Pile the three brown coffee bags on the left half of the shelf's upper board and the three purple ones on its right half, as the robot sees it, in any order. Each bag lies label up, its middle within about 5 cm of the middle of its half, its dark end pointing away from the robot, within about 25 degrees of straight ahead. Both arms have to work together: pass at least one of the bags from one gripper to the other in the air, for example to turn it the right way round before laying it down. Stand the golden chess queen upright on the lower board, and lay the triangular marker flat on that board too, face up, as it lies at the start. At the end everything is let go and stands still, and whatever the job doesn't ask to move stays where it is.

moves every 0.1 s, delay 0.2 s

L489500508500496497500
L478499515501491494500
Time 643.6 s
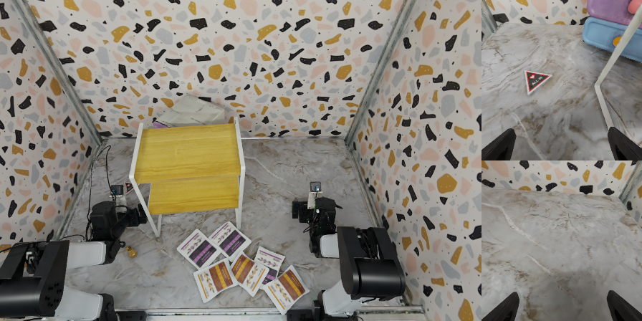C550 R563708379501547588600493503089 L405707377502545590600494501089

L452503534502478497495
L433504550503467501495
L451506560505469506500
L475504561506475509500
L502504545505487507500
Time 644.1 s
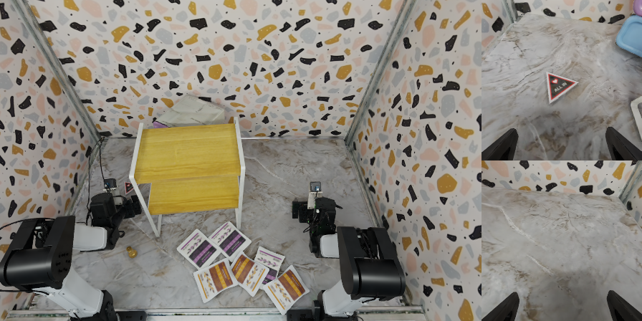C550 R563708379501547588600493503089 L392712388485548586598493520085

L519505533503497505500
L512502516502499502500
L503499508502498501500
L497497504503497501500
L497496504503498501500
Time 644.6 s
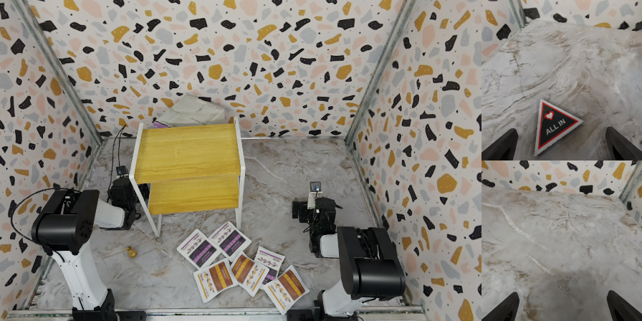C550 R563708379501547588600493503089 L394717402474546585595500530085

L498496504503498501500
L499497503
L499498503
L500497503
L500498502
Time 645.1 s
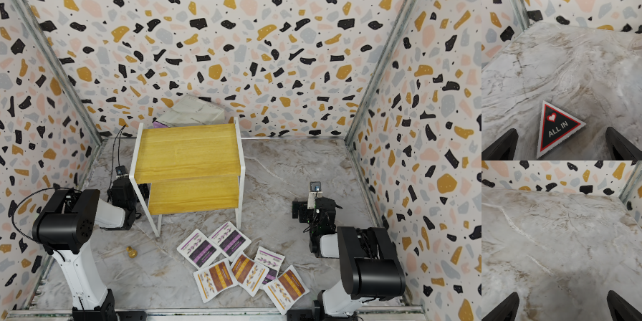C550 R563708379501547588600493503089 L393716403471545585595500532085

L501498501
hold
hold
hold
hold
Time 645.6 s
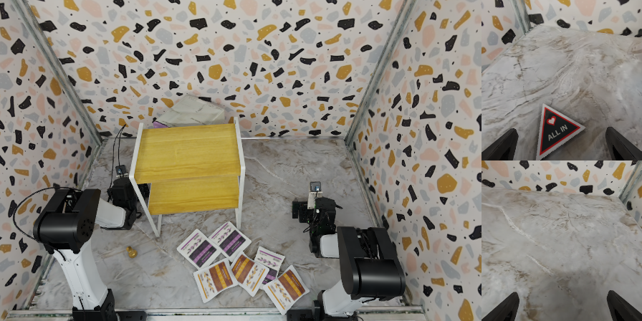C550 R563708379501547588600493503089 L393716403471543585595500532085

hold
L498511507
L496521514
L495524515
L494520512
L496509508
L496506506
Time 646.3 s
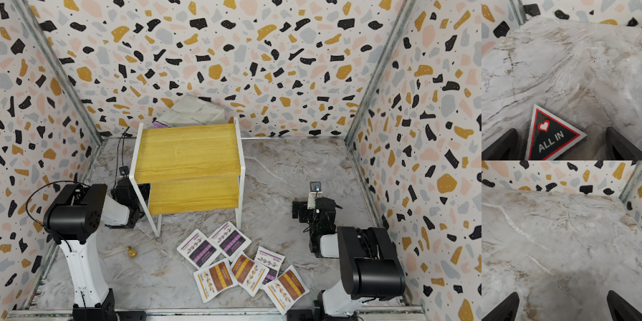C550 R563708379501547588600493503089 L393722407471544585595500532085

L496505501
L496504499
L496505498498501500495
L496505498498501500495
L497505498498501500492
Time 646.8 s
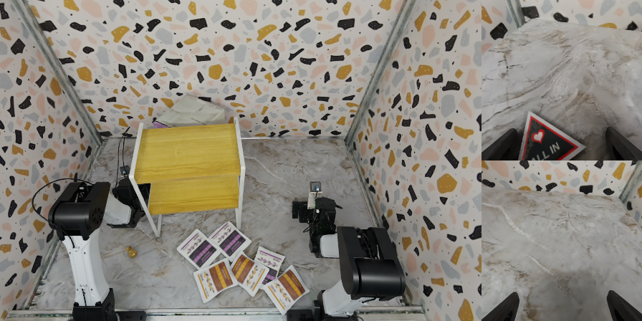C550 R563708379501547588600493503089 L393723409471542586595499532084

L497505498498501500492
L497505498498501500492
L499504498498501500492
L500504498498501500492
L501504498498501500492
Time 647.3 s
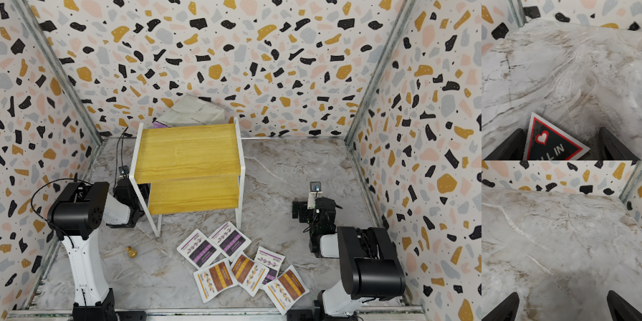C550 R563708379501547588600493503089 L392723409471542586595499533070

L501504498498501500492
L501504498498501500492
L501504498498500500492
L500504498498500500492
L500504498498500500495
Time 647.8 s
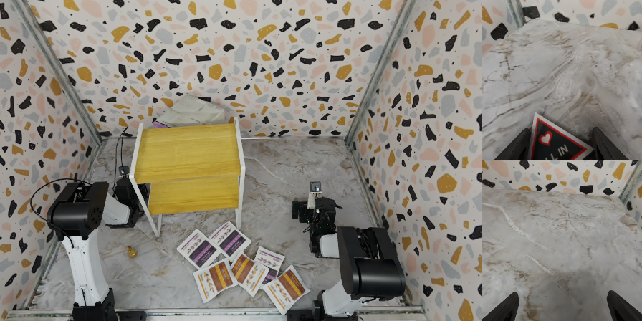C550 R563708379501547588600493503089 L392723409471542586595499532058

L500504498498500500495
L501500497498500500506
L501496496
L502482493
L503469490
L503471491
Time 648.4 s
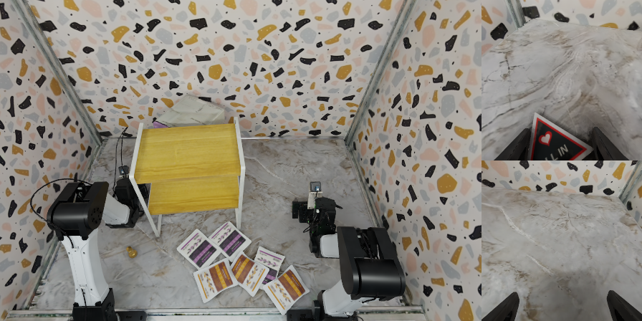C550 R563708379501547588600493503089 L392723409472543586595499532058

L502473497503500500500
L501480501504499500500
L501484501504499500500
L501481503506499500500
L500479504507499500500
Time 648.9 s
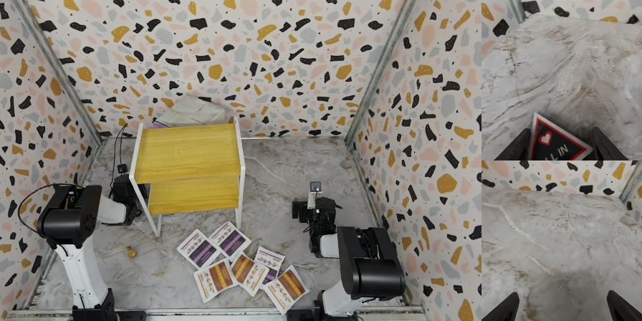C550 R563708379501547588600493503089 L392720406472549583595501531058

L500479505508499500500
L500482505507499500500
L500487504505499500500
L500494502503499500500
L500497501
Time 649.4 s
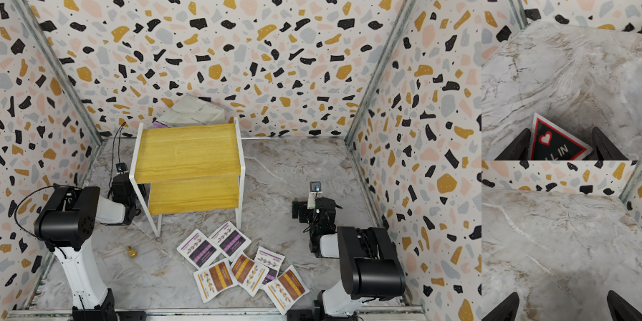C550 R563708379501547588600493503089 L392717406472546584595500531058

hold
hold
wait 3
L507520470481504492500
L515539439462508483500
L507525413459500476500
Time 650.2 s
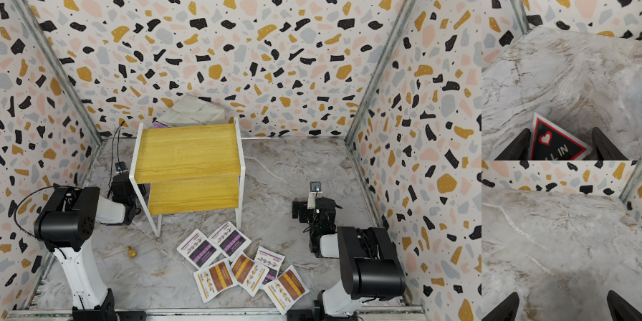C550 R563708379501547588600493503089 L392715406472545585595499532058

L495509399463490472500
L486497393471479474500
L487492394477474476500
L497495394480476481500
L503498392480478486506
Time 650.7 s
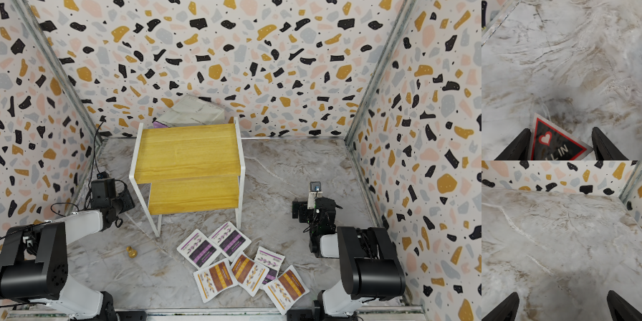C550 R563708379501547588600493503089 L391709379480571567590486541056

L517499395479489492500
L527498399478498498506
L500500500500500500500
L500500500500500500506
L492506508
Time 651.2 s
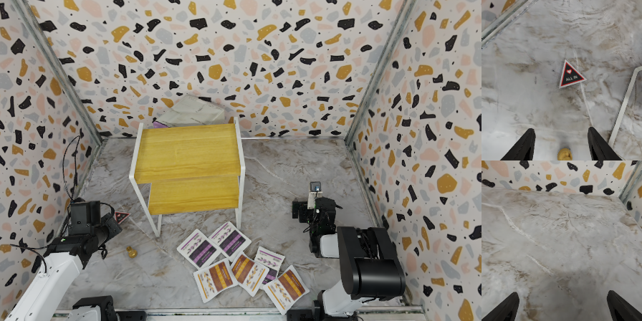C550 R563708379501547588600493503089 L395697348480576562580477555050

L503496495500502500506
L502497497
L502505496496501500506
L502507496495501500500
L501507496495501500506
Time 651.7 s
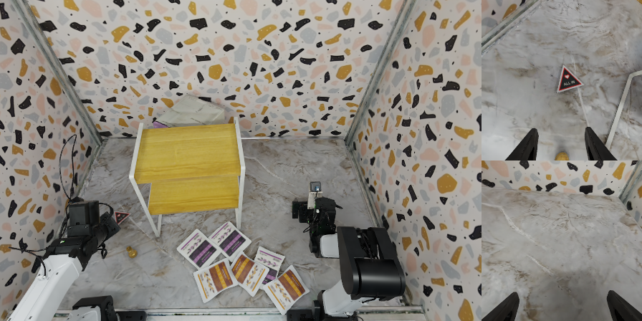C550 R563708379501547588600493503089 L394696350478574564579476556044

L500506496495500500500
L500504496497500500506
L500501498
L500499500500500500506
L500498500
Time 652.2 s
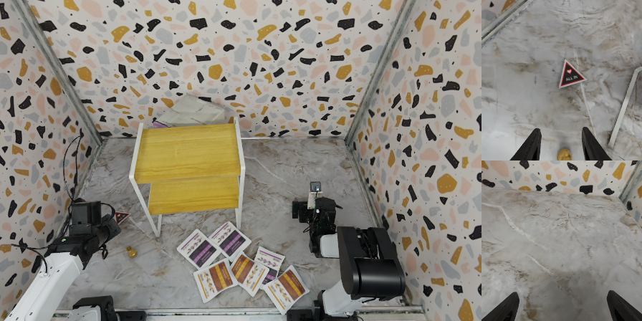C550 R563708379501547588600493503089 L394699349479577560579478557038

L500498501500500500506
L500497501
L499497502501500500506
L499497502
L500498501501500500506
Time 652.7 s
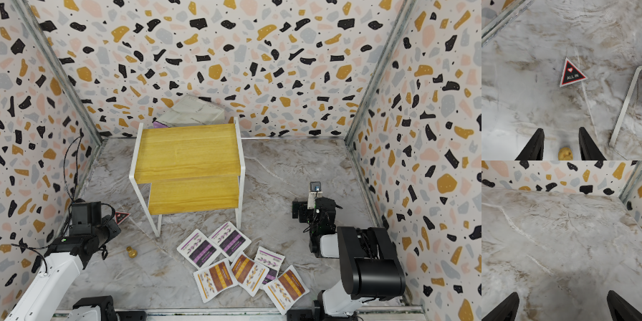C550 R563708379501547588600493503089 L394699349479577560579478557032

L500498502
L500498501501500500506
hold
L500499501501500500506
hold
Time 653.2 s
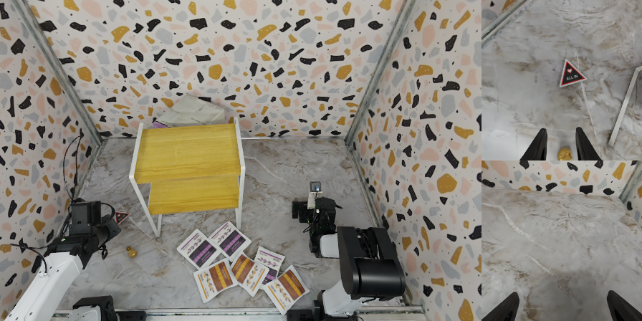C550 R563708379501547588600493503089 L394698349479577560579478557026

L500499501500500500506
hold
L500499501501500500506
hold
L500501500500500500506
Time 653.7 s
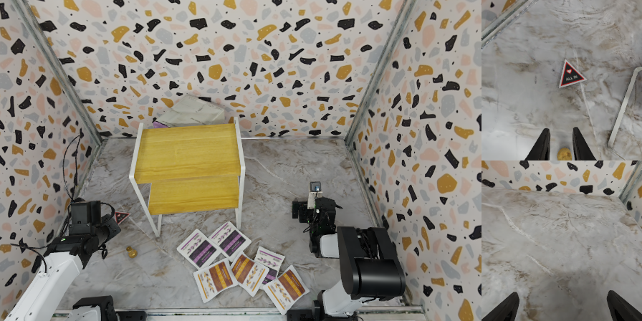C550 R563708379501547588600493503089 L394698349479577560579478557020

hold
L500501500500500500506
hold
L500501500500500500506
hold
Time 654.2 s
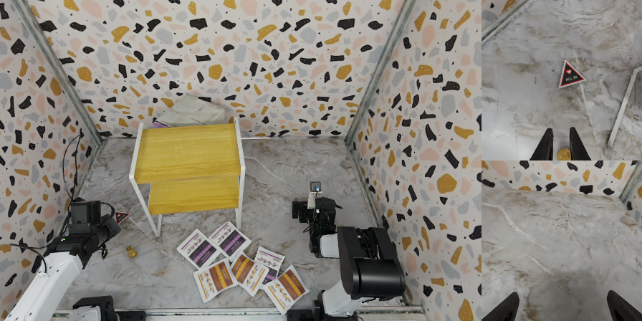C550 R563708379501547588600493503089 L394698349479577561579478556014

L500502499500500500506
L500502499
L500502499499500500506
L500502498
L500502498499500500506
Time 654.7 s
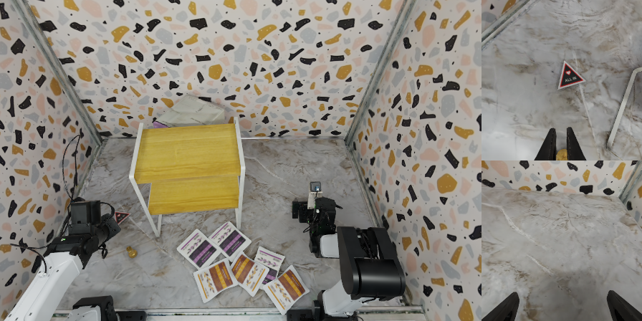C550 R563708379501547588600493503089 L394698350479576561579477556008

L500502498
L500502498499501500506
L500502498
L501502499499501500506
L501502499
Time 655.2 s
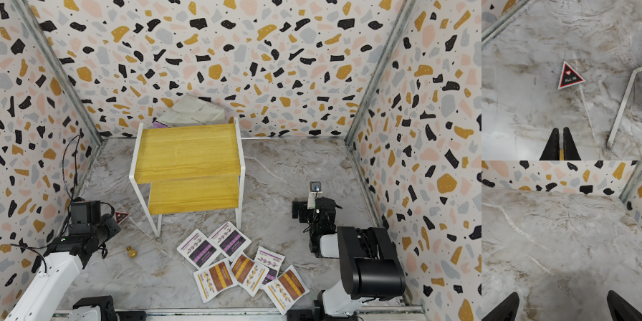C550 R563708379501547588600493503089 L394698350479576561580477556003

L501502499499500500506
L501502499
L501502499
L482483531518500509523
L464464563536500518523
L463464572541502524540
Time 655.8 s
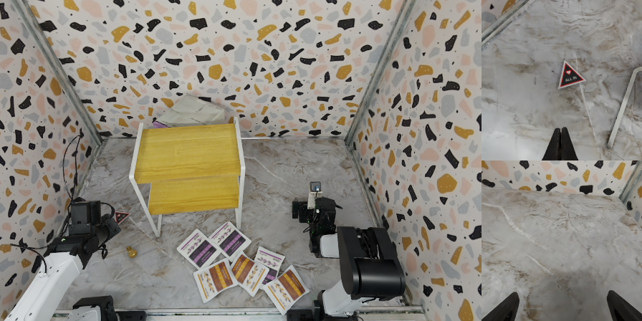C550 R563708379501547588600493503089 L394698350478576562580478556005

L469464570541505527532
L485472553535508526540
L493473541533508525533
L505482529525510523520
L514493521518511521505
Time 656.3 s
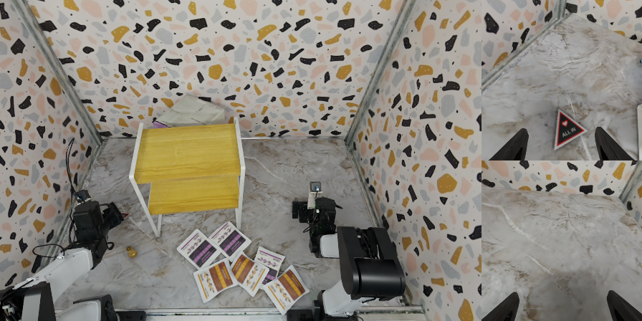C550 R563708379501547588600493503089 L386702367470549582588482543072

L522515508504511515500
L524535498493510510500
L515523498495506506500
L505508501499502504500
L499492506505500502500
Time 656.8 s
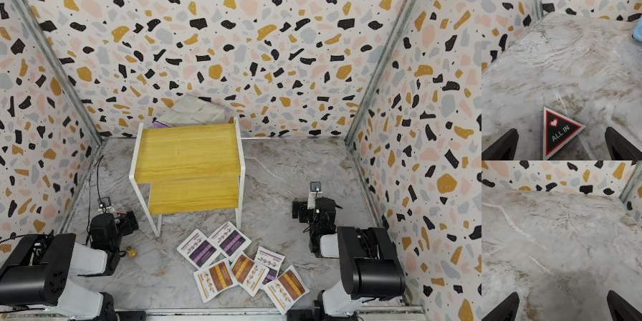C550 R563708379501547588600493503089 L393715369476546586596498528084

L498489507506499502500
L499491506504499501500
L499493505503499501500
L500495504
L500495504
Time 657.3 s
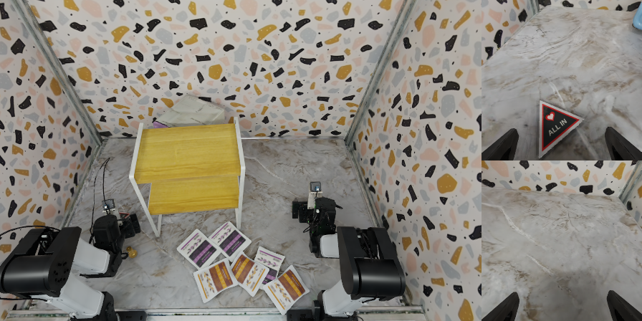C550 R563708379501547588600493503089 L394716369476546586596500527084

L500496503
L500498503
L500498502
L500499502
hold
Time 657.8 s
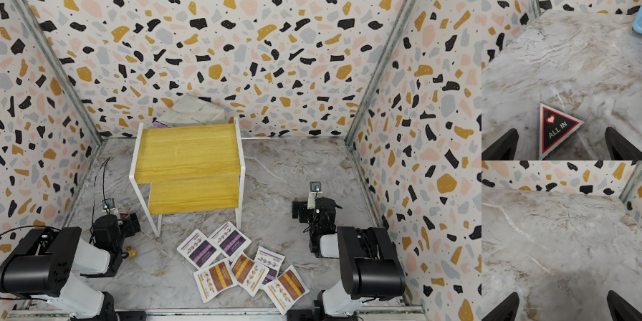C550 R563708379501547588600493503089 L393715369475544586596500527084

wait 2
L498510506
L497520512
L496522514
L497513515503501500500
L497500513506501500500
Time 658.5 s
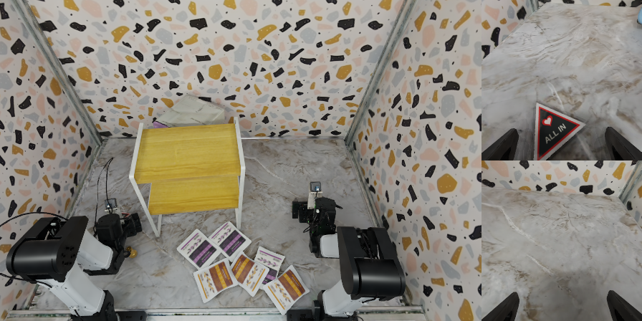C550 R563708379501547588600493503089 L393721371475547585596501527084

L497502506504501500500
L498502501
L498501499
L498501498499500499495
L498501498499500499495
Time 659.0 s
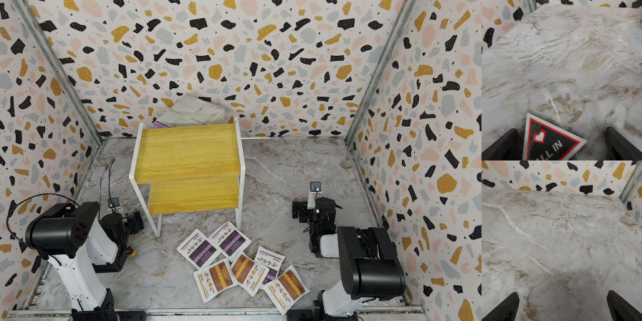C550 R563708379501547588600493503089 L393723375476543587596500527084

L498501498499500499492
L499501498499500499492
L500501498499500500492
L500501498499501500492
L500501498499500500492
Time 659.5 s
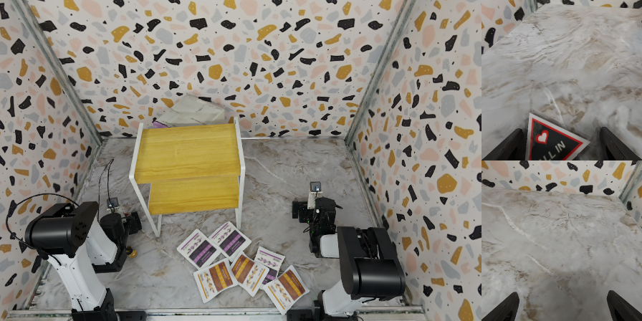C550 R563708379501547588600493503089 L392723375476543587596500527072

L500501498499500500492
L500501498499500500492
L500501498500500500492
L500501498500500500492
L500501499500500500495
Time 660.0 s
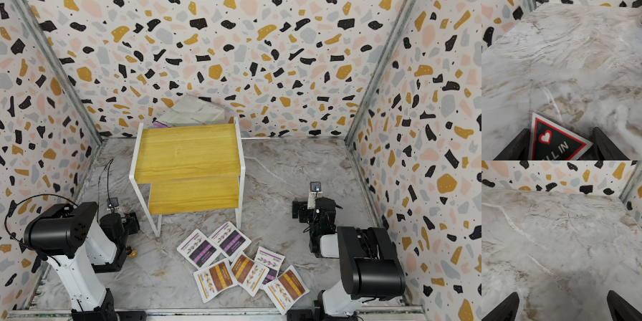C550 R563708379501547588600493503089 L393723375476544587596500527059

L500501499500500500495
L500497498500500500506
L501493498
L502479495
L502467494
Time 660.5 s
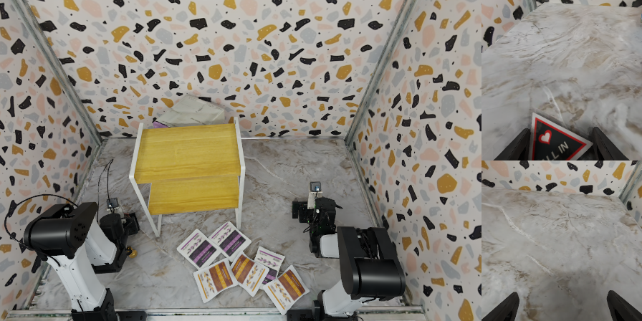C550 R563708379501547588600493503089 L393723374476544587596500527058

L502474495
L502493495497500500500
L501515494492499500500
L501515495493499500500
L500509498496499500500
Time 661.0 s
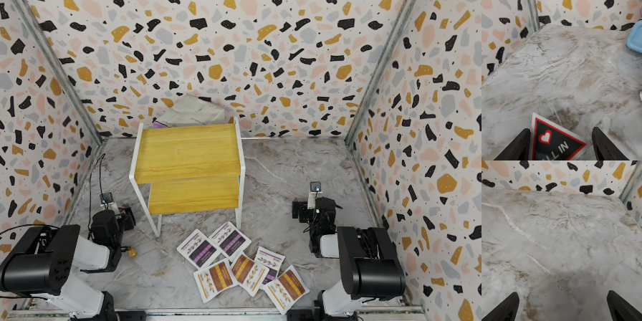C550 R563708379501547588600493503089 L393711374476540589596499526059

L500505499
L500503500
hold
L501499502
L501498502
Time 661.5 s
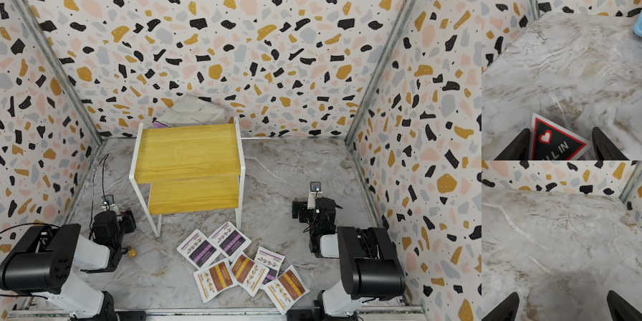C550 R563708379501547588600493503089 L392715372476544586596500527059

L500498502
L500498502
L500498502
L500497502
L500497502
L500497502
L500498502
L500498501
hold
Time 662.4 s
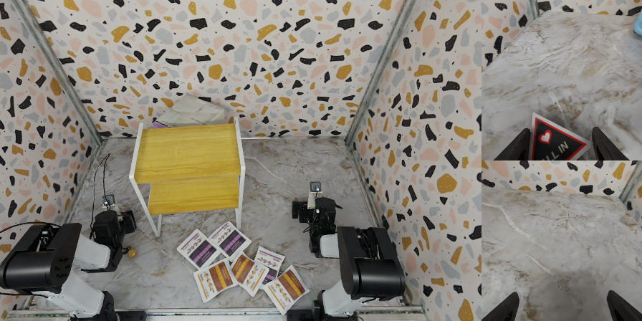C550 R563708379501547588600493503089 L393715372476545586596501527059

hold
L487512468491483489500
L475525435481467477500
L461500415493449482500
L452479405505438493500
L463473401505447513500
L477473401500459528500
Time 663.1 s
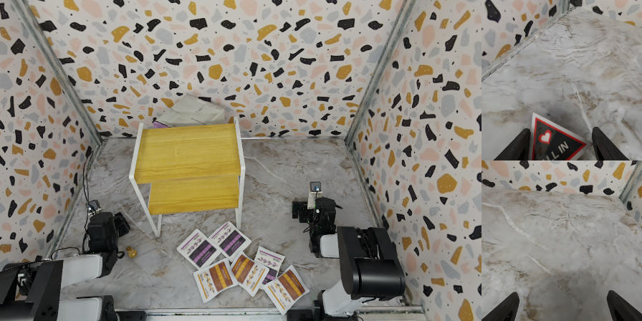C550 R563708379501547588600493503089 L387709361459548578583485553059

L506489425488490536500
L525497450480515540500
L535502470477530541500
L536503480478534540500
L537504485480535541500
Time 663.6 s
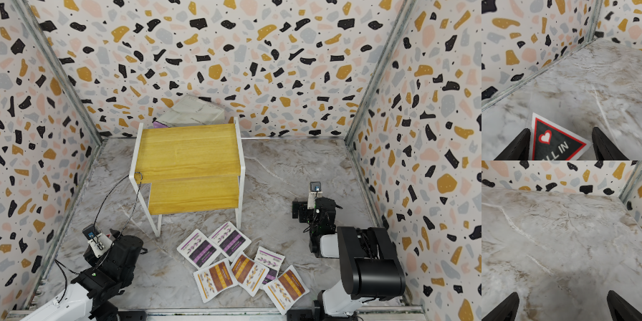C550 R563708379501547588600493503089 L395697340443530576580499561059

L540504487482537542500
L545500487486538544500
L549497487490540545500
L564491485496540533500
L578487484499540519500
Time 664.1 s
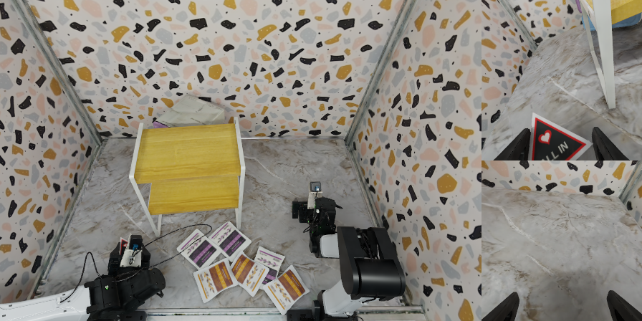C550 R563708379501547588600493503089 L419699335480530593590544505059

L588474486501531495500
L591464487500523475500
L583451499499511464500
L573443510498502460500
L557446526497494458500
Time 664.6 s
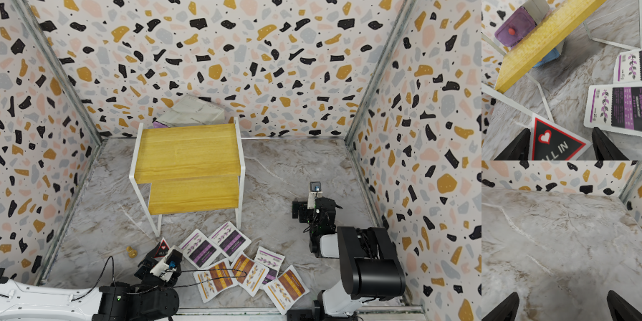C550 R563708379501547588600493503089 L450692330521529593581547467059

L542454538495488457500
L521473539496487470500
L508488534497489484500
L501497520498494493500
L499501510498497498500
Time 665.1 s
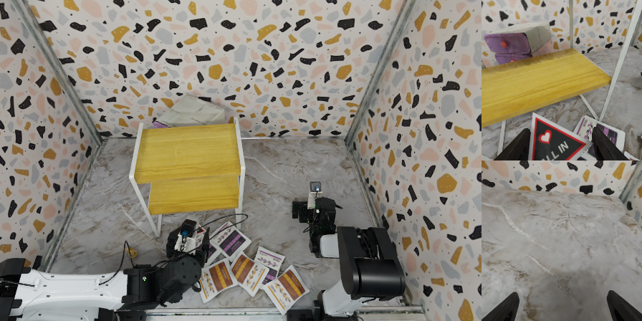C550 R563708379501547588600493503089 L470675341522521595597505476059

L500500503
L499500503
L499501503
L498502502
L499502502
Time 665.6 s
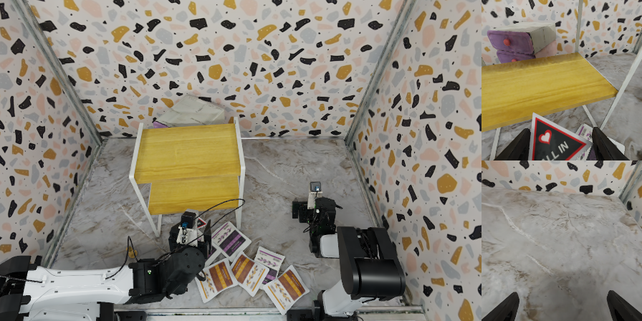C550 R563708379501547588600493503089 L470674344520521596598500480059

L499502501
L499502501
L499502500
hold
hold
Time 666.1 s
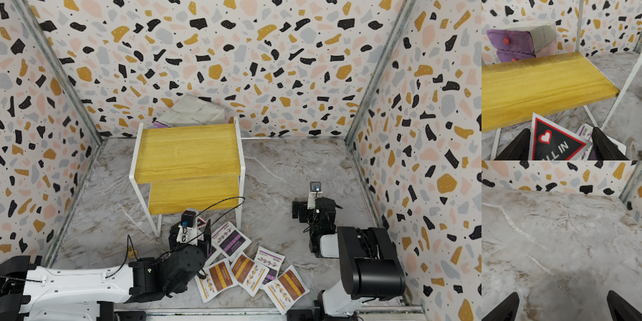C550 R563708379501547588600493503089 L470675345519522596598500480059

hold
hold
L512495514502505497500
L524489527503509495500
L525490538503508496500
L524491539503507497500
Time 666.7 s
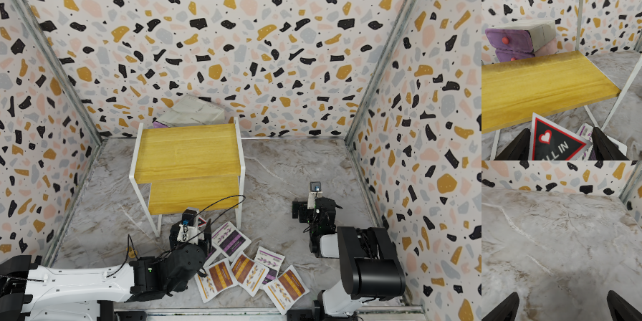C550 R563708379501547588600493503089 L470675347520523595598500480059

L520491537503505497500
L516494536503504498500
L512497534503502498500
L508499534503501498500
L505501526502499499500
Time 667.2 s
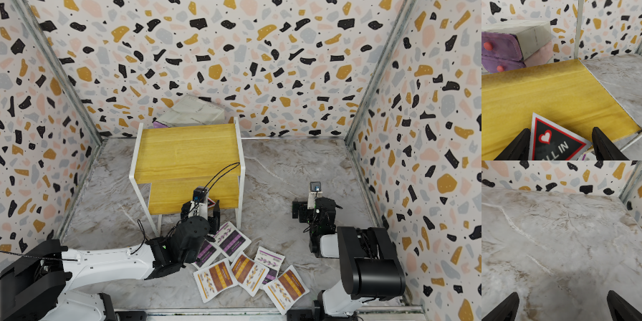C550 R563708379501547588600493503089 L475677363521523595598499478059

L502503519501499500500
L502499509
L502497504
L503495502
L503495501
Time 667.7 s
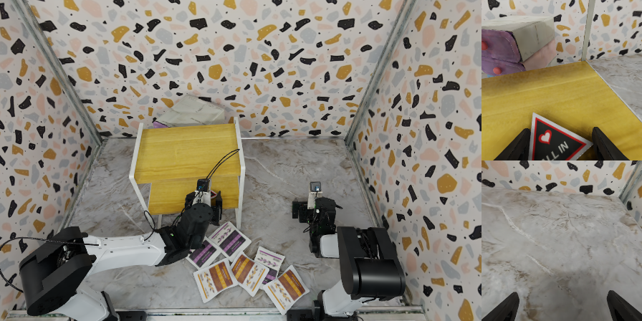C550 R563708379501547588600493503089 L475680372518525595598500481059

L503495501
L503495502
L502496501
L502497501
L501498501
hold
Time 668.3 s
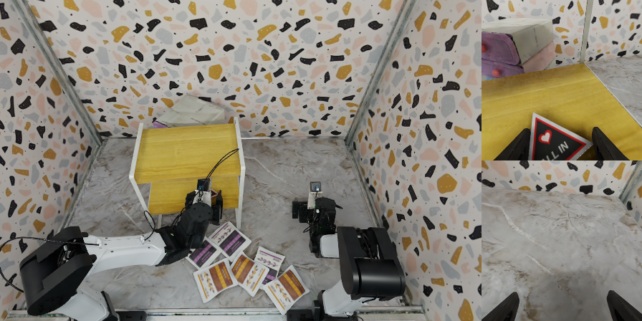C550 R563708379501547588600493503089 L476679372519523595598500480059

hold
hold
L499500500500500500522
L500500500500500500522
L500500500500500500513
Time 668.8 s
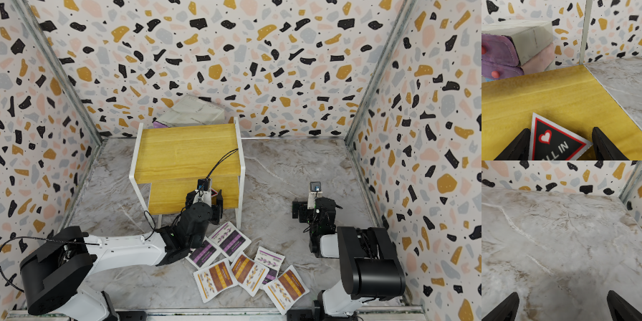C550 R563708379501547588600493503089 L476678372519523595598500480063

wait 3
L496501495499498502500
L492502490498497503500
L485501478498494503500
L479498467499492503500
L475497453500492502500
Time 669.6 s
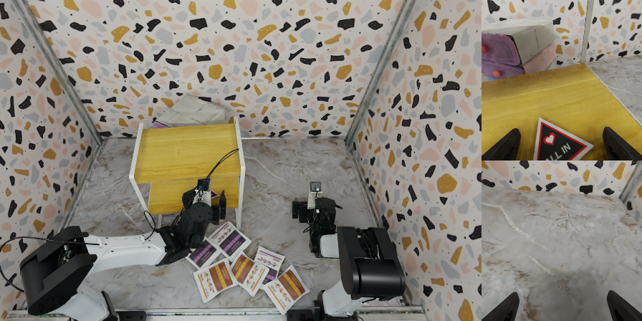C550 R563708379501547588600493503089 L475679372518524596598501481080

L471500447499491503500
L470506445499492504500
L470509445499493504500
L463523448495494505500
L457534451492495506500
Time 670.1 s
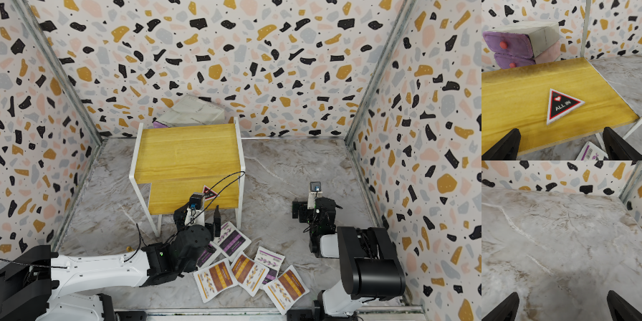C550 R563708379501547588600493503089 L472675354515523596599501484080

L439546464489489507500
L426553475488484507500
L417554484487479509500
L415551488487477510500
L413546488487474510500
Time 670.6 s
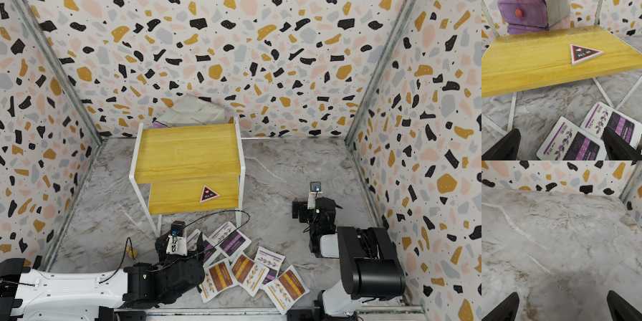C550 R563708379501547588600493503089 L458687339510534593599501489080

L412543485486473510500
L418538484489471504496
L424533485493469500500
L434523489498468495500
L441517493502467493500
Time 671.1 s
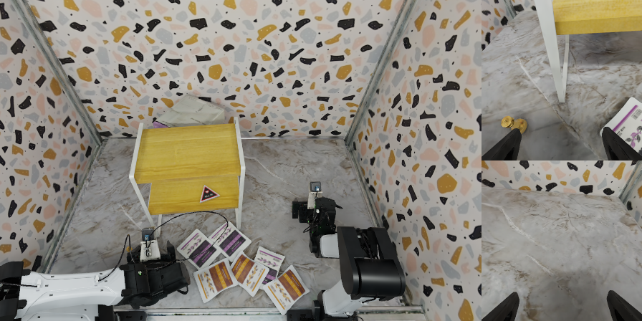C550 R563708379501547588600493503089 L431702336478548585597507521077

L454509496503473496500
L465506497502481499500
L476503495500490503500
L484502494500495504500
L488502493499498505500
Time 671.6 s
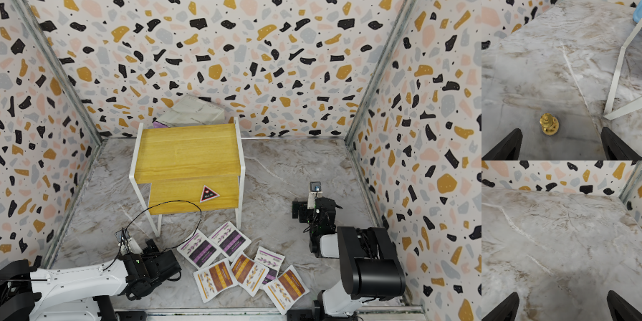C550 R563708379501547588600493503089 L416707337455551574584496554076

L488502493499499505500
L488501494499499505500
L488500494499499505500
L489500494499499505500
L491499495499499504500
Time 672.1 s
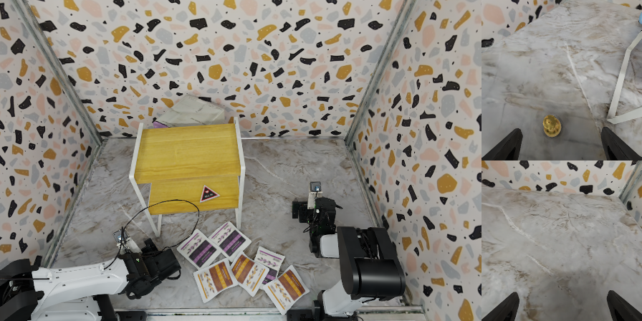C550 R563708379501547588600493503089 L415707337454551573583495556076

L493498497500500503500
L496498499
L498498500
hold
hold
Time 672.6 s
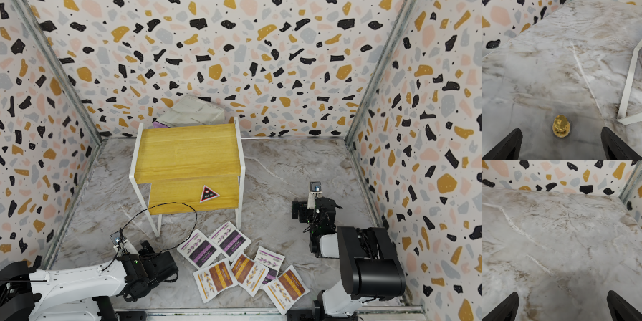C550 R563708379501547588600493503089 L412708335452550572582498557076

hold
hold
hold
L497514506503500503500
L493527511506500505500
L494525511506500504500
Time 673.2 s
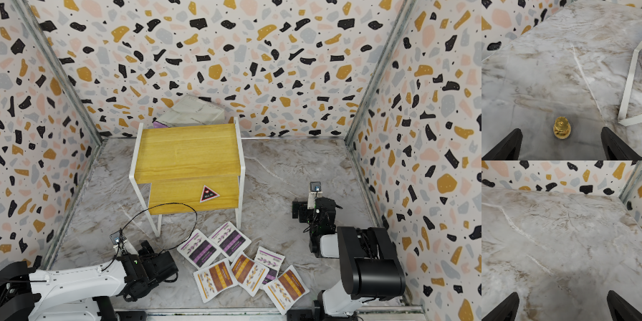C550 R563708379501547588600493503089 L412707335451549572582498557076

L500522514509501501495
L508518519513502498495
L506514515511501498492
L507509513509501497492
L509503514510501495492
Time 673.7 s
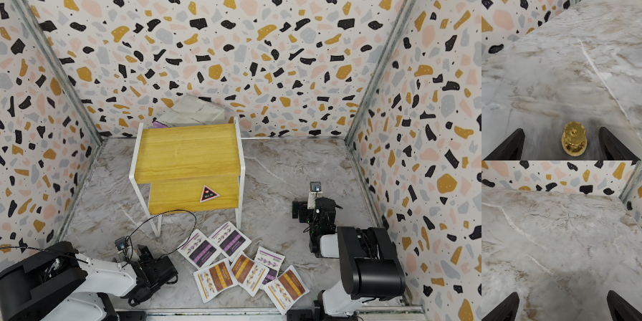C550 R563708379501547588600493503089 L407719336446541573582507557070

L506503510507500496492
L504502506505500497492
L505499505504500497492
L503499504503500498492
L502499503502500499492
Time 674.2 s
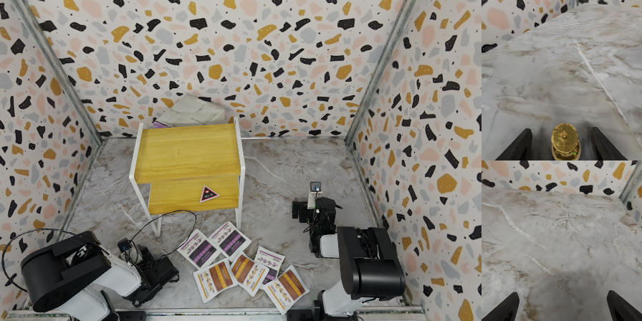C550 R563708379501547588600493503089 L408721339447537576583502556055

L502500502501500499492
L501500501501500499492
L500500501500500499492
L500500501500500500492
L500500500500500500492
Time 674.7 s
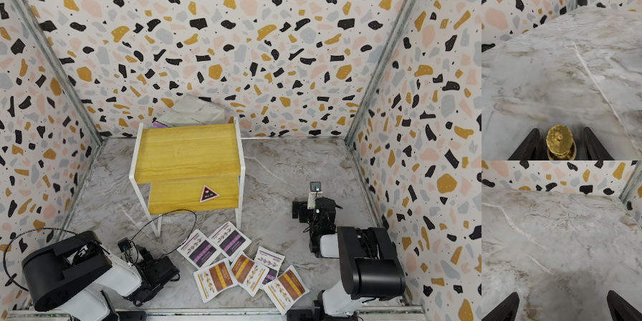C550 R563708379501547588600493503089 L409721340448536577583499556040

L500500500500500500492
L500500500500500500492
L500500499500500500492
L500500500500500500492
L500501499499500499492
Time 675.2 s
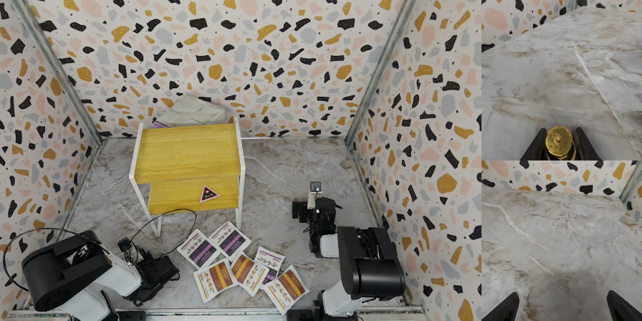C550 R563708379501547588600493503089 L409721340448536577583499556025

L501502499499500499492
L501503499498500498492
L502504499498501498492
L502506498497501498493
L502506498497501498494
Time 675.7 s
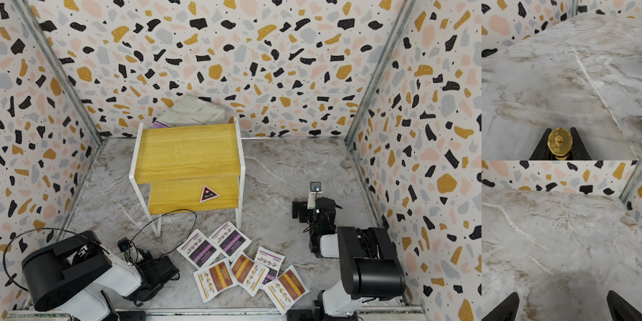C550 R563708379501547588600493503089 L408719340446533578582499557015

L502506498497501498495
L501505498497500498495
L502501498497500498506
L502497497497500498500
L504484494
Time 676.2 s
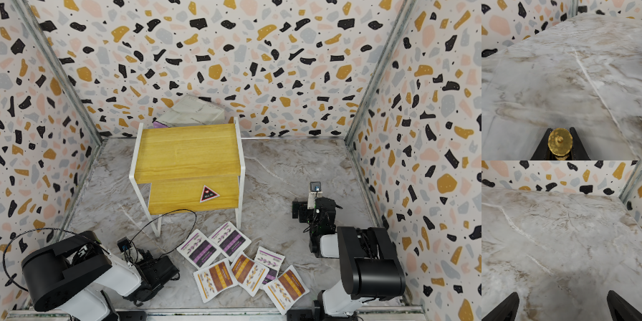C550 R563708379501547588600493503089 L408719340446533578582499557014

L505470493
L503472494
L496478496502499505500
L490488497502499508500
L493489500504499507500
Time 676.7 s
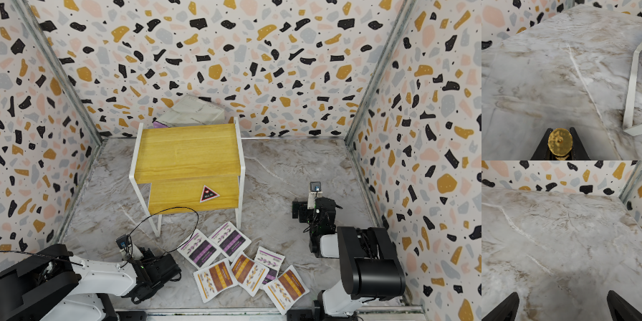C550 R563708379501547588600493503089 L412715339450542576582495556014

L496488503506500505500
L497488504507500505500
L499488505507500504500
L499488505507500504500
L499490504505500504500
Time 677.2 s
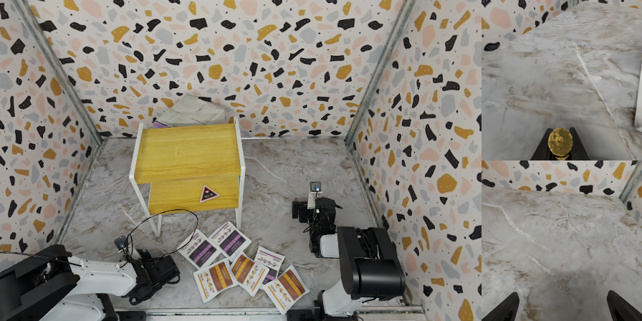C550 R563708379501547588600493503089 L410715337448542574582500557014

L500492504504500503500
L501495503
L502497502
L501499501
hold
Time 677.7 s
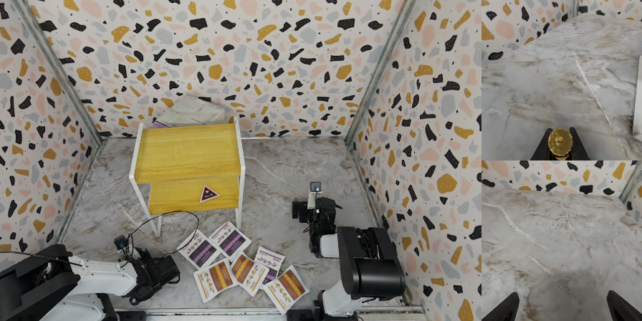C550 R563708379501547588600493503089 L409712338447536576582500557014

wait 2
R485529467479502505495 L517493499494516510500
R470558435457504511495 L534486497488531521500
R454555414450500511492 L555475496489542523500
R451547404450499508492 L563470494491545522500
R453526407457496504492 L570457500498538510500
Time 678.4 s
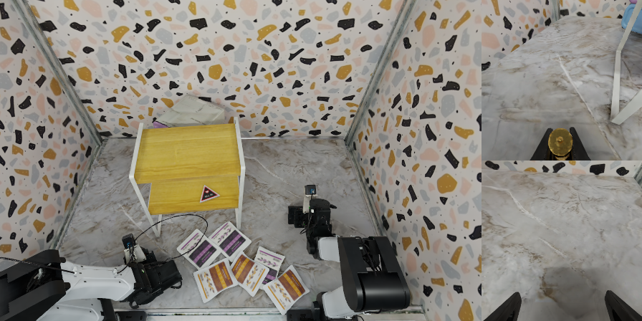C550 R556713371496562579600499506084 L417709338460535584591508540014

R456510413464493502492 L575445506504531498500
R462498419470490499492 L575436509506527490500
R465493420474487497492 L574430508507527487500
R461488424477479494492 L558434518506519487500
R456484428479472493492 L544438528506512487500
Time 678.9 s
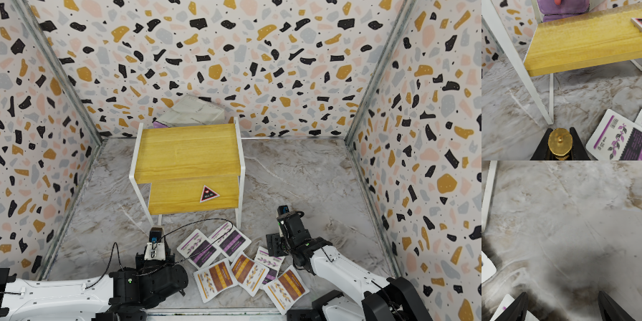C550 R532715341480587545597510523069 L442690339497530595599512499014

R449482441482471492492 L522460533503503491500
R445483450484472491492 L505479533501497494500
R449487463489478493492 L503492520500498496500
R454489473493483495492 L507494510500501496500
R476492484496492497492 L520486516503508492500
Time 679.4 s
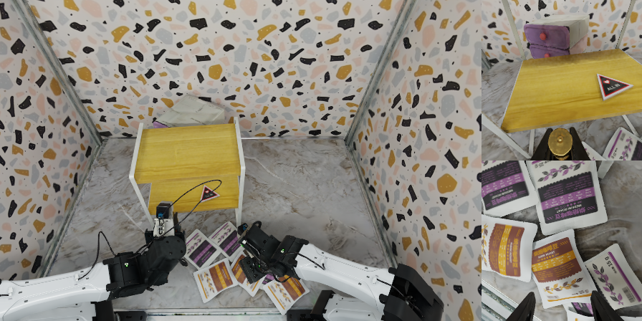C550 R509706319473595517580512559054 L450674349502526596600505496014

R491496491497497498492 L528479528505512489500
R503500495497501498492 L525482535506510489500
R505500495497501497492 L521486535506509490500
R504500496498501498492 L517489532506507491500
R504500496498501498492 L513491530505505491500
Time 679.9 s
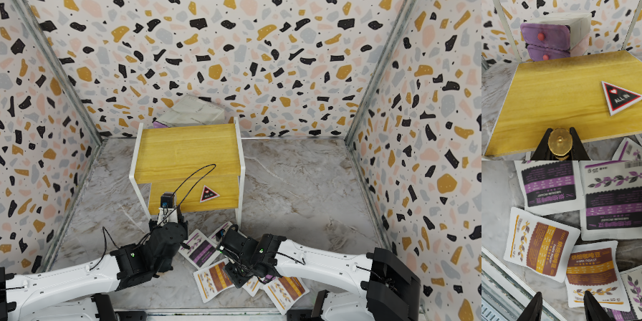C550 R500704315472595511573513568040 L452676357503527596600504495014

R502499497499501498492 L509498524503503494500
R501499498499500499492 L505503519501502496500
R500499499500500500492 L506500512501503497500
R500500500500500500492 L506500508501504497500
R500500500500500500492 L507500504501504498500
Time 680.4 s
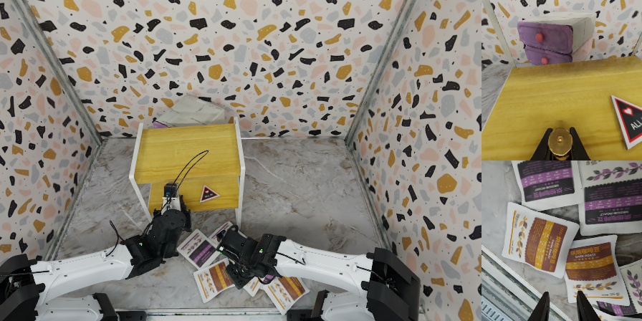C550 R501704314475596510574512567025 L452678366502526596600502498014

R500500500500500500492 L507500504500505498500
R499500500500500500492 L507500503500505498500
R499500500500500500494 L507501503500505498500
R499500500500500500495 L506501502500504499500
R499500500500500500495 L505500501500503499500
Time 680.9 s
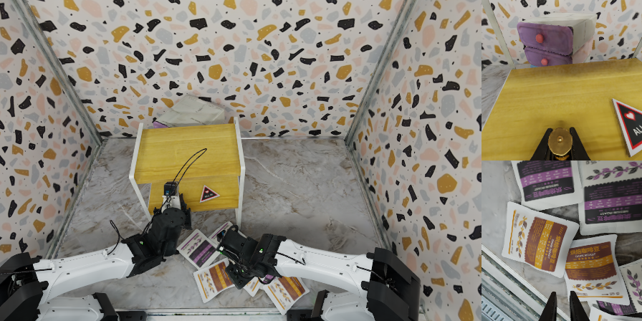C550 R501704314475596510574512566011 L452678367502526597600501497014

R499500500500500500495 L503501500
hold
hold
hold
hold
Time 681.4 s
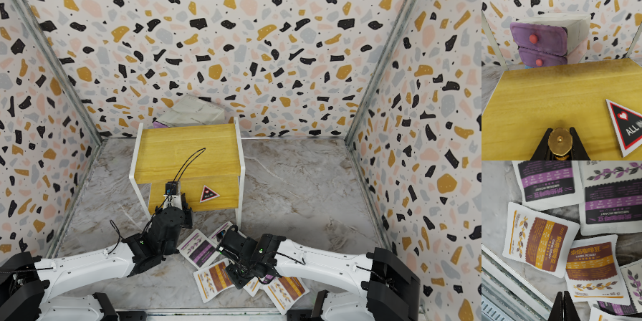C550 R501704314475596510574513566000 L454678367506526596600500494014

hold
R496510503 L499501500500499500540
R491520505 L499501500500499500540
R491518505 L494502494498497502527
R495512503 L488501488497495504505
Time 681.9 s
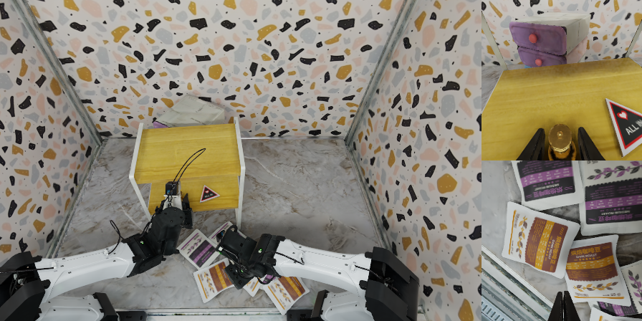C550 R500705314475596510574512566000 L454679367506526596600500494042

R499505501 L482497475497492505500
R501504500 L477491464499489504500
R503505499 L475488453502489503500
R503505499 L472490448503488503500
R503504499 L490487448503495494500
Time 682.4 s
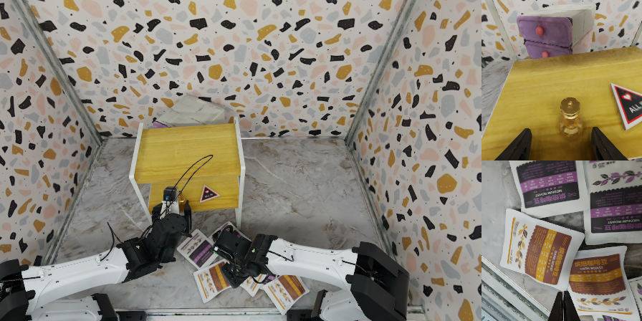C550 R498708316475596510574513566000 L451679360502530595600505497058

R501502500 L509482451504501485500
L529505456487514478500
L541526461470524474500
L540539460458527470500
L540544454452528467500
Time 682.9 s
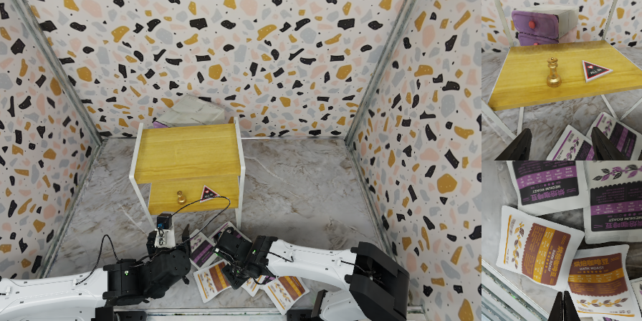C550 R498709315475596510574512566000 L456678340515533593599493487058

L534542448451525468500
L530538445450524470500
L528527446452520471500
L526518448453517471500
L521511457459512474500
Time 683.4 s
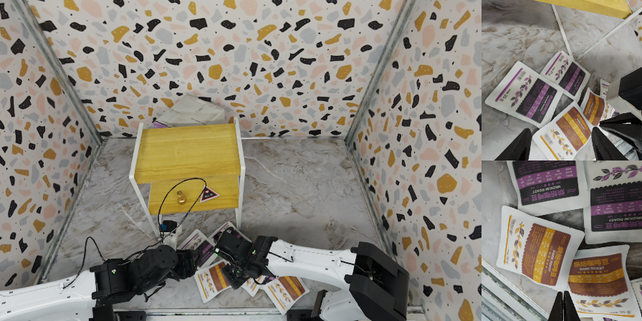C550 R498709315475596510574512566000 L466696326553564555583449479058

L516508467463507478500
L509507488476500484500
L504508505486495490500
L505507509495496492500
L508506508500498492500
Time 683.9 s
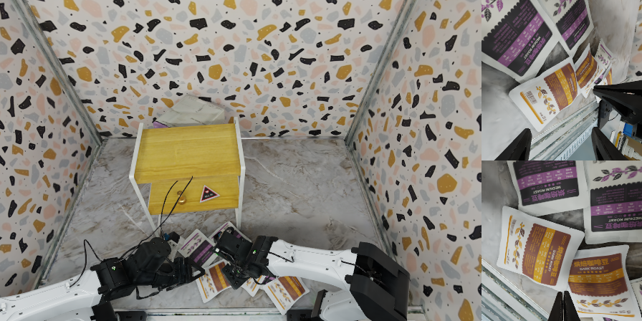C550 R498709315475596510574513566000 L468706315570568520569428505058

L505511501500500496500
L499518497497500500500
L499513497497499501500
L500507498497499500500
L503501501499499499500
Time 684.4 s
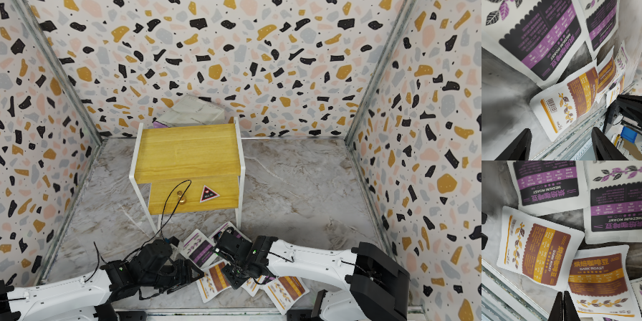C550 R498709315475596510574513566000 L466715315569571517570429511058

L504500501499500499500
L502501500499500500500
L502501500499500500500
L503502501
L503504501
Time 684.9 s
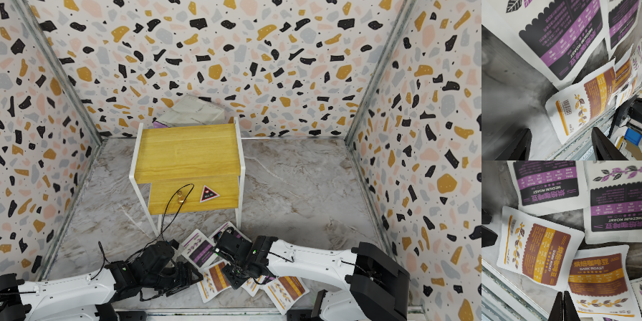C550 R498709315475596510574513566000 L465719314566573515572432514058

L502503501
L500503499
L498503498
L497503498
L497503498
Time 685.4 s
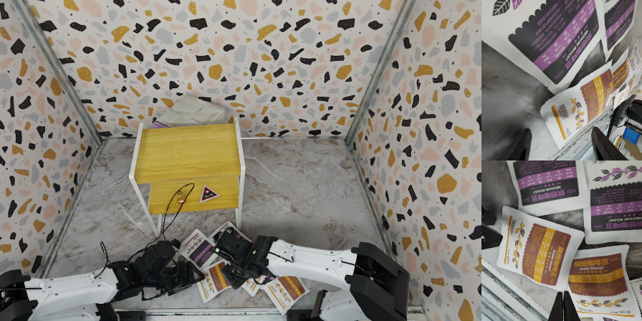C550 R498709315475596510574513566000 L467719315568572516570430513057

L497503498
L497503498
L497503498
L497503498
L498503498
L498503498
L498503498
L498503498
R499510501 L500499498
R498521503 L503496499
R495527504 L504496500
R491529505 L507496501
R492523504 L510496502
R496519502501499503500 L512496503
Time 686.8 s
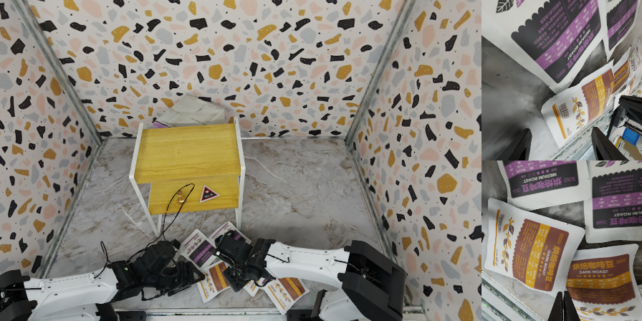C550 R499715315477597509574512566000 L467719315567572516571431514057

R496512502501500503500 L515496505
R496508502 L517496506501499498500
R496506502 L516494506502499495500
R500500500500500500500 L500500500500500500500
hold
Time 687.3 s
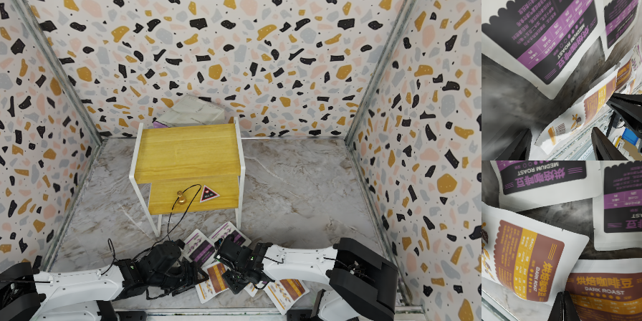C550 R498719315474596508573514567000 L470719315567573514571432515057

L498500500
hold
hold
hold
R498504501 L499499499
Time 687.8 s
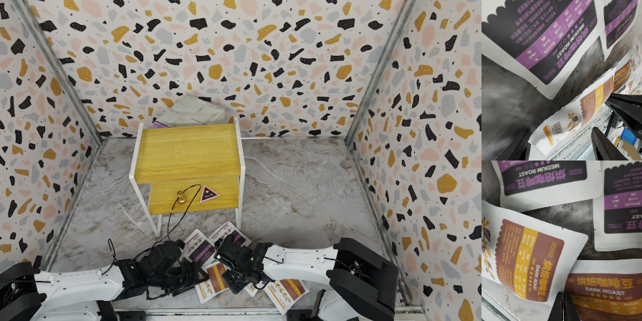C550 R498719315474596509573514567000 L470719315567573514571431515057

R496508502501500499500 L499498499
R496507502 L503495498502501498500
R496507503 L508493498503502495500
R497506503 L509492499504501491500
R497505503 L509490501504501488500
R497505503 L509488502504500485500
R498505503 L510487503504500484500
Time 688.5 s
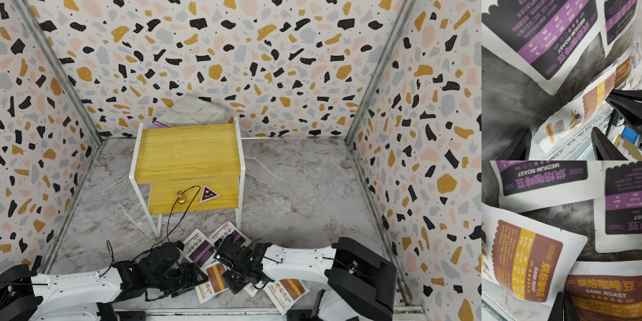C550 R498720315474596508573514567000 L470719314569571514570430514057

R498505503 L513486503503500484500
R498505503 L514485505503500485500
R498505503 L517485506502500488500
R498504503 L519486507502500490500
R499504503 L518486507502500492460
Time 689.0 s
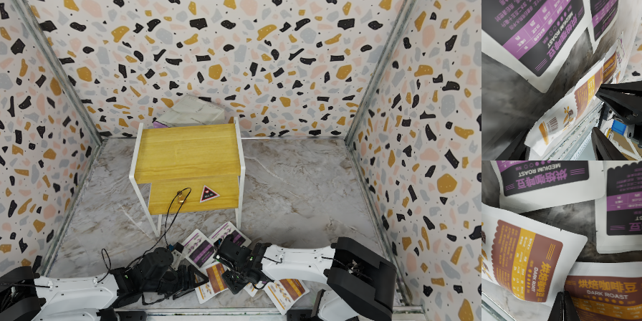C550 R497720315473596508573514567000 L471718313577562516561422512057

R499504503 L517485507503500493460
R499504503 L516480508504500492462
R498504502 L516478508504500492478
R499490502 L512482507503499495484
R501477502 L507490505501498499490
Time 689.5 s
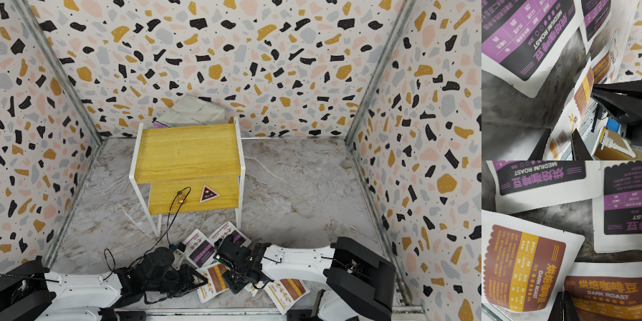C550 R498720315475596509573513567000 L474716313580558516556418511014

R507469503 L506488505500498500491
R511463504 L503489504500498501491
R517464505 L500481503499498502493
R524468504 L501470504500498501493
R524476502 L503466505501498500493
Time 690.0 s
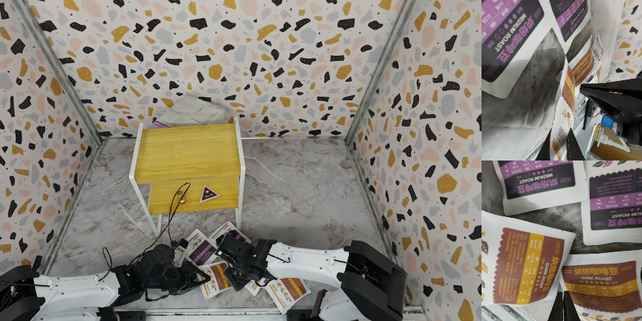C550 R500713316475596510574512566000 L476712314582556515555417510008

R519481501 L506466506502498497493
R513485499499497500500 L507471506502499496493
R509487499499497500500 L508473506502499496493
R507487500500497501500 L510470507503500494494
R506486501500498502500 L513467508505500492494
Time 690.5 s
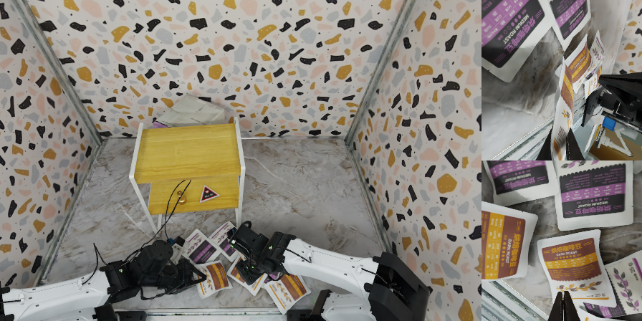C550 R508708318476597511575511565000 L473707313578561515560421513007

R506485501500498503500 L513466509505500491494
R505486501500498503500 L514466509506499491494
R502488500500498503500 L514468510506499491494
R500490500500498502500 L514469510506499491494
R498491500500498502500 L514472509506500491494
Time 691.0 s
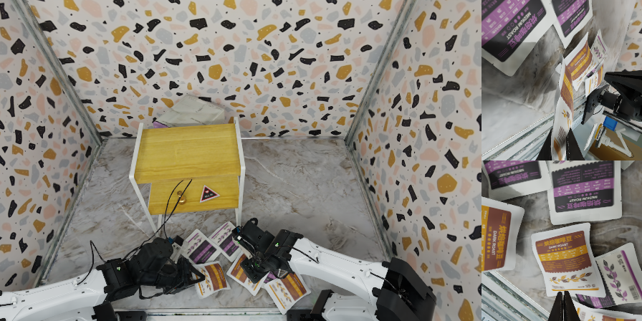C550 R512706318477597510575511565000 L473705312576563514562423514007

R498491500500498502500 L514472509506500490494
R497490500501498503500 L515471510506500490494
R497490501501499503500 L515471510506500490494
R497491501501499503500 L514473510506500491494
R498494501 L511480507505500492494
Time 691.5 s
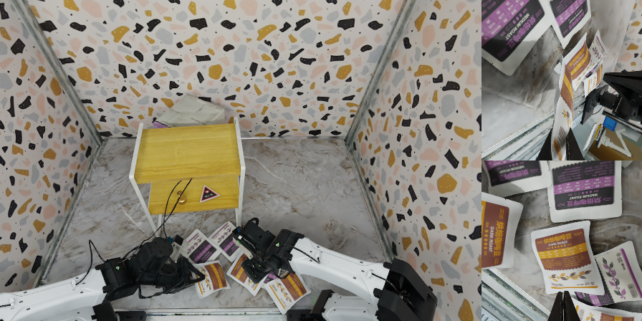C550 R512705318477597509574511566000 L473703313576563514561422514007

R499497500 L507489504503500495494
L504495502502500497494
L502498501
hold
hold
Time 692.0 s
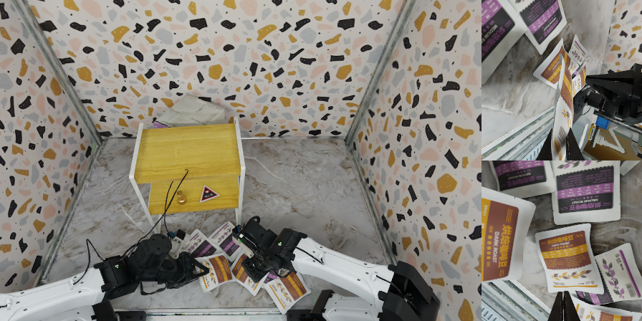C550 R512704318475596510573513567000 L476697315581556517555417510007

L499502499
L499502499
L499502499
L499502499
L499502499
L499502499
L499502499
R504497486505482495510 L499502499
R509494473510464489510 L499502499
R503491460516451490519 L499502499
R498491457520446492512 L499502499
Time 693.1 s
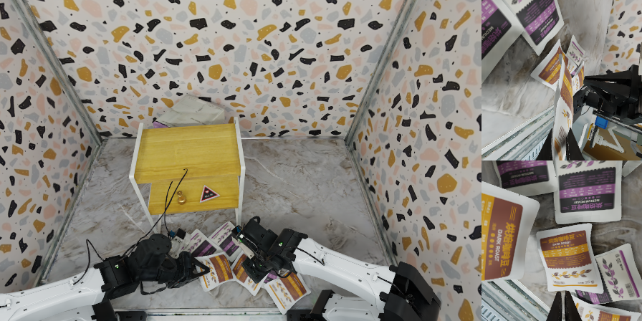C550 R512703317475596510568511572005 L476697315581555518555417510007

R485494458524448499519 L499502499
R477498460526451505513 L499502500
R450486463531459524519 L498490502500498500494
R424468468533466543513 L497478504502496499494
R419473493541478540519 L499456508505495495494
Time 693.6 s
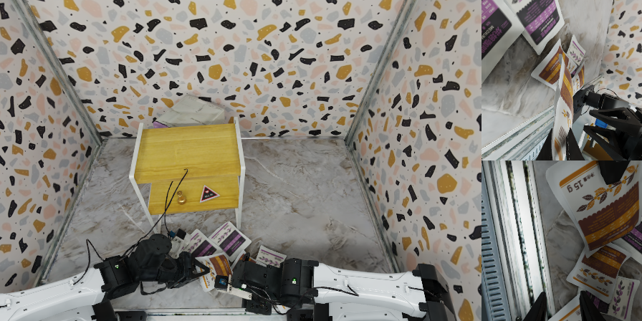C550 R506697299463592514505487599036 L476697315581556517555417510007

R423483516549490530513 L502438512509494491494
R442509542552494506507 L502430513511495489494
R460530556552493484500 L500429512512495489494
R477524567542496478500 L498430510513495489494
R484510573533499480500 L497429510515495489494
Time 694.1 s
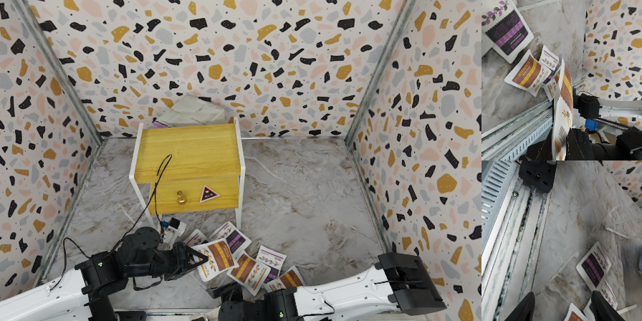C550 R482701299437569536480440578057 L477678318585545526546411504007

R486495564520504490500 L494429511515494489494
R490492555511508496500 L493429512515494489494
R495496532506506498500 L490431516514491490494
R497500515504503499500 L487432520513487491494
R498502504 L480439531508480492494
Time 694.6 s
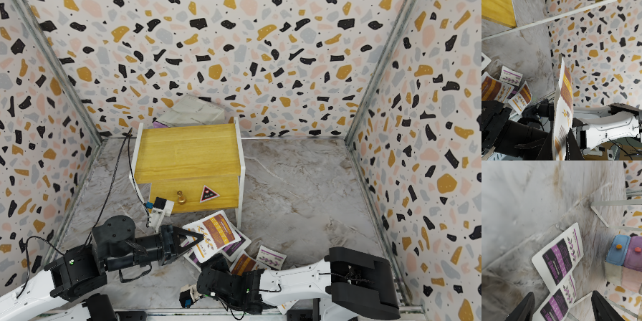C550 R478705325454566559468426559057 L476650321589526537531405491007

R499503501 L474445541504474493494
R499503501 L468457551498469494494
R499503501 L466468556492466495494
R499503501 L464478557490465496494
R500502500 L463483555489466496494
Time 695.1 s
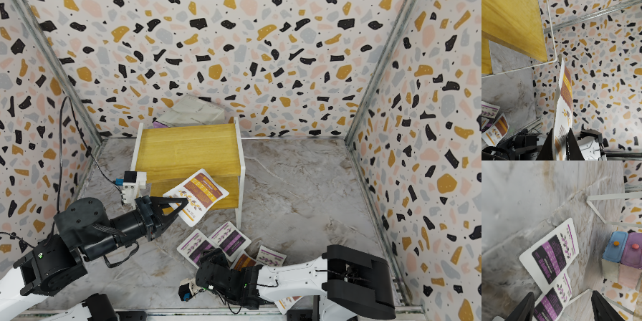C550 R478704327456566561468425558057 L468626332579512560523403489007

L461488554489466495494
R501502499 L459490553489465495494
R501502499 L460495552489466495494
R502503499 L461497550489467494494
R502503499 L467503545490472495494
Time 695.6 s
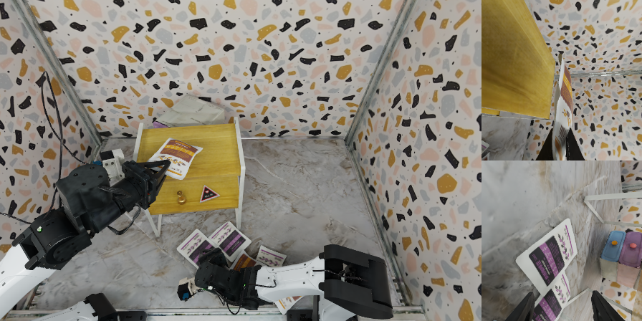C550 R477704327456564562470424557057 L456620353548519585519402511007

R502503499 L471504539491476495494
R502502499 L479505528493483496494
R502502500 L485506521494488497494
L492516514490494499494
L496526512487497502494
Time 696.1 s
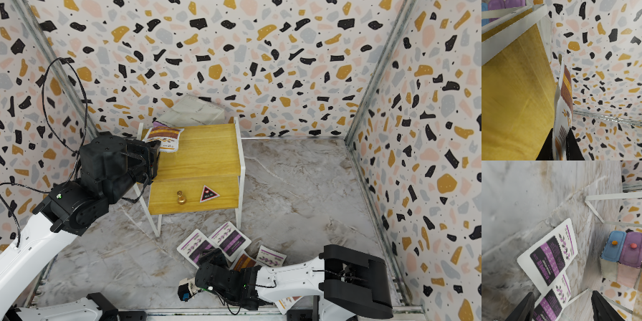C550 R477704327456565562469424557057 L448623369523530593510405528007

L497524512489498502494
L498520511492498502494
L497509508496498500494
L497502505
L497499504
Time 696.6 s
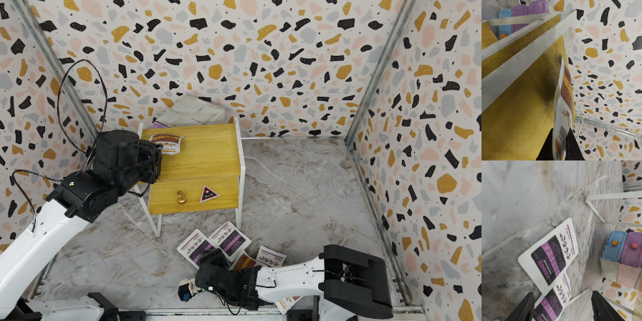C550 R478705327456565562469424557057 L447631373518542589511409540007

L497498504
L497498504
L497498504
L498498503
L500499502
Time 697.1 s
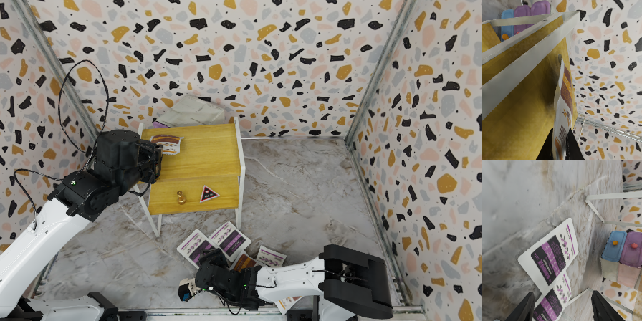C550 R478705327456565562469424557057 L447631374518542589511409541007

hold
hold
hold
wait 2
R497505500499500498500 L500499500500500500534
R493510500499500497500 L500500500500500500534
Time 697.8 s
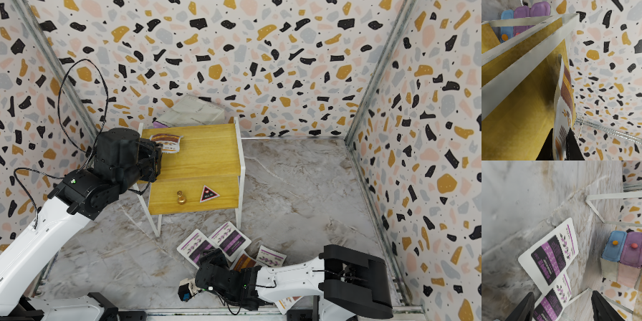C550 R478705327456565562469424557057 L446631374517542589510409541007

R493509500499500497500 L500500500500500500522
R492502501
R491493501 L496515492488500504500
R490490501500500504500 L493530483476500507500
R491491501500500503500 L492525482476500507500
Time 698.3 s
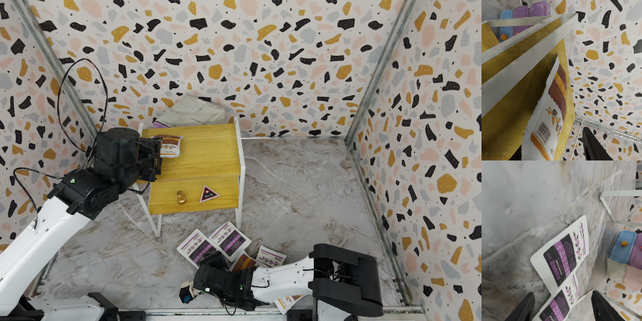C550 R478709327460568561464427558057 L446631374517543589510410542040

R491491501500500503500 L492519482479499506500
R493493501 L490511476485499505500
R496497500 L489504472489498504500
L493496472494500502500
L497487474499501500500
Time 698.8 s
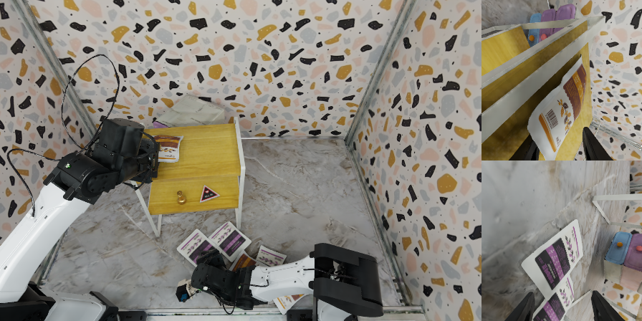C550 R476707328458567562466426558057 L444634370514561578514420559040

L503484469505513508500
L507486464508525516500
L509492454513538527490
L512501447515547534490
L516513449517550538488
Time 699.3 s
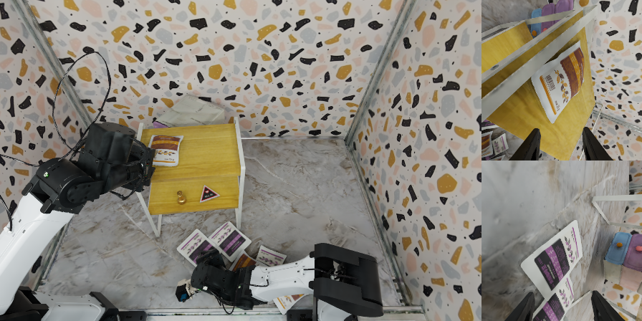C550 R476707327458567562466426558057 L445628360520559578526420554038

L517517455519550538493
L517526464521548539491
L518529472522546538494
L518533478524545538491
L518535482526545537493
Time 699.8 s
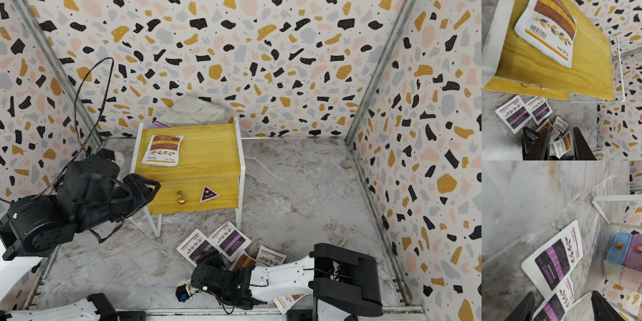C550 R476707327458567561466426558057 L449633341541558571576436508020

L519540487527544536492
L520543490528544534500
L521551495526543531491
L522558499524541528495
R499510500499500497500 L520565505520536523500
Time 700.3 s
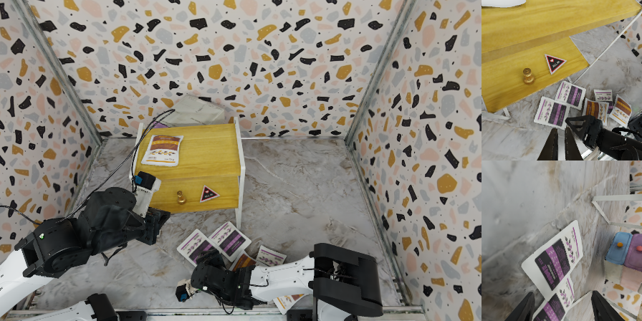C550 R476707327458567561466426558057 L454652335549563561585480452003

R499520500499500494500 L518566510517531518500
R499525500498500493500 L513564518516526513500
R500524500499500493500 L511562523516522509500
R498516501499500495500 L504561527514517507500
R497512501499500497500 L497559530512512507500
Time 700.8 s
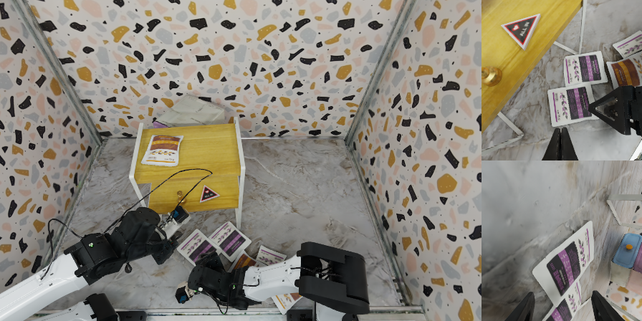C550 R476713327463571560461429559057 L457683337549571550562512423000

R498509501500500498500 L488549523506505506500
R500510500500500497500 L482541515500499506500
R502510500 L489521508
R504510499499499497500 L497509504
R506510498499499497500 L502503500502503499500
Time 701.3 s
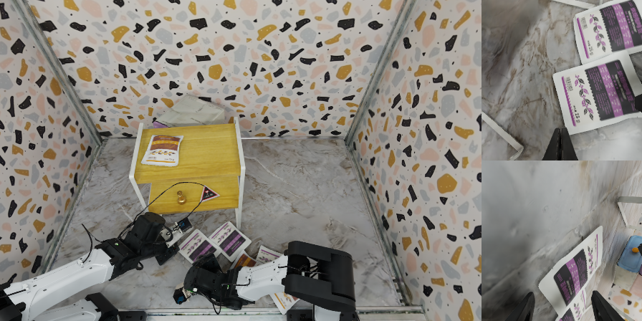C550 R474716328465572560460430559057 L450708344541577548557520420000

R507510498499499497500 L502503498501503499500
R507510498499499496500 L501504497
R507510498499499496500 L500505496
R507510498499499496500 L500504497
R508509498499499496500 L500502498
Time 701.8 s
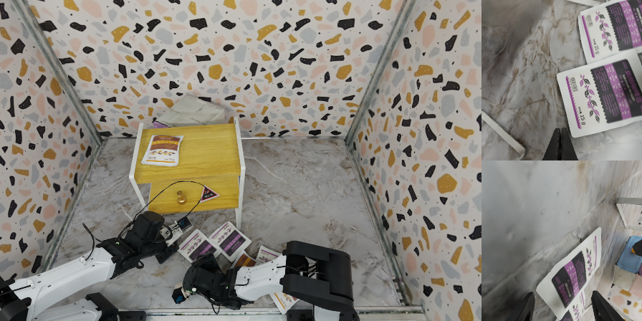C550 R473716328465571561460430559057 L450709345542577549557520420000

R508509499499500496500
R508509498499500496500
R508509498499499496500
R508509498499499496500
R508509498499499495500
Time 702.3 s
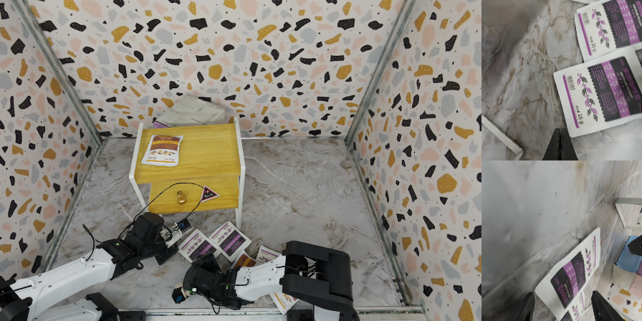C550 R473716328464571561461429559057 L450710345543577548555520419000

R508509498498499495500
R508509498498500495500
R509505500498500496500 L506512505
R509500501499499497500 L512525511
R509499501 L512525511
R508499503 L510521511
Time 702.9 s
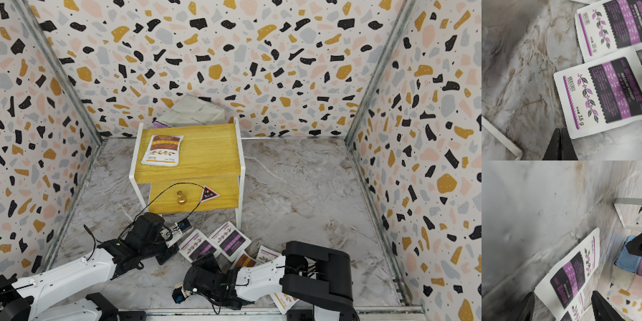C550 R473716328464570561461429558057 L450712345542577548555520419000

R506499505 L511512513505499497500
R504499507 L508513509505499498500
R502500510 L504515502503499499500
R499499513 L503507501503499499500
R497499516501501499500 L502506498
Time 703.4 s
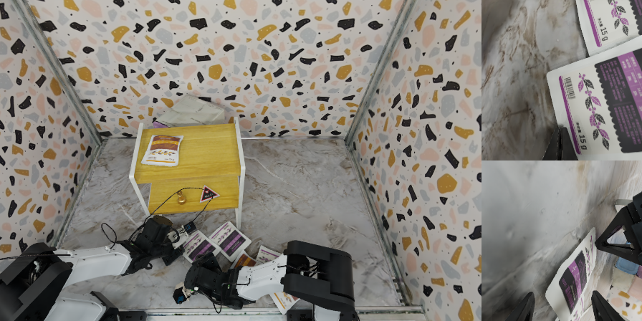C550 R473716329463571560459429558057 L452722348542578547555520419000

R496498514504501501500 L502506495
R497497511506501503500 L503506494
R498496509508501504500 L503506493
R498495509509501505500 L502506493497499501500
R498494509510502505500 L500507494497499501500
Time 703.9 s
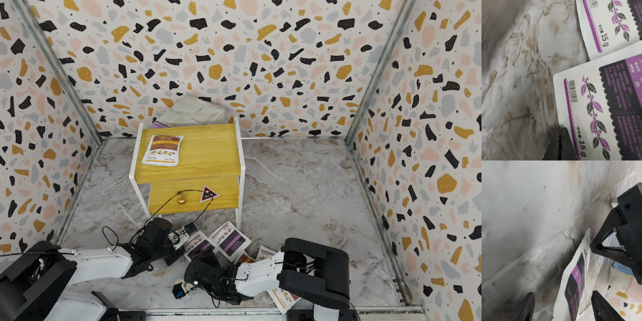C550 R472716332462569562460428557057 L453722348543575550555522420000

R497493508510502506500 L499507494497499501500
R498493508510502506500 L500507494497499501500
R498492508510501506500 L500507494497499501500
R497492507510501506500 L499507494497500501500
R497491507511501506500 L499507495497500501500
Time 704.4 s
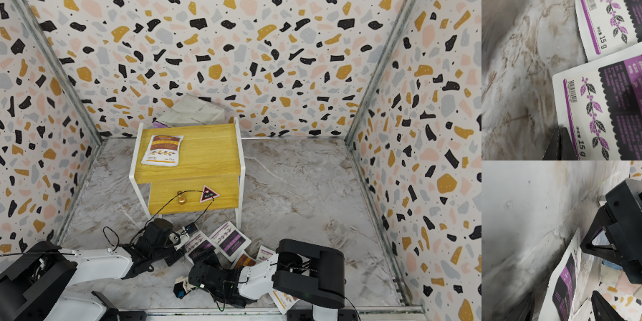C550 R472716334458560568466420549057 L454722348543575551556522420000

R496491507508502504460 L498506495497500502500
R496491507506502503460 L498506495497501502500
R493484508505502504462 L498506495497501502500
R490476508505502508481 L497507494497501502500
R492479507503503507489 L495499493496501502500
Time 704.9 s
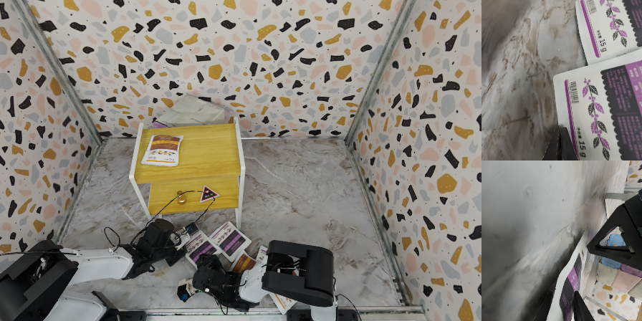C550 R473718334457556571465417543015 L454722348543574552557522421000

R497487504500502505492 L493491492496501502500
R497485504500503505493 L488485491497501501500
R497482504500503505494 L485482492
R497470504500503505494 L481479496
R497461504500503505494 L480478500504500499500
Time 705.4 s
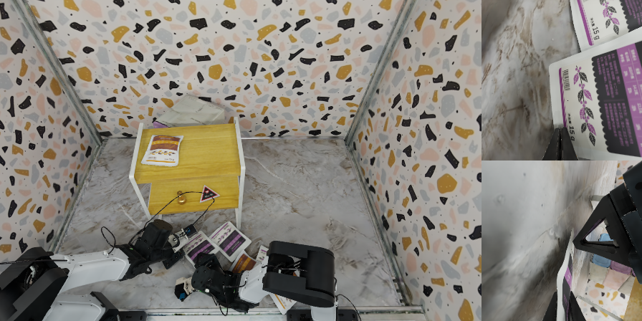C550 R471716335456552573466415540007 L452721344541578547556519419000

R496460505500503506494 L485480503505501498500
R492456506501503508494 L488482504506502498500
R488453507502503510494 L491484506506502498500
R487451508502503511494 L492483507507502498500
R485449509503503513494 L494482509508501498500
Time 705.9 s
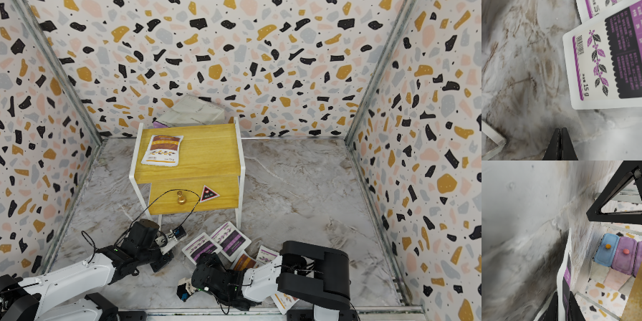C550 R474713334459557571460419542006 L444718341540580544556516419000

R485450509503504514494 L496482510509501498500
R485451509504504514494 L496482511509501498500
R486451510504504514494 L496482511509501497500
R485450510504504515494 L496482512509500497500
R485449510504504516494 L497482512509501497500
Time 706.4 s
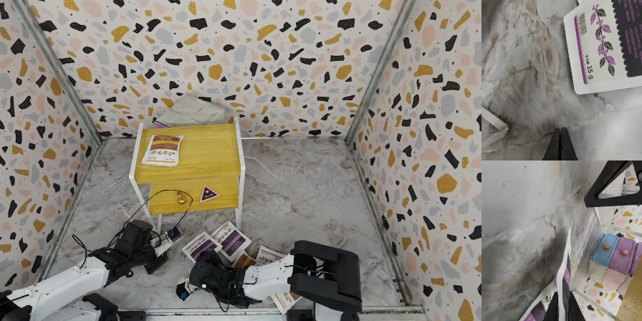C550 R474709334460559570457420543006 L441718339540581542556515418000

R484451510504504516494 L499483513509501498500
R485454510504504516494 L500484513509501498500
R485457510504504516494 L502483514510500498500
R484457510505504516494 L502482515510500497500
R484457510505504516494 L502482516510500497500
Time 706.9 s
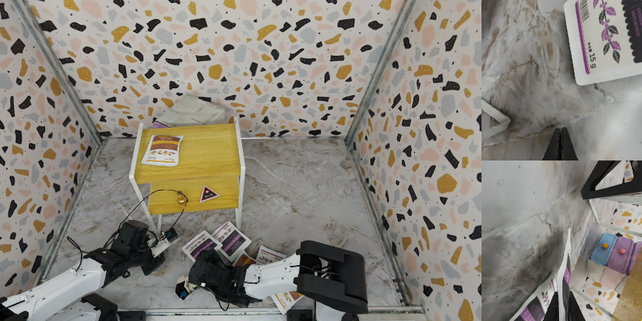C550 R474707333461560570457421543006 L439718338541582541555514418000

R484456510505504516494 L502483516510500497500
R486460510504504515494 L503485515509500497500
R491471508504503511494 L503487512508500498500
R496487505502502506494 L503491509505500498500
R500498502 L502494506503500499500
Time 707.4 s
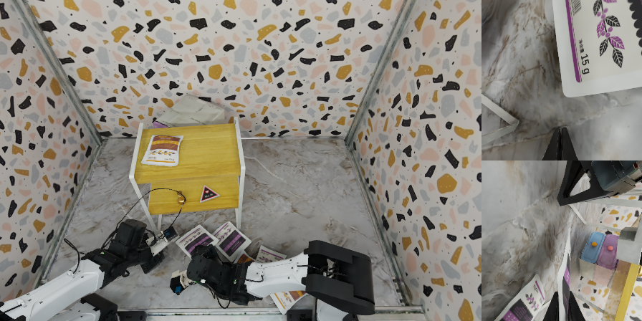C550 R471698335456553572466416542006 L439715340542579545555518419000

L501497504
R501503500 L500498502
R501503499 L500498501
R501503499
R501503499
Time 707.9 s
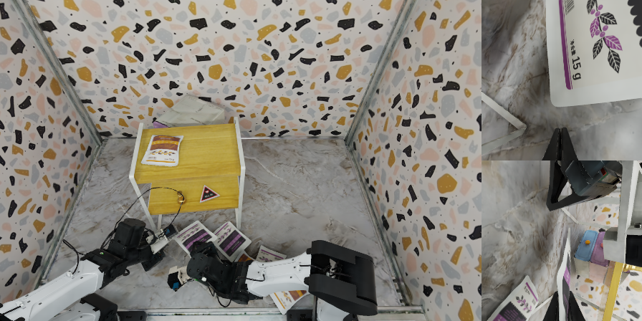C550 R470696336455550574471414541006 L440714342543576548555520419000

R501503499
R501503499
R501503499
R501503499 L500502499
R501503499 L500502498
R501503499 L500502499
R501503499
R501503499
R501503499
R501503499
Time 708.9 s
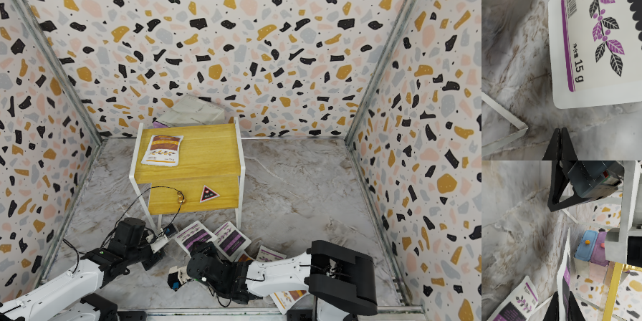C550 R470696336455550574471414541006 L440713342543576548555520419000

R500502499
hold
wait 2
R488494483487488514494 L494501456486513501514
R476487466474475528494 L488503411472526502513
R477465452466462540494 L490473413486537502528
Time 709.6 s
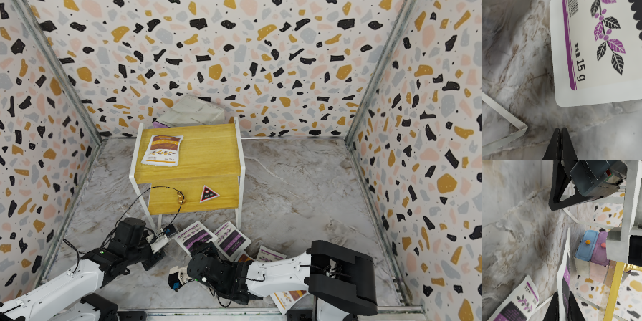C550 R470697336454551573471414542006 L440713341543577547555519418002

R478438443464454548494 L496449429503544501518
R491413441474447551494 L510419459525542494527
R504400438484442552494 L521402480539538487518
R524401450501447547494 L530402483544538484527
R539402460514454542494 L533404483546538482519
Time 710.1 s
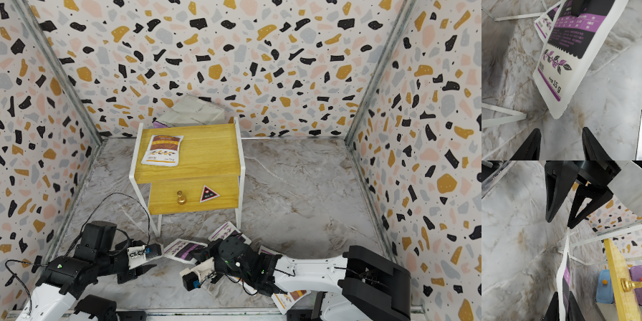C550 R468687325413539529487424564006 L438690324559572537521530407044

R545414472523465534494 L533410481548539485515
R546426479527474527494 L532411483552540486506
R537447492522487517494 L529424484548537488500
R529464505516497510494 L526437486541534490500
R517479504509500505494 L521457495528525493500
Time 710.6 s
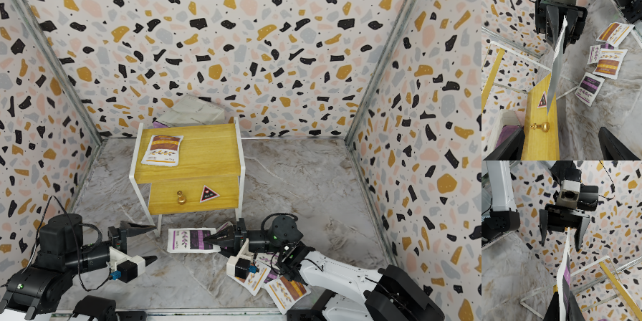C550 R481657323400494494502413550006 L449654320587535535495577436071

R508487500505499503494 L518469503520518495500
R502490496504498502494 L521480516511503495500
R501491496503498502494 L524487528506490495500
R501492496503498502494 L530497523502490496500
R501492497503499501494 L532507521498492497500
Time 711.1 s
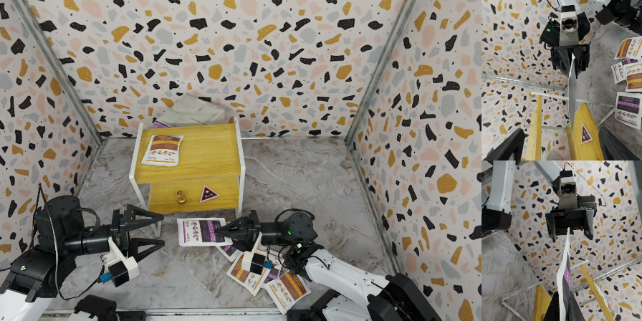C550 R486652325401489493507410542006 L457640320596520520488593464072

R501493498 L530514514496496499479
R500494499 L527518508495499501479
R500497500 L518515503496500501464
L512513501497501501475
L506509501498500501461
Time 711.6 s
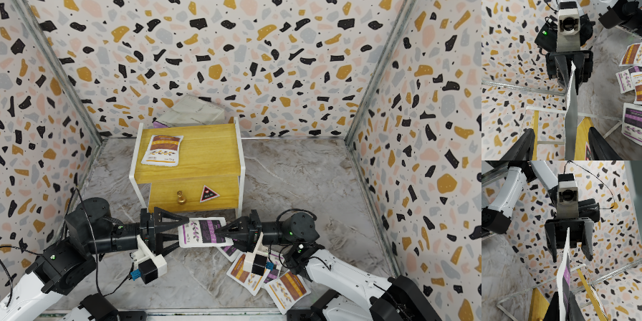C550 R486649324401488491508409540006 L470643321596520517487592462045

L503507502498499500473
R499503500 L502504502499498499491
R499503500 L502499503501498498493
R499502500 L502499504501498498494
R499502500 L502499504501498498494
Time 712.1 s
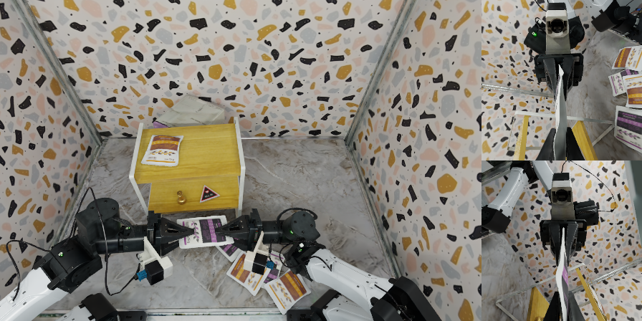C550 R487649324401488492508408539006 L472646320596524515484590459007

R499502500499500500535 L502498503501498498494
R499502500499500500535 L502498503
R499502500499500500524 L501498503
L500502502
R500502501 L500504501
L499503500
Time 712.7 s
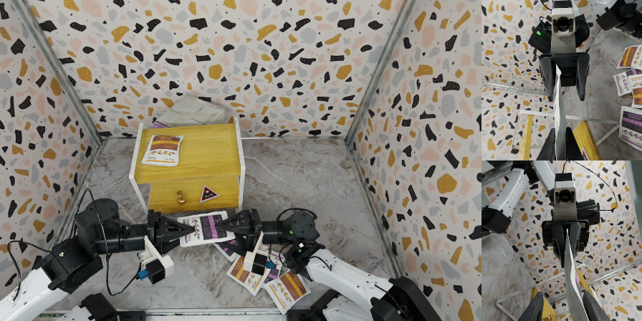C550 R487649324401488492507408539039 L472645321596521517487591461007

R507499495500497501500 L498503498499501501494
R514498489501493501500 L498503496499502501494
R526503497494496500500 L492504495498502502494
R535508507488500498500 L486504494497501502494
R533521516472505495500 L486486516502487504494
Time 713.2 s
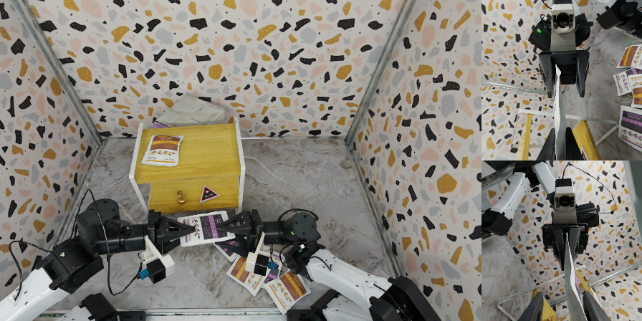C550 R488650324401488490507409540039 L472645322596522517487591460007

R527530520460507492500 L490466535508475505494
R518538519448506491505 L493441548512466504494
R514543520439506491505 L493431556512460504494
R509546516436505492506 L486444566505451508494
R506546514435505492500 L478457574498443511494
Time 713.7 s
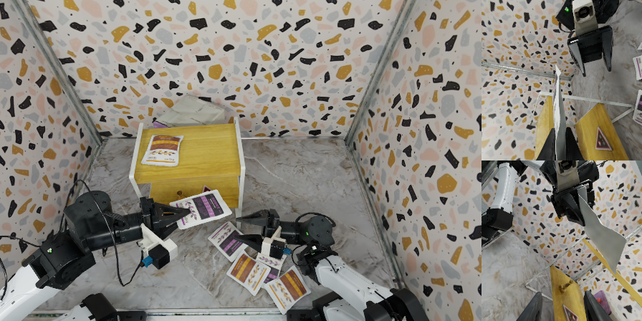C550 R499659331400493504507429570043 L470633330590521538493593465007

R506544512437507493505 L473472576496438512494
R507543511437508494500 L469481574496436512494
R509542511438511495500 L476493566499440515494
R511542510439513495500 L482493558503445517494
R513542509440516495505 L497502547504458518494
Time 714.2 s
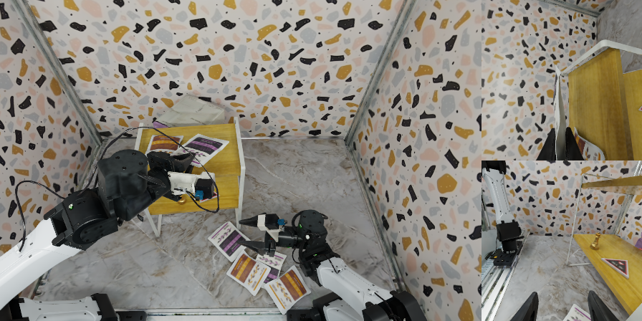C550 R501675333401509510510495599050 L472616357548529583505593465007

R515542509440518496505 L508512539503469518494
R516541509442521496506 L511519526499482516494
R517539510443523496500 L512519517497490512494
R517538509445524495500 L506524509491496506494
R518537510446526494500 L501529505486499501494
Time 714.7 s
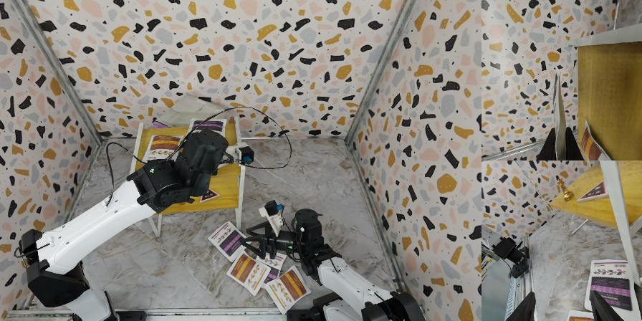C550 R506689335405526519531559574056 L479621375504533594499594467007

R516535510449527492500 L497524506488499500494
R515535508451528490500 L497518508491498500494
R510531509457525487500 L495510508495498501494
R505527509464521485500 L496505506497498501494
R491513512477510488500 L496503503
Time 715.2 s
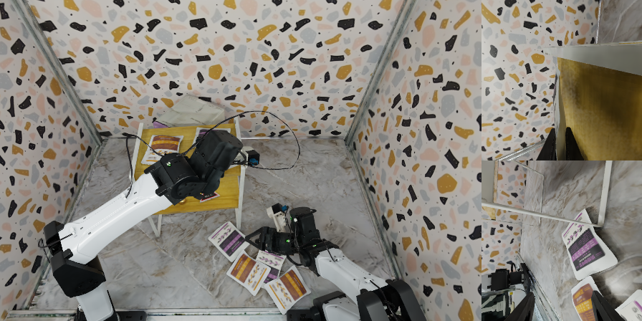C550 R510702337417551524555583512057 L482629378502543590498590457007

R481502514488502493500 L496502503
R485497510495499497500 L496502503
R492495505 L497502503
R499496501 L497501502
R499496501 L498501501
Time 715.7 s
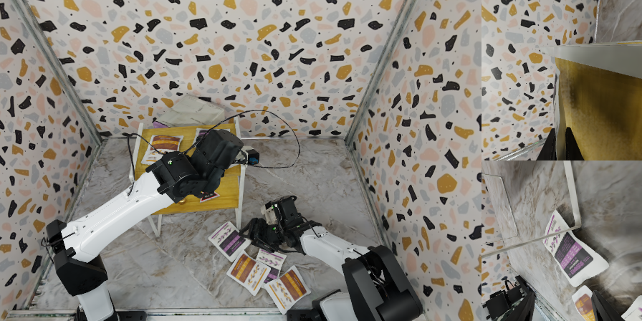C550 R506706341427566516565575487057 L481630378502544590499590456007

R498495501
R498494501
R497494502
R497495501
R498496500
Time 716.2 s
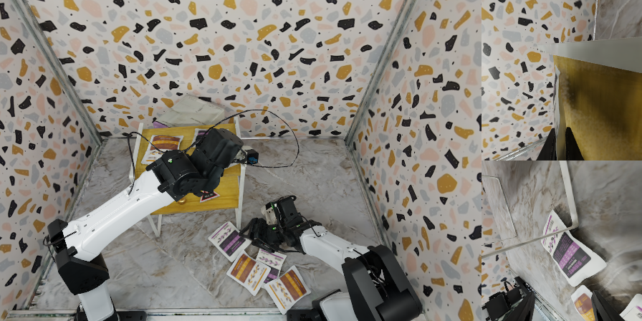C550 R506706341428567516566574486057 L481630378500545589498589455007

R499498499
R499498499
hold
hold
hold
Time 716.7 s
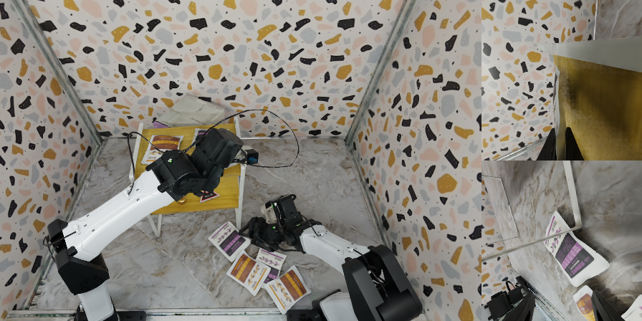C550 R506705341427567516565575486057 L481630378500545589498589455007

hold
R503499497 L500500501500500500534
R507498495502500501500 L500500501500500500534
R502505499 L500500500500500500523
R497515502499500499500
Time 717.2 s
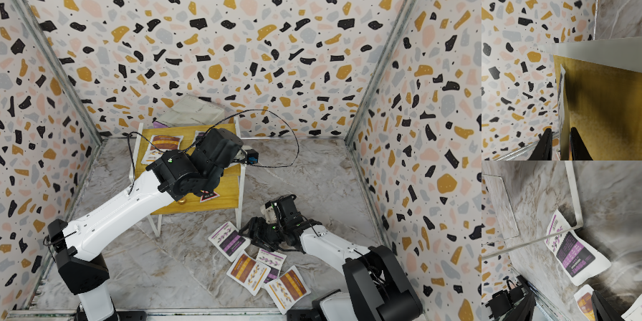C550 R505704341427566516565575487057 L481630379500545589498589455028

R497518502498500498500 L495510492492499502500
R499515502 L488519483484497503500
R500507501 L489513476486497503500
R500506501 L490507470491497503500
R501507501 L499500467495500502500
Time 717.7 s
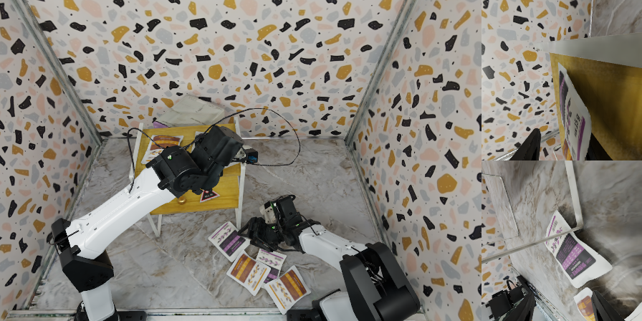C550 R505706342426566516564575486057 L480631377499550587500587450039

R501507500 L508492466499504500500
R501507500 L513491464498512502495
R502507498 L513495462495519506495
R502506498 L516497449495532511490
R502504499 L520498436495542514492
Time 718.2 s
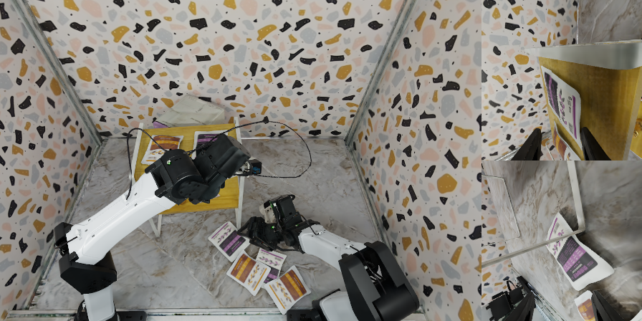C550 R505706342426565516564576487057 L483631367504555583497583445036

L523515431496549518488
L527528435497552518492
R498503505503500501500 L519554456495544518489
R495506510506500503500 L514567473494535516492
R498516504502500501500 L511573488493526509491
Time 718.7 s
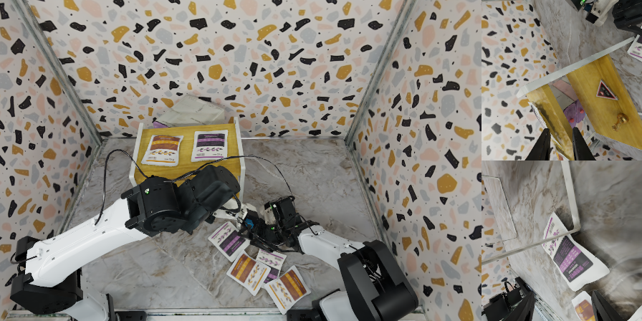C550 R505707342427566517565575487057 L489638345530566569454573450019

R501521497498500499500 L507572498492519503495
R502516496497500499500 L506568501492515497491
R501511497498500499500 L508564499493514492494
R500506499499500500500 L504564496492512489500
R500505500498500500500 L498564494491510488500
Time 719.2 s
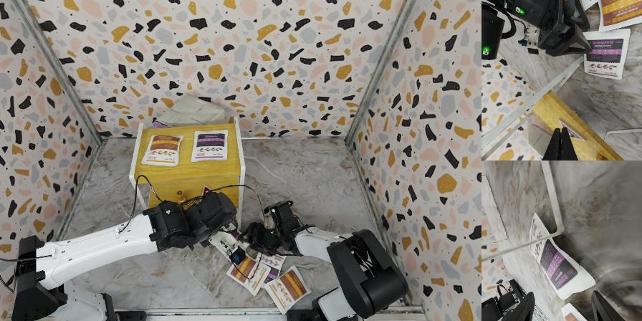C550 R505715341428567515565574485057 L489673342532581550432556453000

R500506499 L486559503491503489500
R500506498497500499500 L477555511492497491500
R500506499 L473540513493493495500
R501509498 L473532510494492499500
R501509498 L485519503496497500500
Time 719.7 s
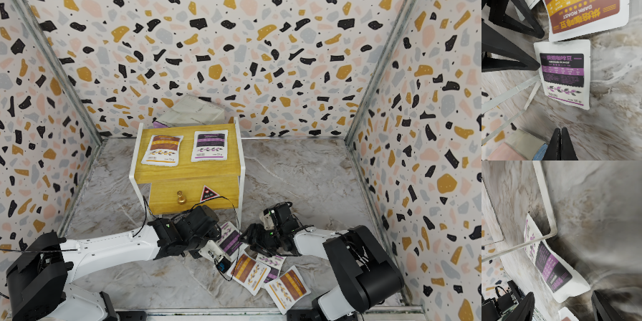C550 R505716341428567515566574484057 L479703344535586537435551444000

R502509496497500498500 L492513497497500500500
R504509495497500498500 L498508493497502500500
R504509494496500497500 L499507493497502500500
R504509494496500497500 L498507493497502500500
R505509494496500497500 L497507493
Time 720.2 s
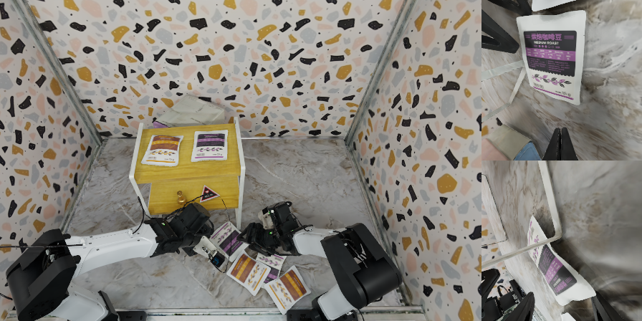C550 R504716342426566515564575486057 L474708348534586538439551439000

R505509494496500497500 L497507494
R505509494496500497500 L497505495
R505509494497500497500 L499501498
R505509494497500497500
R505509494497500497500
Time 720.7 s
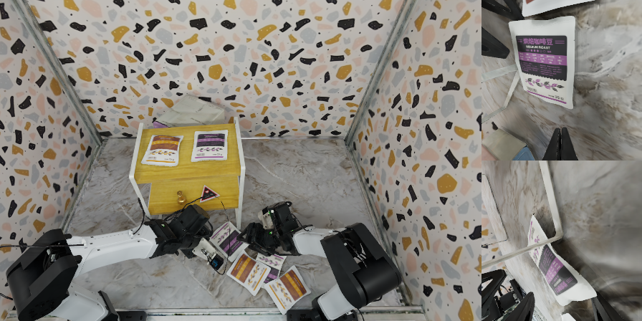C550 R504716342426565515564576486057 L473710346534587535439549438000

R505509494496500497500
R505509494496500497500
R503504494496500497500 L505512504
R502500495496501497500 L510526508
R502500495497501497500 L509525507
R500499496497501497500 L508524506
R498500496497500497500 L509517507
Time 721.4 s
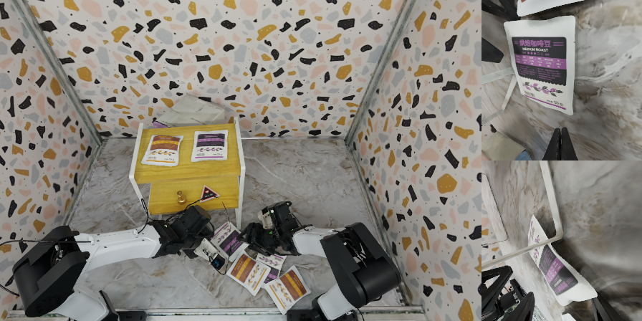C550 R504716342426566514564576486057 L474714347534588534438548438000

R496500497497500498500 L506517505
R494500498497500498500 L501519500
R490500500498501500500 L500512498
R487500502 L503505500
R489498502499501504500 L506501502
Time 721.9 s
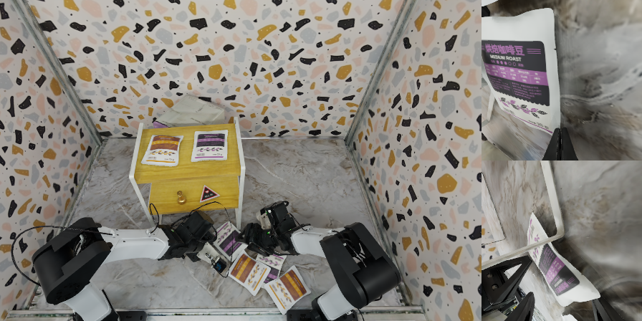C550 R503716342427567513566574486057 L475722347534588534438548437000

R492497503500501506500 L507502501
R494496502500502508500 L506502499
R494495502501501510500 L506502499
R495494501501501511500 L505501500
R494493501501500512500 L505501500
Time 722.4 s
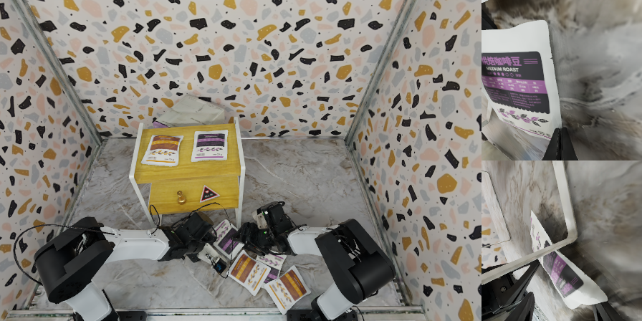C550 R499716342424564515562577486057 L475723348535587535439549438000

R494493501502500512500 L505501500
R494492501502500512500 L504501500
R494491502502500512500 L504501500
R495491502502500512500 L504501500
R494491502501500509460 L503501500
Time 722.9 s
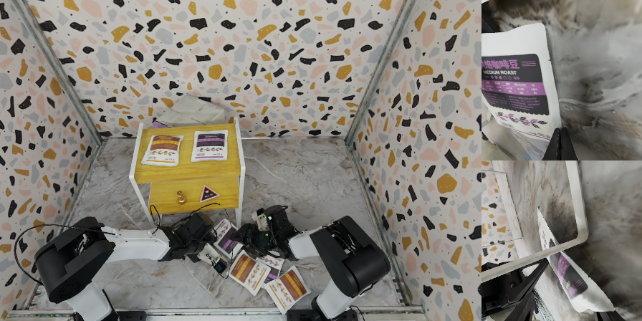C550 R497716342417554516552584487057 L476723348534587535439549438000

R494491503501500507460
R493486505503499506461
R493481508505499506480
R493482507504499506484 L497495496
R494484507503500504487 L495488495
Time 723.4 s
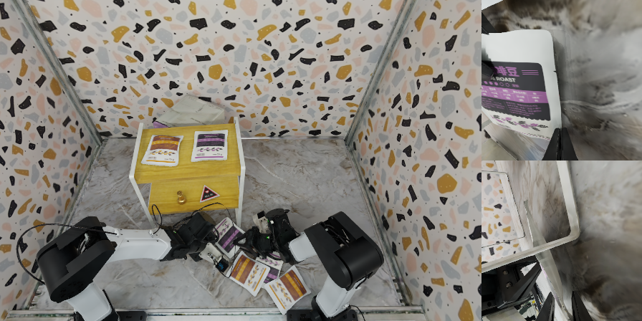C550 R497717342415550516548587485015 L477722349534587537439550438000

R495483506503500503488 L489485493
R497485505501501501490 L485483492
R501481500498502499493 L477483490
R502475497498503498494 L471483492
R502475497499502499494 L473489493
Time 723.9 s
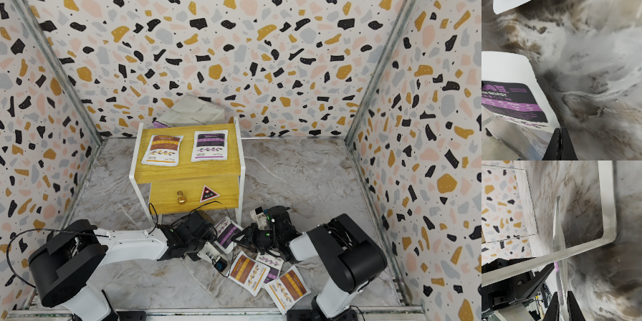C550 R496712342412544516543590491007 L475719347535587536439550438000

R500472497 L477494493
R498472497 L480497493499502502500
R497469497502500502495 L480497493
R495468499504500503495 L482495494
R495470501504500504495 L485494495
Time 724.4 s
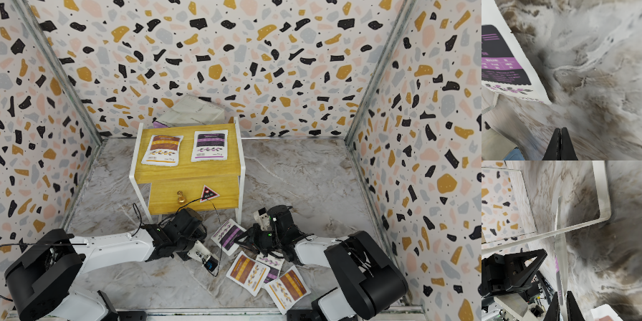C550 R498707339414549516547587485006 L469715346535587535440549437000

R495472502504500504495 L486495496
R495472503504499504495 L486496496
R494471503505499504495 L486497496
R494469503506499505495 L486497496
R494471503506499505495 L488497496
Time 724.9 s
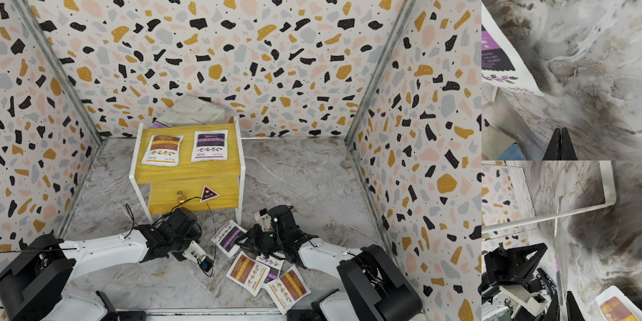C550 R498704336415550515548586483006 L466714345535587535440549437000

R494474505506499505495 L490497496
R494477506506499504495 L491498496
R493477507506499505495 L492498497
R493476508507499505495 L492498497
R493475508507499505495 L492498497
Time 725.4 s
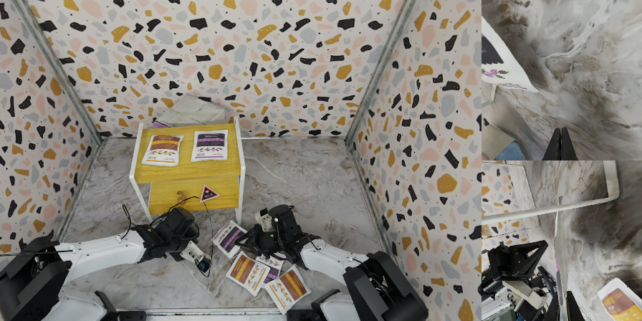C550 R498702335415551515548586483006 L464714345535587535439549437000

R493478507506499505495 L493498498
R495486504504499503495 L496500498
R498495501
R499498500
R499498500
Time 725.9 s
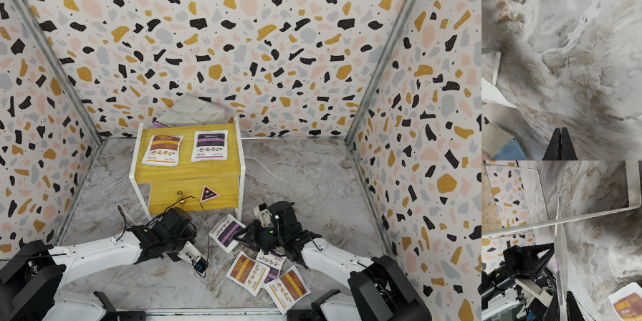C550 R497697337413547517545588487006 L462713344535587535439549438000

R499498500
R499498500
hold
hold
hold
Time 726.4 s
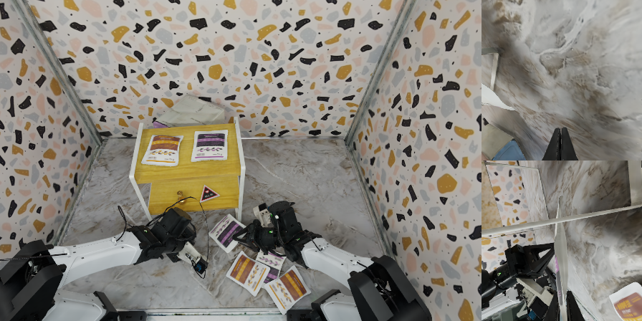C550 R497697337413547517545588488006 L462713344534587535438549438000

hold
R502500490497497501495 L495498483493500502514
R503502480495493501495 L489496465486500503509
R506504472493491501495 L488491455483499503513
R509509468491490499495 L490488453482498502505
R523515446500477494495 L498465445469485493525
R535520424510465489495 L504441438457471485522
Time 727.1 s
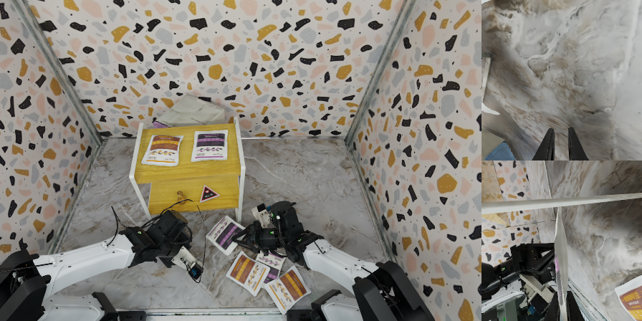C550 R496694334411543512542590490006 L459711336533591527438542434014

R534510432528458490495 L515414446451463478532
R526500446540455493495 L520405452449463476522
R515489465545455496495 L519410463446465479525
R508478477547456500495 L516417472444467481514
R504472482545456503495 L512430484448472484507
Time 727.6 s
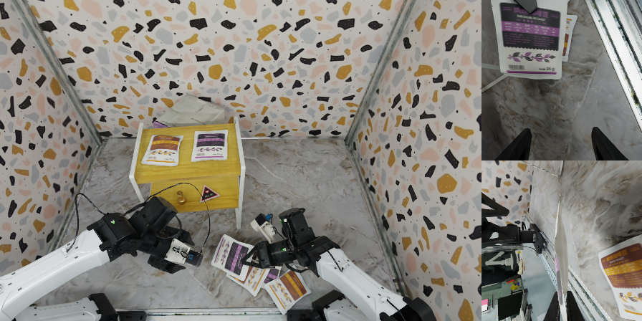C550 R505692317414550491544582536006 L464682322553585502471521407061

R502472482541456503495 L511439492453476487500
R500474485534460503495 L510457502465481491500
R499474487529464503495 L509470510476484495500
R497477494519475503495 L520488515490489495500
R495480500510484502495 L533499519502493493500
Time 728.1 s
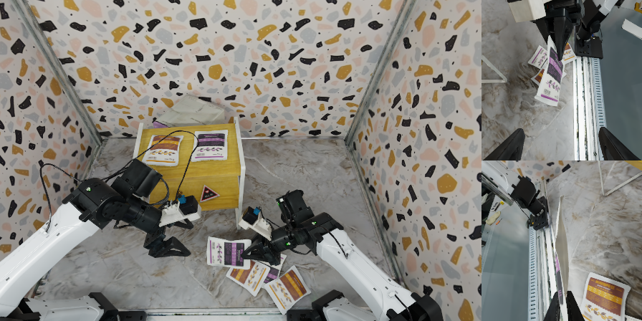C550 R505678319419556481509543590006 L469656322572568486504476403071

R497491497502491501495 L537510512504497494500
R500500493497495499495 L537519505504499496500
R503506489494497499495 L529521500501500499479
R503506490493498498495 L524521497500501501479
R503506490493498498495 L517516498500501501464
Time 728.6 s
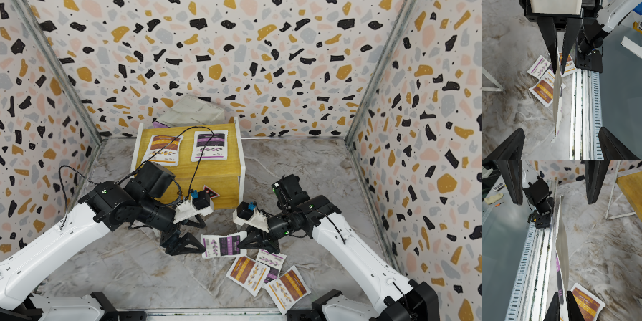C550 R502671323420557480492524597006 L478659323575565487508471404067

R503506490493498498495 L512514498499501502475
R502505492494499499495 L508509501500500502461
R501504494495499499495 L506506503500500501474
R501504498497500499495 L506504501500500501491
R501504499 L506504501500500500494
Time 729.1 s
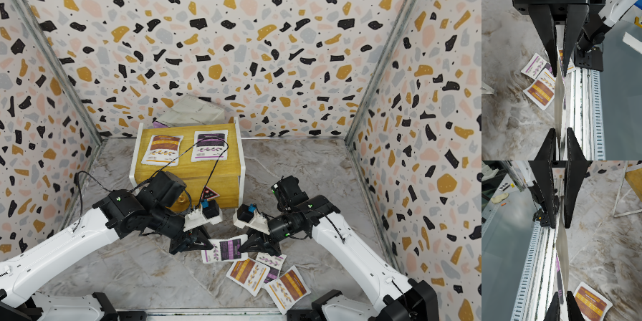C550 R503671320421556476490528596006 L481664321574566485507471405008

R501503499 L506503501500500500494
R501503500 L507503502500501500494
R501502500499501499535 L506502502
R501502500499501500535 L506502502
R500500501500501500524 L504500503
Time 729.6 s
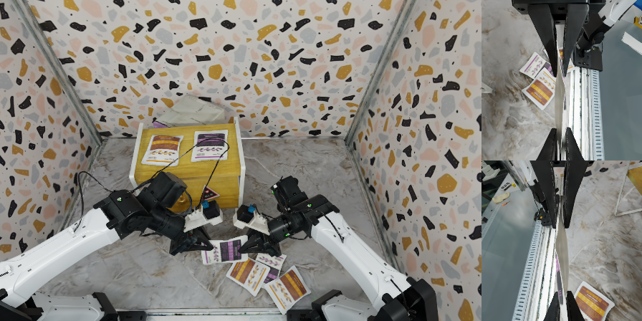C550 R503672320421556474490529595011 L482665321573566484507470405007

L500497503
L499497502
L498498501
L499498500
R508497493500497500500 L497497499
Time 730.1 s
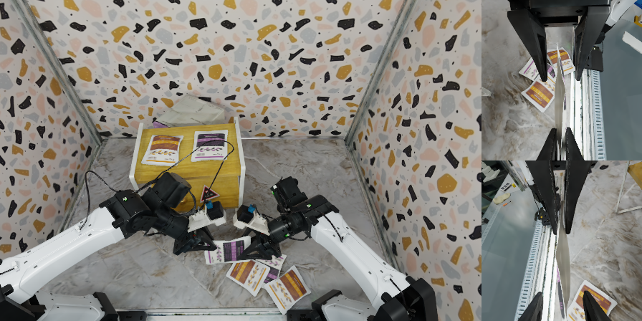C550 R503672320422556474491531595040 L483666321573566484506470405007

R517495484498493499500 L496498498500500501494
R523486497506492502500 L492493500
R525476514516492505500 L489488501500500500494
R532490517527491496491 L488466514493480495494
R539510509534490485491 L489448524484462490494
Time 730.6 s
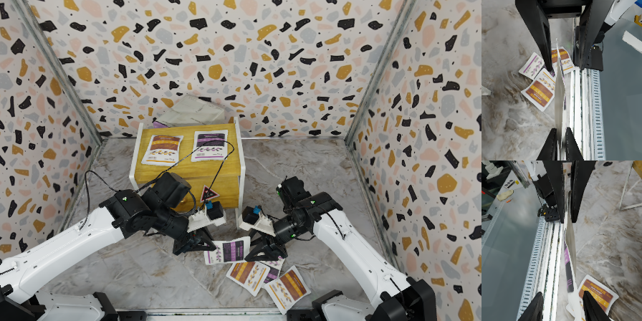C550 R508671320422557473489529595040 L483665321573566484506470405007

R542530503538486474483 L486425529481452481494
R543540505541482468488 L484409533482449473494
R536554511535477463483 L479405534485451468494
R529563516530474459489 L475405534487454465494
R521566516524470459486 L474415540485455464494
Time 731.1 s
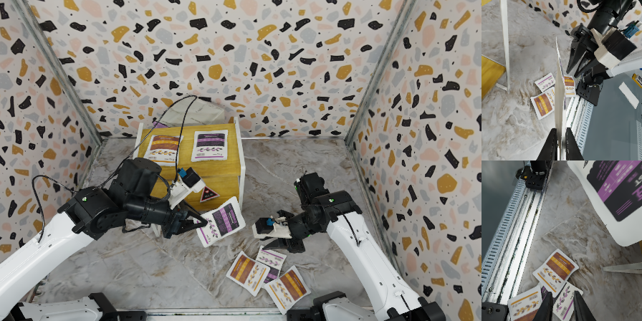C550 R520674325436576493478491597017 L477644330585552512540453421007

R519565516522469460491 L474423546482456463494
R517558512518470465500 L481442558477457463494
R516551507515471469500 L487457566474459463494
R512540498508477477500 L494474572471462463494
R509532489501482483500 L497483573471465463494
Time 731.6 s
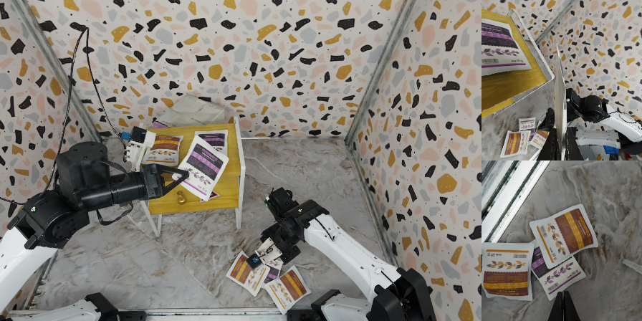C550 R523696327477597496438489577000 L469616344583524551547421461007

R508519492500489488500 L500492566474470466494
R508510496500493492500 L501491558478474468494
R507504500501496495500 L503496545486481478494
R507503500501497495500 L504502537492487488494
R507503500501497495500 L503516525491492499494
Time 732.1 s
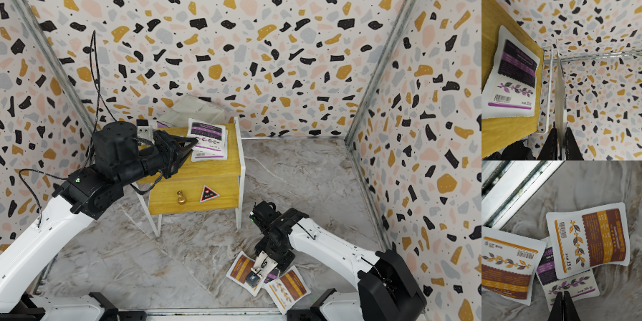C550 R524705325492600495424497565000 L472618368566523571523403510007

R508503499501497495500 L502528516489496506494
R507503499500497496500 L501522511491497506494
R505502498499498497500 L501517508494498505494
R504501498 L499508506497498503494
R502500498 L498502504
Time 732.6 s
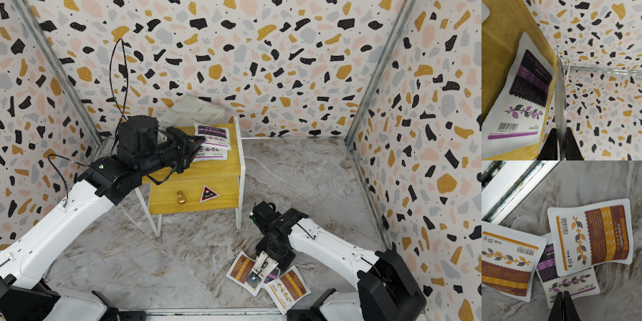C550 R525706326494600496423498564000 L475627376561533572522406525007

R501500498 L498499503
L498498503
L498499503
L498499503
L499501502
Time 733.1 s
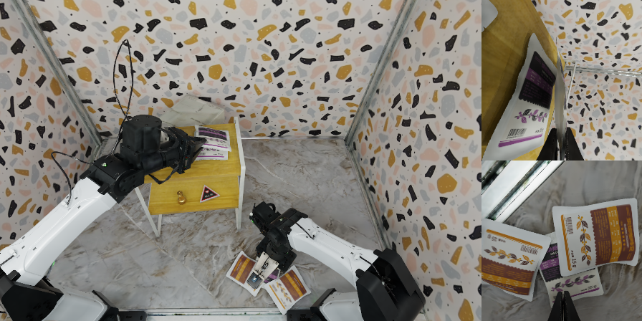C550 R525706325496600495422500563000 L475628377560535572523406526007

hold
hold
hold
hold
R497504500 L500499500500500500534
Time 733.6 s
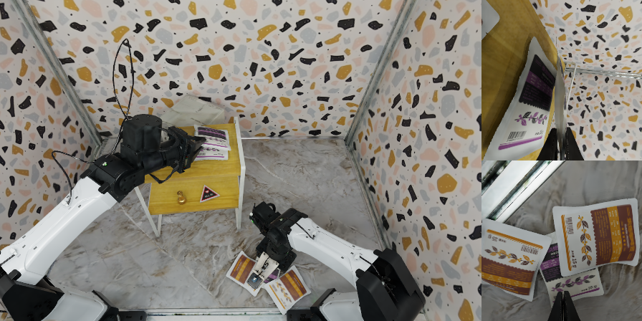C550 R525706325496600495422500563000 L475628377559535572523406527007

R495509501 L500499500500500500534
R495509501 L500499500500500500524
R496506502
R496502503 L493522491487500510500
R497501503 L486543481474500521500
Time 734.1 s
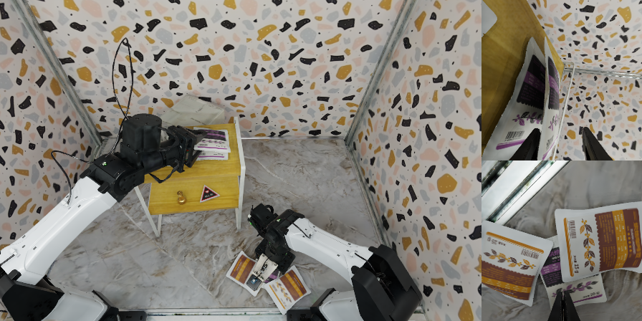C550 R525708325497600494422502562000 L475628377559535573523406526040

R497501503 L487537482474500521500
R498501502 L490527484477501519500
R498500502 L487515482484501514500
R499500502 L484506478489502511500
L482495476495501506500
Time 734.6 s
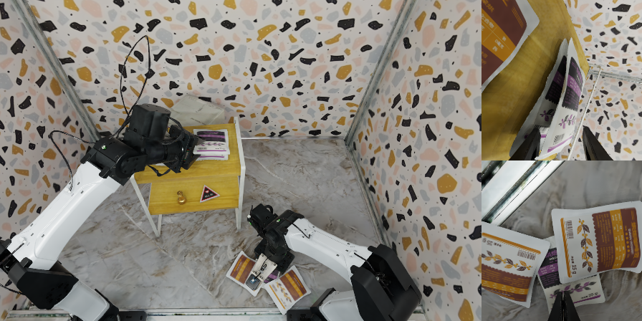C550 R524708325497600495422501562000 L473632376552557564536418545040

L483484479500501502500
L494477470504505498500
L503471458506508494500
L514475439513519497505
L524484426518529502505
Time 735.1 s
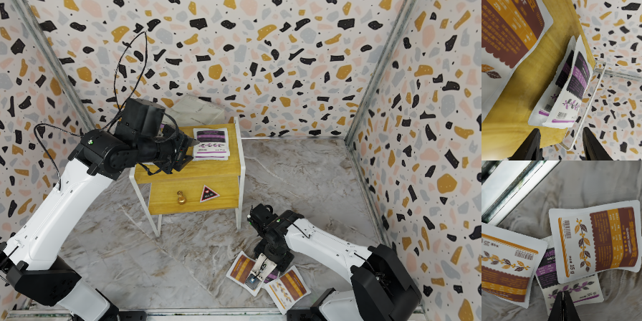C550 R524708325496600495422500563000 L469628370550561561539421547040

L530507427522535508506
L533521436526536512500
L535538442523534511505
L536543446521532508500
L533547453515528503505
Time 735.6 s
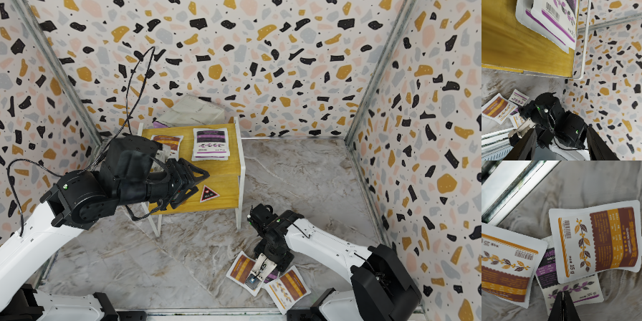C550 R524708325496600495422500563000 L478629341568554549556418512049

L531548458511525498500
L529552466504522494505
L529556470499521491500
L526558479496518490500
L523558484496517488500
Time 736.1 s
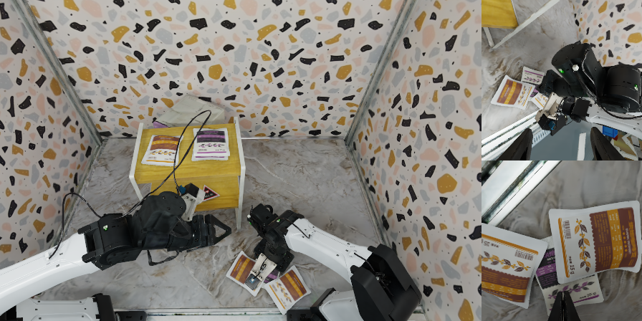C550 R524708325496600495422500563000 L489656323577557529563424486056

L519560488496515489500
L515565490497514490500
L505565500495510493500
L498562508494506496500
L492548514494501499500
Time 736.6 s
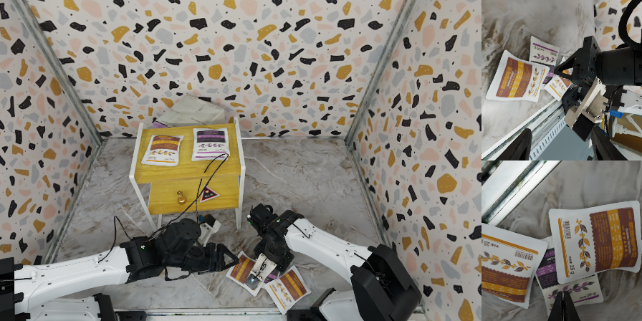C550 R524708325496600495422500563000 L493689317580559510559421485057

L489538514495499502500
L493524507496500502500
L497519501497502502500
L499519496496503503500
L499518496496503503500
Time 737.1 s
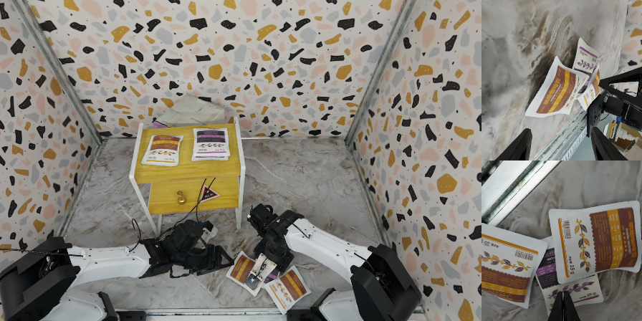C550 R524708325496600495422500563000 L489709323577564507564423495057

L500517496496503503500
L502514498497502502500
L503511499497502501500
L502510499497502501500
L502509499498502501500
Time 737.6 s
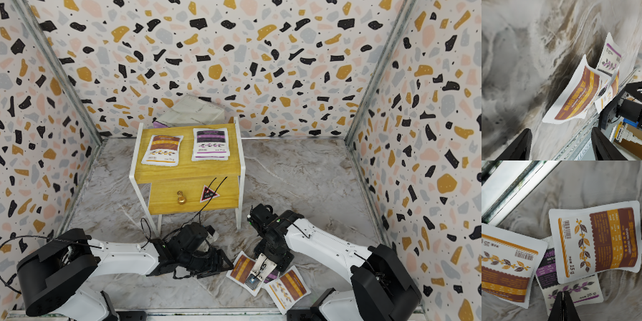C550 R524708325496600495422500563000 L489717323572569502569428499057

L502509498498502501500
L501506498
L498506496
L496506495498502501500
L496506495498502501500
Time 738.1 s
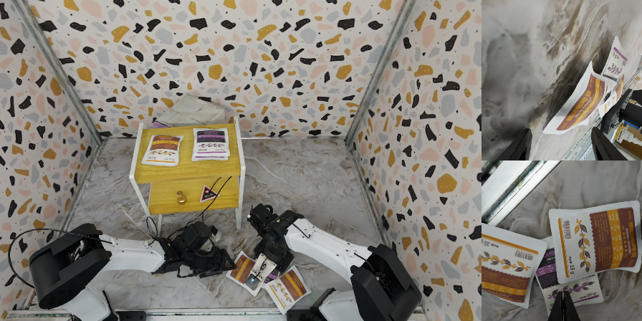C550 R524708325496600495422500563000 L490719324572570501570428499057

L496506495498502501500
L496506495498502501500
L496506495498501502500
L495506495
L495506495498501502500
L495506495498500502500
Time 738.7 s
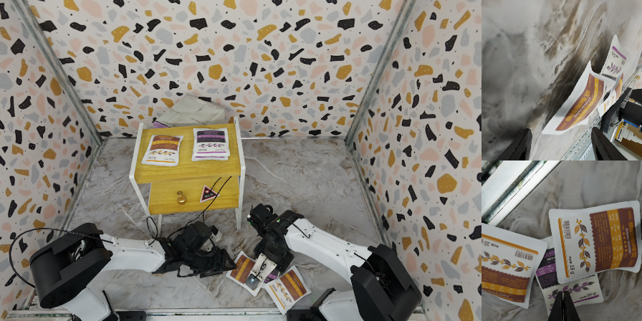C550 R524708325496600495422500563000 L491719324572569501569428499057

L495506496498500502500
L495506496498500502500
L495506496498500502500
R499510500 L496501496
R499521500 L497497497499500501500
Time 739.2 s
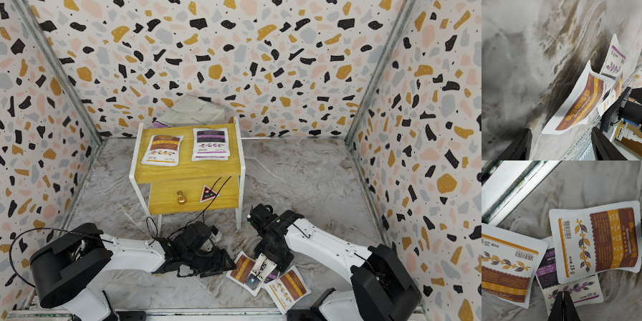C550 R524708325496600495422500563000 L491719324573569500569427498057

R498527500 L499497497
R495528503 L502497497
R496524504 L505497497
R498522503503500502500 L507497498
R497514503503500502500 L511498499
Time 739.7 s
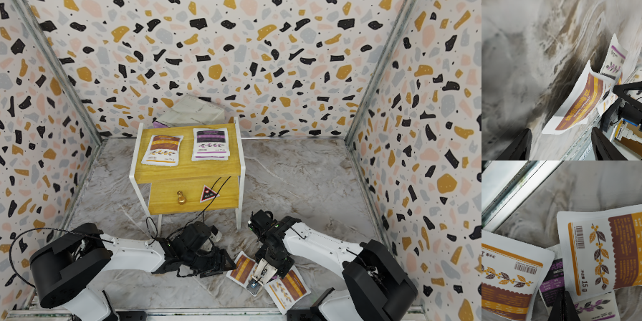C550 R526716324498600493422502563000 L491719324573569500569427498057

R495508504 L516498499499499500500
R493504505 L515496500500499496500
R492504505 L512495501500498493500
R492504504 L510494502500498491500
R493504504 L510493502500498489500
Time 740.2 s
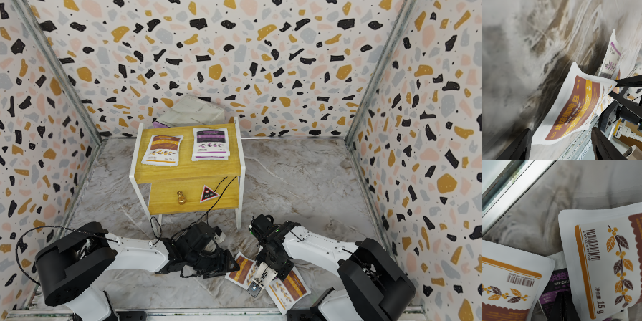C550 R526719323496600494422501563000 L494718323573568499568426498057

R493503504 L511492502500499488500
R494503504 L511491502500499488500
R493503505 L511490502500499487500
R493503505 L512489502500499487500
R493503505 L512489502500499487500
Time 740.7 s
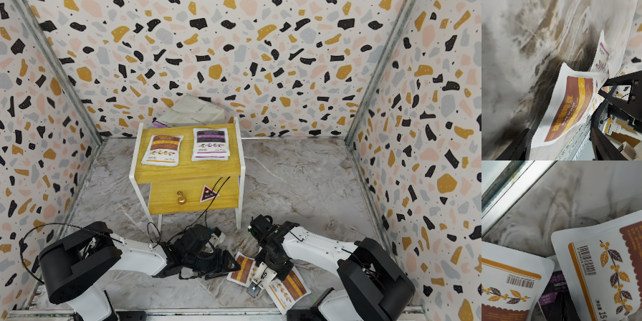C550 R526720323497600494422501563000 L495718322580560500560420499057

R493502504 L513488502500499487500
R494502504 L512489502500499490460
R494502504 L511489503501499493460
R494502504 L513483504502500493463
R494502504 L515478506503500492480
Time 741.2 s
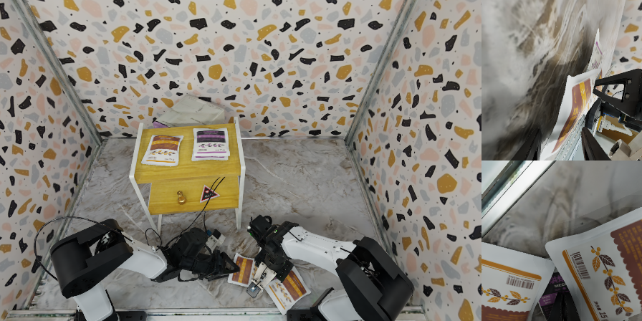C550 R526720323498600494422502563000 L496720322585553499553415502029

R495488502 L514479506503499492485
R496475501 L513479506503499493487
R501468498500500504500 L512478506503498494489
R504463497501500504500 L510479505502498496490
R517467490 L509470503501498498491
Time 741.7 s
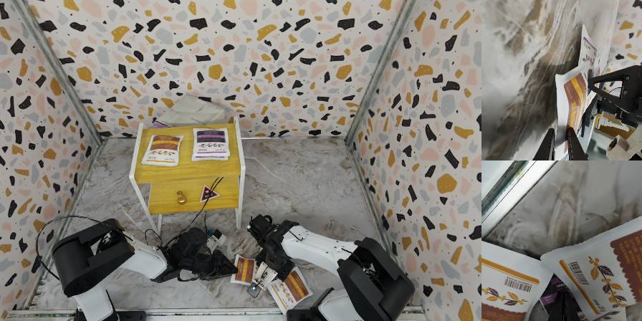C550 R526717323499600495422503563000 L497717321587549498549413500010

R529473483497499498500 L508462500501498499492
R530479482496499497500 L507460497501498499494
R526484484496498497500 L505467495500497500495
R520489486496498497500 L503476495499497501500
R517491488497498498500 L506475497
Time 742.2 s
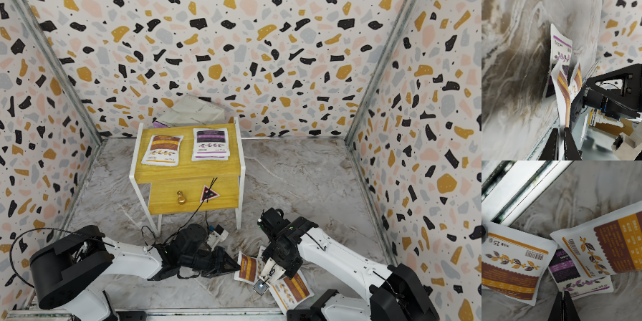C550 R530707322494600498423496564000 L498708320588547498547412498004

R514492490498498498500 L507474499501498498500
R513492491 L509472501502498496498
R513493492 L510470502503498495498
R513494492 L510468502504498494498
R513493493 L511466502504498494498
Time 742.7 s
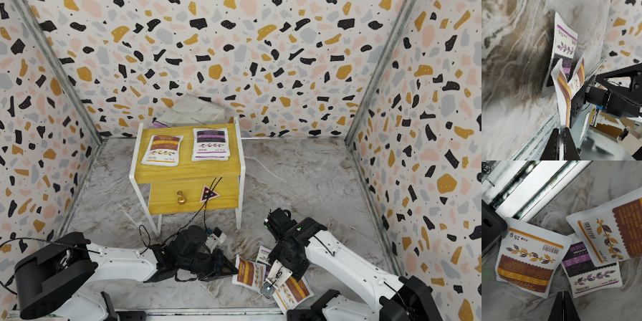C550 R533705320495600497423498563000 L497706317585552497552415502003

R511494493 L512466503504498493498
R509495494 L513468505504498492498
R508496494 L513469507505498491498
R507496495 L514469507505499491498
R507496495 L514468508506499491498
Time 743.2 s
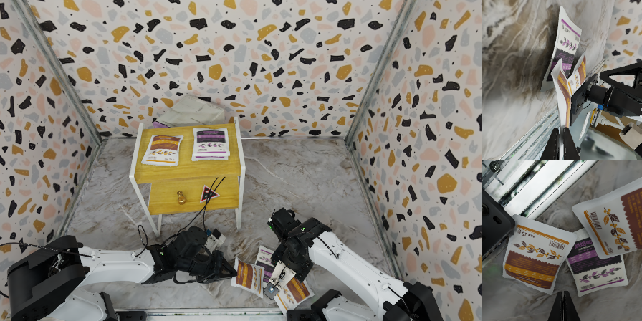C550 R535704319495600496422498563000 L496706316584554497554416503003

R507496496 L514468508506499491498
R505497496 L513471507505499491498
R503498498 L509480505504499493498
R502498499 L505490503502499496498
L503495501
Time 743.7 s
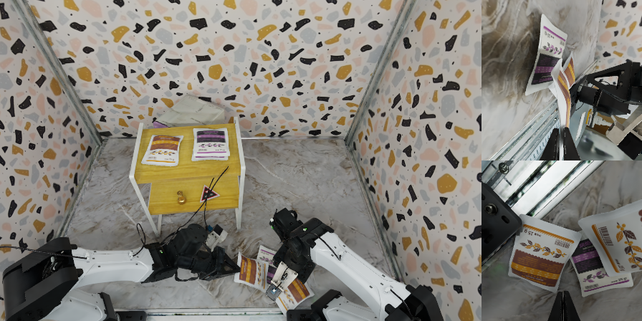C550 R537703318496600495422500563000 L499700317587550499550413501003

R500499502 L502497501
R499499502 L501497501
L501498501
hold
hold
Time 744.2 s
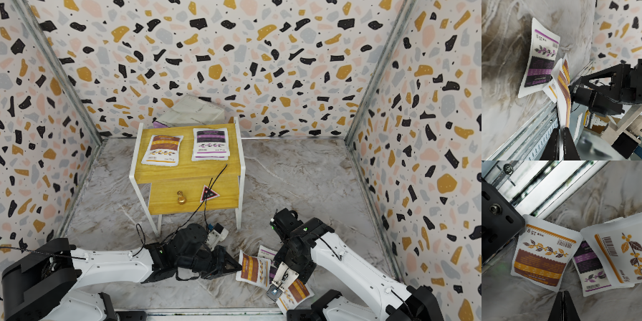C550 R537703317496600495422500562000 L500698318588548500548412500003

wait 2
R492484504497520508516 L494491488518515495498
R484467506495539516516 L488483476535530490498
R469447512488550528533 L471470471548540480498
R457437512483552538522 L456466471553544474498
R449435504471545542533 L446470488554534474498
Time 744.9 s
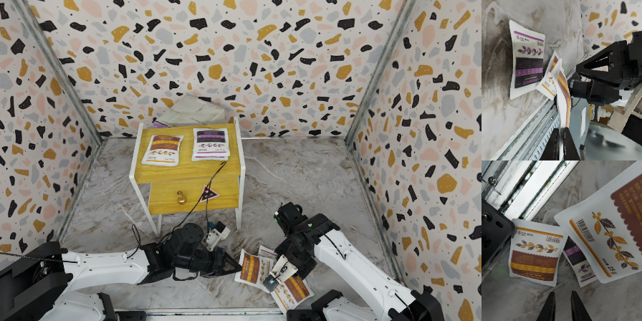C550 R535697320487599497437494577020 L499692315591541496539411477003

R445436495462537544522 L445472498553525475498
R447438493456529543525 L451480501547515480498
R451437495454525542515 L457487502541509485498
R459445501457520536508 L466496504528503491498
R465449505461516531500 L472500509517497495498
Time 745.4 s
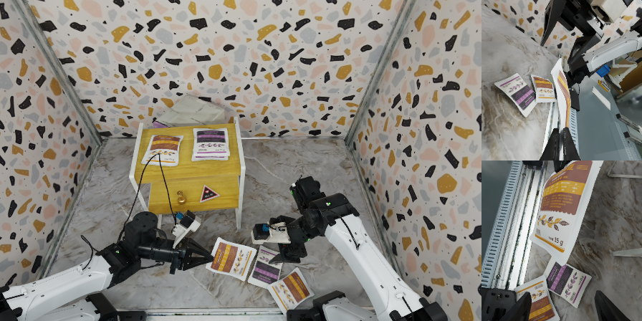C550 R521675323440579488486504599068 L480676318598516491502441419003

R473468510468513520500 L483507504507498499498
R478485513472510511500 L491509499
R471496518487508509500 L497512495499503501498
R461499524500507510500 L497513495497502502498
R457503512505504509500 L497513496497502502498
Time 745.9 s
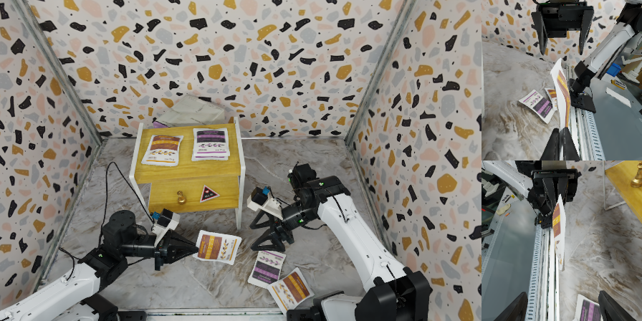C550 R510665326420554476501542591072 L472672322599510498502461408002

R459506502504502508500 L497513496497501502498
R468509492502500505478 L498512497497501502498
R475513488501498503478 L499509498497501502498
R484511489500498501464 L499505499
R490509490500497501475 L499503500
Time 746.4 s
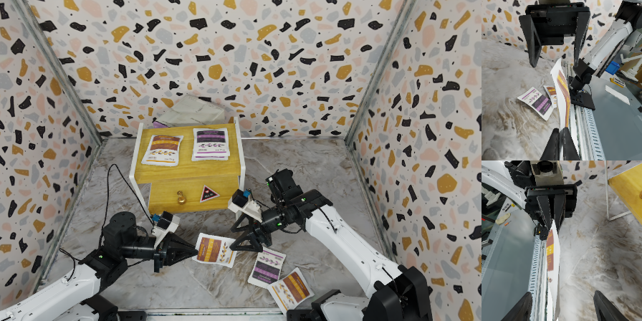C550 R497670325417550476499542591056 L471674321599511496501460408002

R495504495500499501461
R497503497501499501473
R497502498501499501491
R497502498501499502494
R498502498501499502494
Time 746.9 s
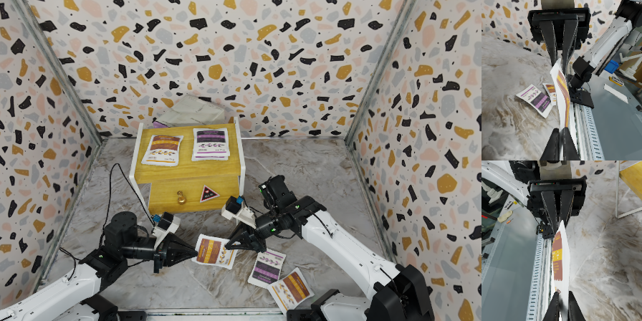C550 R494672322418551473498543590006 L471675321599511495501459409002

R498502498501499502495
R498501498
R498500499
R498500499 L501498501
R498499499 L501498501
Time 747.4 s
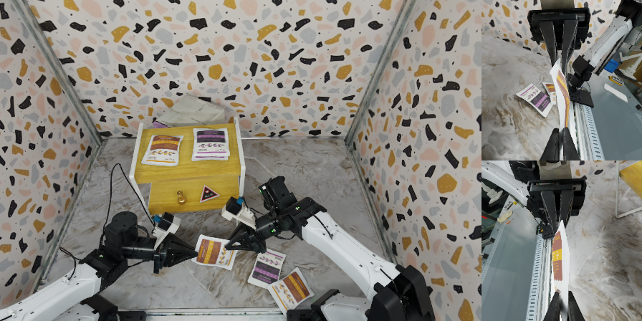C550 R494673322418550473498544590006 L471675320599512495500458409003

R498499499 L501498501
R498499499 L501498501
R498499499 L501497501
R498498500 L501497502
R498498500 L501497502
R498498500 L501497501
R498498500 L501497501
R498498500 L500497502
R498499500 L500497502
R498498500 L500497501501499499538
R498498500 L501497501501500499538
L500498500501500499524
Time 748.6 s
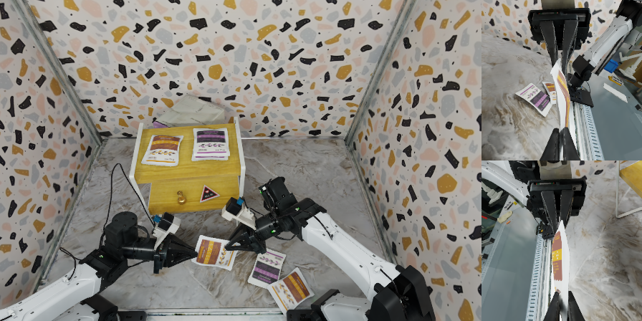C550 R494673322418550473497543590006 L471676321599512495501458409009

R503500502
R504501502 L500501498
R503501501 L500502498
R504501499 L493506489497505501500
R506501498497500498495 L485510481494510502500
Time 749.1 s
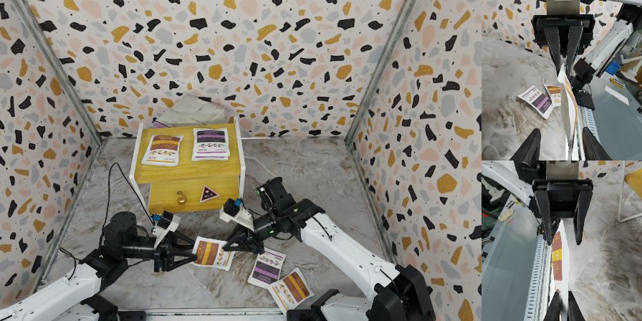C550 R493672322417549473495541591006 L471675321599511497502458409039

R509498500498500499495 L473506489494505502500
R512494503 L465501500495499502500
R503473516495513498495 L473512500482493504500
R493453525491526497495 L484528492468490506500
R479429530486532501495 L497549490453485511509
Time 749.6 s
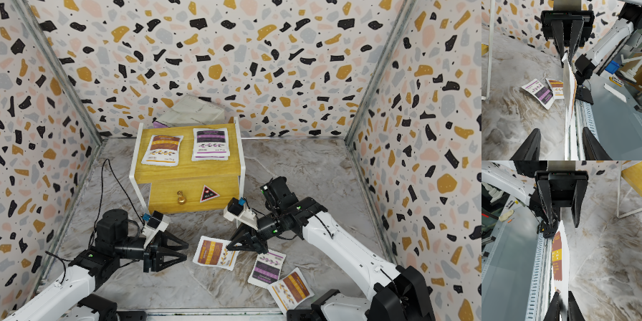C550 R496672322417550473497543590006 L463676323599513500505455411039

R470413531484534506495 L503560498445478516509
R463405533481534512495 L521552508451476520509
R462405536479534516495 L535542515459475522505
R465415547472539518495 L553528517469477521507
R467423556466543520495 L565513521477476518505
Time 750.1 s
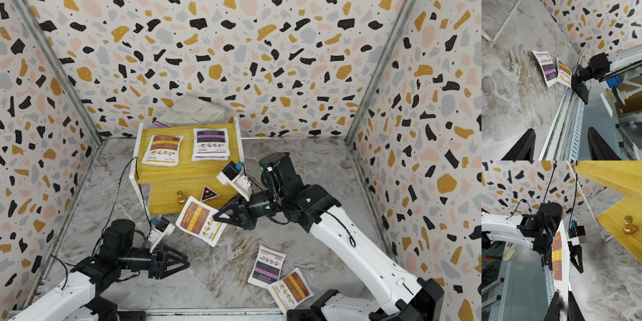C550 R486643329409541493519556581006 L465691319595531504528421445051

R472439568461548521495 L573504523479469512500
R475451575459551522495 L574505522477463508500
R478467578460551523495 L568510520478464505500
R481475577462551525495 L561512520481468503500
R483482568468545525495 L546510522488477501500
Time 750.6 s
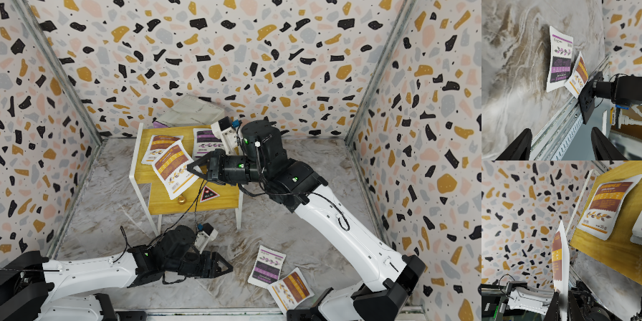C550 R471620347407528524535586536006 L492701318582557507557419484057

R484482560474540525495 L534509521493486501500
R484483544485528519495 L518505516497492500500
R482484531494518514495 L509503509499496501500
R488502519494511503495 L503502505
R492519513492508494495 L502501504
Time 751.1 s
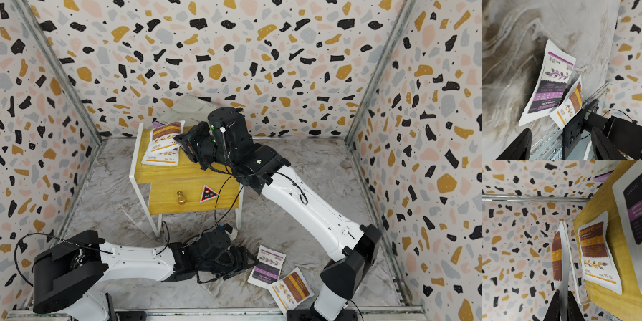C550 R459619368419527552524596488006 L508705322578561515561421506057

R496517511493507494495 L502502503
R496512510496506496495 L501503503
R498504507499506499495 L501503502
R499496506501505501495 L500504501
R500492505502505501495 L499503500
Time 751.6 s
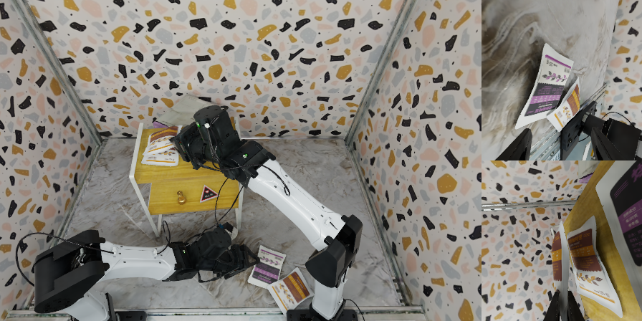C550 R455625371422535552528594479006 L509705323578560516560420507057

R501491505502505502495 L499502500
R500492506502505502495 L499502500
R500493506502505502495
R500493505502505502495
R500494504502503501495
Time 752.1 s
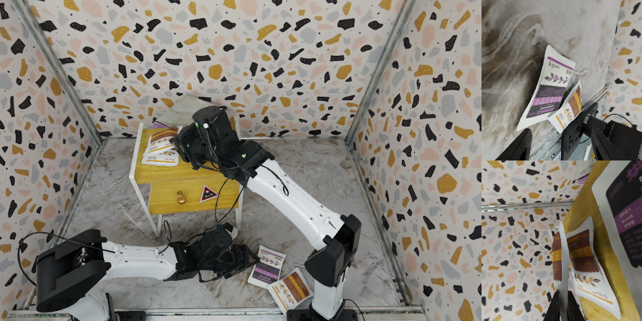C550 R455625371423536553528593478006 L509706323577561517561421507057

R500495503
R500496503
R499498501
hold
hold
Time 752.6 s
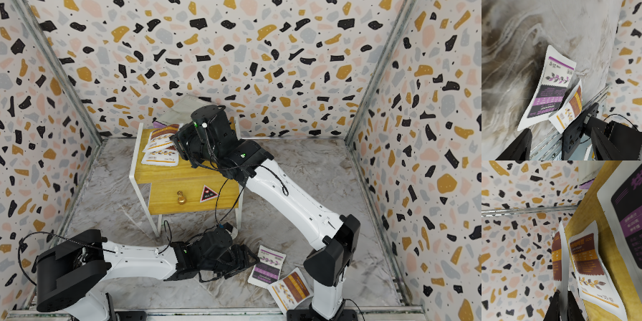C550 R455624372425534556527594479006 L509706323577561516561421507057

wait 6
R500501500500500500535 L503499492500502499500
R500501500500500500535 L505499484499504499500
R500501500500500500524 L504504494499501501500
L502510505499498502500
R507520494491500490500 L500509510499497502500
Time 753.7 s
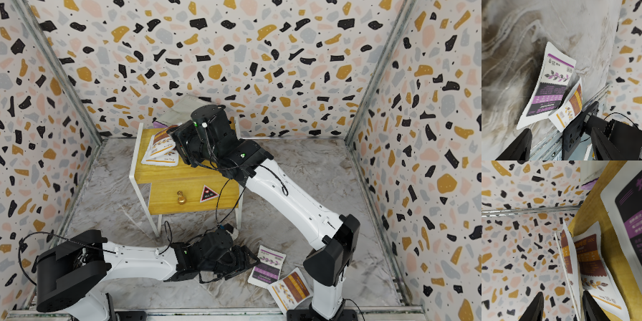C550 R455623373424534556526594479039 L509706322577562515561421507057

R514539488483500481500 L500505508
R519533484483500481500 L499499507
R523526481486500483500 L500497506
R526513478490499487500 L499499505
R527502477493499491500 L499499504
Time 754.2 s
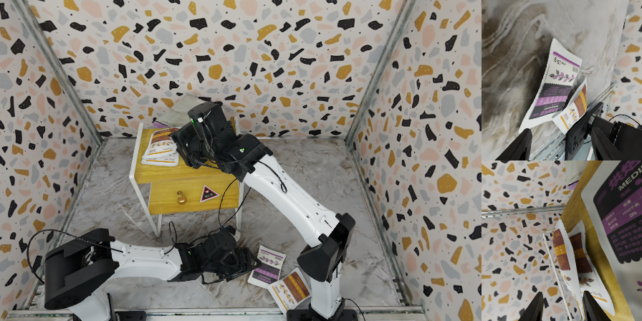C550 R457626371428545553535589471039 L510709322576563514563423507057

R535492465494495494496 L499499504
R543482452493491498500 L500499503
R562484437489492498490 L500499502
R575494429485495497492
R579520433479499492489
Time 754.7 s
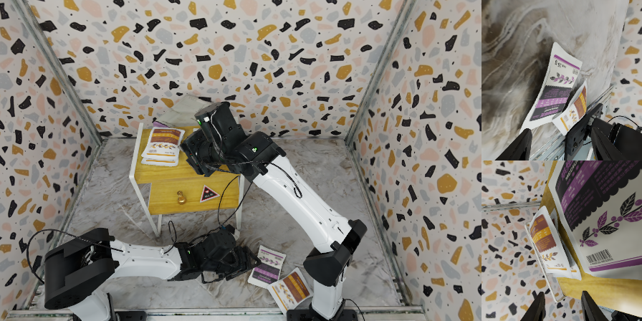C550 R465625361429554545542584465034 L510709323576563515563423508057

R575541439474502489493
R566562449470504486490
R560573455467506485493
R554577464466508485490
R551576470467510485493
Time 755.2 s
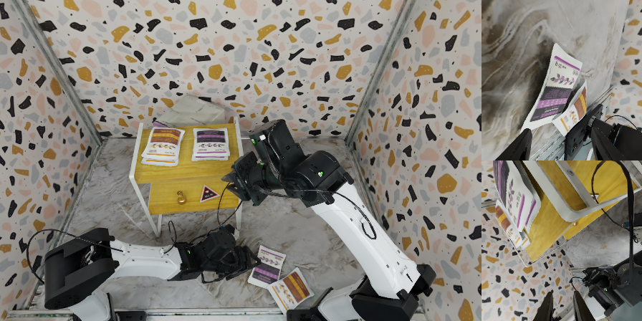C550 R493630340434567533547572449018 L510709323576564516563423508057

R548577480468513485493
R546579486469514485500
R546581489469514484494 L500510500499500502500
R545582488469513484500 L501520500498500505500
R546584488473509483500 L501526500497500506500
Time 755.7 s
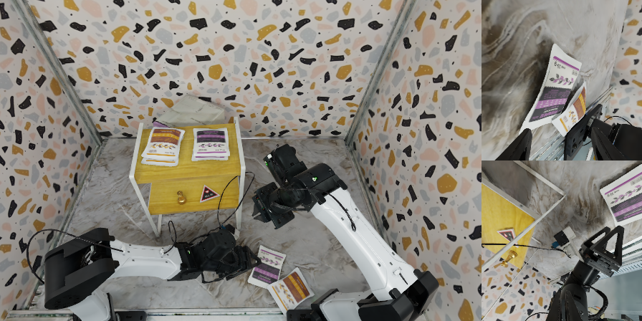C550 R510660336453587513547537420001 L510708323576563516563423508057

R547584488478505482500 L501526500497500506500
R545577487483502484500 L501520500498500505500
R542573486485501485500 L502515500498500503500
R536559478484501488500 L502512500499500503500
R531547471482503490500 L501511499499501503500
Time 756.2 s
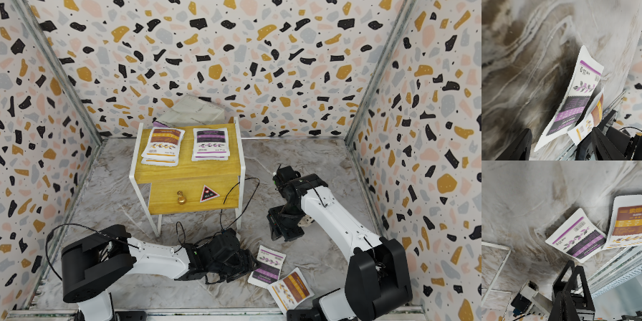C550 R525693336471595490540502408000 L510717323571569514568427511057

R522526475486502494500 L500508499
R515512480490501496500 L499507498
R510503484493500497500 L498507498
R509501483493500497500 L498507498
R509501481492500497500 L497507498
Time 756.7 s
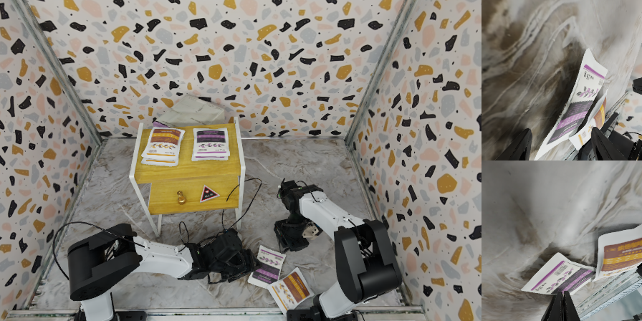C550 R532707333478595480538489408000 L511719324571569514568428511057

R510501481492500497500 L496507497
R509500481492501497500 L496507497
R507499484493501497500 L496507497
R504498489495500498500 L496507497
R502498493497500499500 L496506497
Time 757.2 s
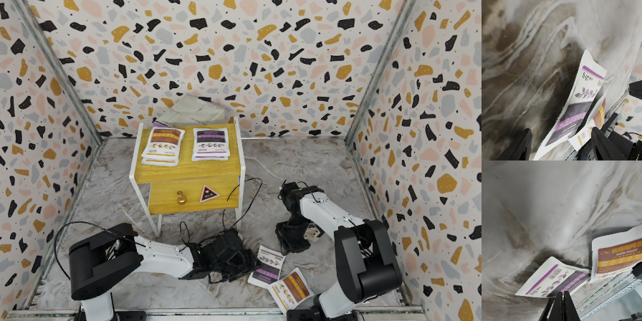C550 R533708331479595477537486408000 L512719324571569514568428511057

R501499497 L496507497
L496506497
L496506497
L496506497
L496506497
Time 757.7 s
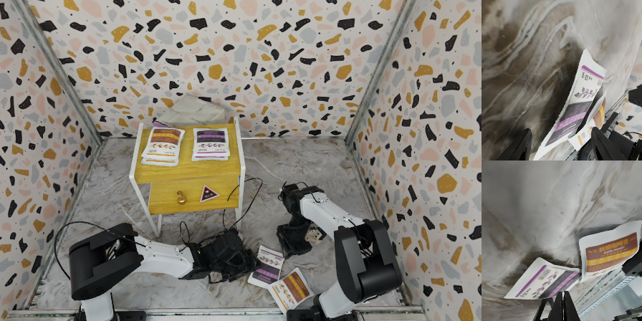C550 R534707329481594473537482409000 L512719324571569514568428510057

R496514498 L498502498499500501500
R493527494 L499498498
R492533495 L501498498
R491531501 L503498498
R492525509504501502500 L506498500
R495522512504502502500 L508498501
R495515511504502502500 L511498502500499499500
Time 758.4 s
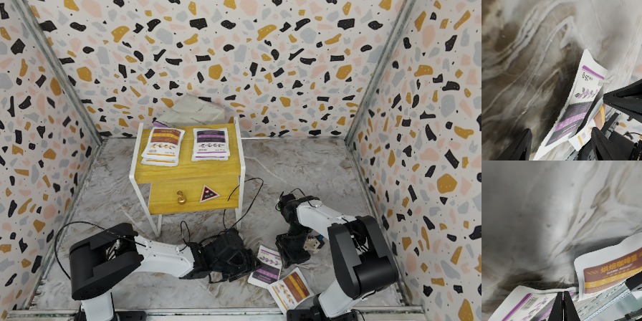C550 R534716325482594470538478410000 L512719324570570513569428511057

R494509508503501501500 L513498502500499498500
R493504507503501501500 L512497501501499495500
R492503505 L510495500501499492500
R492503504 L508494500501499490500
R492502503 L507493499501499489500
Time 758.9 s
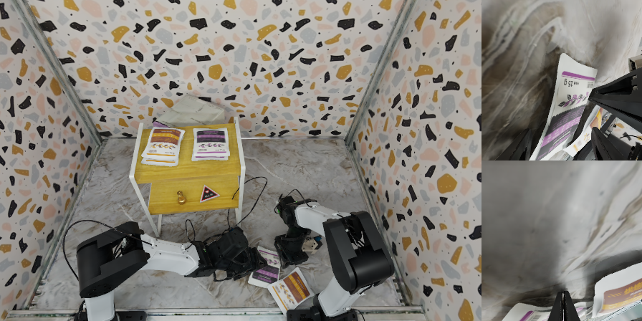C550 R534720326481594472538481409000 L516718325572568513568427510057

R493502503 L508492500501499488500
R494502503 L508491500501499487500
R495502503 L508491500501499487500
R495502503 L508490500501499487500
R495502503 L508489500501499487500
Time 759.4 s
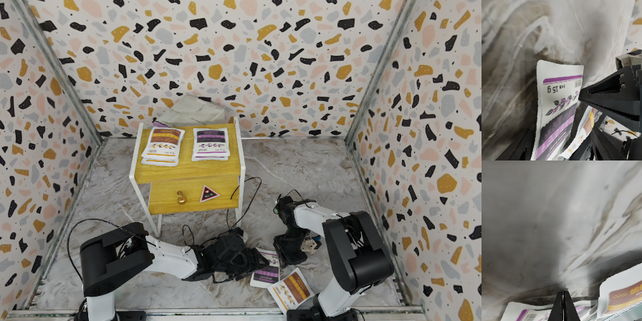C550 R533720326482594473538481409000 L517718325579560515559420508057

R496502502 L507489501501499487500
R497502502 L507489501500499490460
R498502503 L508489501500499492460
R498502502 L509482501500499492463
R498502502 L512472503502499490483
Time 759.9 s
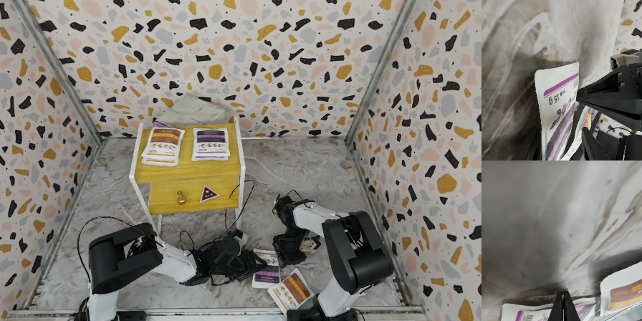C550 R532720327482595473536481409000 L518721325583554515554416508028

R500489502 L510474504501498491491
R502475501 L509474504501498492492
R507467499 L509471504501498492492
R514462497 L509469504501498492492
R523464491 L501459502501498492492
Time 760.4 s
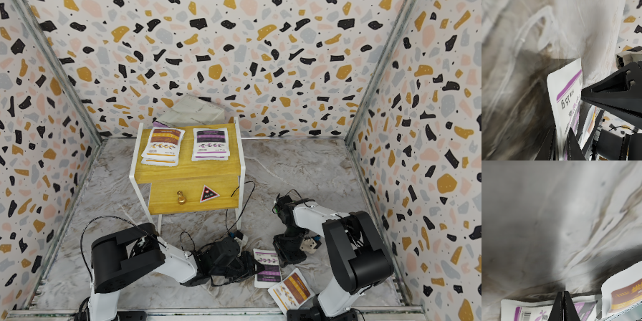C550 R533718327482595473536481409000 L518721324583554514553416507009

R529468487 L492450499501498492492
R527474486497498500500 L489444497501498491492
R522479488498497500500 L493442497502498490492
R518483489499496499500 L500444500502498488492
R515485492499496499500 L503446500502499487493
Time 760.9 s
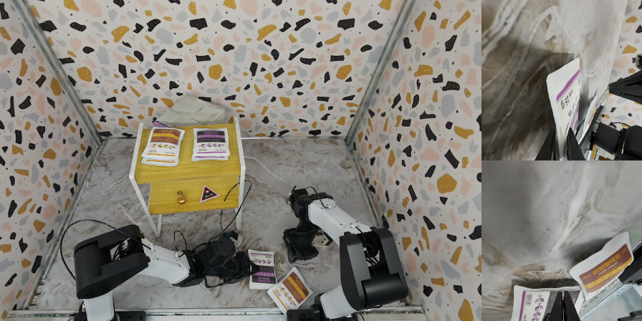C550 R539709326479594475534483407000 L513717323581557514556418509008

R513486494500497499500 L506447500503500486493
R512487495 L508447500503501486493
R511487495 L510446500503501485493
R511487496 L510446499503501484493
R511488496 L511445499503502483493
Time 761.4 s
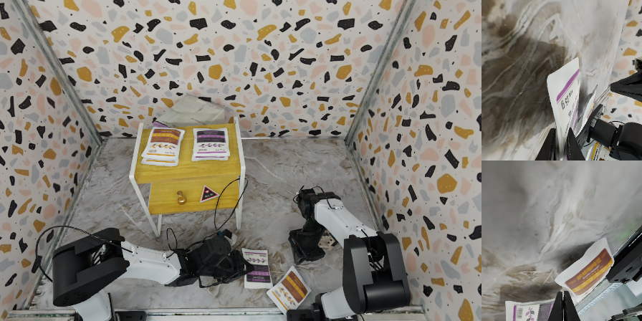C550 R542707324479594473535482408000 L509713322578560516559420511008

R511488497 L512444498503502483493
R509489497 L514446499503502483493
R508489497 L514451499503502484493
R506490497 L513458501503501485493
R506490498 L512460502503500486493
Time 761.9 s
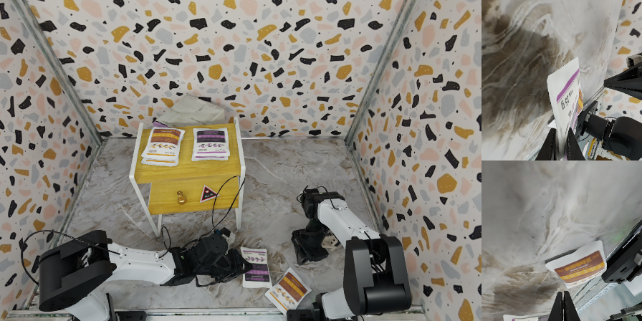C550 R544706324479594473536481408000 L508709321580558515557419510008

R506490498 L512460502504500486493
R506491498 L512460503504500486493
R505492498 L512463503504500487493
R503496498 L510472503503500490493
R502498498 L507483502502500493493
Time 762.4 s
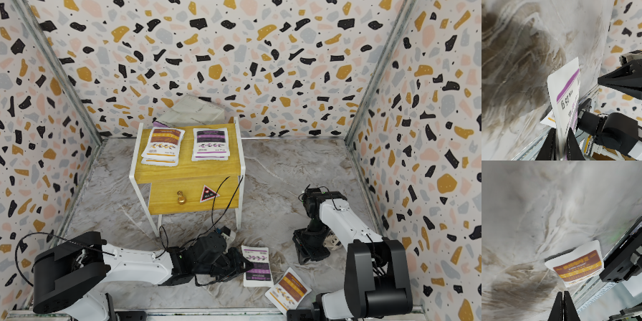C550 R545704324480594474536483408000 L509704321583554515553416510008

L505491502501500496493
L503494502
L502497501
L501498501
hold
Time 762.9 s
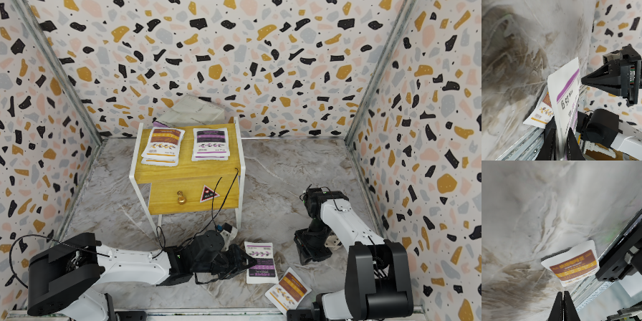C550 R546703323480594473537482409000 L511699322586548516547412508008

hold
hold
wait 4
R482480503502509510520 L487510500518505516493
R464459505503518519520 L475518501536511531493
R451436512509519527540 L465514505549518541493
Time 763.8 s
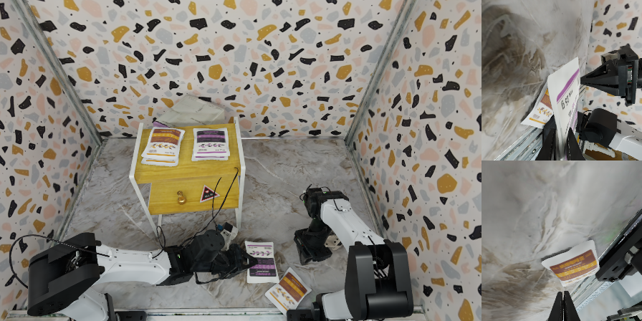C550 R546703323480594474537482409003 L511698322586548516547412507008

R446426515513517531527 L459510507554523547493
R441425509512508534540 L457503511552524548493
R436429502509500536527 L457498512549523548493
R438437496505494533514 L457493510545524547493
R442443494504492530500 L458489510543525547493
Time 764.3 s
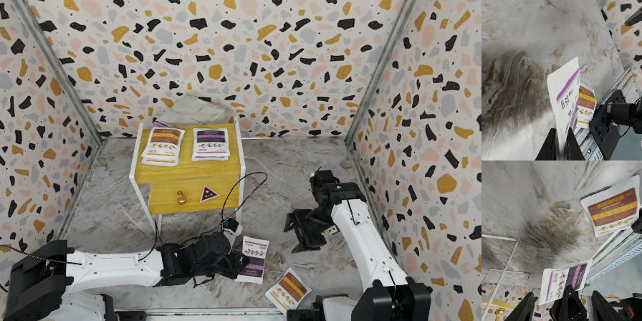C550 R531677330450586499523513404064 L504694323570564530570447452008

R454459493502491522500 L460486509540526547493
R465472493501490514500 L462483508538526546493
R478485496500493509500 L467482506533524541493
R486492499499496506500 L470482505529521536493
R479503511501502506500 L481482503521514524493
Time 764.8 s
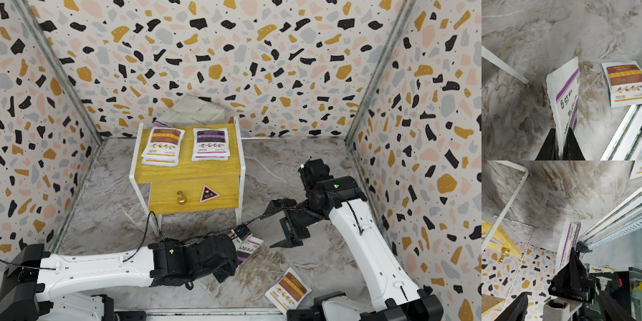C550 R516660328429571498529526408071 L496684325551573546558510419008

R468509523505507507500 L492483501514509513493
R462517519504505506500 L495490501508504508493
R464521512503504505500 L494497502505501506493
R471521504501501503479 L492501503504500506493
R477522497500499502479 L492503502503499505493
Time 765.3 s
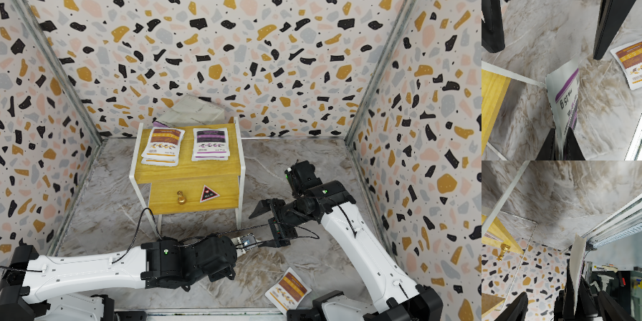C550 R508663329427568499527528408071 L494675324547571552540535415008

R484517495499498501464 L493503502503499505493
R488513494499497501475 L493503502502499504493
R492507497500498502461 L494503502502499504493
R493505500501499502473 L497502500
R494503503502500502491 L500503498
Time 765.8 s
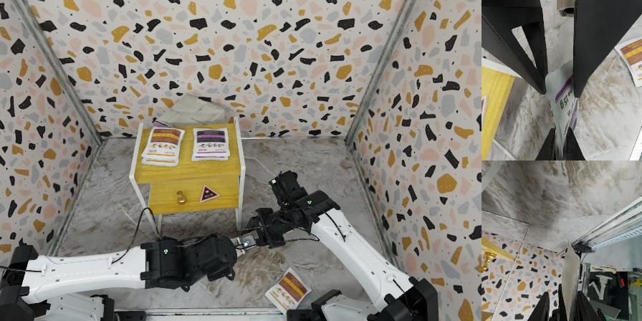C550 R502670326428569495530524408018 L492675325544571555540539417008

R495502505503500502494 L501502497
R495502505503500502494 L501502498
R495502505503500502494 L501502498
R495501505503500502495 L501502498
R496500505503500501495 L502501498
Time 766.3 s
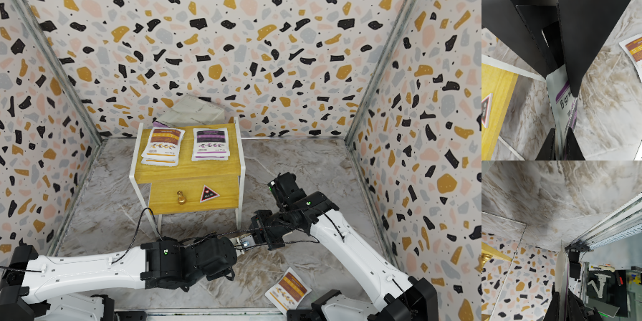C550 R502671326427568493530523408006 L492676326543572555539541417008

R497499505503500501495 L503500499
R497499504 L503500499
R497499504 L504500499
R498498504 L504500499
R499498504 L504499499
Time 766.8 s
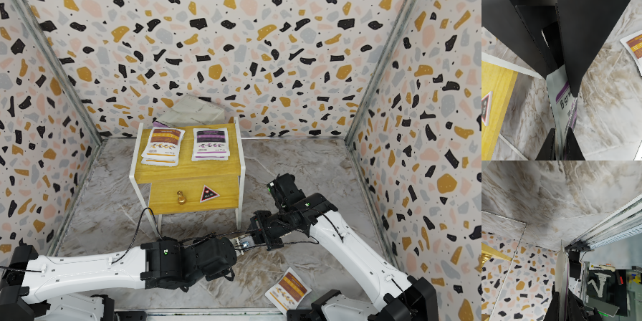C550 R501671326427568494530524408006 L491676326541572555538541417008

R499498503 L505499499
R499498503 L504499499
R499498503 L504499499
R499498503 L504499499
R499498503 L504499499
R499498503 L504499499
R499498503 L504499499
R499498503 L504499499
R499498503 L504499499
R499498503 L504499499499500498533
R499498503 L504499499499500498533
L502500499500501499523
R502501493496499500495 L495503502502500504500
R502501493495499500495 L494504502502500505500
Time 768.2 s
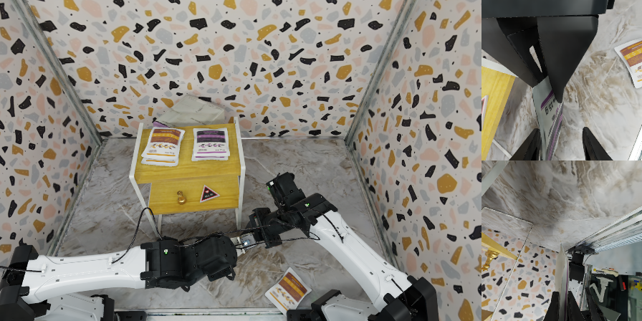C550 R500671328426568498529529409006 L493675325545571554540537416040

R501501492495499500495 L493504502502500505500
R502501491495498499495 L485503498501499507500
R504500489494498499495 L477502495501497510500
R507496492498496500495 L471493487501498510500
R510492497502495500495 L465485481500499510500
R510484505519490496495 L462472479501501504485
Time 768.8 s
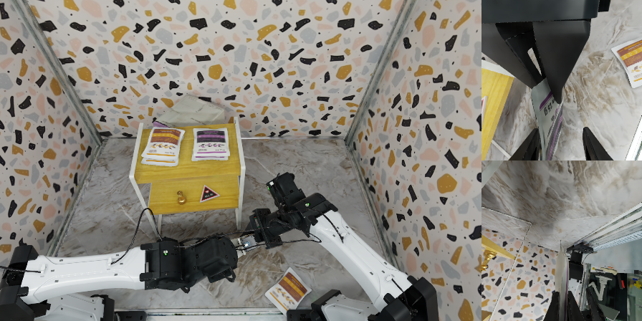C550 R501671327426567496531528409006 L493674323545572553539537416040

R508477511535485492495 L462462479502502499485
R500464509549477493495 L461452483503502492475
R494455503557472494495 L462444489504500487482
R490451499558469495495 L463441496504498484484
R489451500558470496495 L465441497504497483493
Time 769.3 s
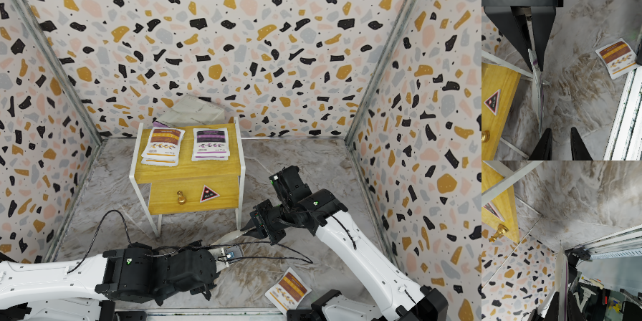C550 R501661328427568506545555429006 L486660313554568549535535413012

R488451503559471495495 L469453499504497486500
R487450504560473495495 L472465500503497489500
R487447508562475494495 L478483505503495496500
R487445511564478494495 L483494508503494500500
R488444517565482492495 L487501510503494503500
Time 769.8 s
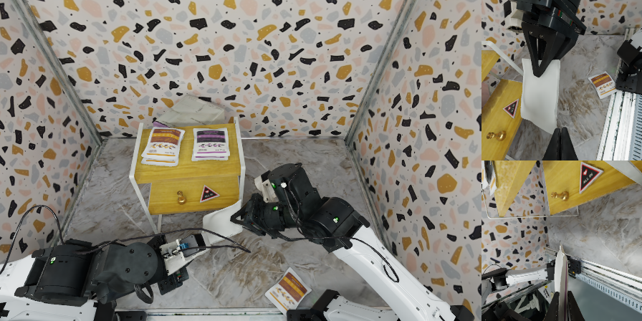C550 R496642325421557522559581503006 L478638308572551547539526412000

R488443520566485491495 L487504510503494504500
R490442526566491488495 L487504511503494503500
R491444531566496485495 L487503511503494503500
R494448538564503479495 L489502509503494503500
R498450543563510476495 L491502507502495502500
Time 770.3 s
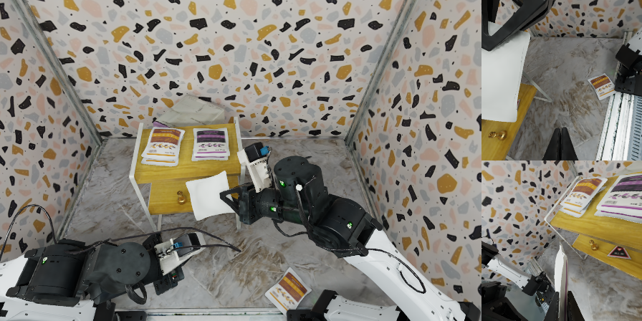C550 R491622330417538540555547570006 L477637308572550547540526412000

R502457547559515470495 L494502505501497501500
R505464549555519466495 L497501503
R505477548549520459495
R504488546545520455495 L500502501
R502499542540517450495 L501503501
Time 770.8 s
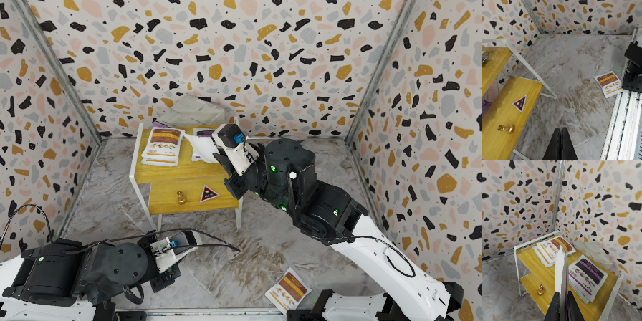C550 R489606347430522568563473573005 L475637310570550551543528414000

R501506540536516447495 L502503500
R499511537531513445495 L502502500
R498515534528511444495 L502501499
R496520531522508449495 L502501499
R495523529517506453495 L502501499
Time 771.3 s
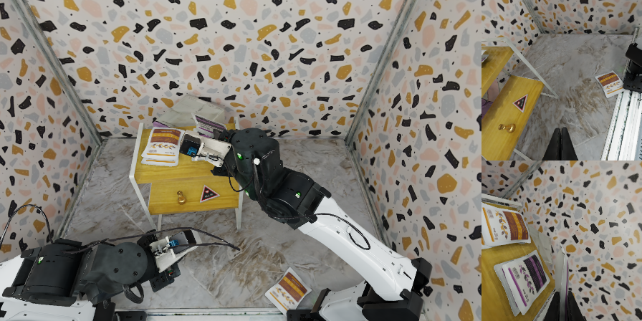C550 R488607363456521587535415539005 L474637310569550552543529414000

R494522525510505467495 L502501499
R495521523504504479495
R498529516495503487495
R502539512487502490495
R503534510488502492495
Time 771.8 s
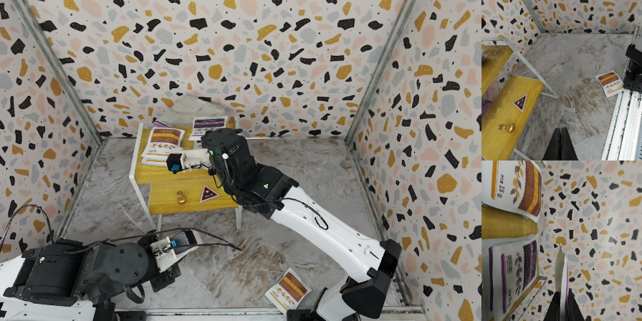C550 R484616372469526591492404525005 L475637310569550552543529414000

R502528509490502495495
R501519506494502497495
R501512504496502498495
R502508503497502499495
R503507503497502499495
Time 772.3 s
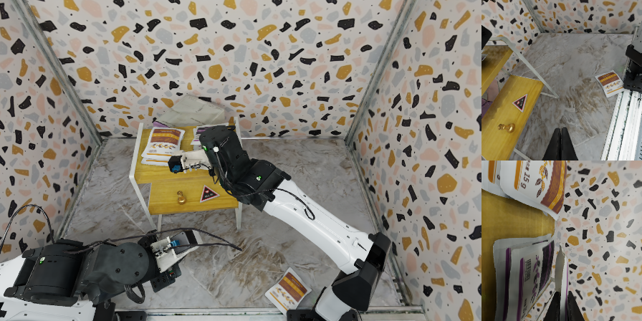C550 R483623375472536589486407533005 L475637310569550552543529414000

R502509503497502499495
R502510503497502499495
R502509502498502499495
R502506502
R502503501
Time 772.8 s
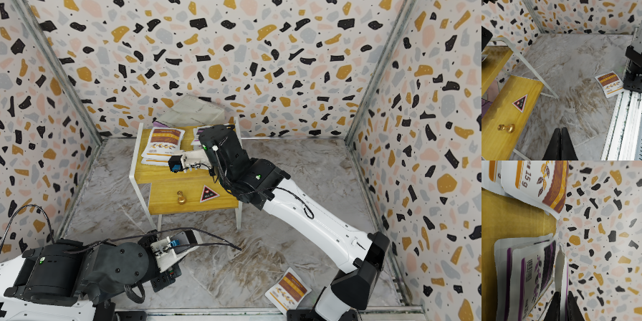C550 R484623376472538588486407535005 L475637310569550552543528414000

R502503501
R501503500
R501503500
R501503500
R501503500
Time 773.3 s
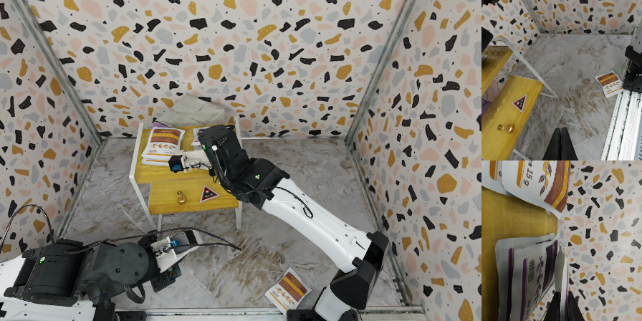C550 R484624376473538588486408536005 L475637310569550552543528414000

hold
hold
hold
R500498500
R500498500
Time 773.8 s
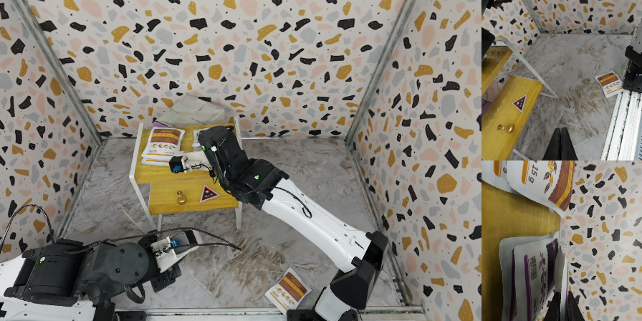C550 R484625376474539588486408536005 L475637310569550552543528414000

R500498500
hold
R500498500500500500535 L503508499492498497500
R500498500500500500535 L506515497483496494500
R500498500500500500524 L506524500478494494500
L506527503477492494500
R507519490486500492500 L505528504478491495500
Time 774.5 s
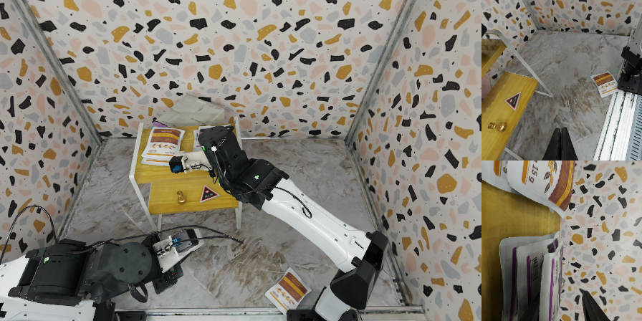C550 R484625376474539588486408536039 L476640310569553549545520413000

R515540480471500484500 L505528504479491495500
R515535482469501485500 L504526505479491495500
R514528485472502487500 L503525505480490495500
R513518483478502490500 L503524505480490495500
R512509478483501493500 L503524504481490495500
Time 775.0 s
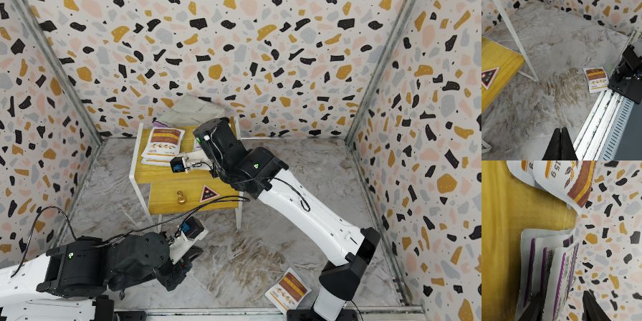C550 R486627374479555581479417551039 L476653313565563542557496418000

R509500473488501498500 L503524505481490495500
R504492471492500503500 L503523504481490495500
R497496449484493514495 L503523505481490494500
R491501427474485523495 L502523505481489494500
R507520414465487520489 L503524505481490496500
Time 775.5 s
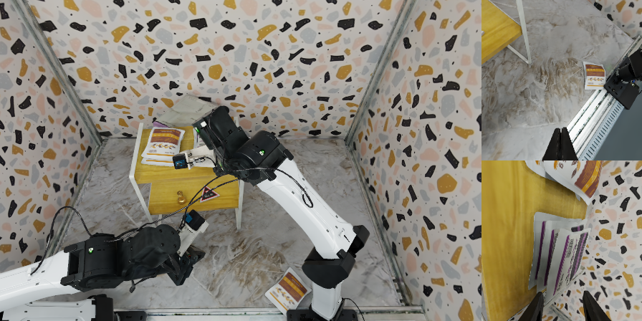C550 R489624369481565574481424562038 L476663315562570536567475431000

R524532409460491515492 L505524505482491497500
R535553425462498503488 L508526506483493499500
R539568442464504495492 L509528507485494501500
R539578457467508488488 L512527508486496502500
R541580466470511486492 L514527508488497503500
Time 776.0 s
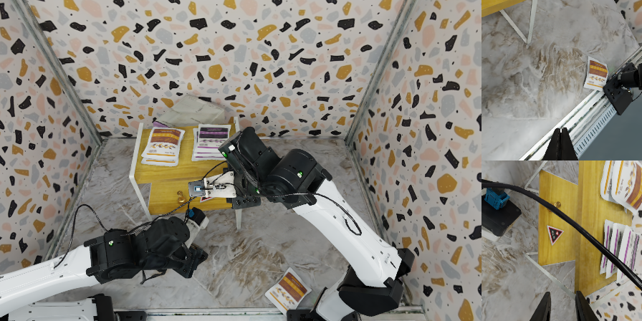C550 R497634343464582545486448584022 L477675318559576527575460448000

R543578466471513485491 L516525508489498504500
R545575464472514486495 L517524508490499504500
R544572461473516486491 L518521509491498503500
R544571459473517487494 L521516511492498502500
R542569460475520488500 L521512512493498500500
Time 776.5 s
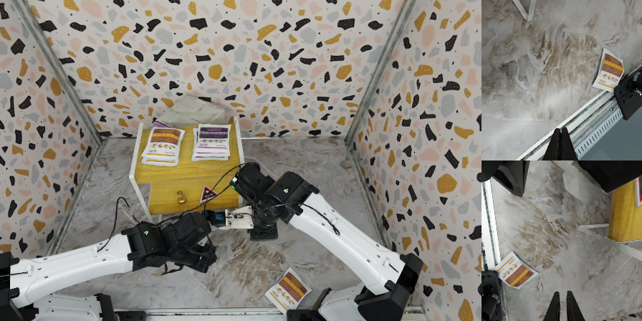C550 R514666332490598515494484599003 L482688321551584517581460458000

R542569462477522488500 L520511512494498500500
R541564463480522488500 L514509510496498501500
R540560464482521488500 L510506508497499502500
R537546463484516489500 L506500506
R535535462484511490500 L504496505
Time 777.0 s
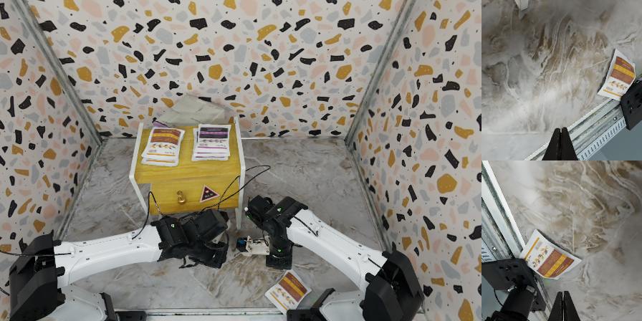C550 R533695318511598486520511597000 L488697324546588510584460463000

R522518471489506494500 L502495504
R511507480492503497500 L501495503
R504500487495502500500 L501496503
R503498488495501500500 L501496503
R504498486494501499500 L500497503
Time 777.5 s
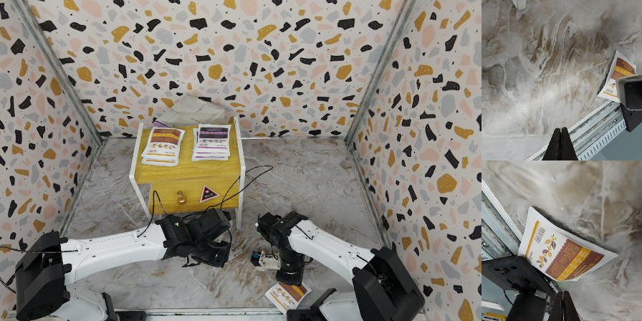C550 R542707311519595474533518592000 L490697324546588510584460464000

R505498485493501499500
R505498486494501499500 L497502499
R505498488495501499500 L498502498
R504498492497500499500 L499501499
R502498496
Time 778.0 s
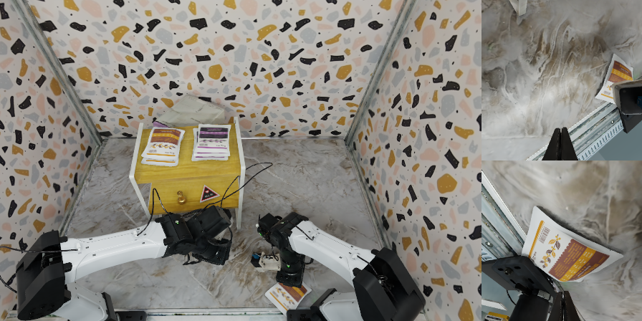C550 R542706309518594472534521592000 L490696325547588510584459464000

R501499498
hold
hold
hold
hold
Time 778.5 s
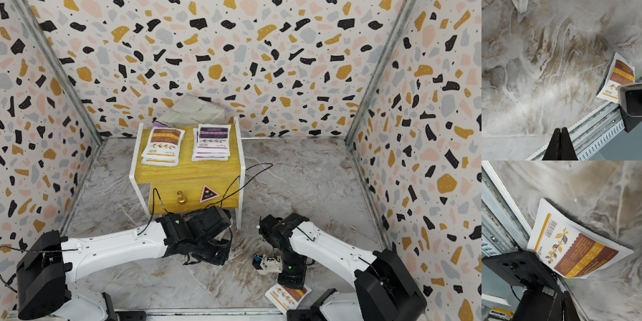C550 R543706307519593470534523591000 L490697325546588509584460464000

R497515502
R493530502
R493529503
R492527505
R491524509503500503500
R491522510503500502500
R490519512
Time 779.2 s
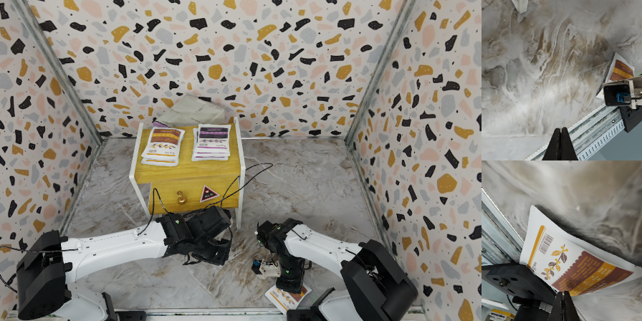C550 R543714306520592468535524590000 L490697325546588509584460464000

R490514512503500503500
R490514512504499503500
R490512521504499504500
R490512531504499504500
R491512541505499504500
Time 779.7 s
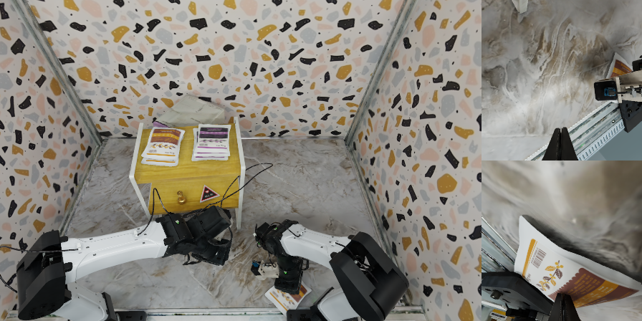C550 R543717306522591465536525590000 L490697325546588509584460464000

R491512549508498505500
R493513558512496505500
R495514565515494505500
R498514568516494504500
R501514569517493503500
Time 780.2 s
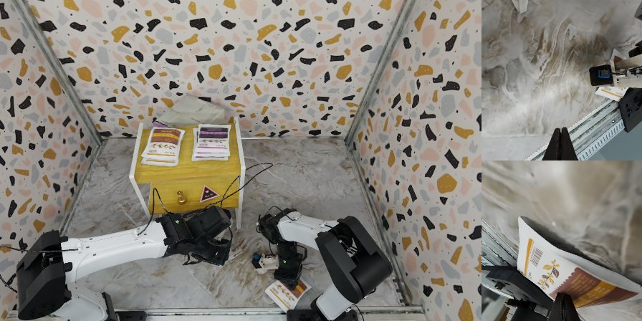C550 R543716311519587454541535584000 L490697325546588509584460464000

R505515569517493502500
R508513563514493501500
R512508551509494500500
R515504544505494500500
R518503540503494500500
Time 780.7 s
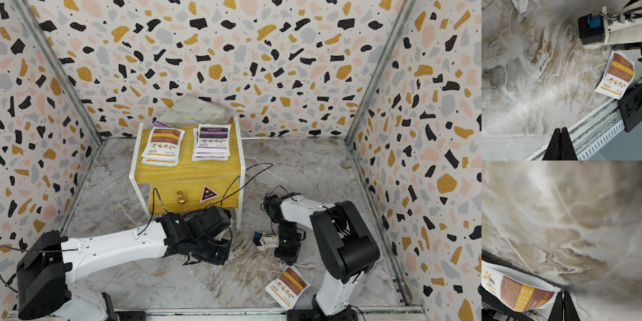C550 R544719330517592465539526588000 L490697325546588509584460464000

R519503539502495499500
R521503537501495499500
R523502535500495499500
R520489520500495499500
R516475505499494498500
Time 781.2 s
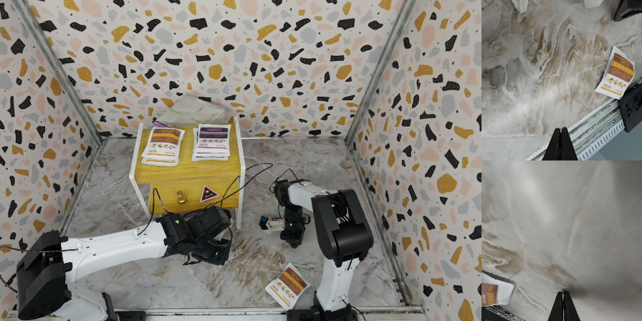C550 R550720345516594469538523589000 L490697325546588509584460464000

R509462496498494498500
R506452498499495499500
R504462501501496499500
R504478499499497498500
R505492495498497498500
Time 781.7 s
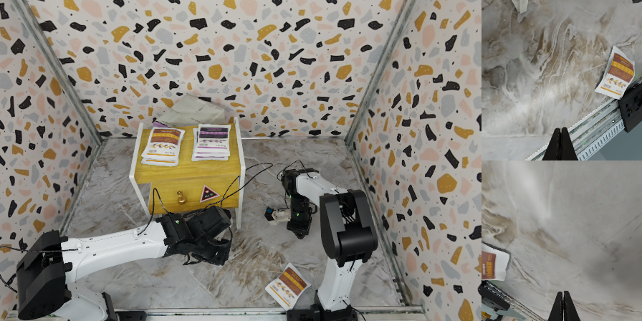C550 R554710349516594470536523590000 L490697325546588509584460464000

R504496498498497498500
R503497501
R503497502
R502498503
R501498503
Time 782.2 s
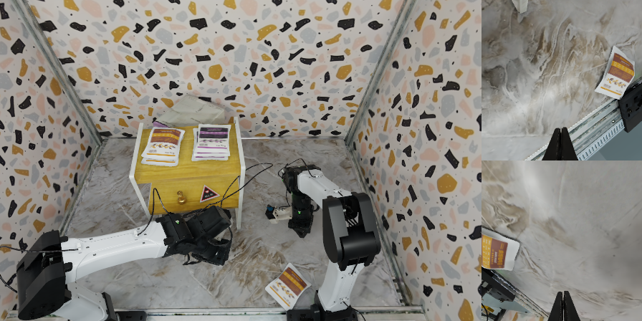C550 R555707347517593468536524590000 L490697325546588509584460464000

R500499502
R500500501
hold
hold
R497498478503519492514
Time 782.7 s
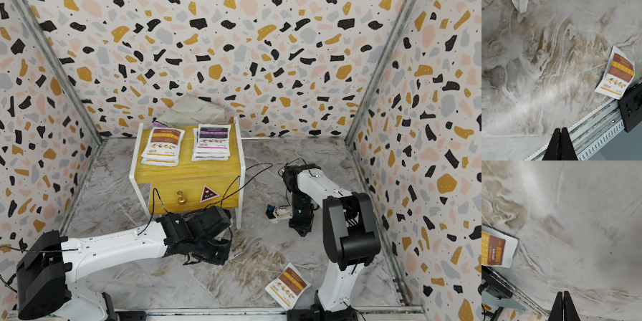C550 R555706348518593469534524591000 L490697325546588509584460464000

R494495455506538484513
R492493430510543481527
R490491420514541482518
R491501420511533488515
R491511424507526494507
R494522444504515499500
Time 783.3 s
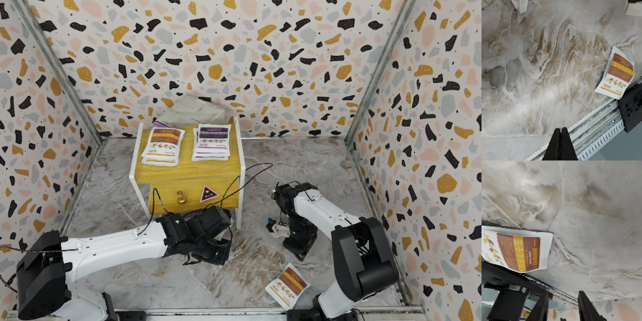C550 R551704326524593471563508577031 L490697325546588509584460464000

R495528462503505502500
R496533483505503504500
R496538495506503505500
R498534498504504504500
R498529498502504502500
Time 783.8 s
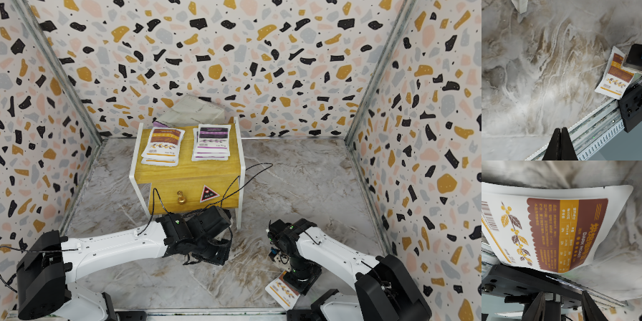C550 R552711305525593472570502572036 L490697325546588509584460464000

R498521498501503501500
R499517497500503501500
R498512505501495501500
R498510512501488501500
R495508520501481501500
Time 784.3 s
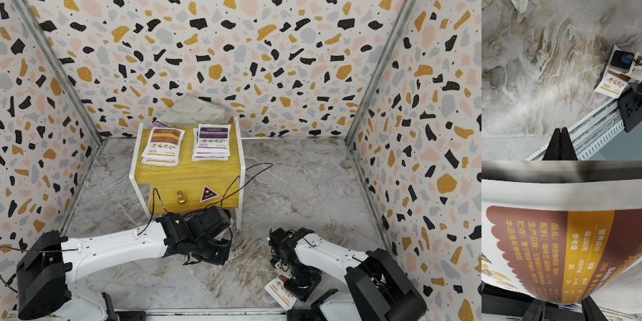C550 R553719303526592471570503571036 L490697325546588509584460464000

R491505528502477502500
R485504534503474502500
R483503535503473502500
R482504532502473502500
R481503530502474501500
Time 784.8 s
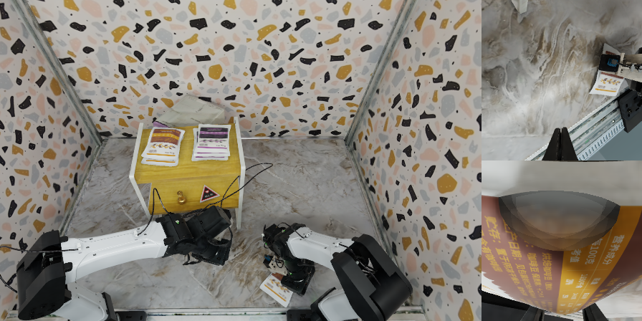C550 R551720310532592476552505585036 L490697325546588509584460464000

R480503527502475501500
R479504525502477501500
R480504521502480501500
R480504518502483501500
R484504514502488502500
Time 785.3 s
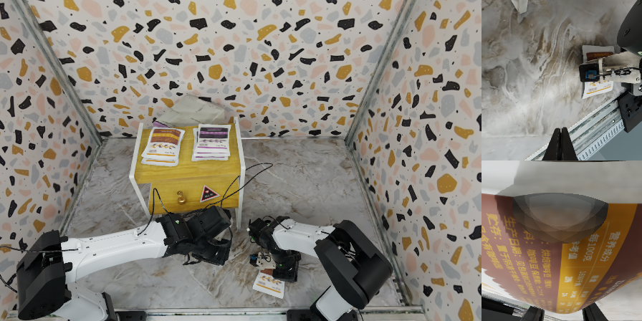C550 R544720321537592486524505597036 L490697325546588509584460464000

R487504510501491502500
R500496501499495499500
R509487494496497497500
R508478497499499499500
R504471504503501502500
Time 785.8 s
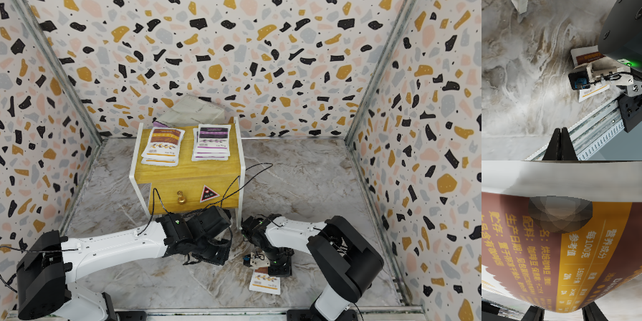C550 R541719324539592490511506599036 L490697325546588509584460464000

R501477506505501503500
R502487503503501501500
R504497498
R504500498
R503500500
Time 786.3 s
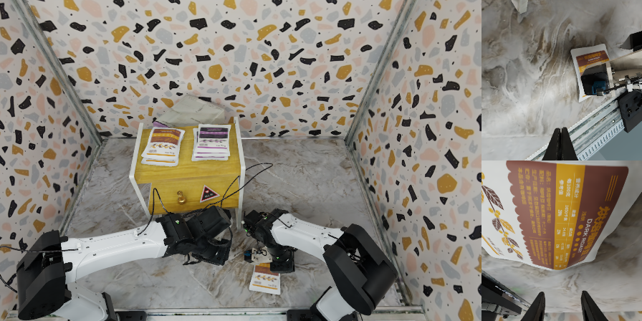C550 R541712325537593493510504599036 L490697325546588509584460464000

R502501500
R502501500
hold
hold
hold
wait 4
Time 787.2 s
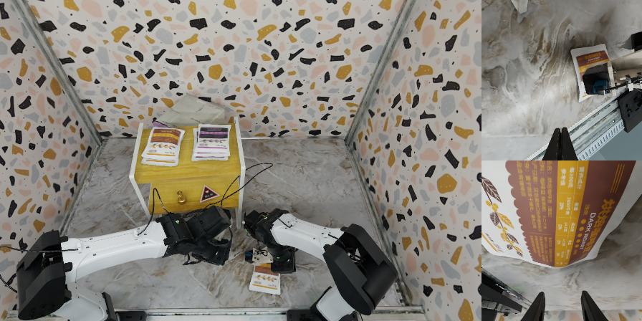C550 R542712325538592493510504599036 L490697325546588509584460464000

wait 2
R491494494499517513500 L503501499505505500500
R484488487497534524500 L507502498511511501500
R479482488497548533510 L513506495513516502500
R477480489497553536510 L518511493513519503500
R476484495496553537510 L522516495511517503500
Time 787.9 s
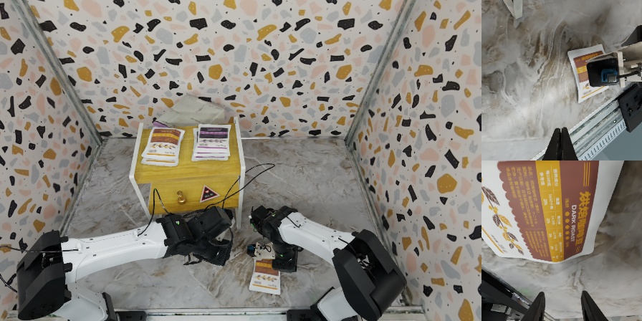C550 R541710324524596489528504596038 L491696325547587511582461458000

R475487500496551538506 L525517498509515501500
R475489505495550539509 L529514503508511499500
R475489508495549540506 L531512506507508498500
R476488509494546542505 L529513506504505498500
R477486509494544543500 L525515504502504498500
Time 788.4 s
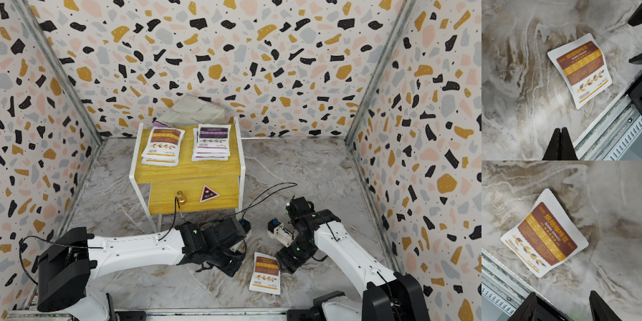C550 R538706321473596490577528557054 L500703323546588510573468439000

R480487508494539540500 L518514502501503500500
R483488507495534538500 L513513501500502501500
R491495508499525527500 L508507499
R498501509502518518500 L505503499
R498505512505509511500 L503501498
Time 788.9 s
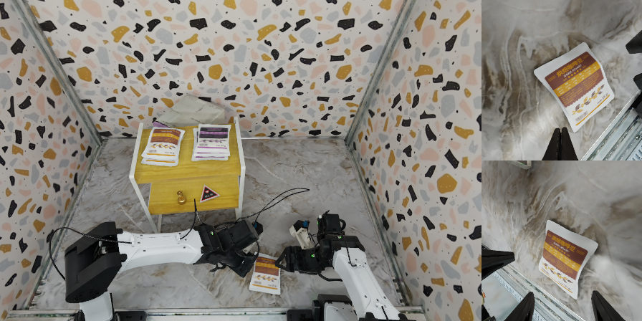C550 R535707320436576510577564507057 L507709324546588509570470436000

R497509514507504507500 L502500498
R495512507503501506500 L502501498
R494513500499500506500 L502501498
R494510498496500506500 L502501498
R494506499495500506500
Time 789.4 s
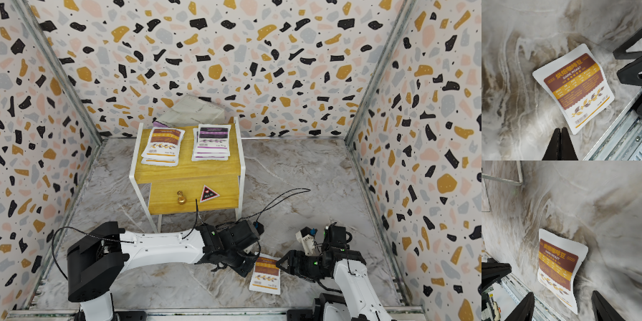C550 R535713320432570519571570497057 L508710324546588509570470435000

R494502501496500505500
R494501501496500505500
R494501500496500505500
R495501499495500505500
R496504500496500504500
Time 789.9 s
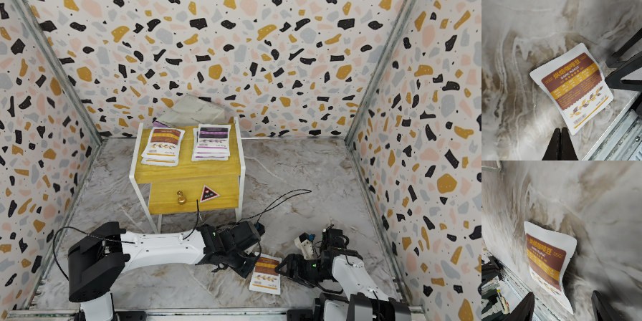C550 R534717317430570512570571490057 L508710324547588509570470435000

R497506501498500503500
R498506501
R500507500
R501507499
R501507499
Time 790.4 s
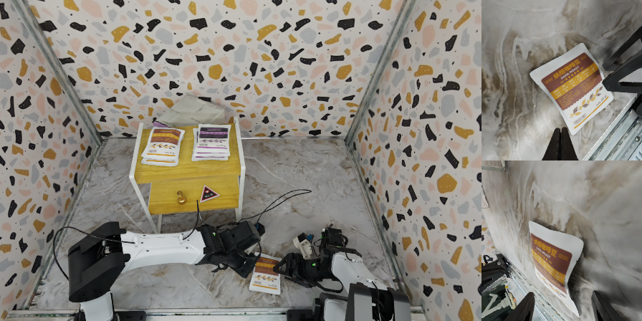C550 R533717317426567510566575488057 L508710324547588509570470435000

R501507499
R501507499
R502507499
R502507499
R502507499
R501506499
R501506499
R502506499
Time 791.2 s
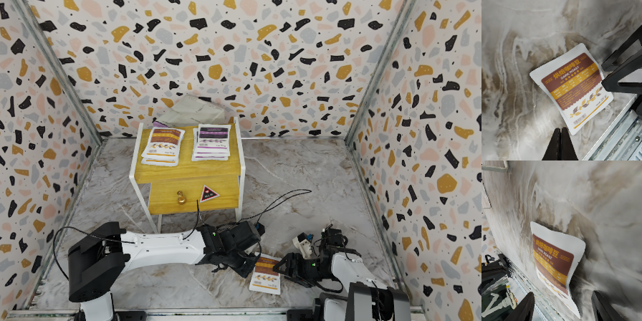C550 R532716317425566511565575489057 L508710324547588509570470435000

R502506499
R501502497 L505513499
R500498496 L511527498
R498498496 L512533498
R496499497 L509532499
R492500498 L501524500
R490500499 L496520500
R487499501498501502500 L493515499
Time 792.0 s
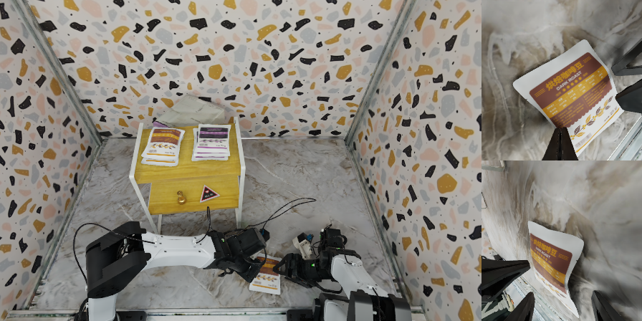C550 R532717317428568511567573489057 L512719323546588508569470434000

R486499503498501503500 L495511499
R487497503500501508500 L494511498499498502500
R488495504501502512500 L495511498499498503500
R489492503502501516500 L494511497499498503500
R489490504503500518500 L495511497499498503500
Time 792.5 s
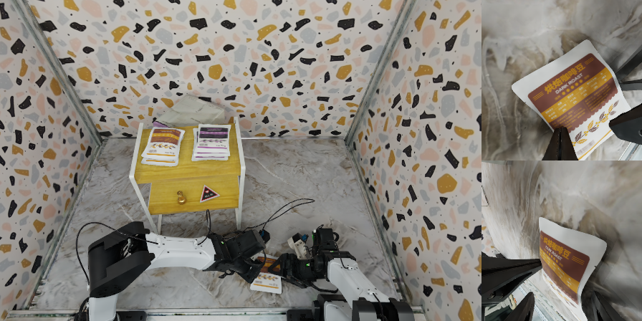C550 R528716317426566510565575489057 L513721324549587509568468433000

R489489504503499519500 L494511497499498503500
R488488503505498519500 L494511498498498503500
R489488503506498515460 L494511497498498503500
R489489502506498511460 L494511497498498503500
R490486503505497509461 L493511497498499503500
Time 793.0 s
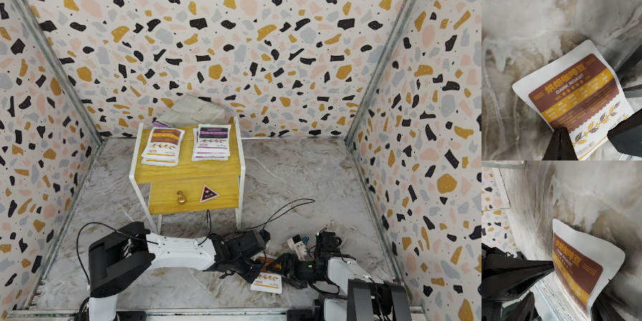C550 R526716317416553512551585486048 L514721324549586509568468434000

R490483505505497509481 L493512497498499504500
R493486504502498507490 L491505497498499504500
R495488504500499505492 L489498497498500503500
R495485504500499505492 L483493498498500503500
R495482504500499506492 L478489499498500503500
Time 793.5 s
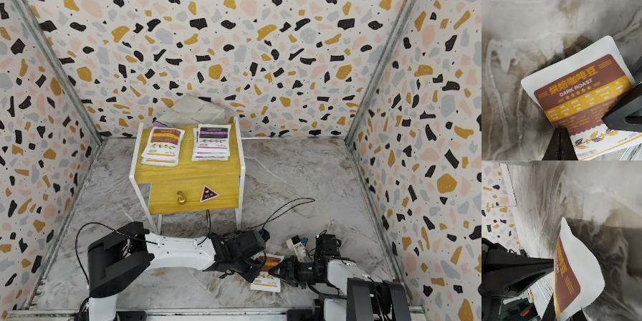C550 R525716317414549513548587491009 L513720324549587511569469434000

R495470504501499505492 L470486499498500503500
R495463504501499505492 L467483501
R495464504501499505492 L472483504
R494468501499499506492 L477485504
R494472497496498506492 L480488502
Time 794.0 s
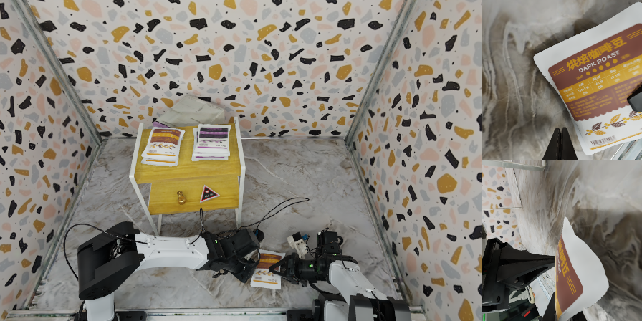C550 R525710318414549515548587492008 L507718324546588509570470435000

R494472498497498506492 L480491501
R494472501499498505492 L482490501
R494474501501498505492 L484490502
R494476501501498505492 L485490501
R495477501501498505492 L485491501
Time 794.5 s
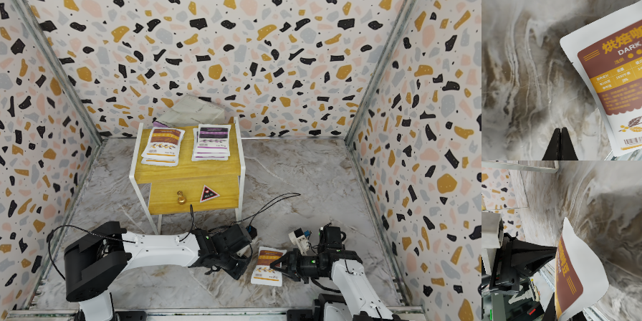C550 R525704318414549514548587489008 L502716325546588509570470435000

R495476502501498505492 L485491501
R495476503502498505492 L486491501
R495479503503498505492 L488491501
R495483503503498505492 L490492500
R495485503503498505492 L491493499
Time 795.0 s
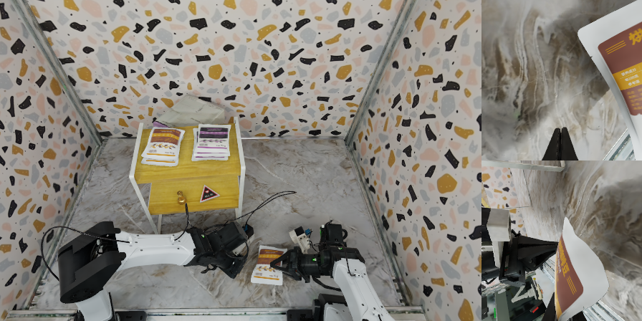C550 R525700317414549513548587488008 L500715326546588509570470435000

R495485503503498505492 L491493499
R495485504503498505492 L491493500
R495485504503498505492 L493493500
R495486504503498505492 L496496500
R496490502502498504492 L498500499
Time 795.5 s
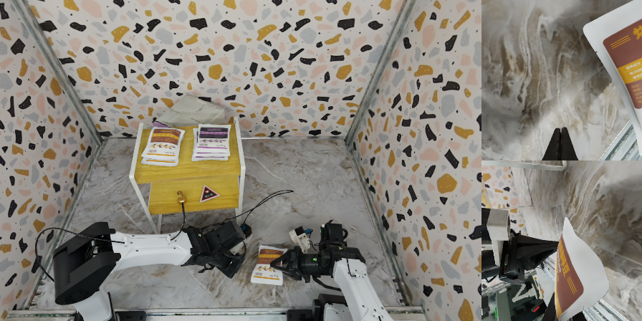C550 R525699317413548513547587488008 L498714326547588509570470435000

R498495500 L499502499
R499498500
hold
hold
hold
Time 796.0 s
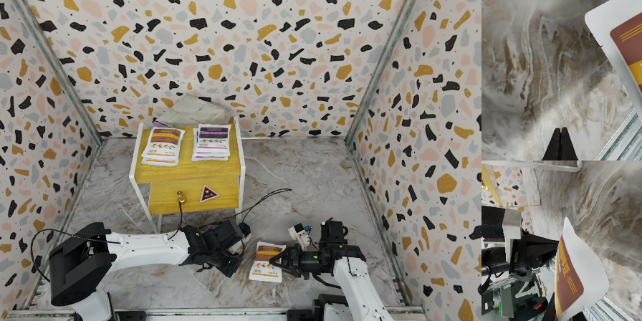C550 R524696318411544513544590491008 L498713325547588509569470435000

hold
R491481507505497500492 L475493490497503503514
R481462515510493502492 L450484480494507506510
R471440520517491503492 L440460476492500498520
R468430522520491504492 L446439478491493489512
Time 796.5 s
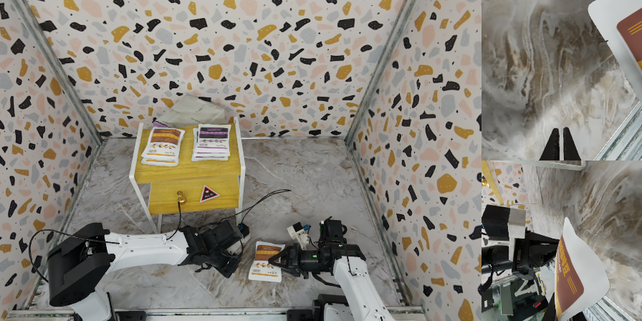C550 R522694318411544510544590494008 L494713324545589507569470434007

R466425520523493505492 L460424483491485478521
R466424520525495504492 L471418488490480472514
R467424518526500505492 L475418490491480468520
R468420518527503507492 L477418490492482466514
R470418522520509511492 L477415493492482463521
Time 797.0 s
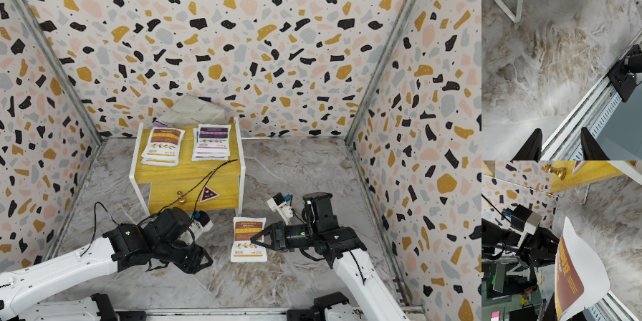C550 R508666323407536504535589529008 L475684320566575512567450445040

R471414526514513514492 L479411496491483460514
R469417537501519518492 L479405503488482456516
R467420545490522520493 L480395508486481452509
R464430555477525522493 L477389515485481450500
R463434560469527525492 L473387519485481449500
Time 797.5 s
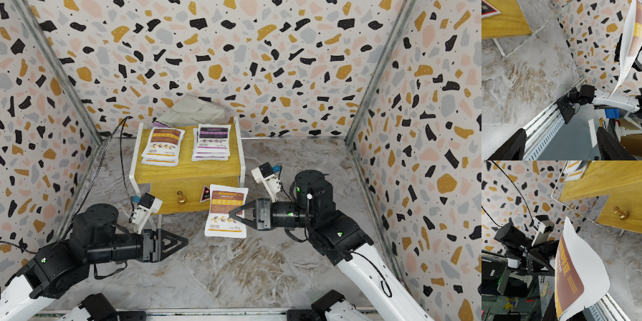C550 R494636326403521511524585546008 L463651320588537532546418467070

R463447558467525524493 L472403527484483455500
R464454553468523524493 L473419532483486460500
R469469544478516517493 L479444536489489472500
R473482537487511511493 L484464540494492483500
R486487526494508507493 L498476539499491490500
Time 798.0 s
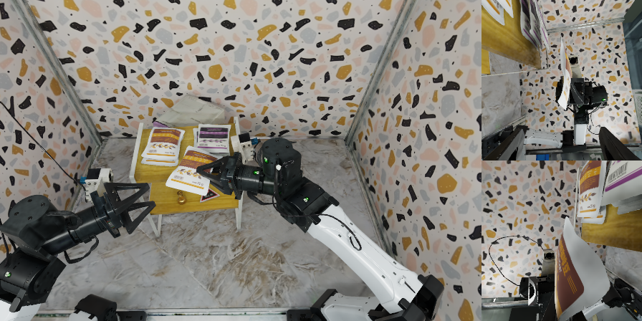C550 R475619343404511525513599506008 L450620333582499558503400494072

R496486517499507506493 L506478538502489494500
R502483510502507506493 L519477529505493495500
R503483508503506506493 L524475524506496496500
R503483508503506506493 L524478519505498496478
R503483508503506506493 L523479515504500496478
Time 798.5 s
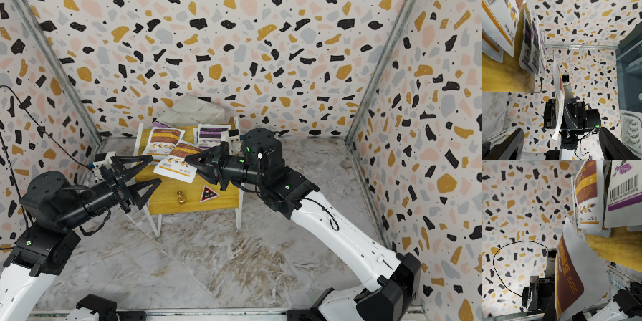C550 R469619349404511527511599495008 L453619347577499564496400504072

R503485506503505505493 L517481509504501496465
R502488504503504504493 L512481505505501496475
R502491501502502503493 L506477501506500496461
R502492500502501502493 L504482500504500497473
R502492500502500502493 L504490500501501498491
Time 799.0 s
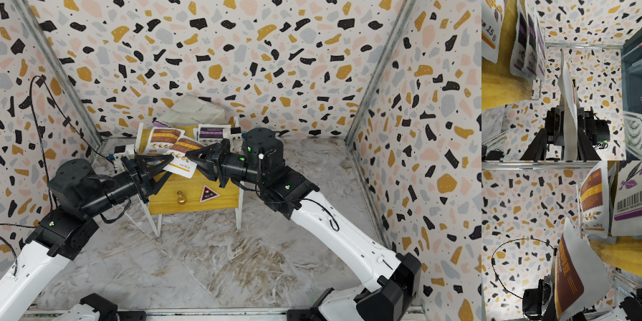C550 R469617351406508532507600496008 L460619353577500563496400505018

R502494500503500501493 L504493500500501498494
R502494500503500501493 L504493500500501498494
R502494500 L504493500500501498495
R501495500 L504493500
R500497499 L503495500
R499498499 L502497500
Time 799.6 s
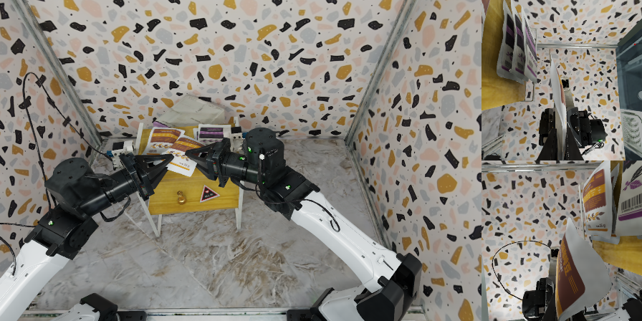C550 R470616351406507533506600496008 L461616353577498563495400502006

L502498499
L502498499
hold
R499502499
R499502499
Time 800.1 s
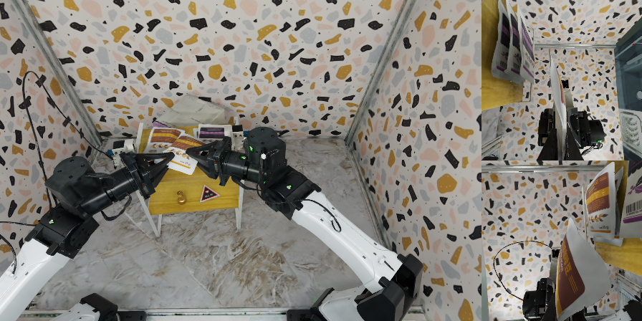C550 R470615352406506533505600497008 L461615353577497564494400502006

R499502499
R499502499
R499502499
R499502499
R499503499
R499502499500500499533
R499502500500500499533
R499504500498500499523
R500507500496500499500 L495498502503498501495
R500508501495500499500 L494497503503497501495
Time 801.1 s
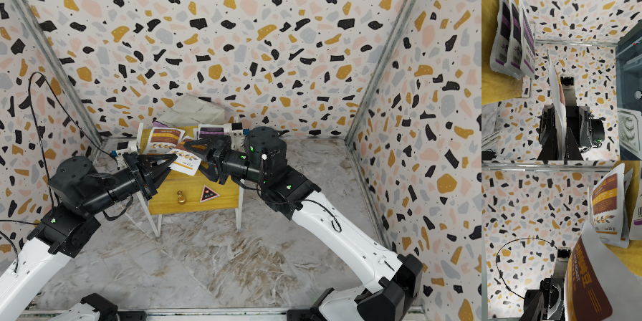C550 R470613351406504533504600501039 L463616352579498561493400505006

R500508500495500499500 L494497502503497501495
R505509496495499498500 L495498501503498501495
R510510492495498497500 L494499499
R524508490495499498500 L490503496500498501495
R535507489496502498500 L487508493498499502495
R548503501497511500500 L470516511490485511495
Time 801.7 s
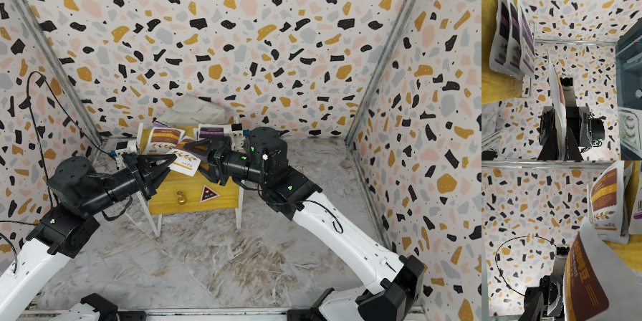C550 R471613350405504531505600500039 L462615352579497561493400503006

R554499512497518502500 L455523530483472519495
R562497520498524503500 L451513547483467521495
R569497523499527503500 L451503554487467519495
R570498522499528503500 L462510550487475516495
R567498518500527504500 L471518543487482513495
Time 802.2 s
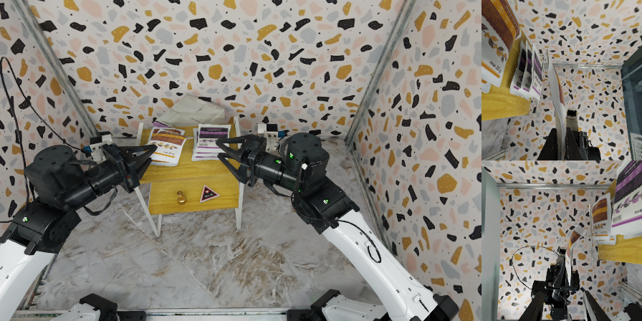C550 R490607349411498546500600504039 L449611358562509578503401509006

R553502514499522503500 L485530528486490511495
R542507511498517502500 L495531516487496509495
R524511511497511501500 L501527510490499506495
R512515510495507500500 L503521508492499504495
R505515510495504500500 L502514506495499503495
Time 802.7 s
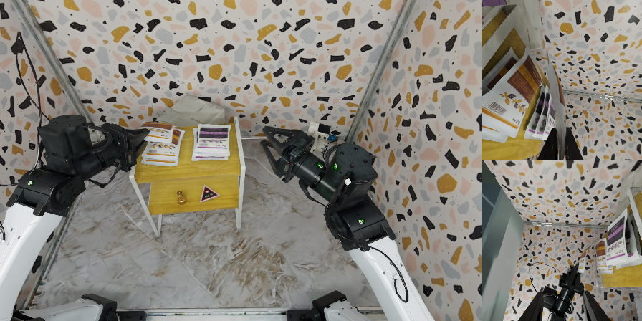C550 R512601352428489568496599511039 L442617373545529584514404525006

R504514510495503500500 L501508504497499502495
R503514509495503500500 L501504503
R503514509495503500500 L501503502
R503512508496503500500 L501504503
R502508506497502500500 L501505503
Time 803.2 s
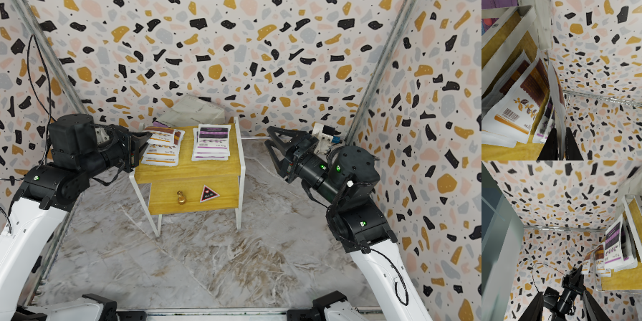C550 R513602353430490570496599510039 L442620374544533583516406529006

R502505504 L501504502
R501503502 L501503501
hold
hold
hold
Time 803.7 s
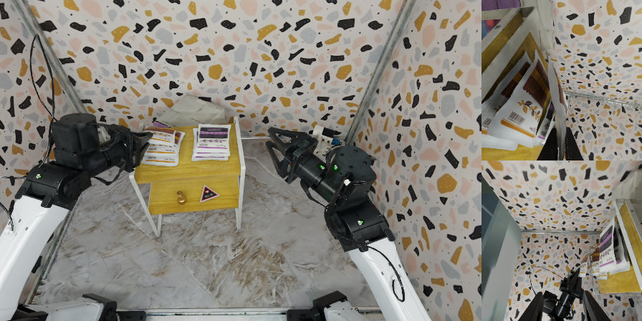C550 R514604355431492572496600507039 L442621375543535583517406531006

hold
hold
L500500500500500500535
L500500500500500500535
L500500500500500500523
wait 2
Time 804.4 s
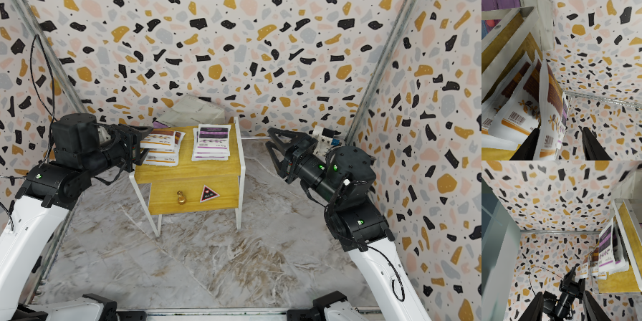C550 R514605355431492572496600507039 L442621375543535583517406531040

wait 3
L496519491487500506500
L492539482473500513500
L493536482471500514500
L496530483473501513500
L492520479480501510500
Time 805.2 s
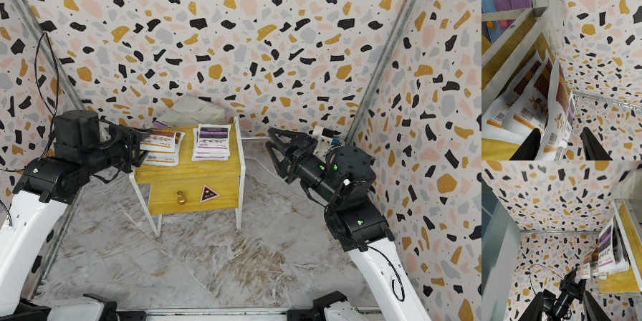C550 R514605355431492572496600507039 L442624373541546579522411540040

L488511475485501508500
L486499473491501505500
L486488476496501502500
L502482467499508496500
L515479456500515492500
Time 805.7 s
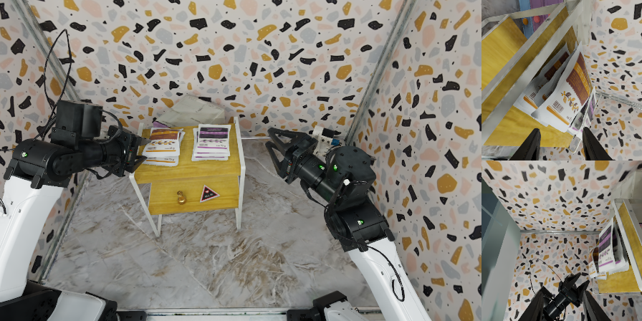C550 R514605355431492572496600507039 L440624367538562569531421554040

L518492436496520492500
L514500421493521495500
L507505430494517497500
L502508447495511499500
L501510473495506500500
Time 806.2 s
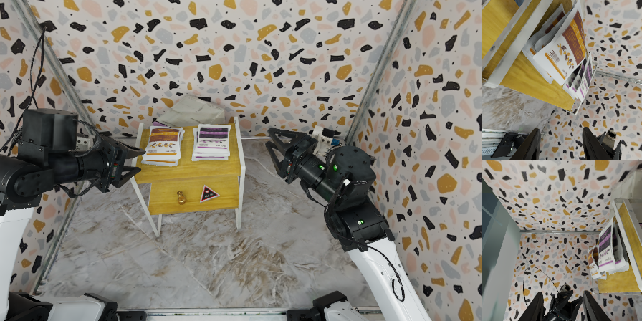C550 R514605355431492572496600507039 L442617348552558563534419547040

L503512488495504500500
L503511496495502500500
L503509497496502500500
L502507497497502500500
L502506497497502500500
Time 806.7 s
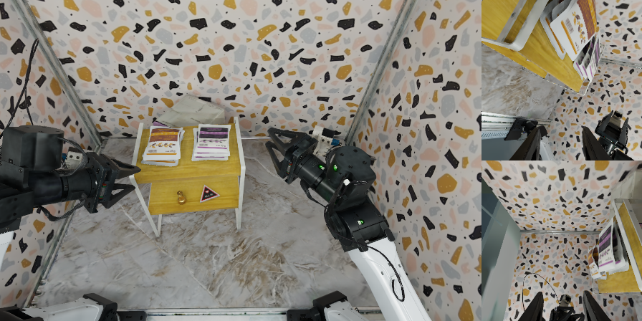C550 R514605355431492572496600507039 L442618339556559558537419546040

L502506498497501500500
L501504498
L501502499
hold
hold
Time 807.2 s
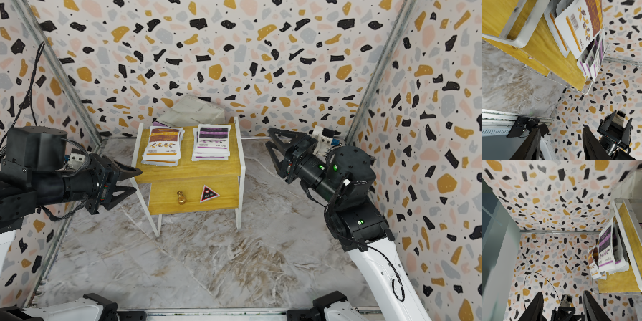C550 R514605355431492572496600507039 L443619338556560556538421548040

hold
hold
hold
hold
hold
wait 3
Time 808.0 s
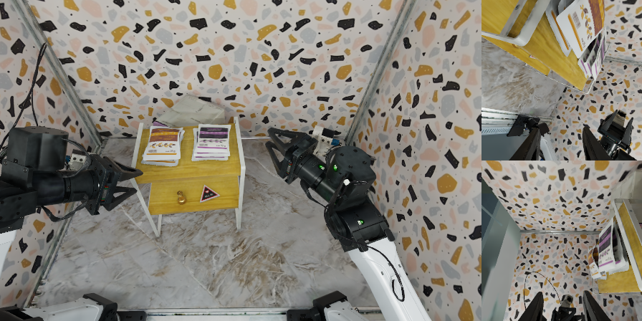C550 R514605355431492572496600507039 L443619338557561556538421548040

hold
hold
hold
hold
hold
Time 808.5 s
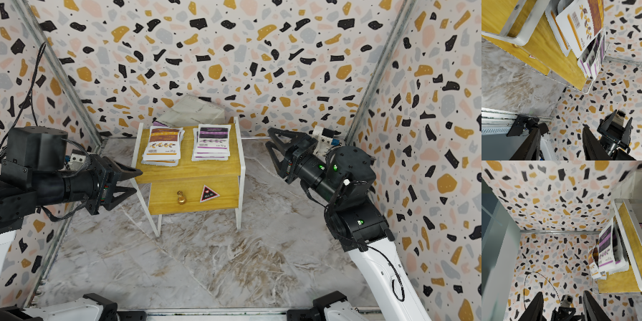C550 R514605355431492572496600507039 L443619338557561556537421548040

done
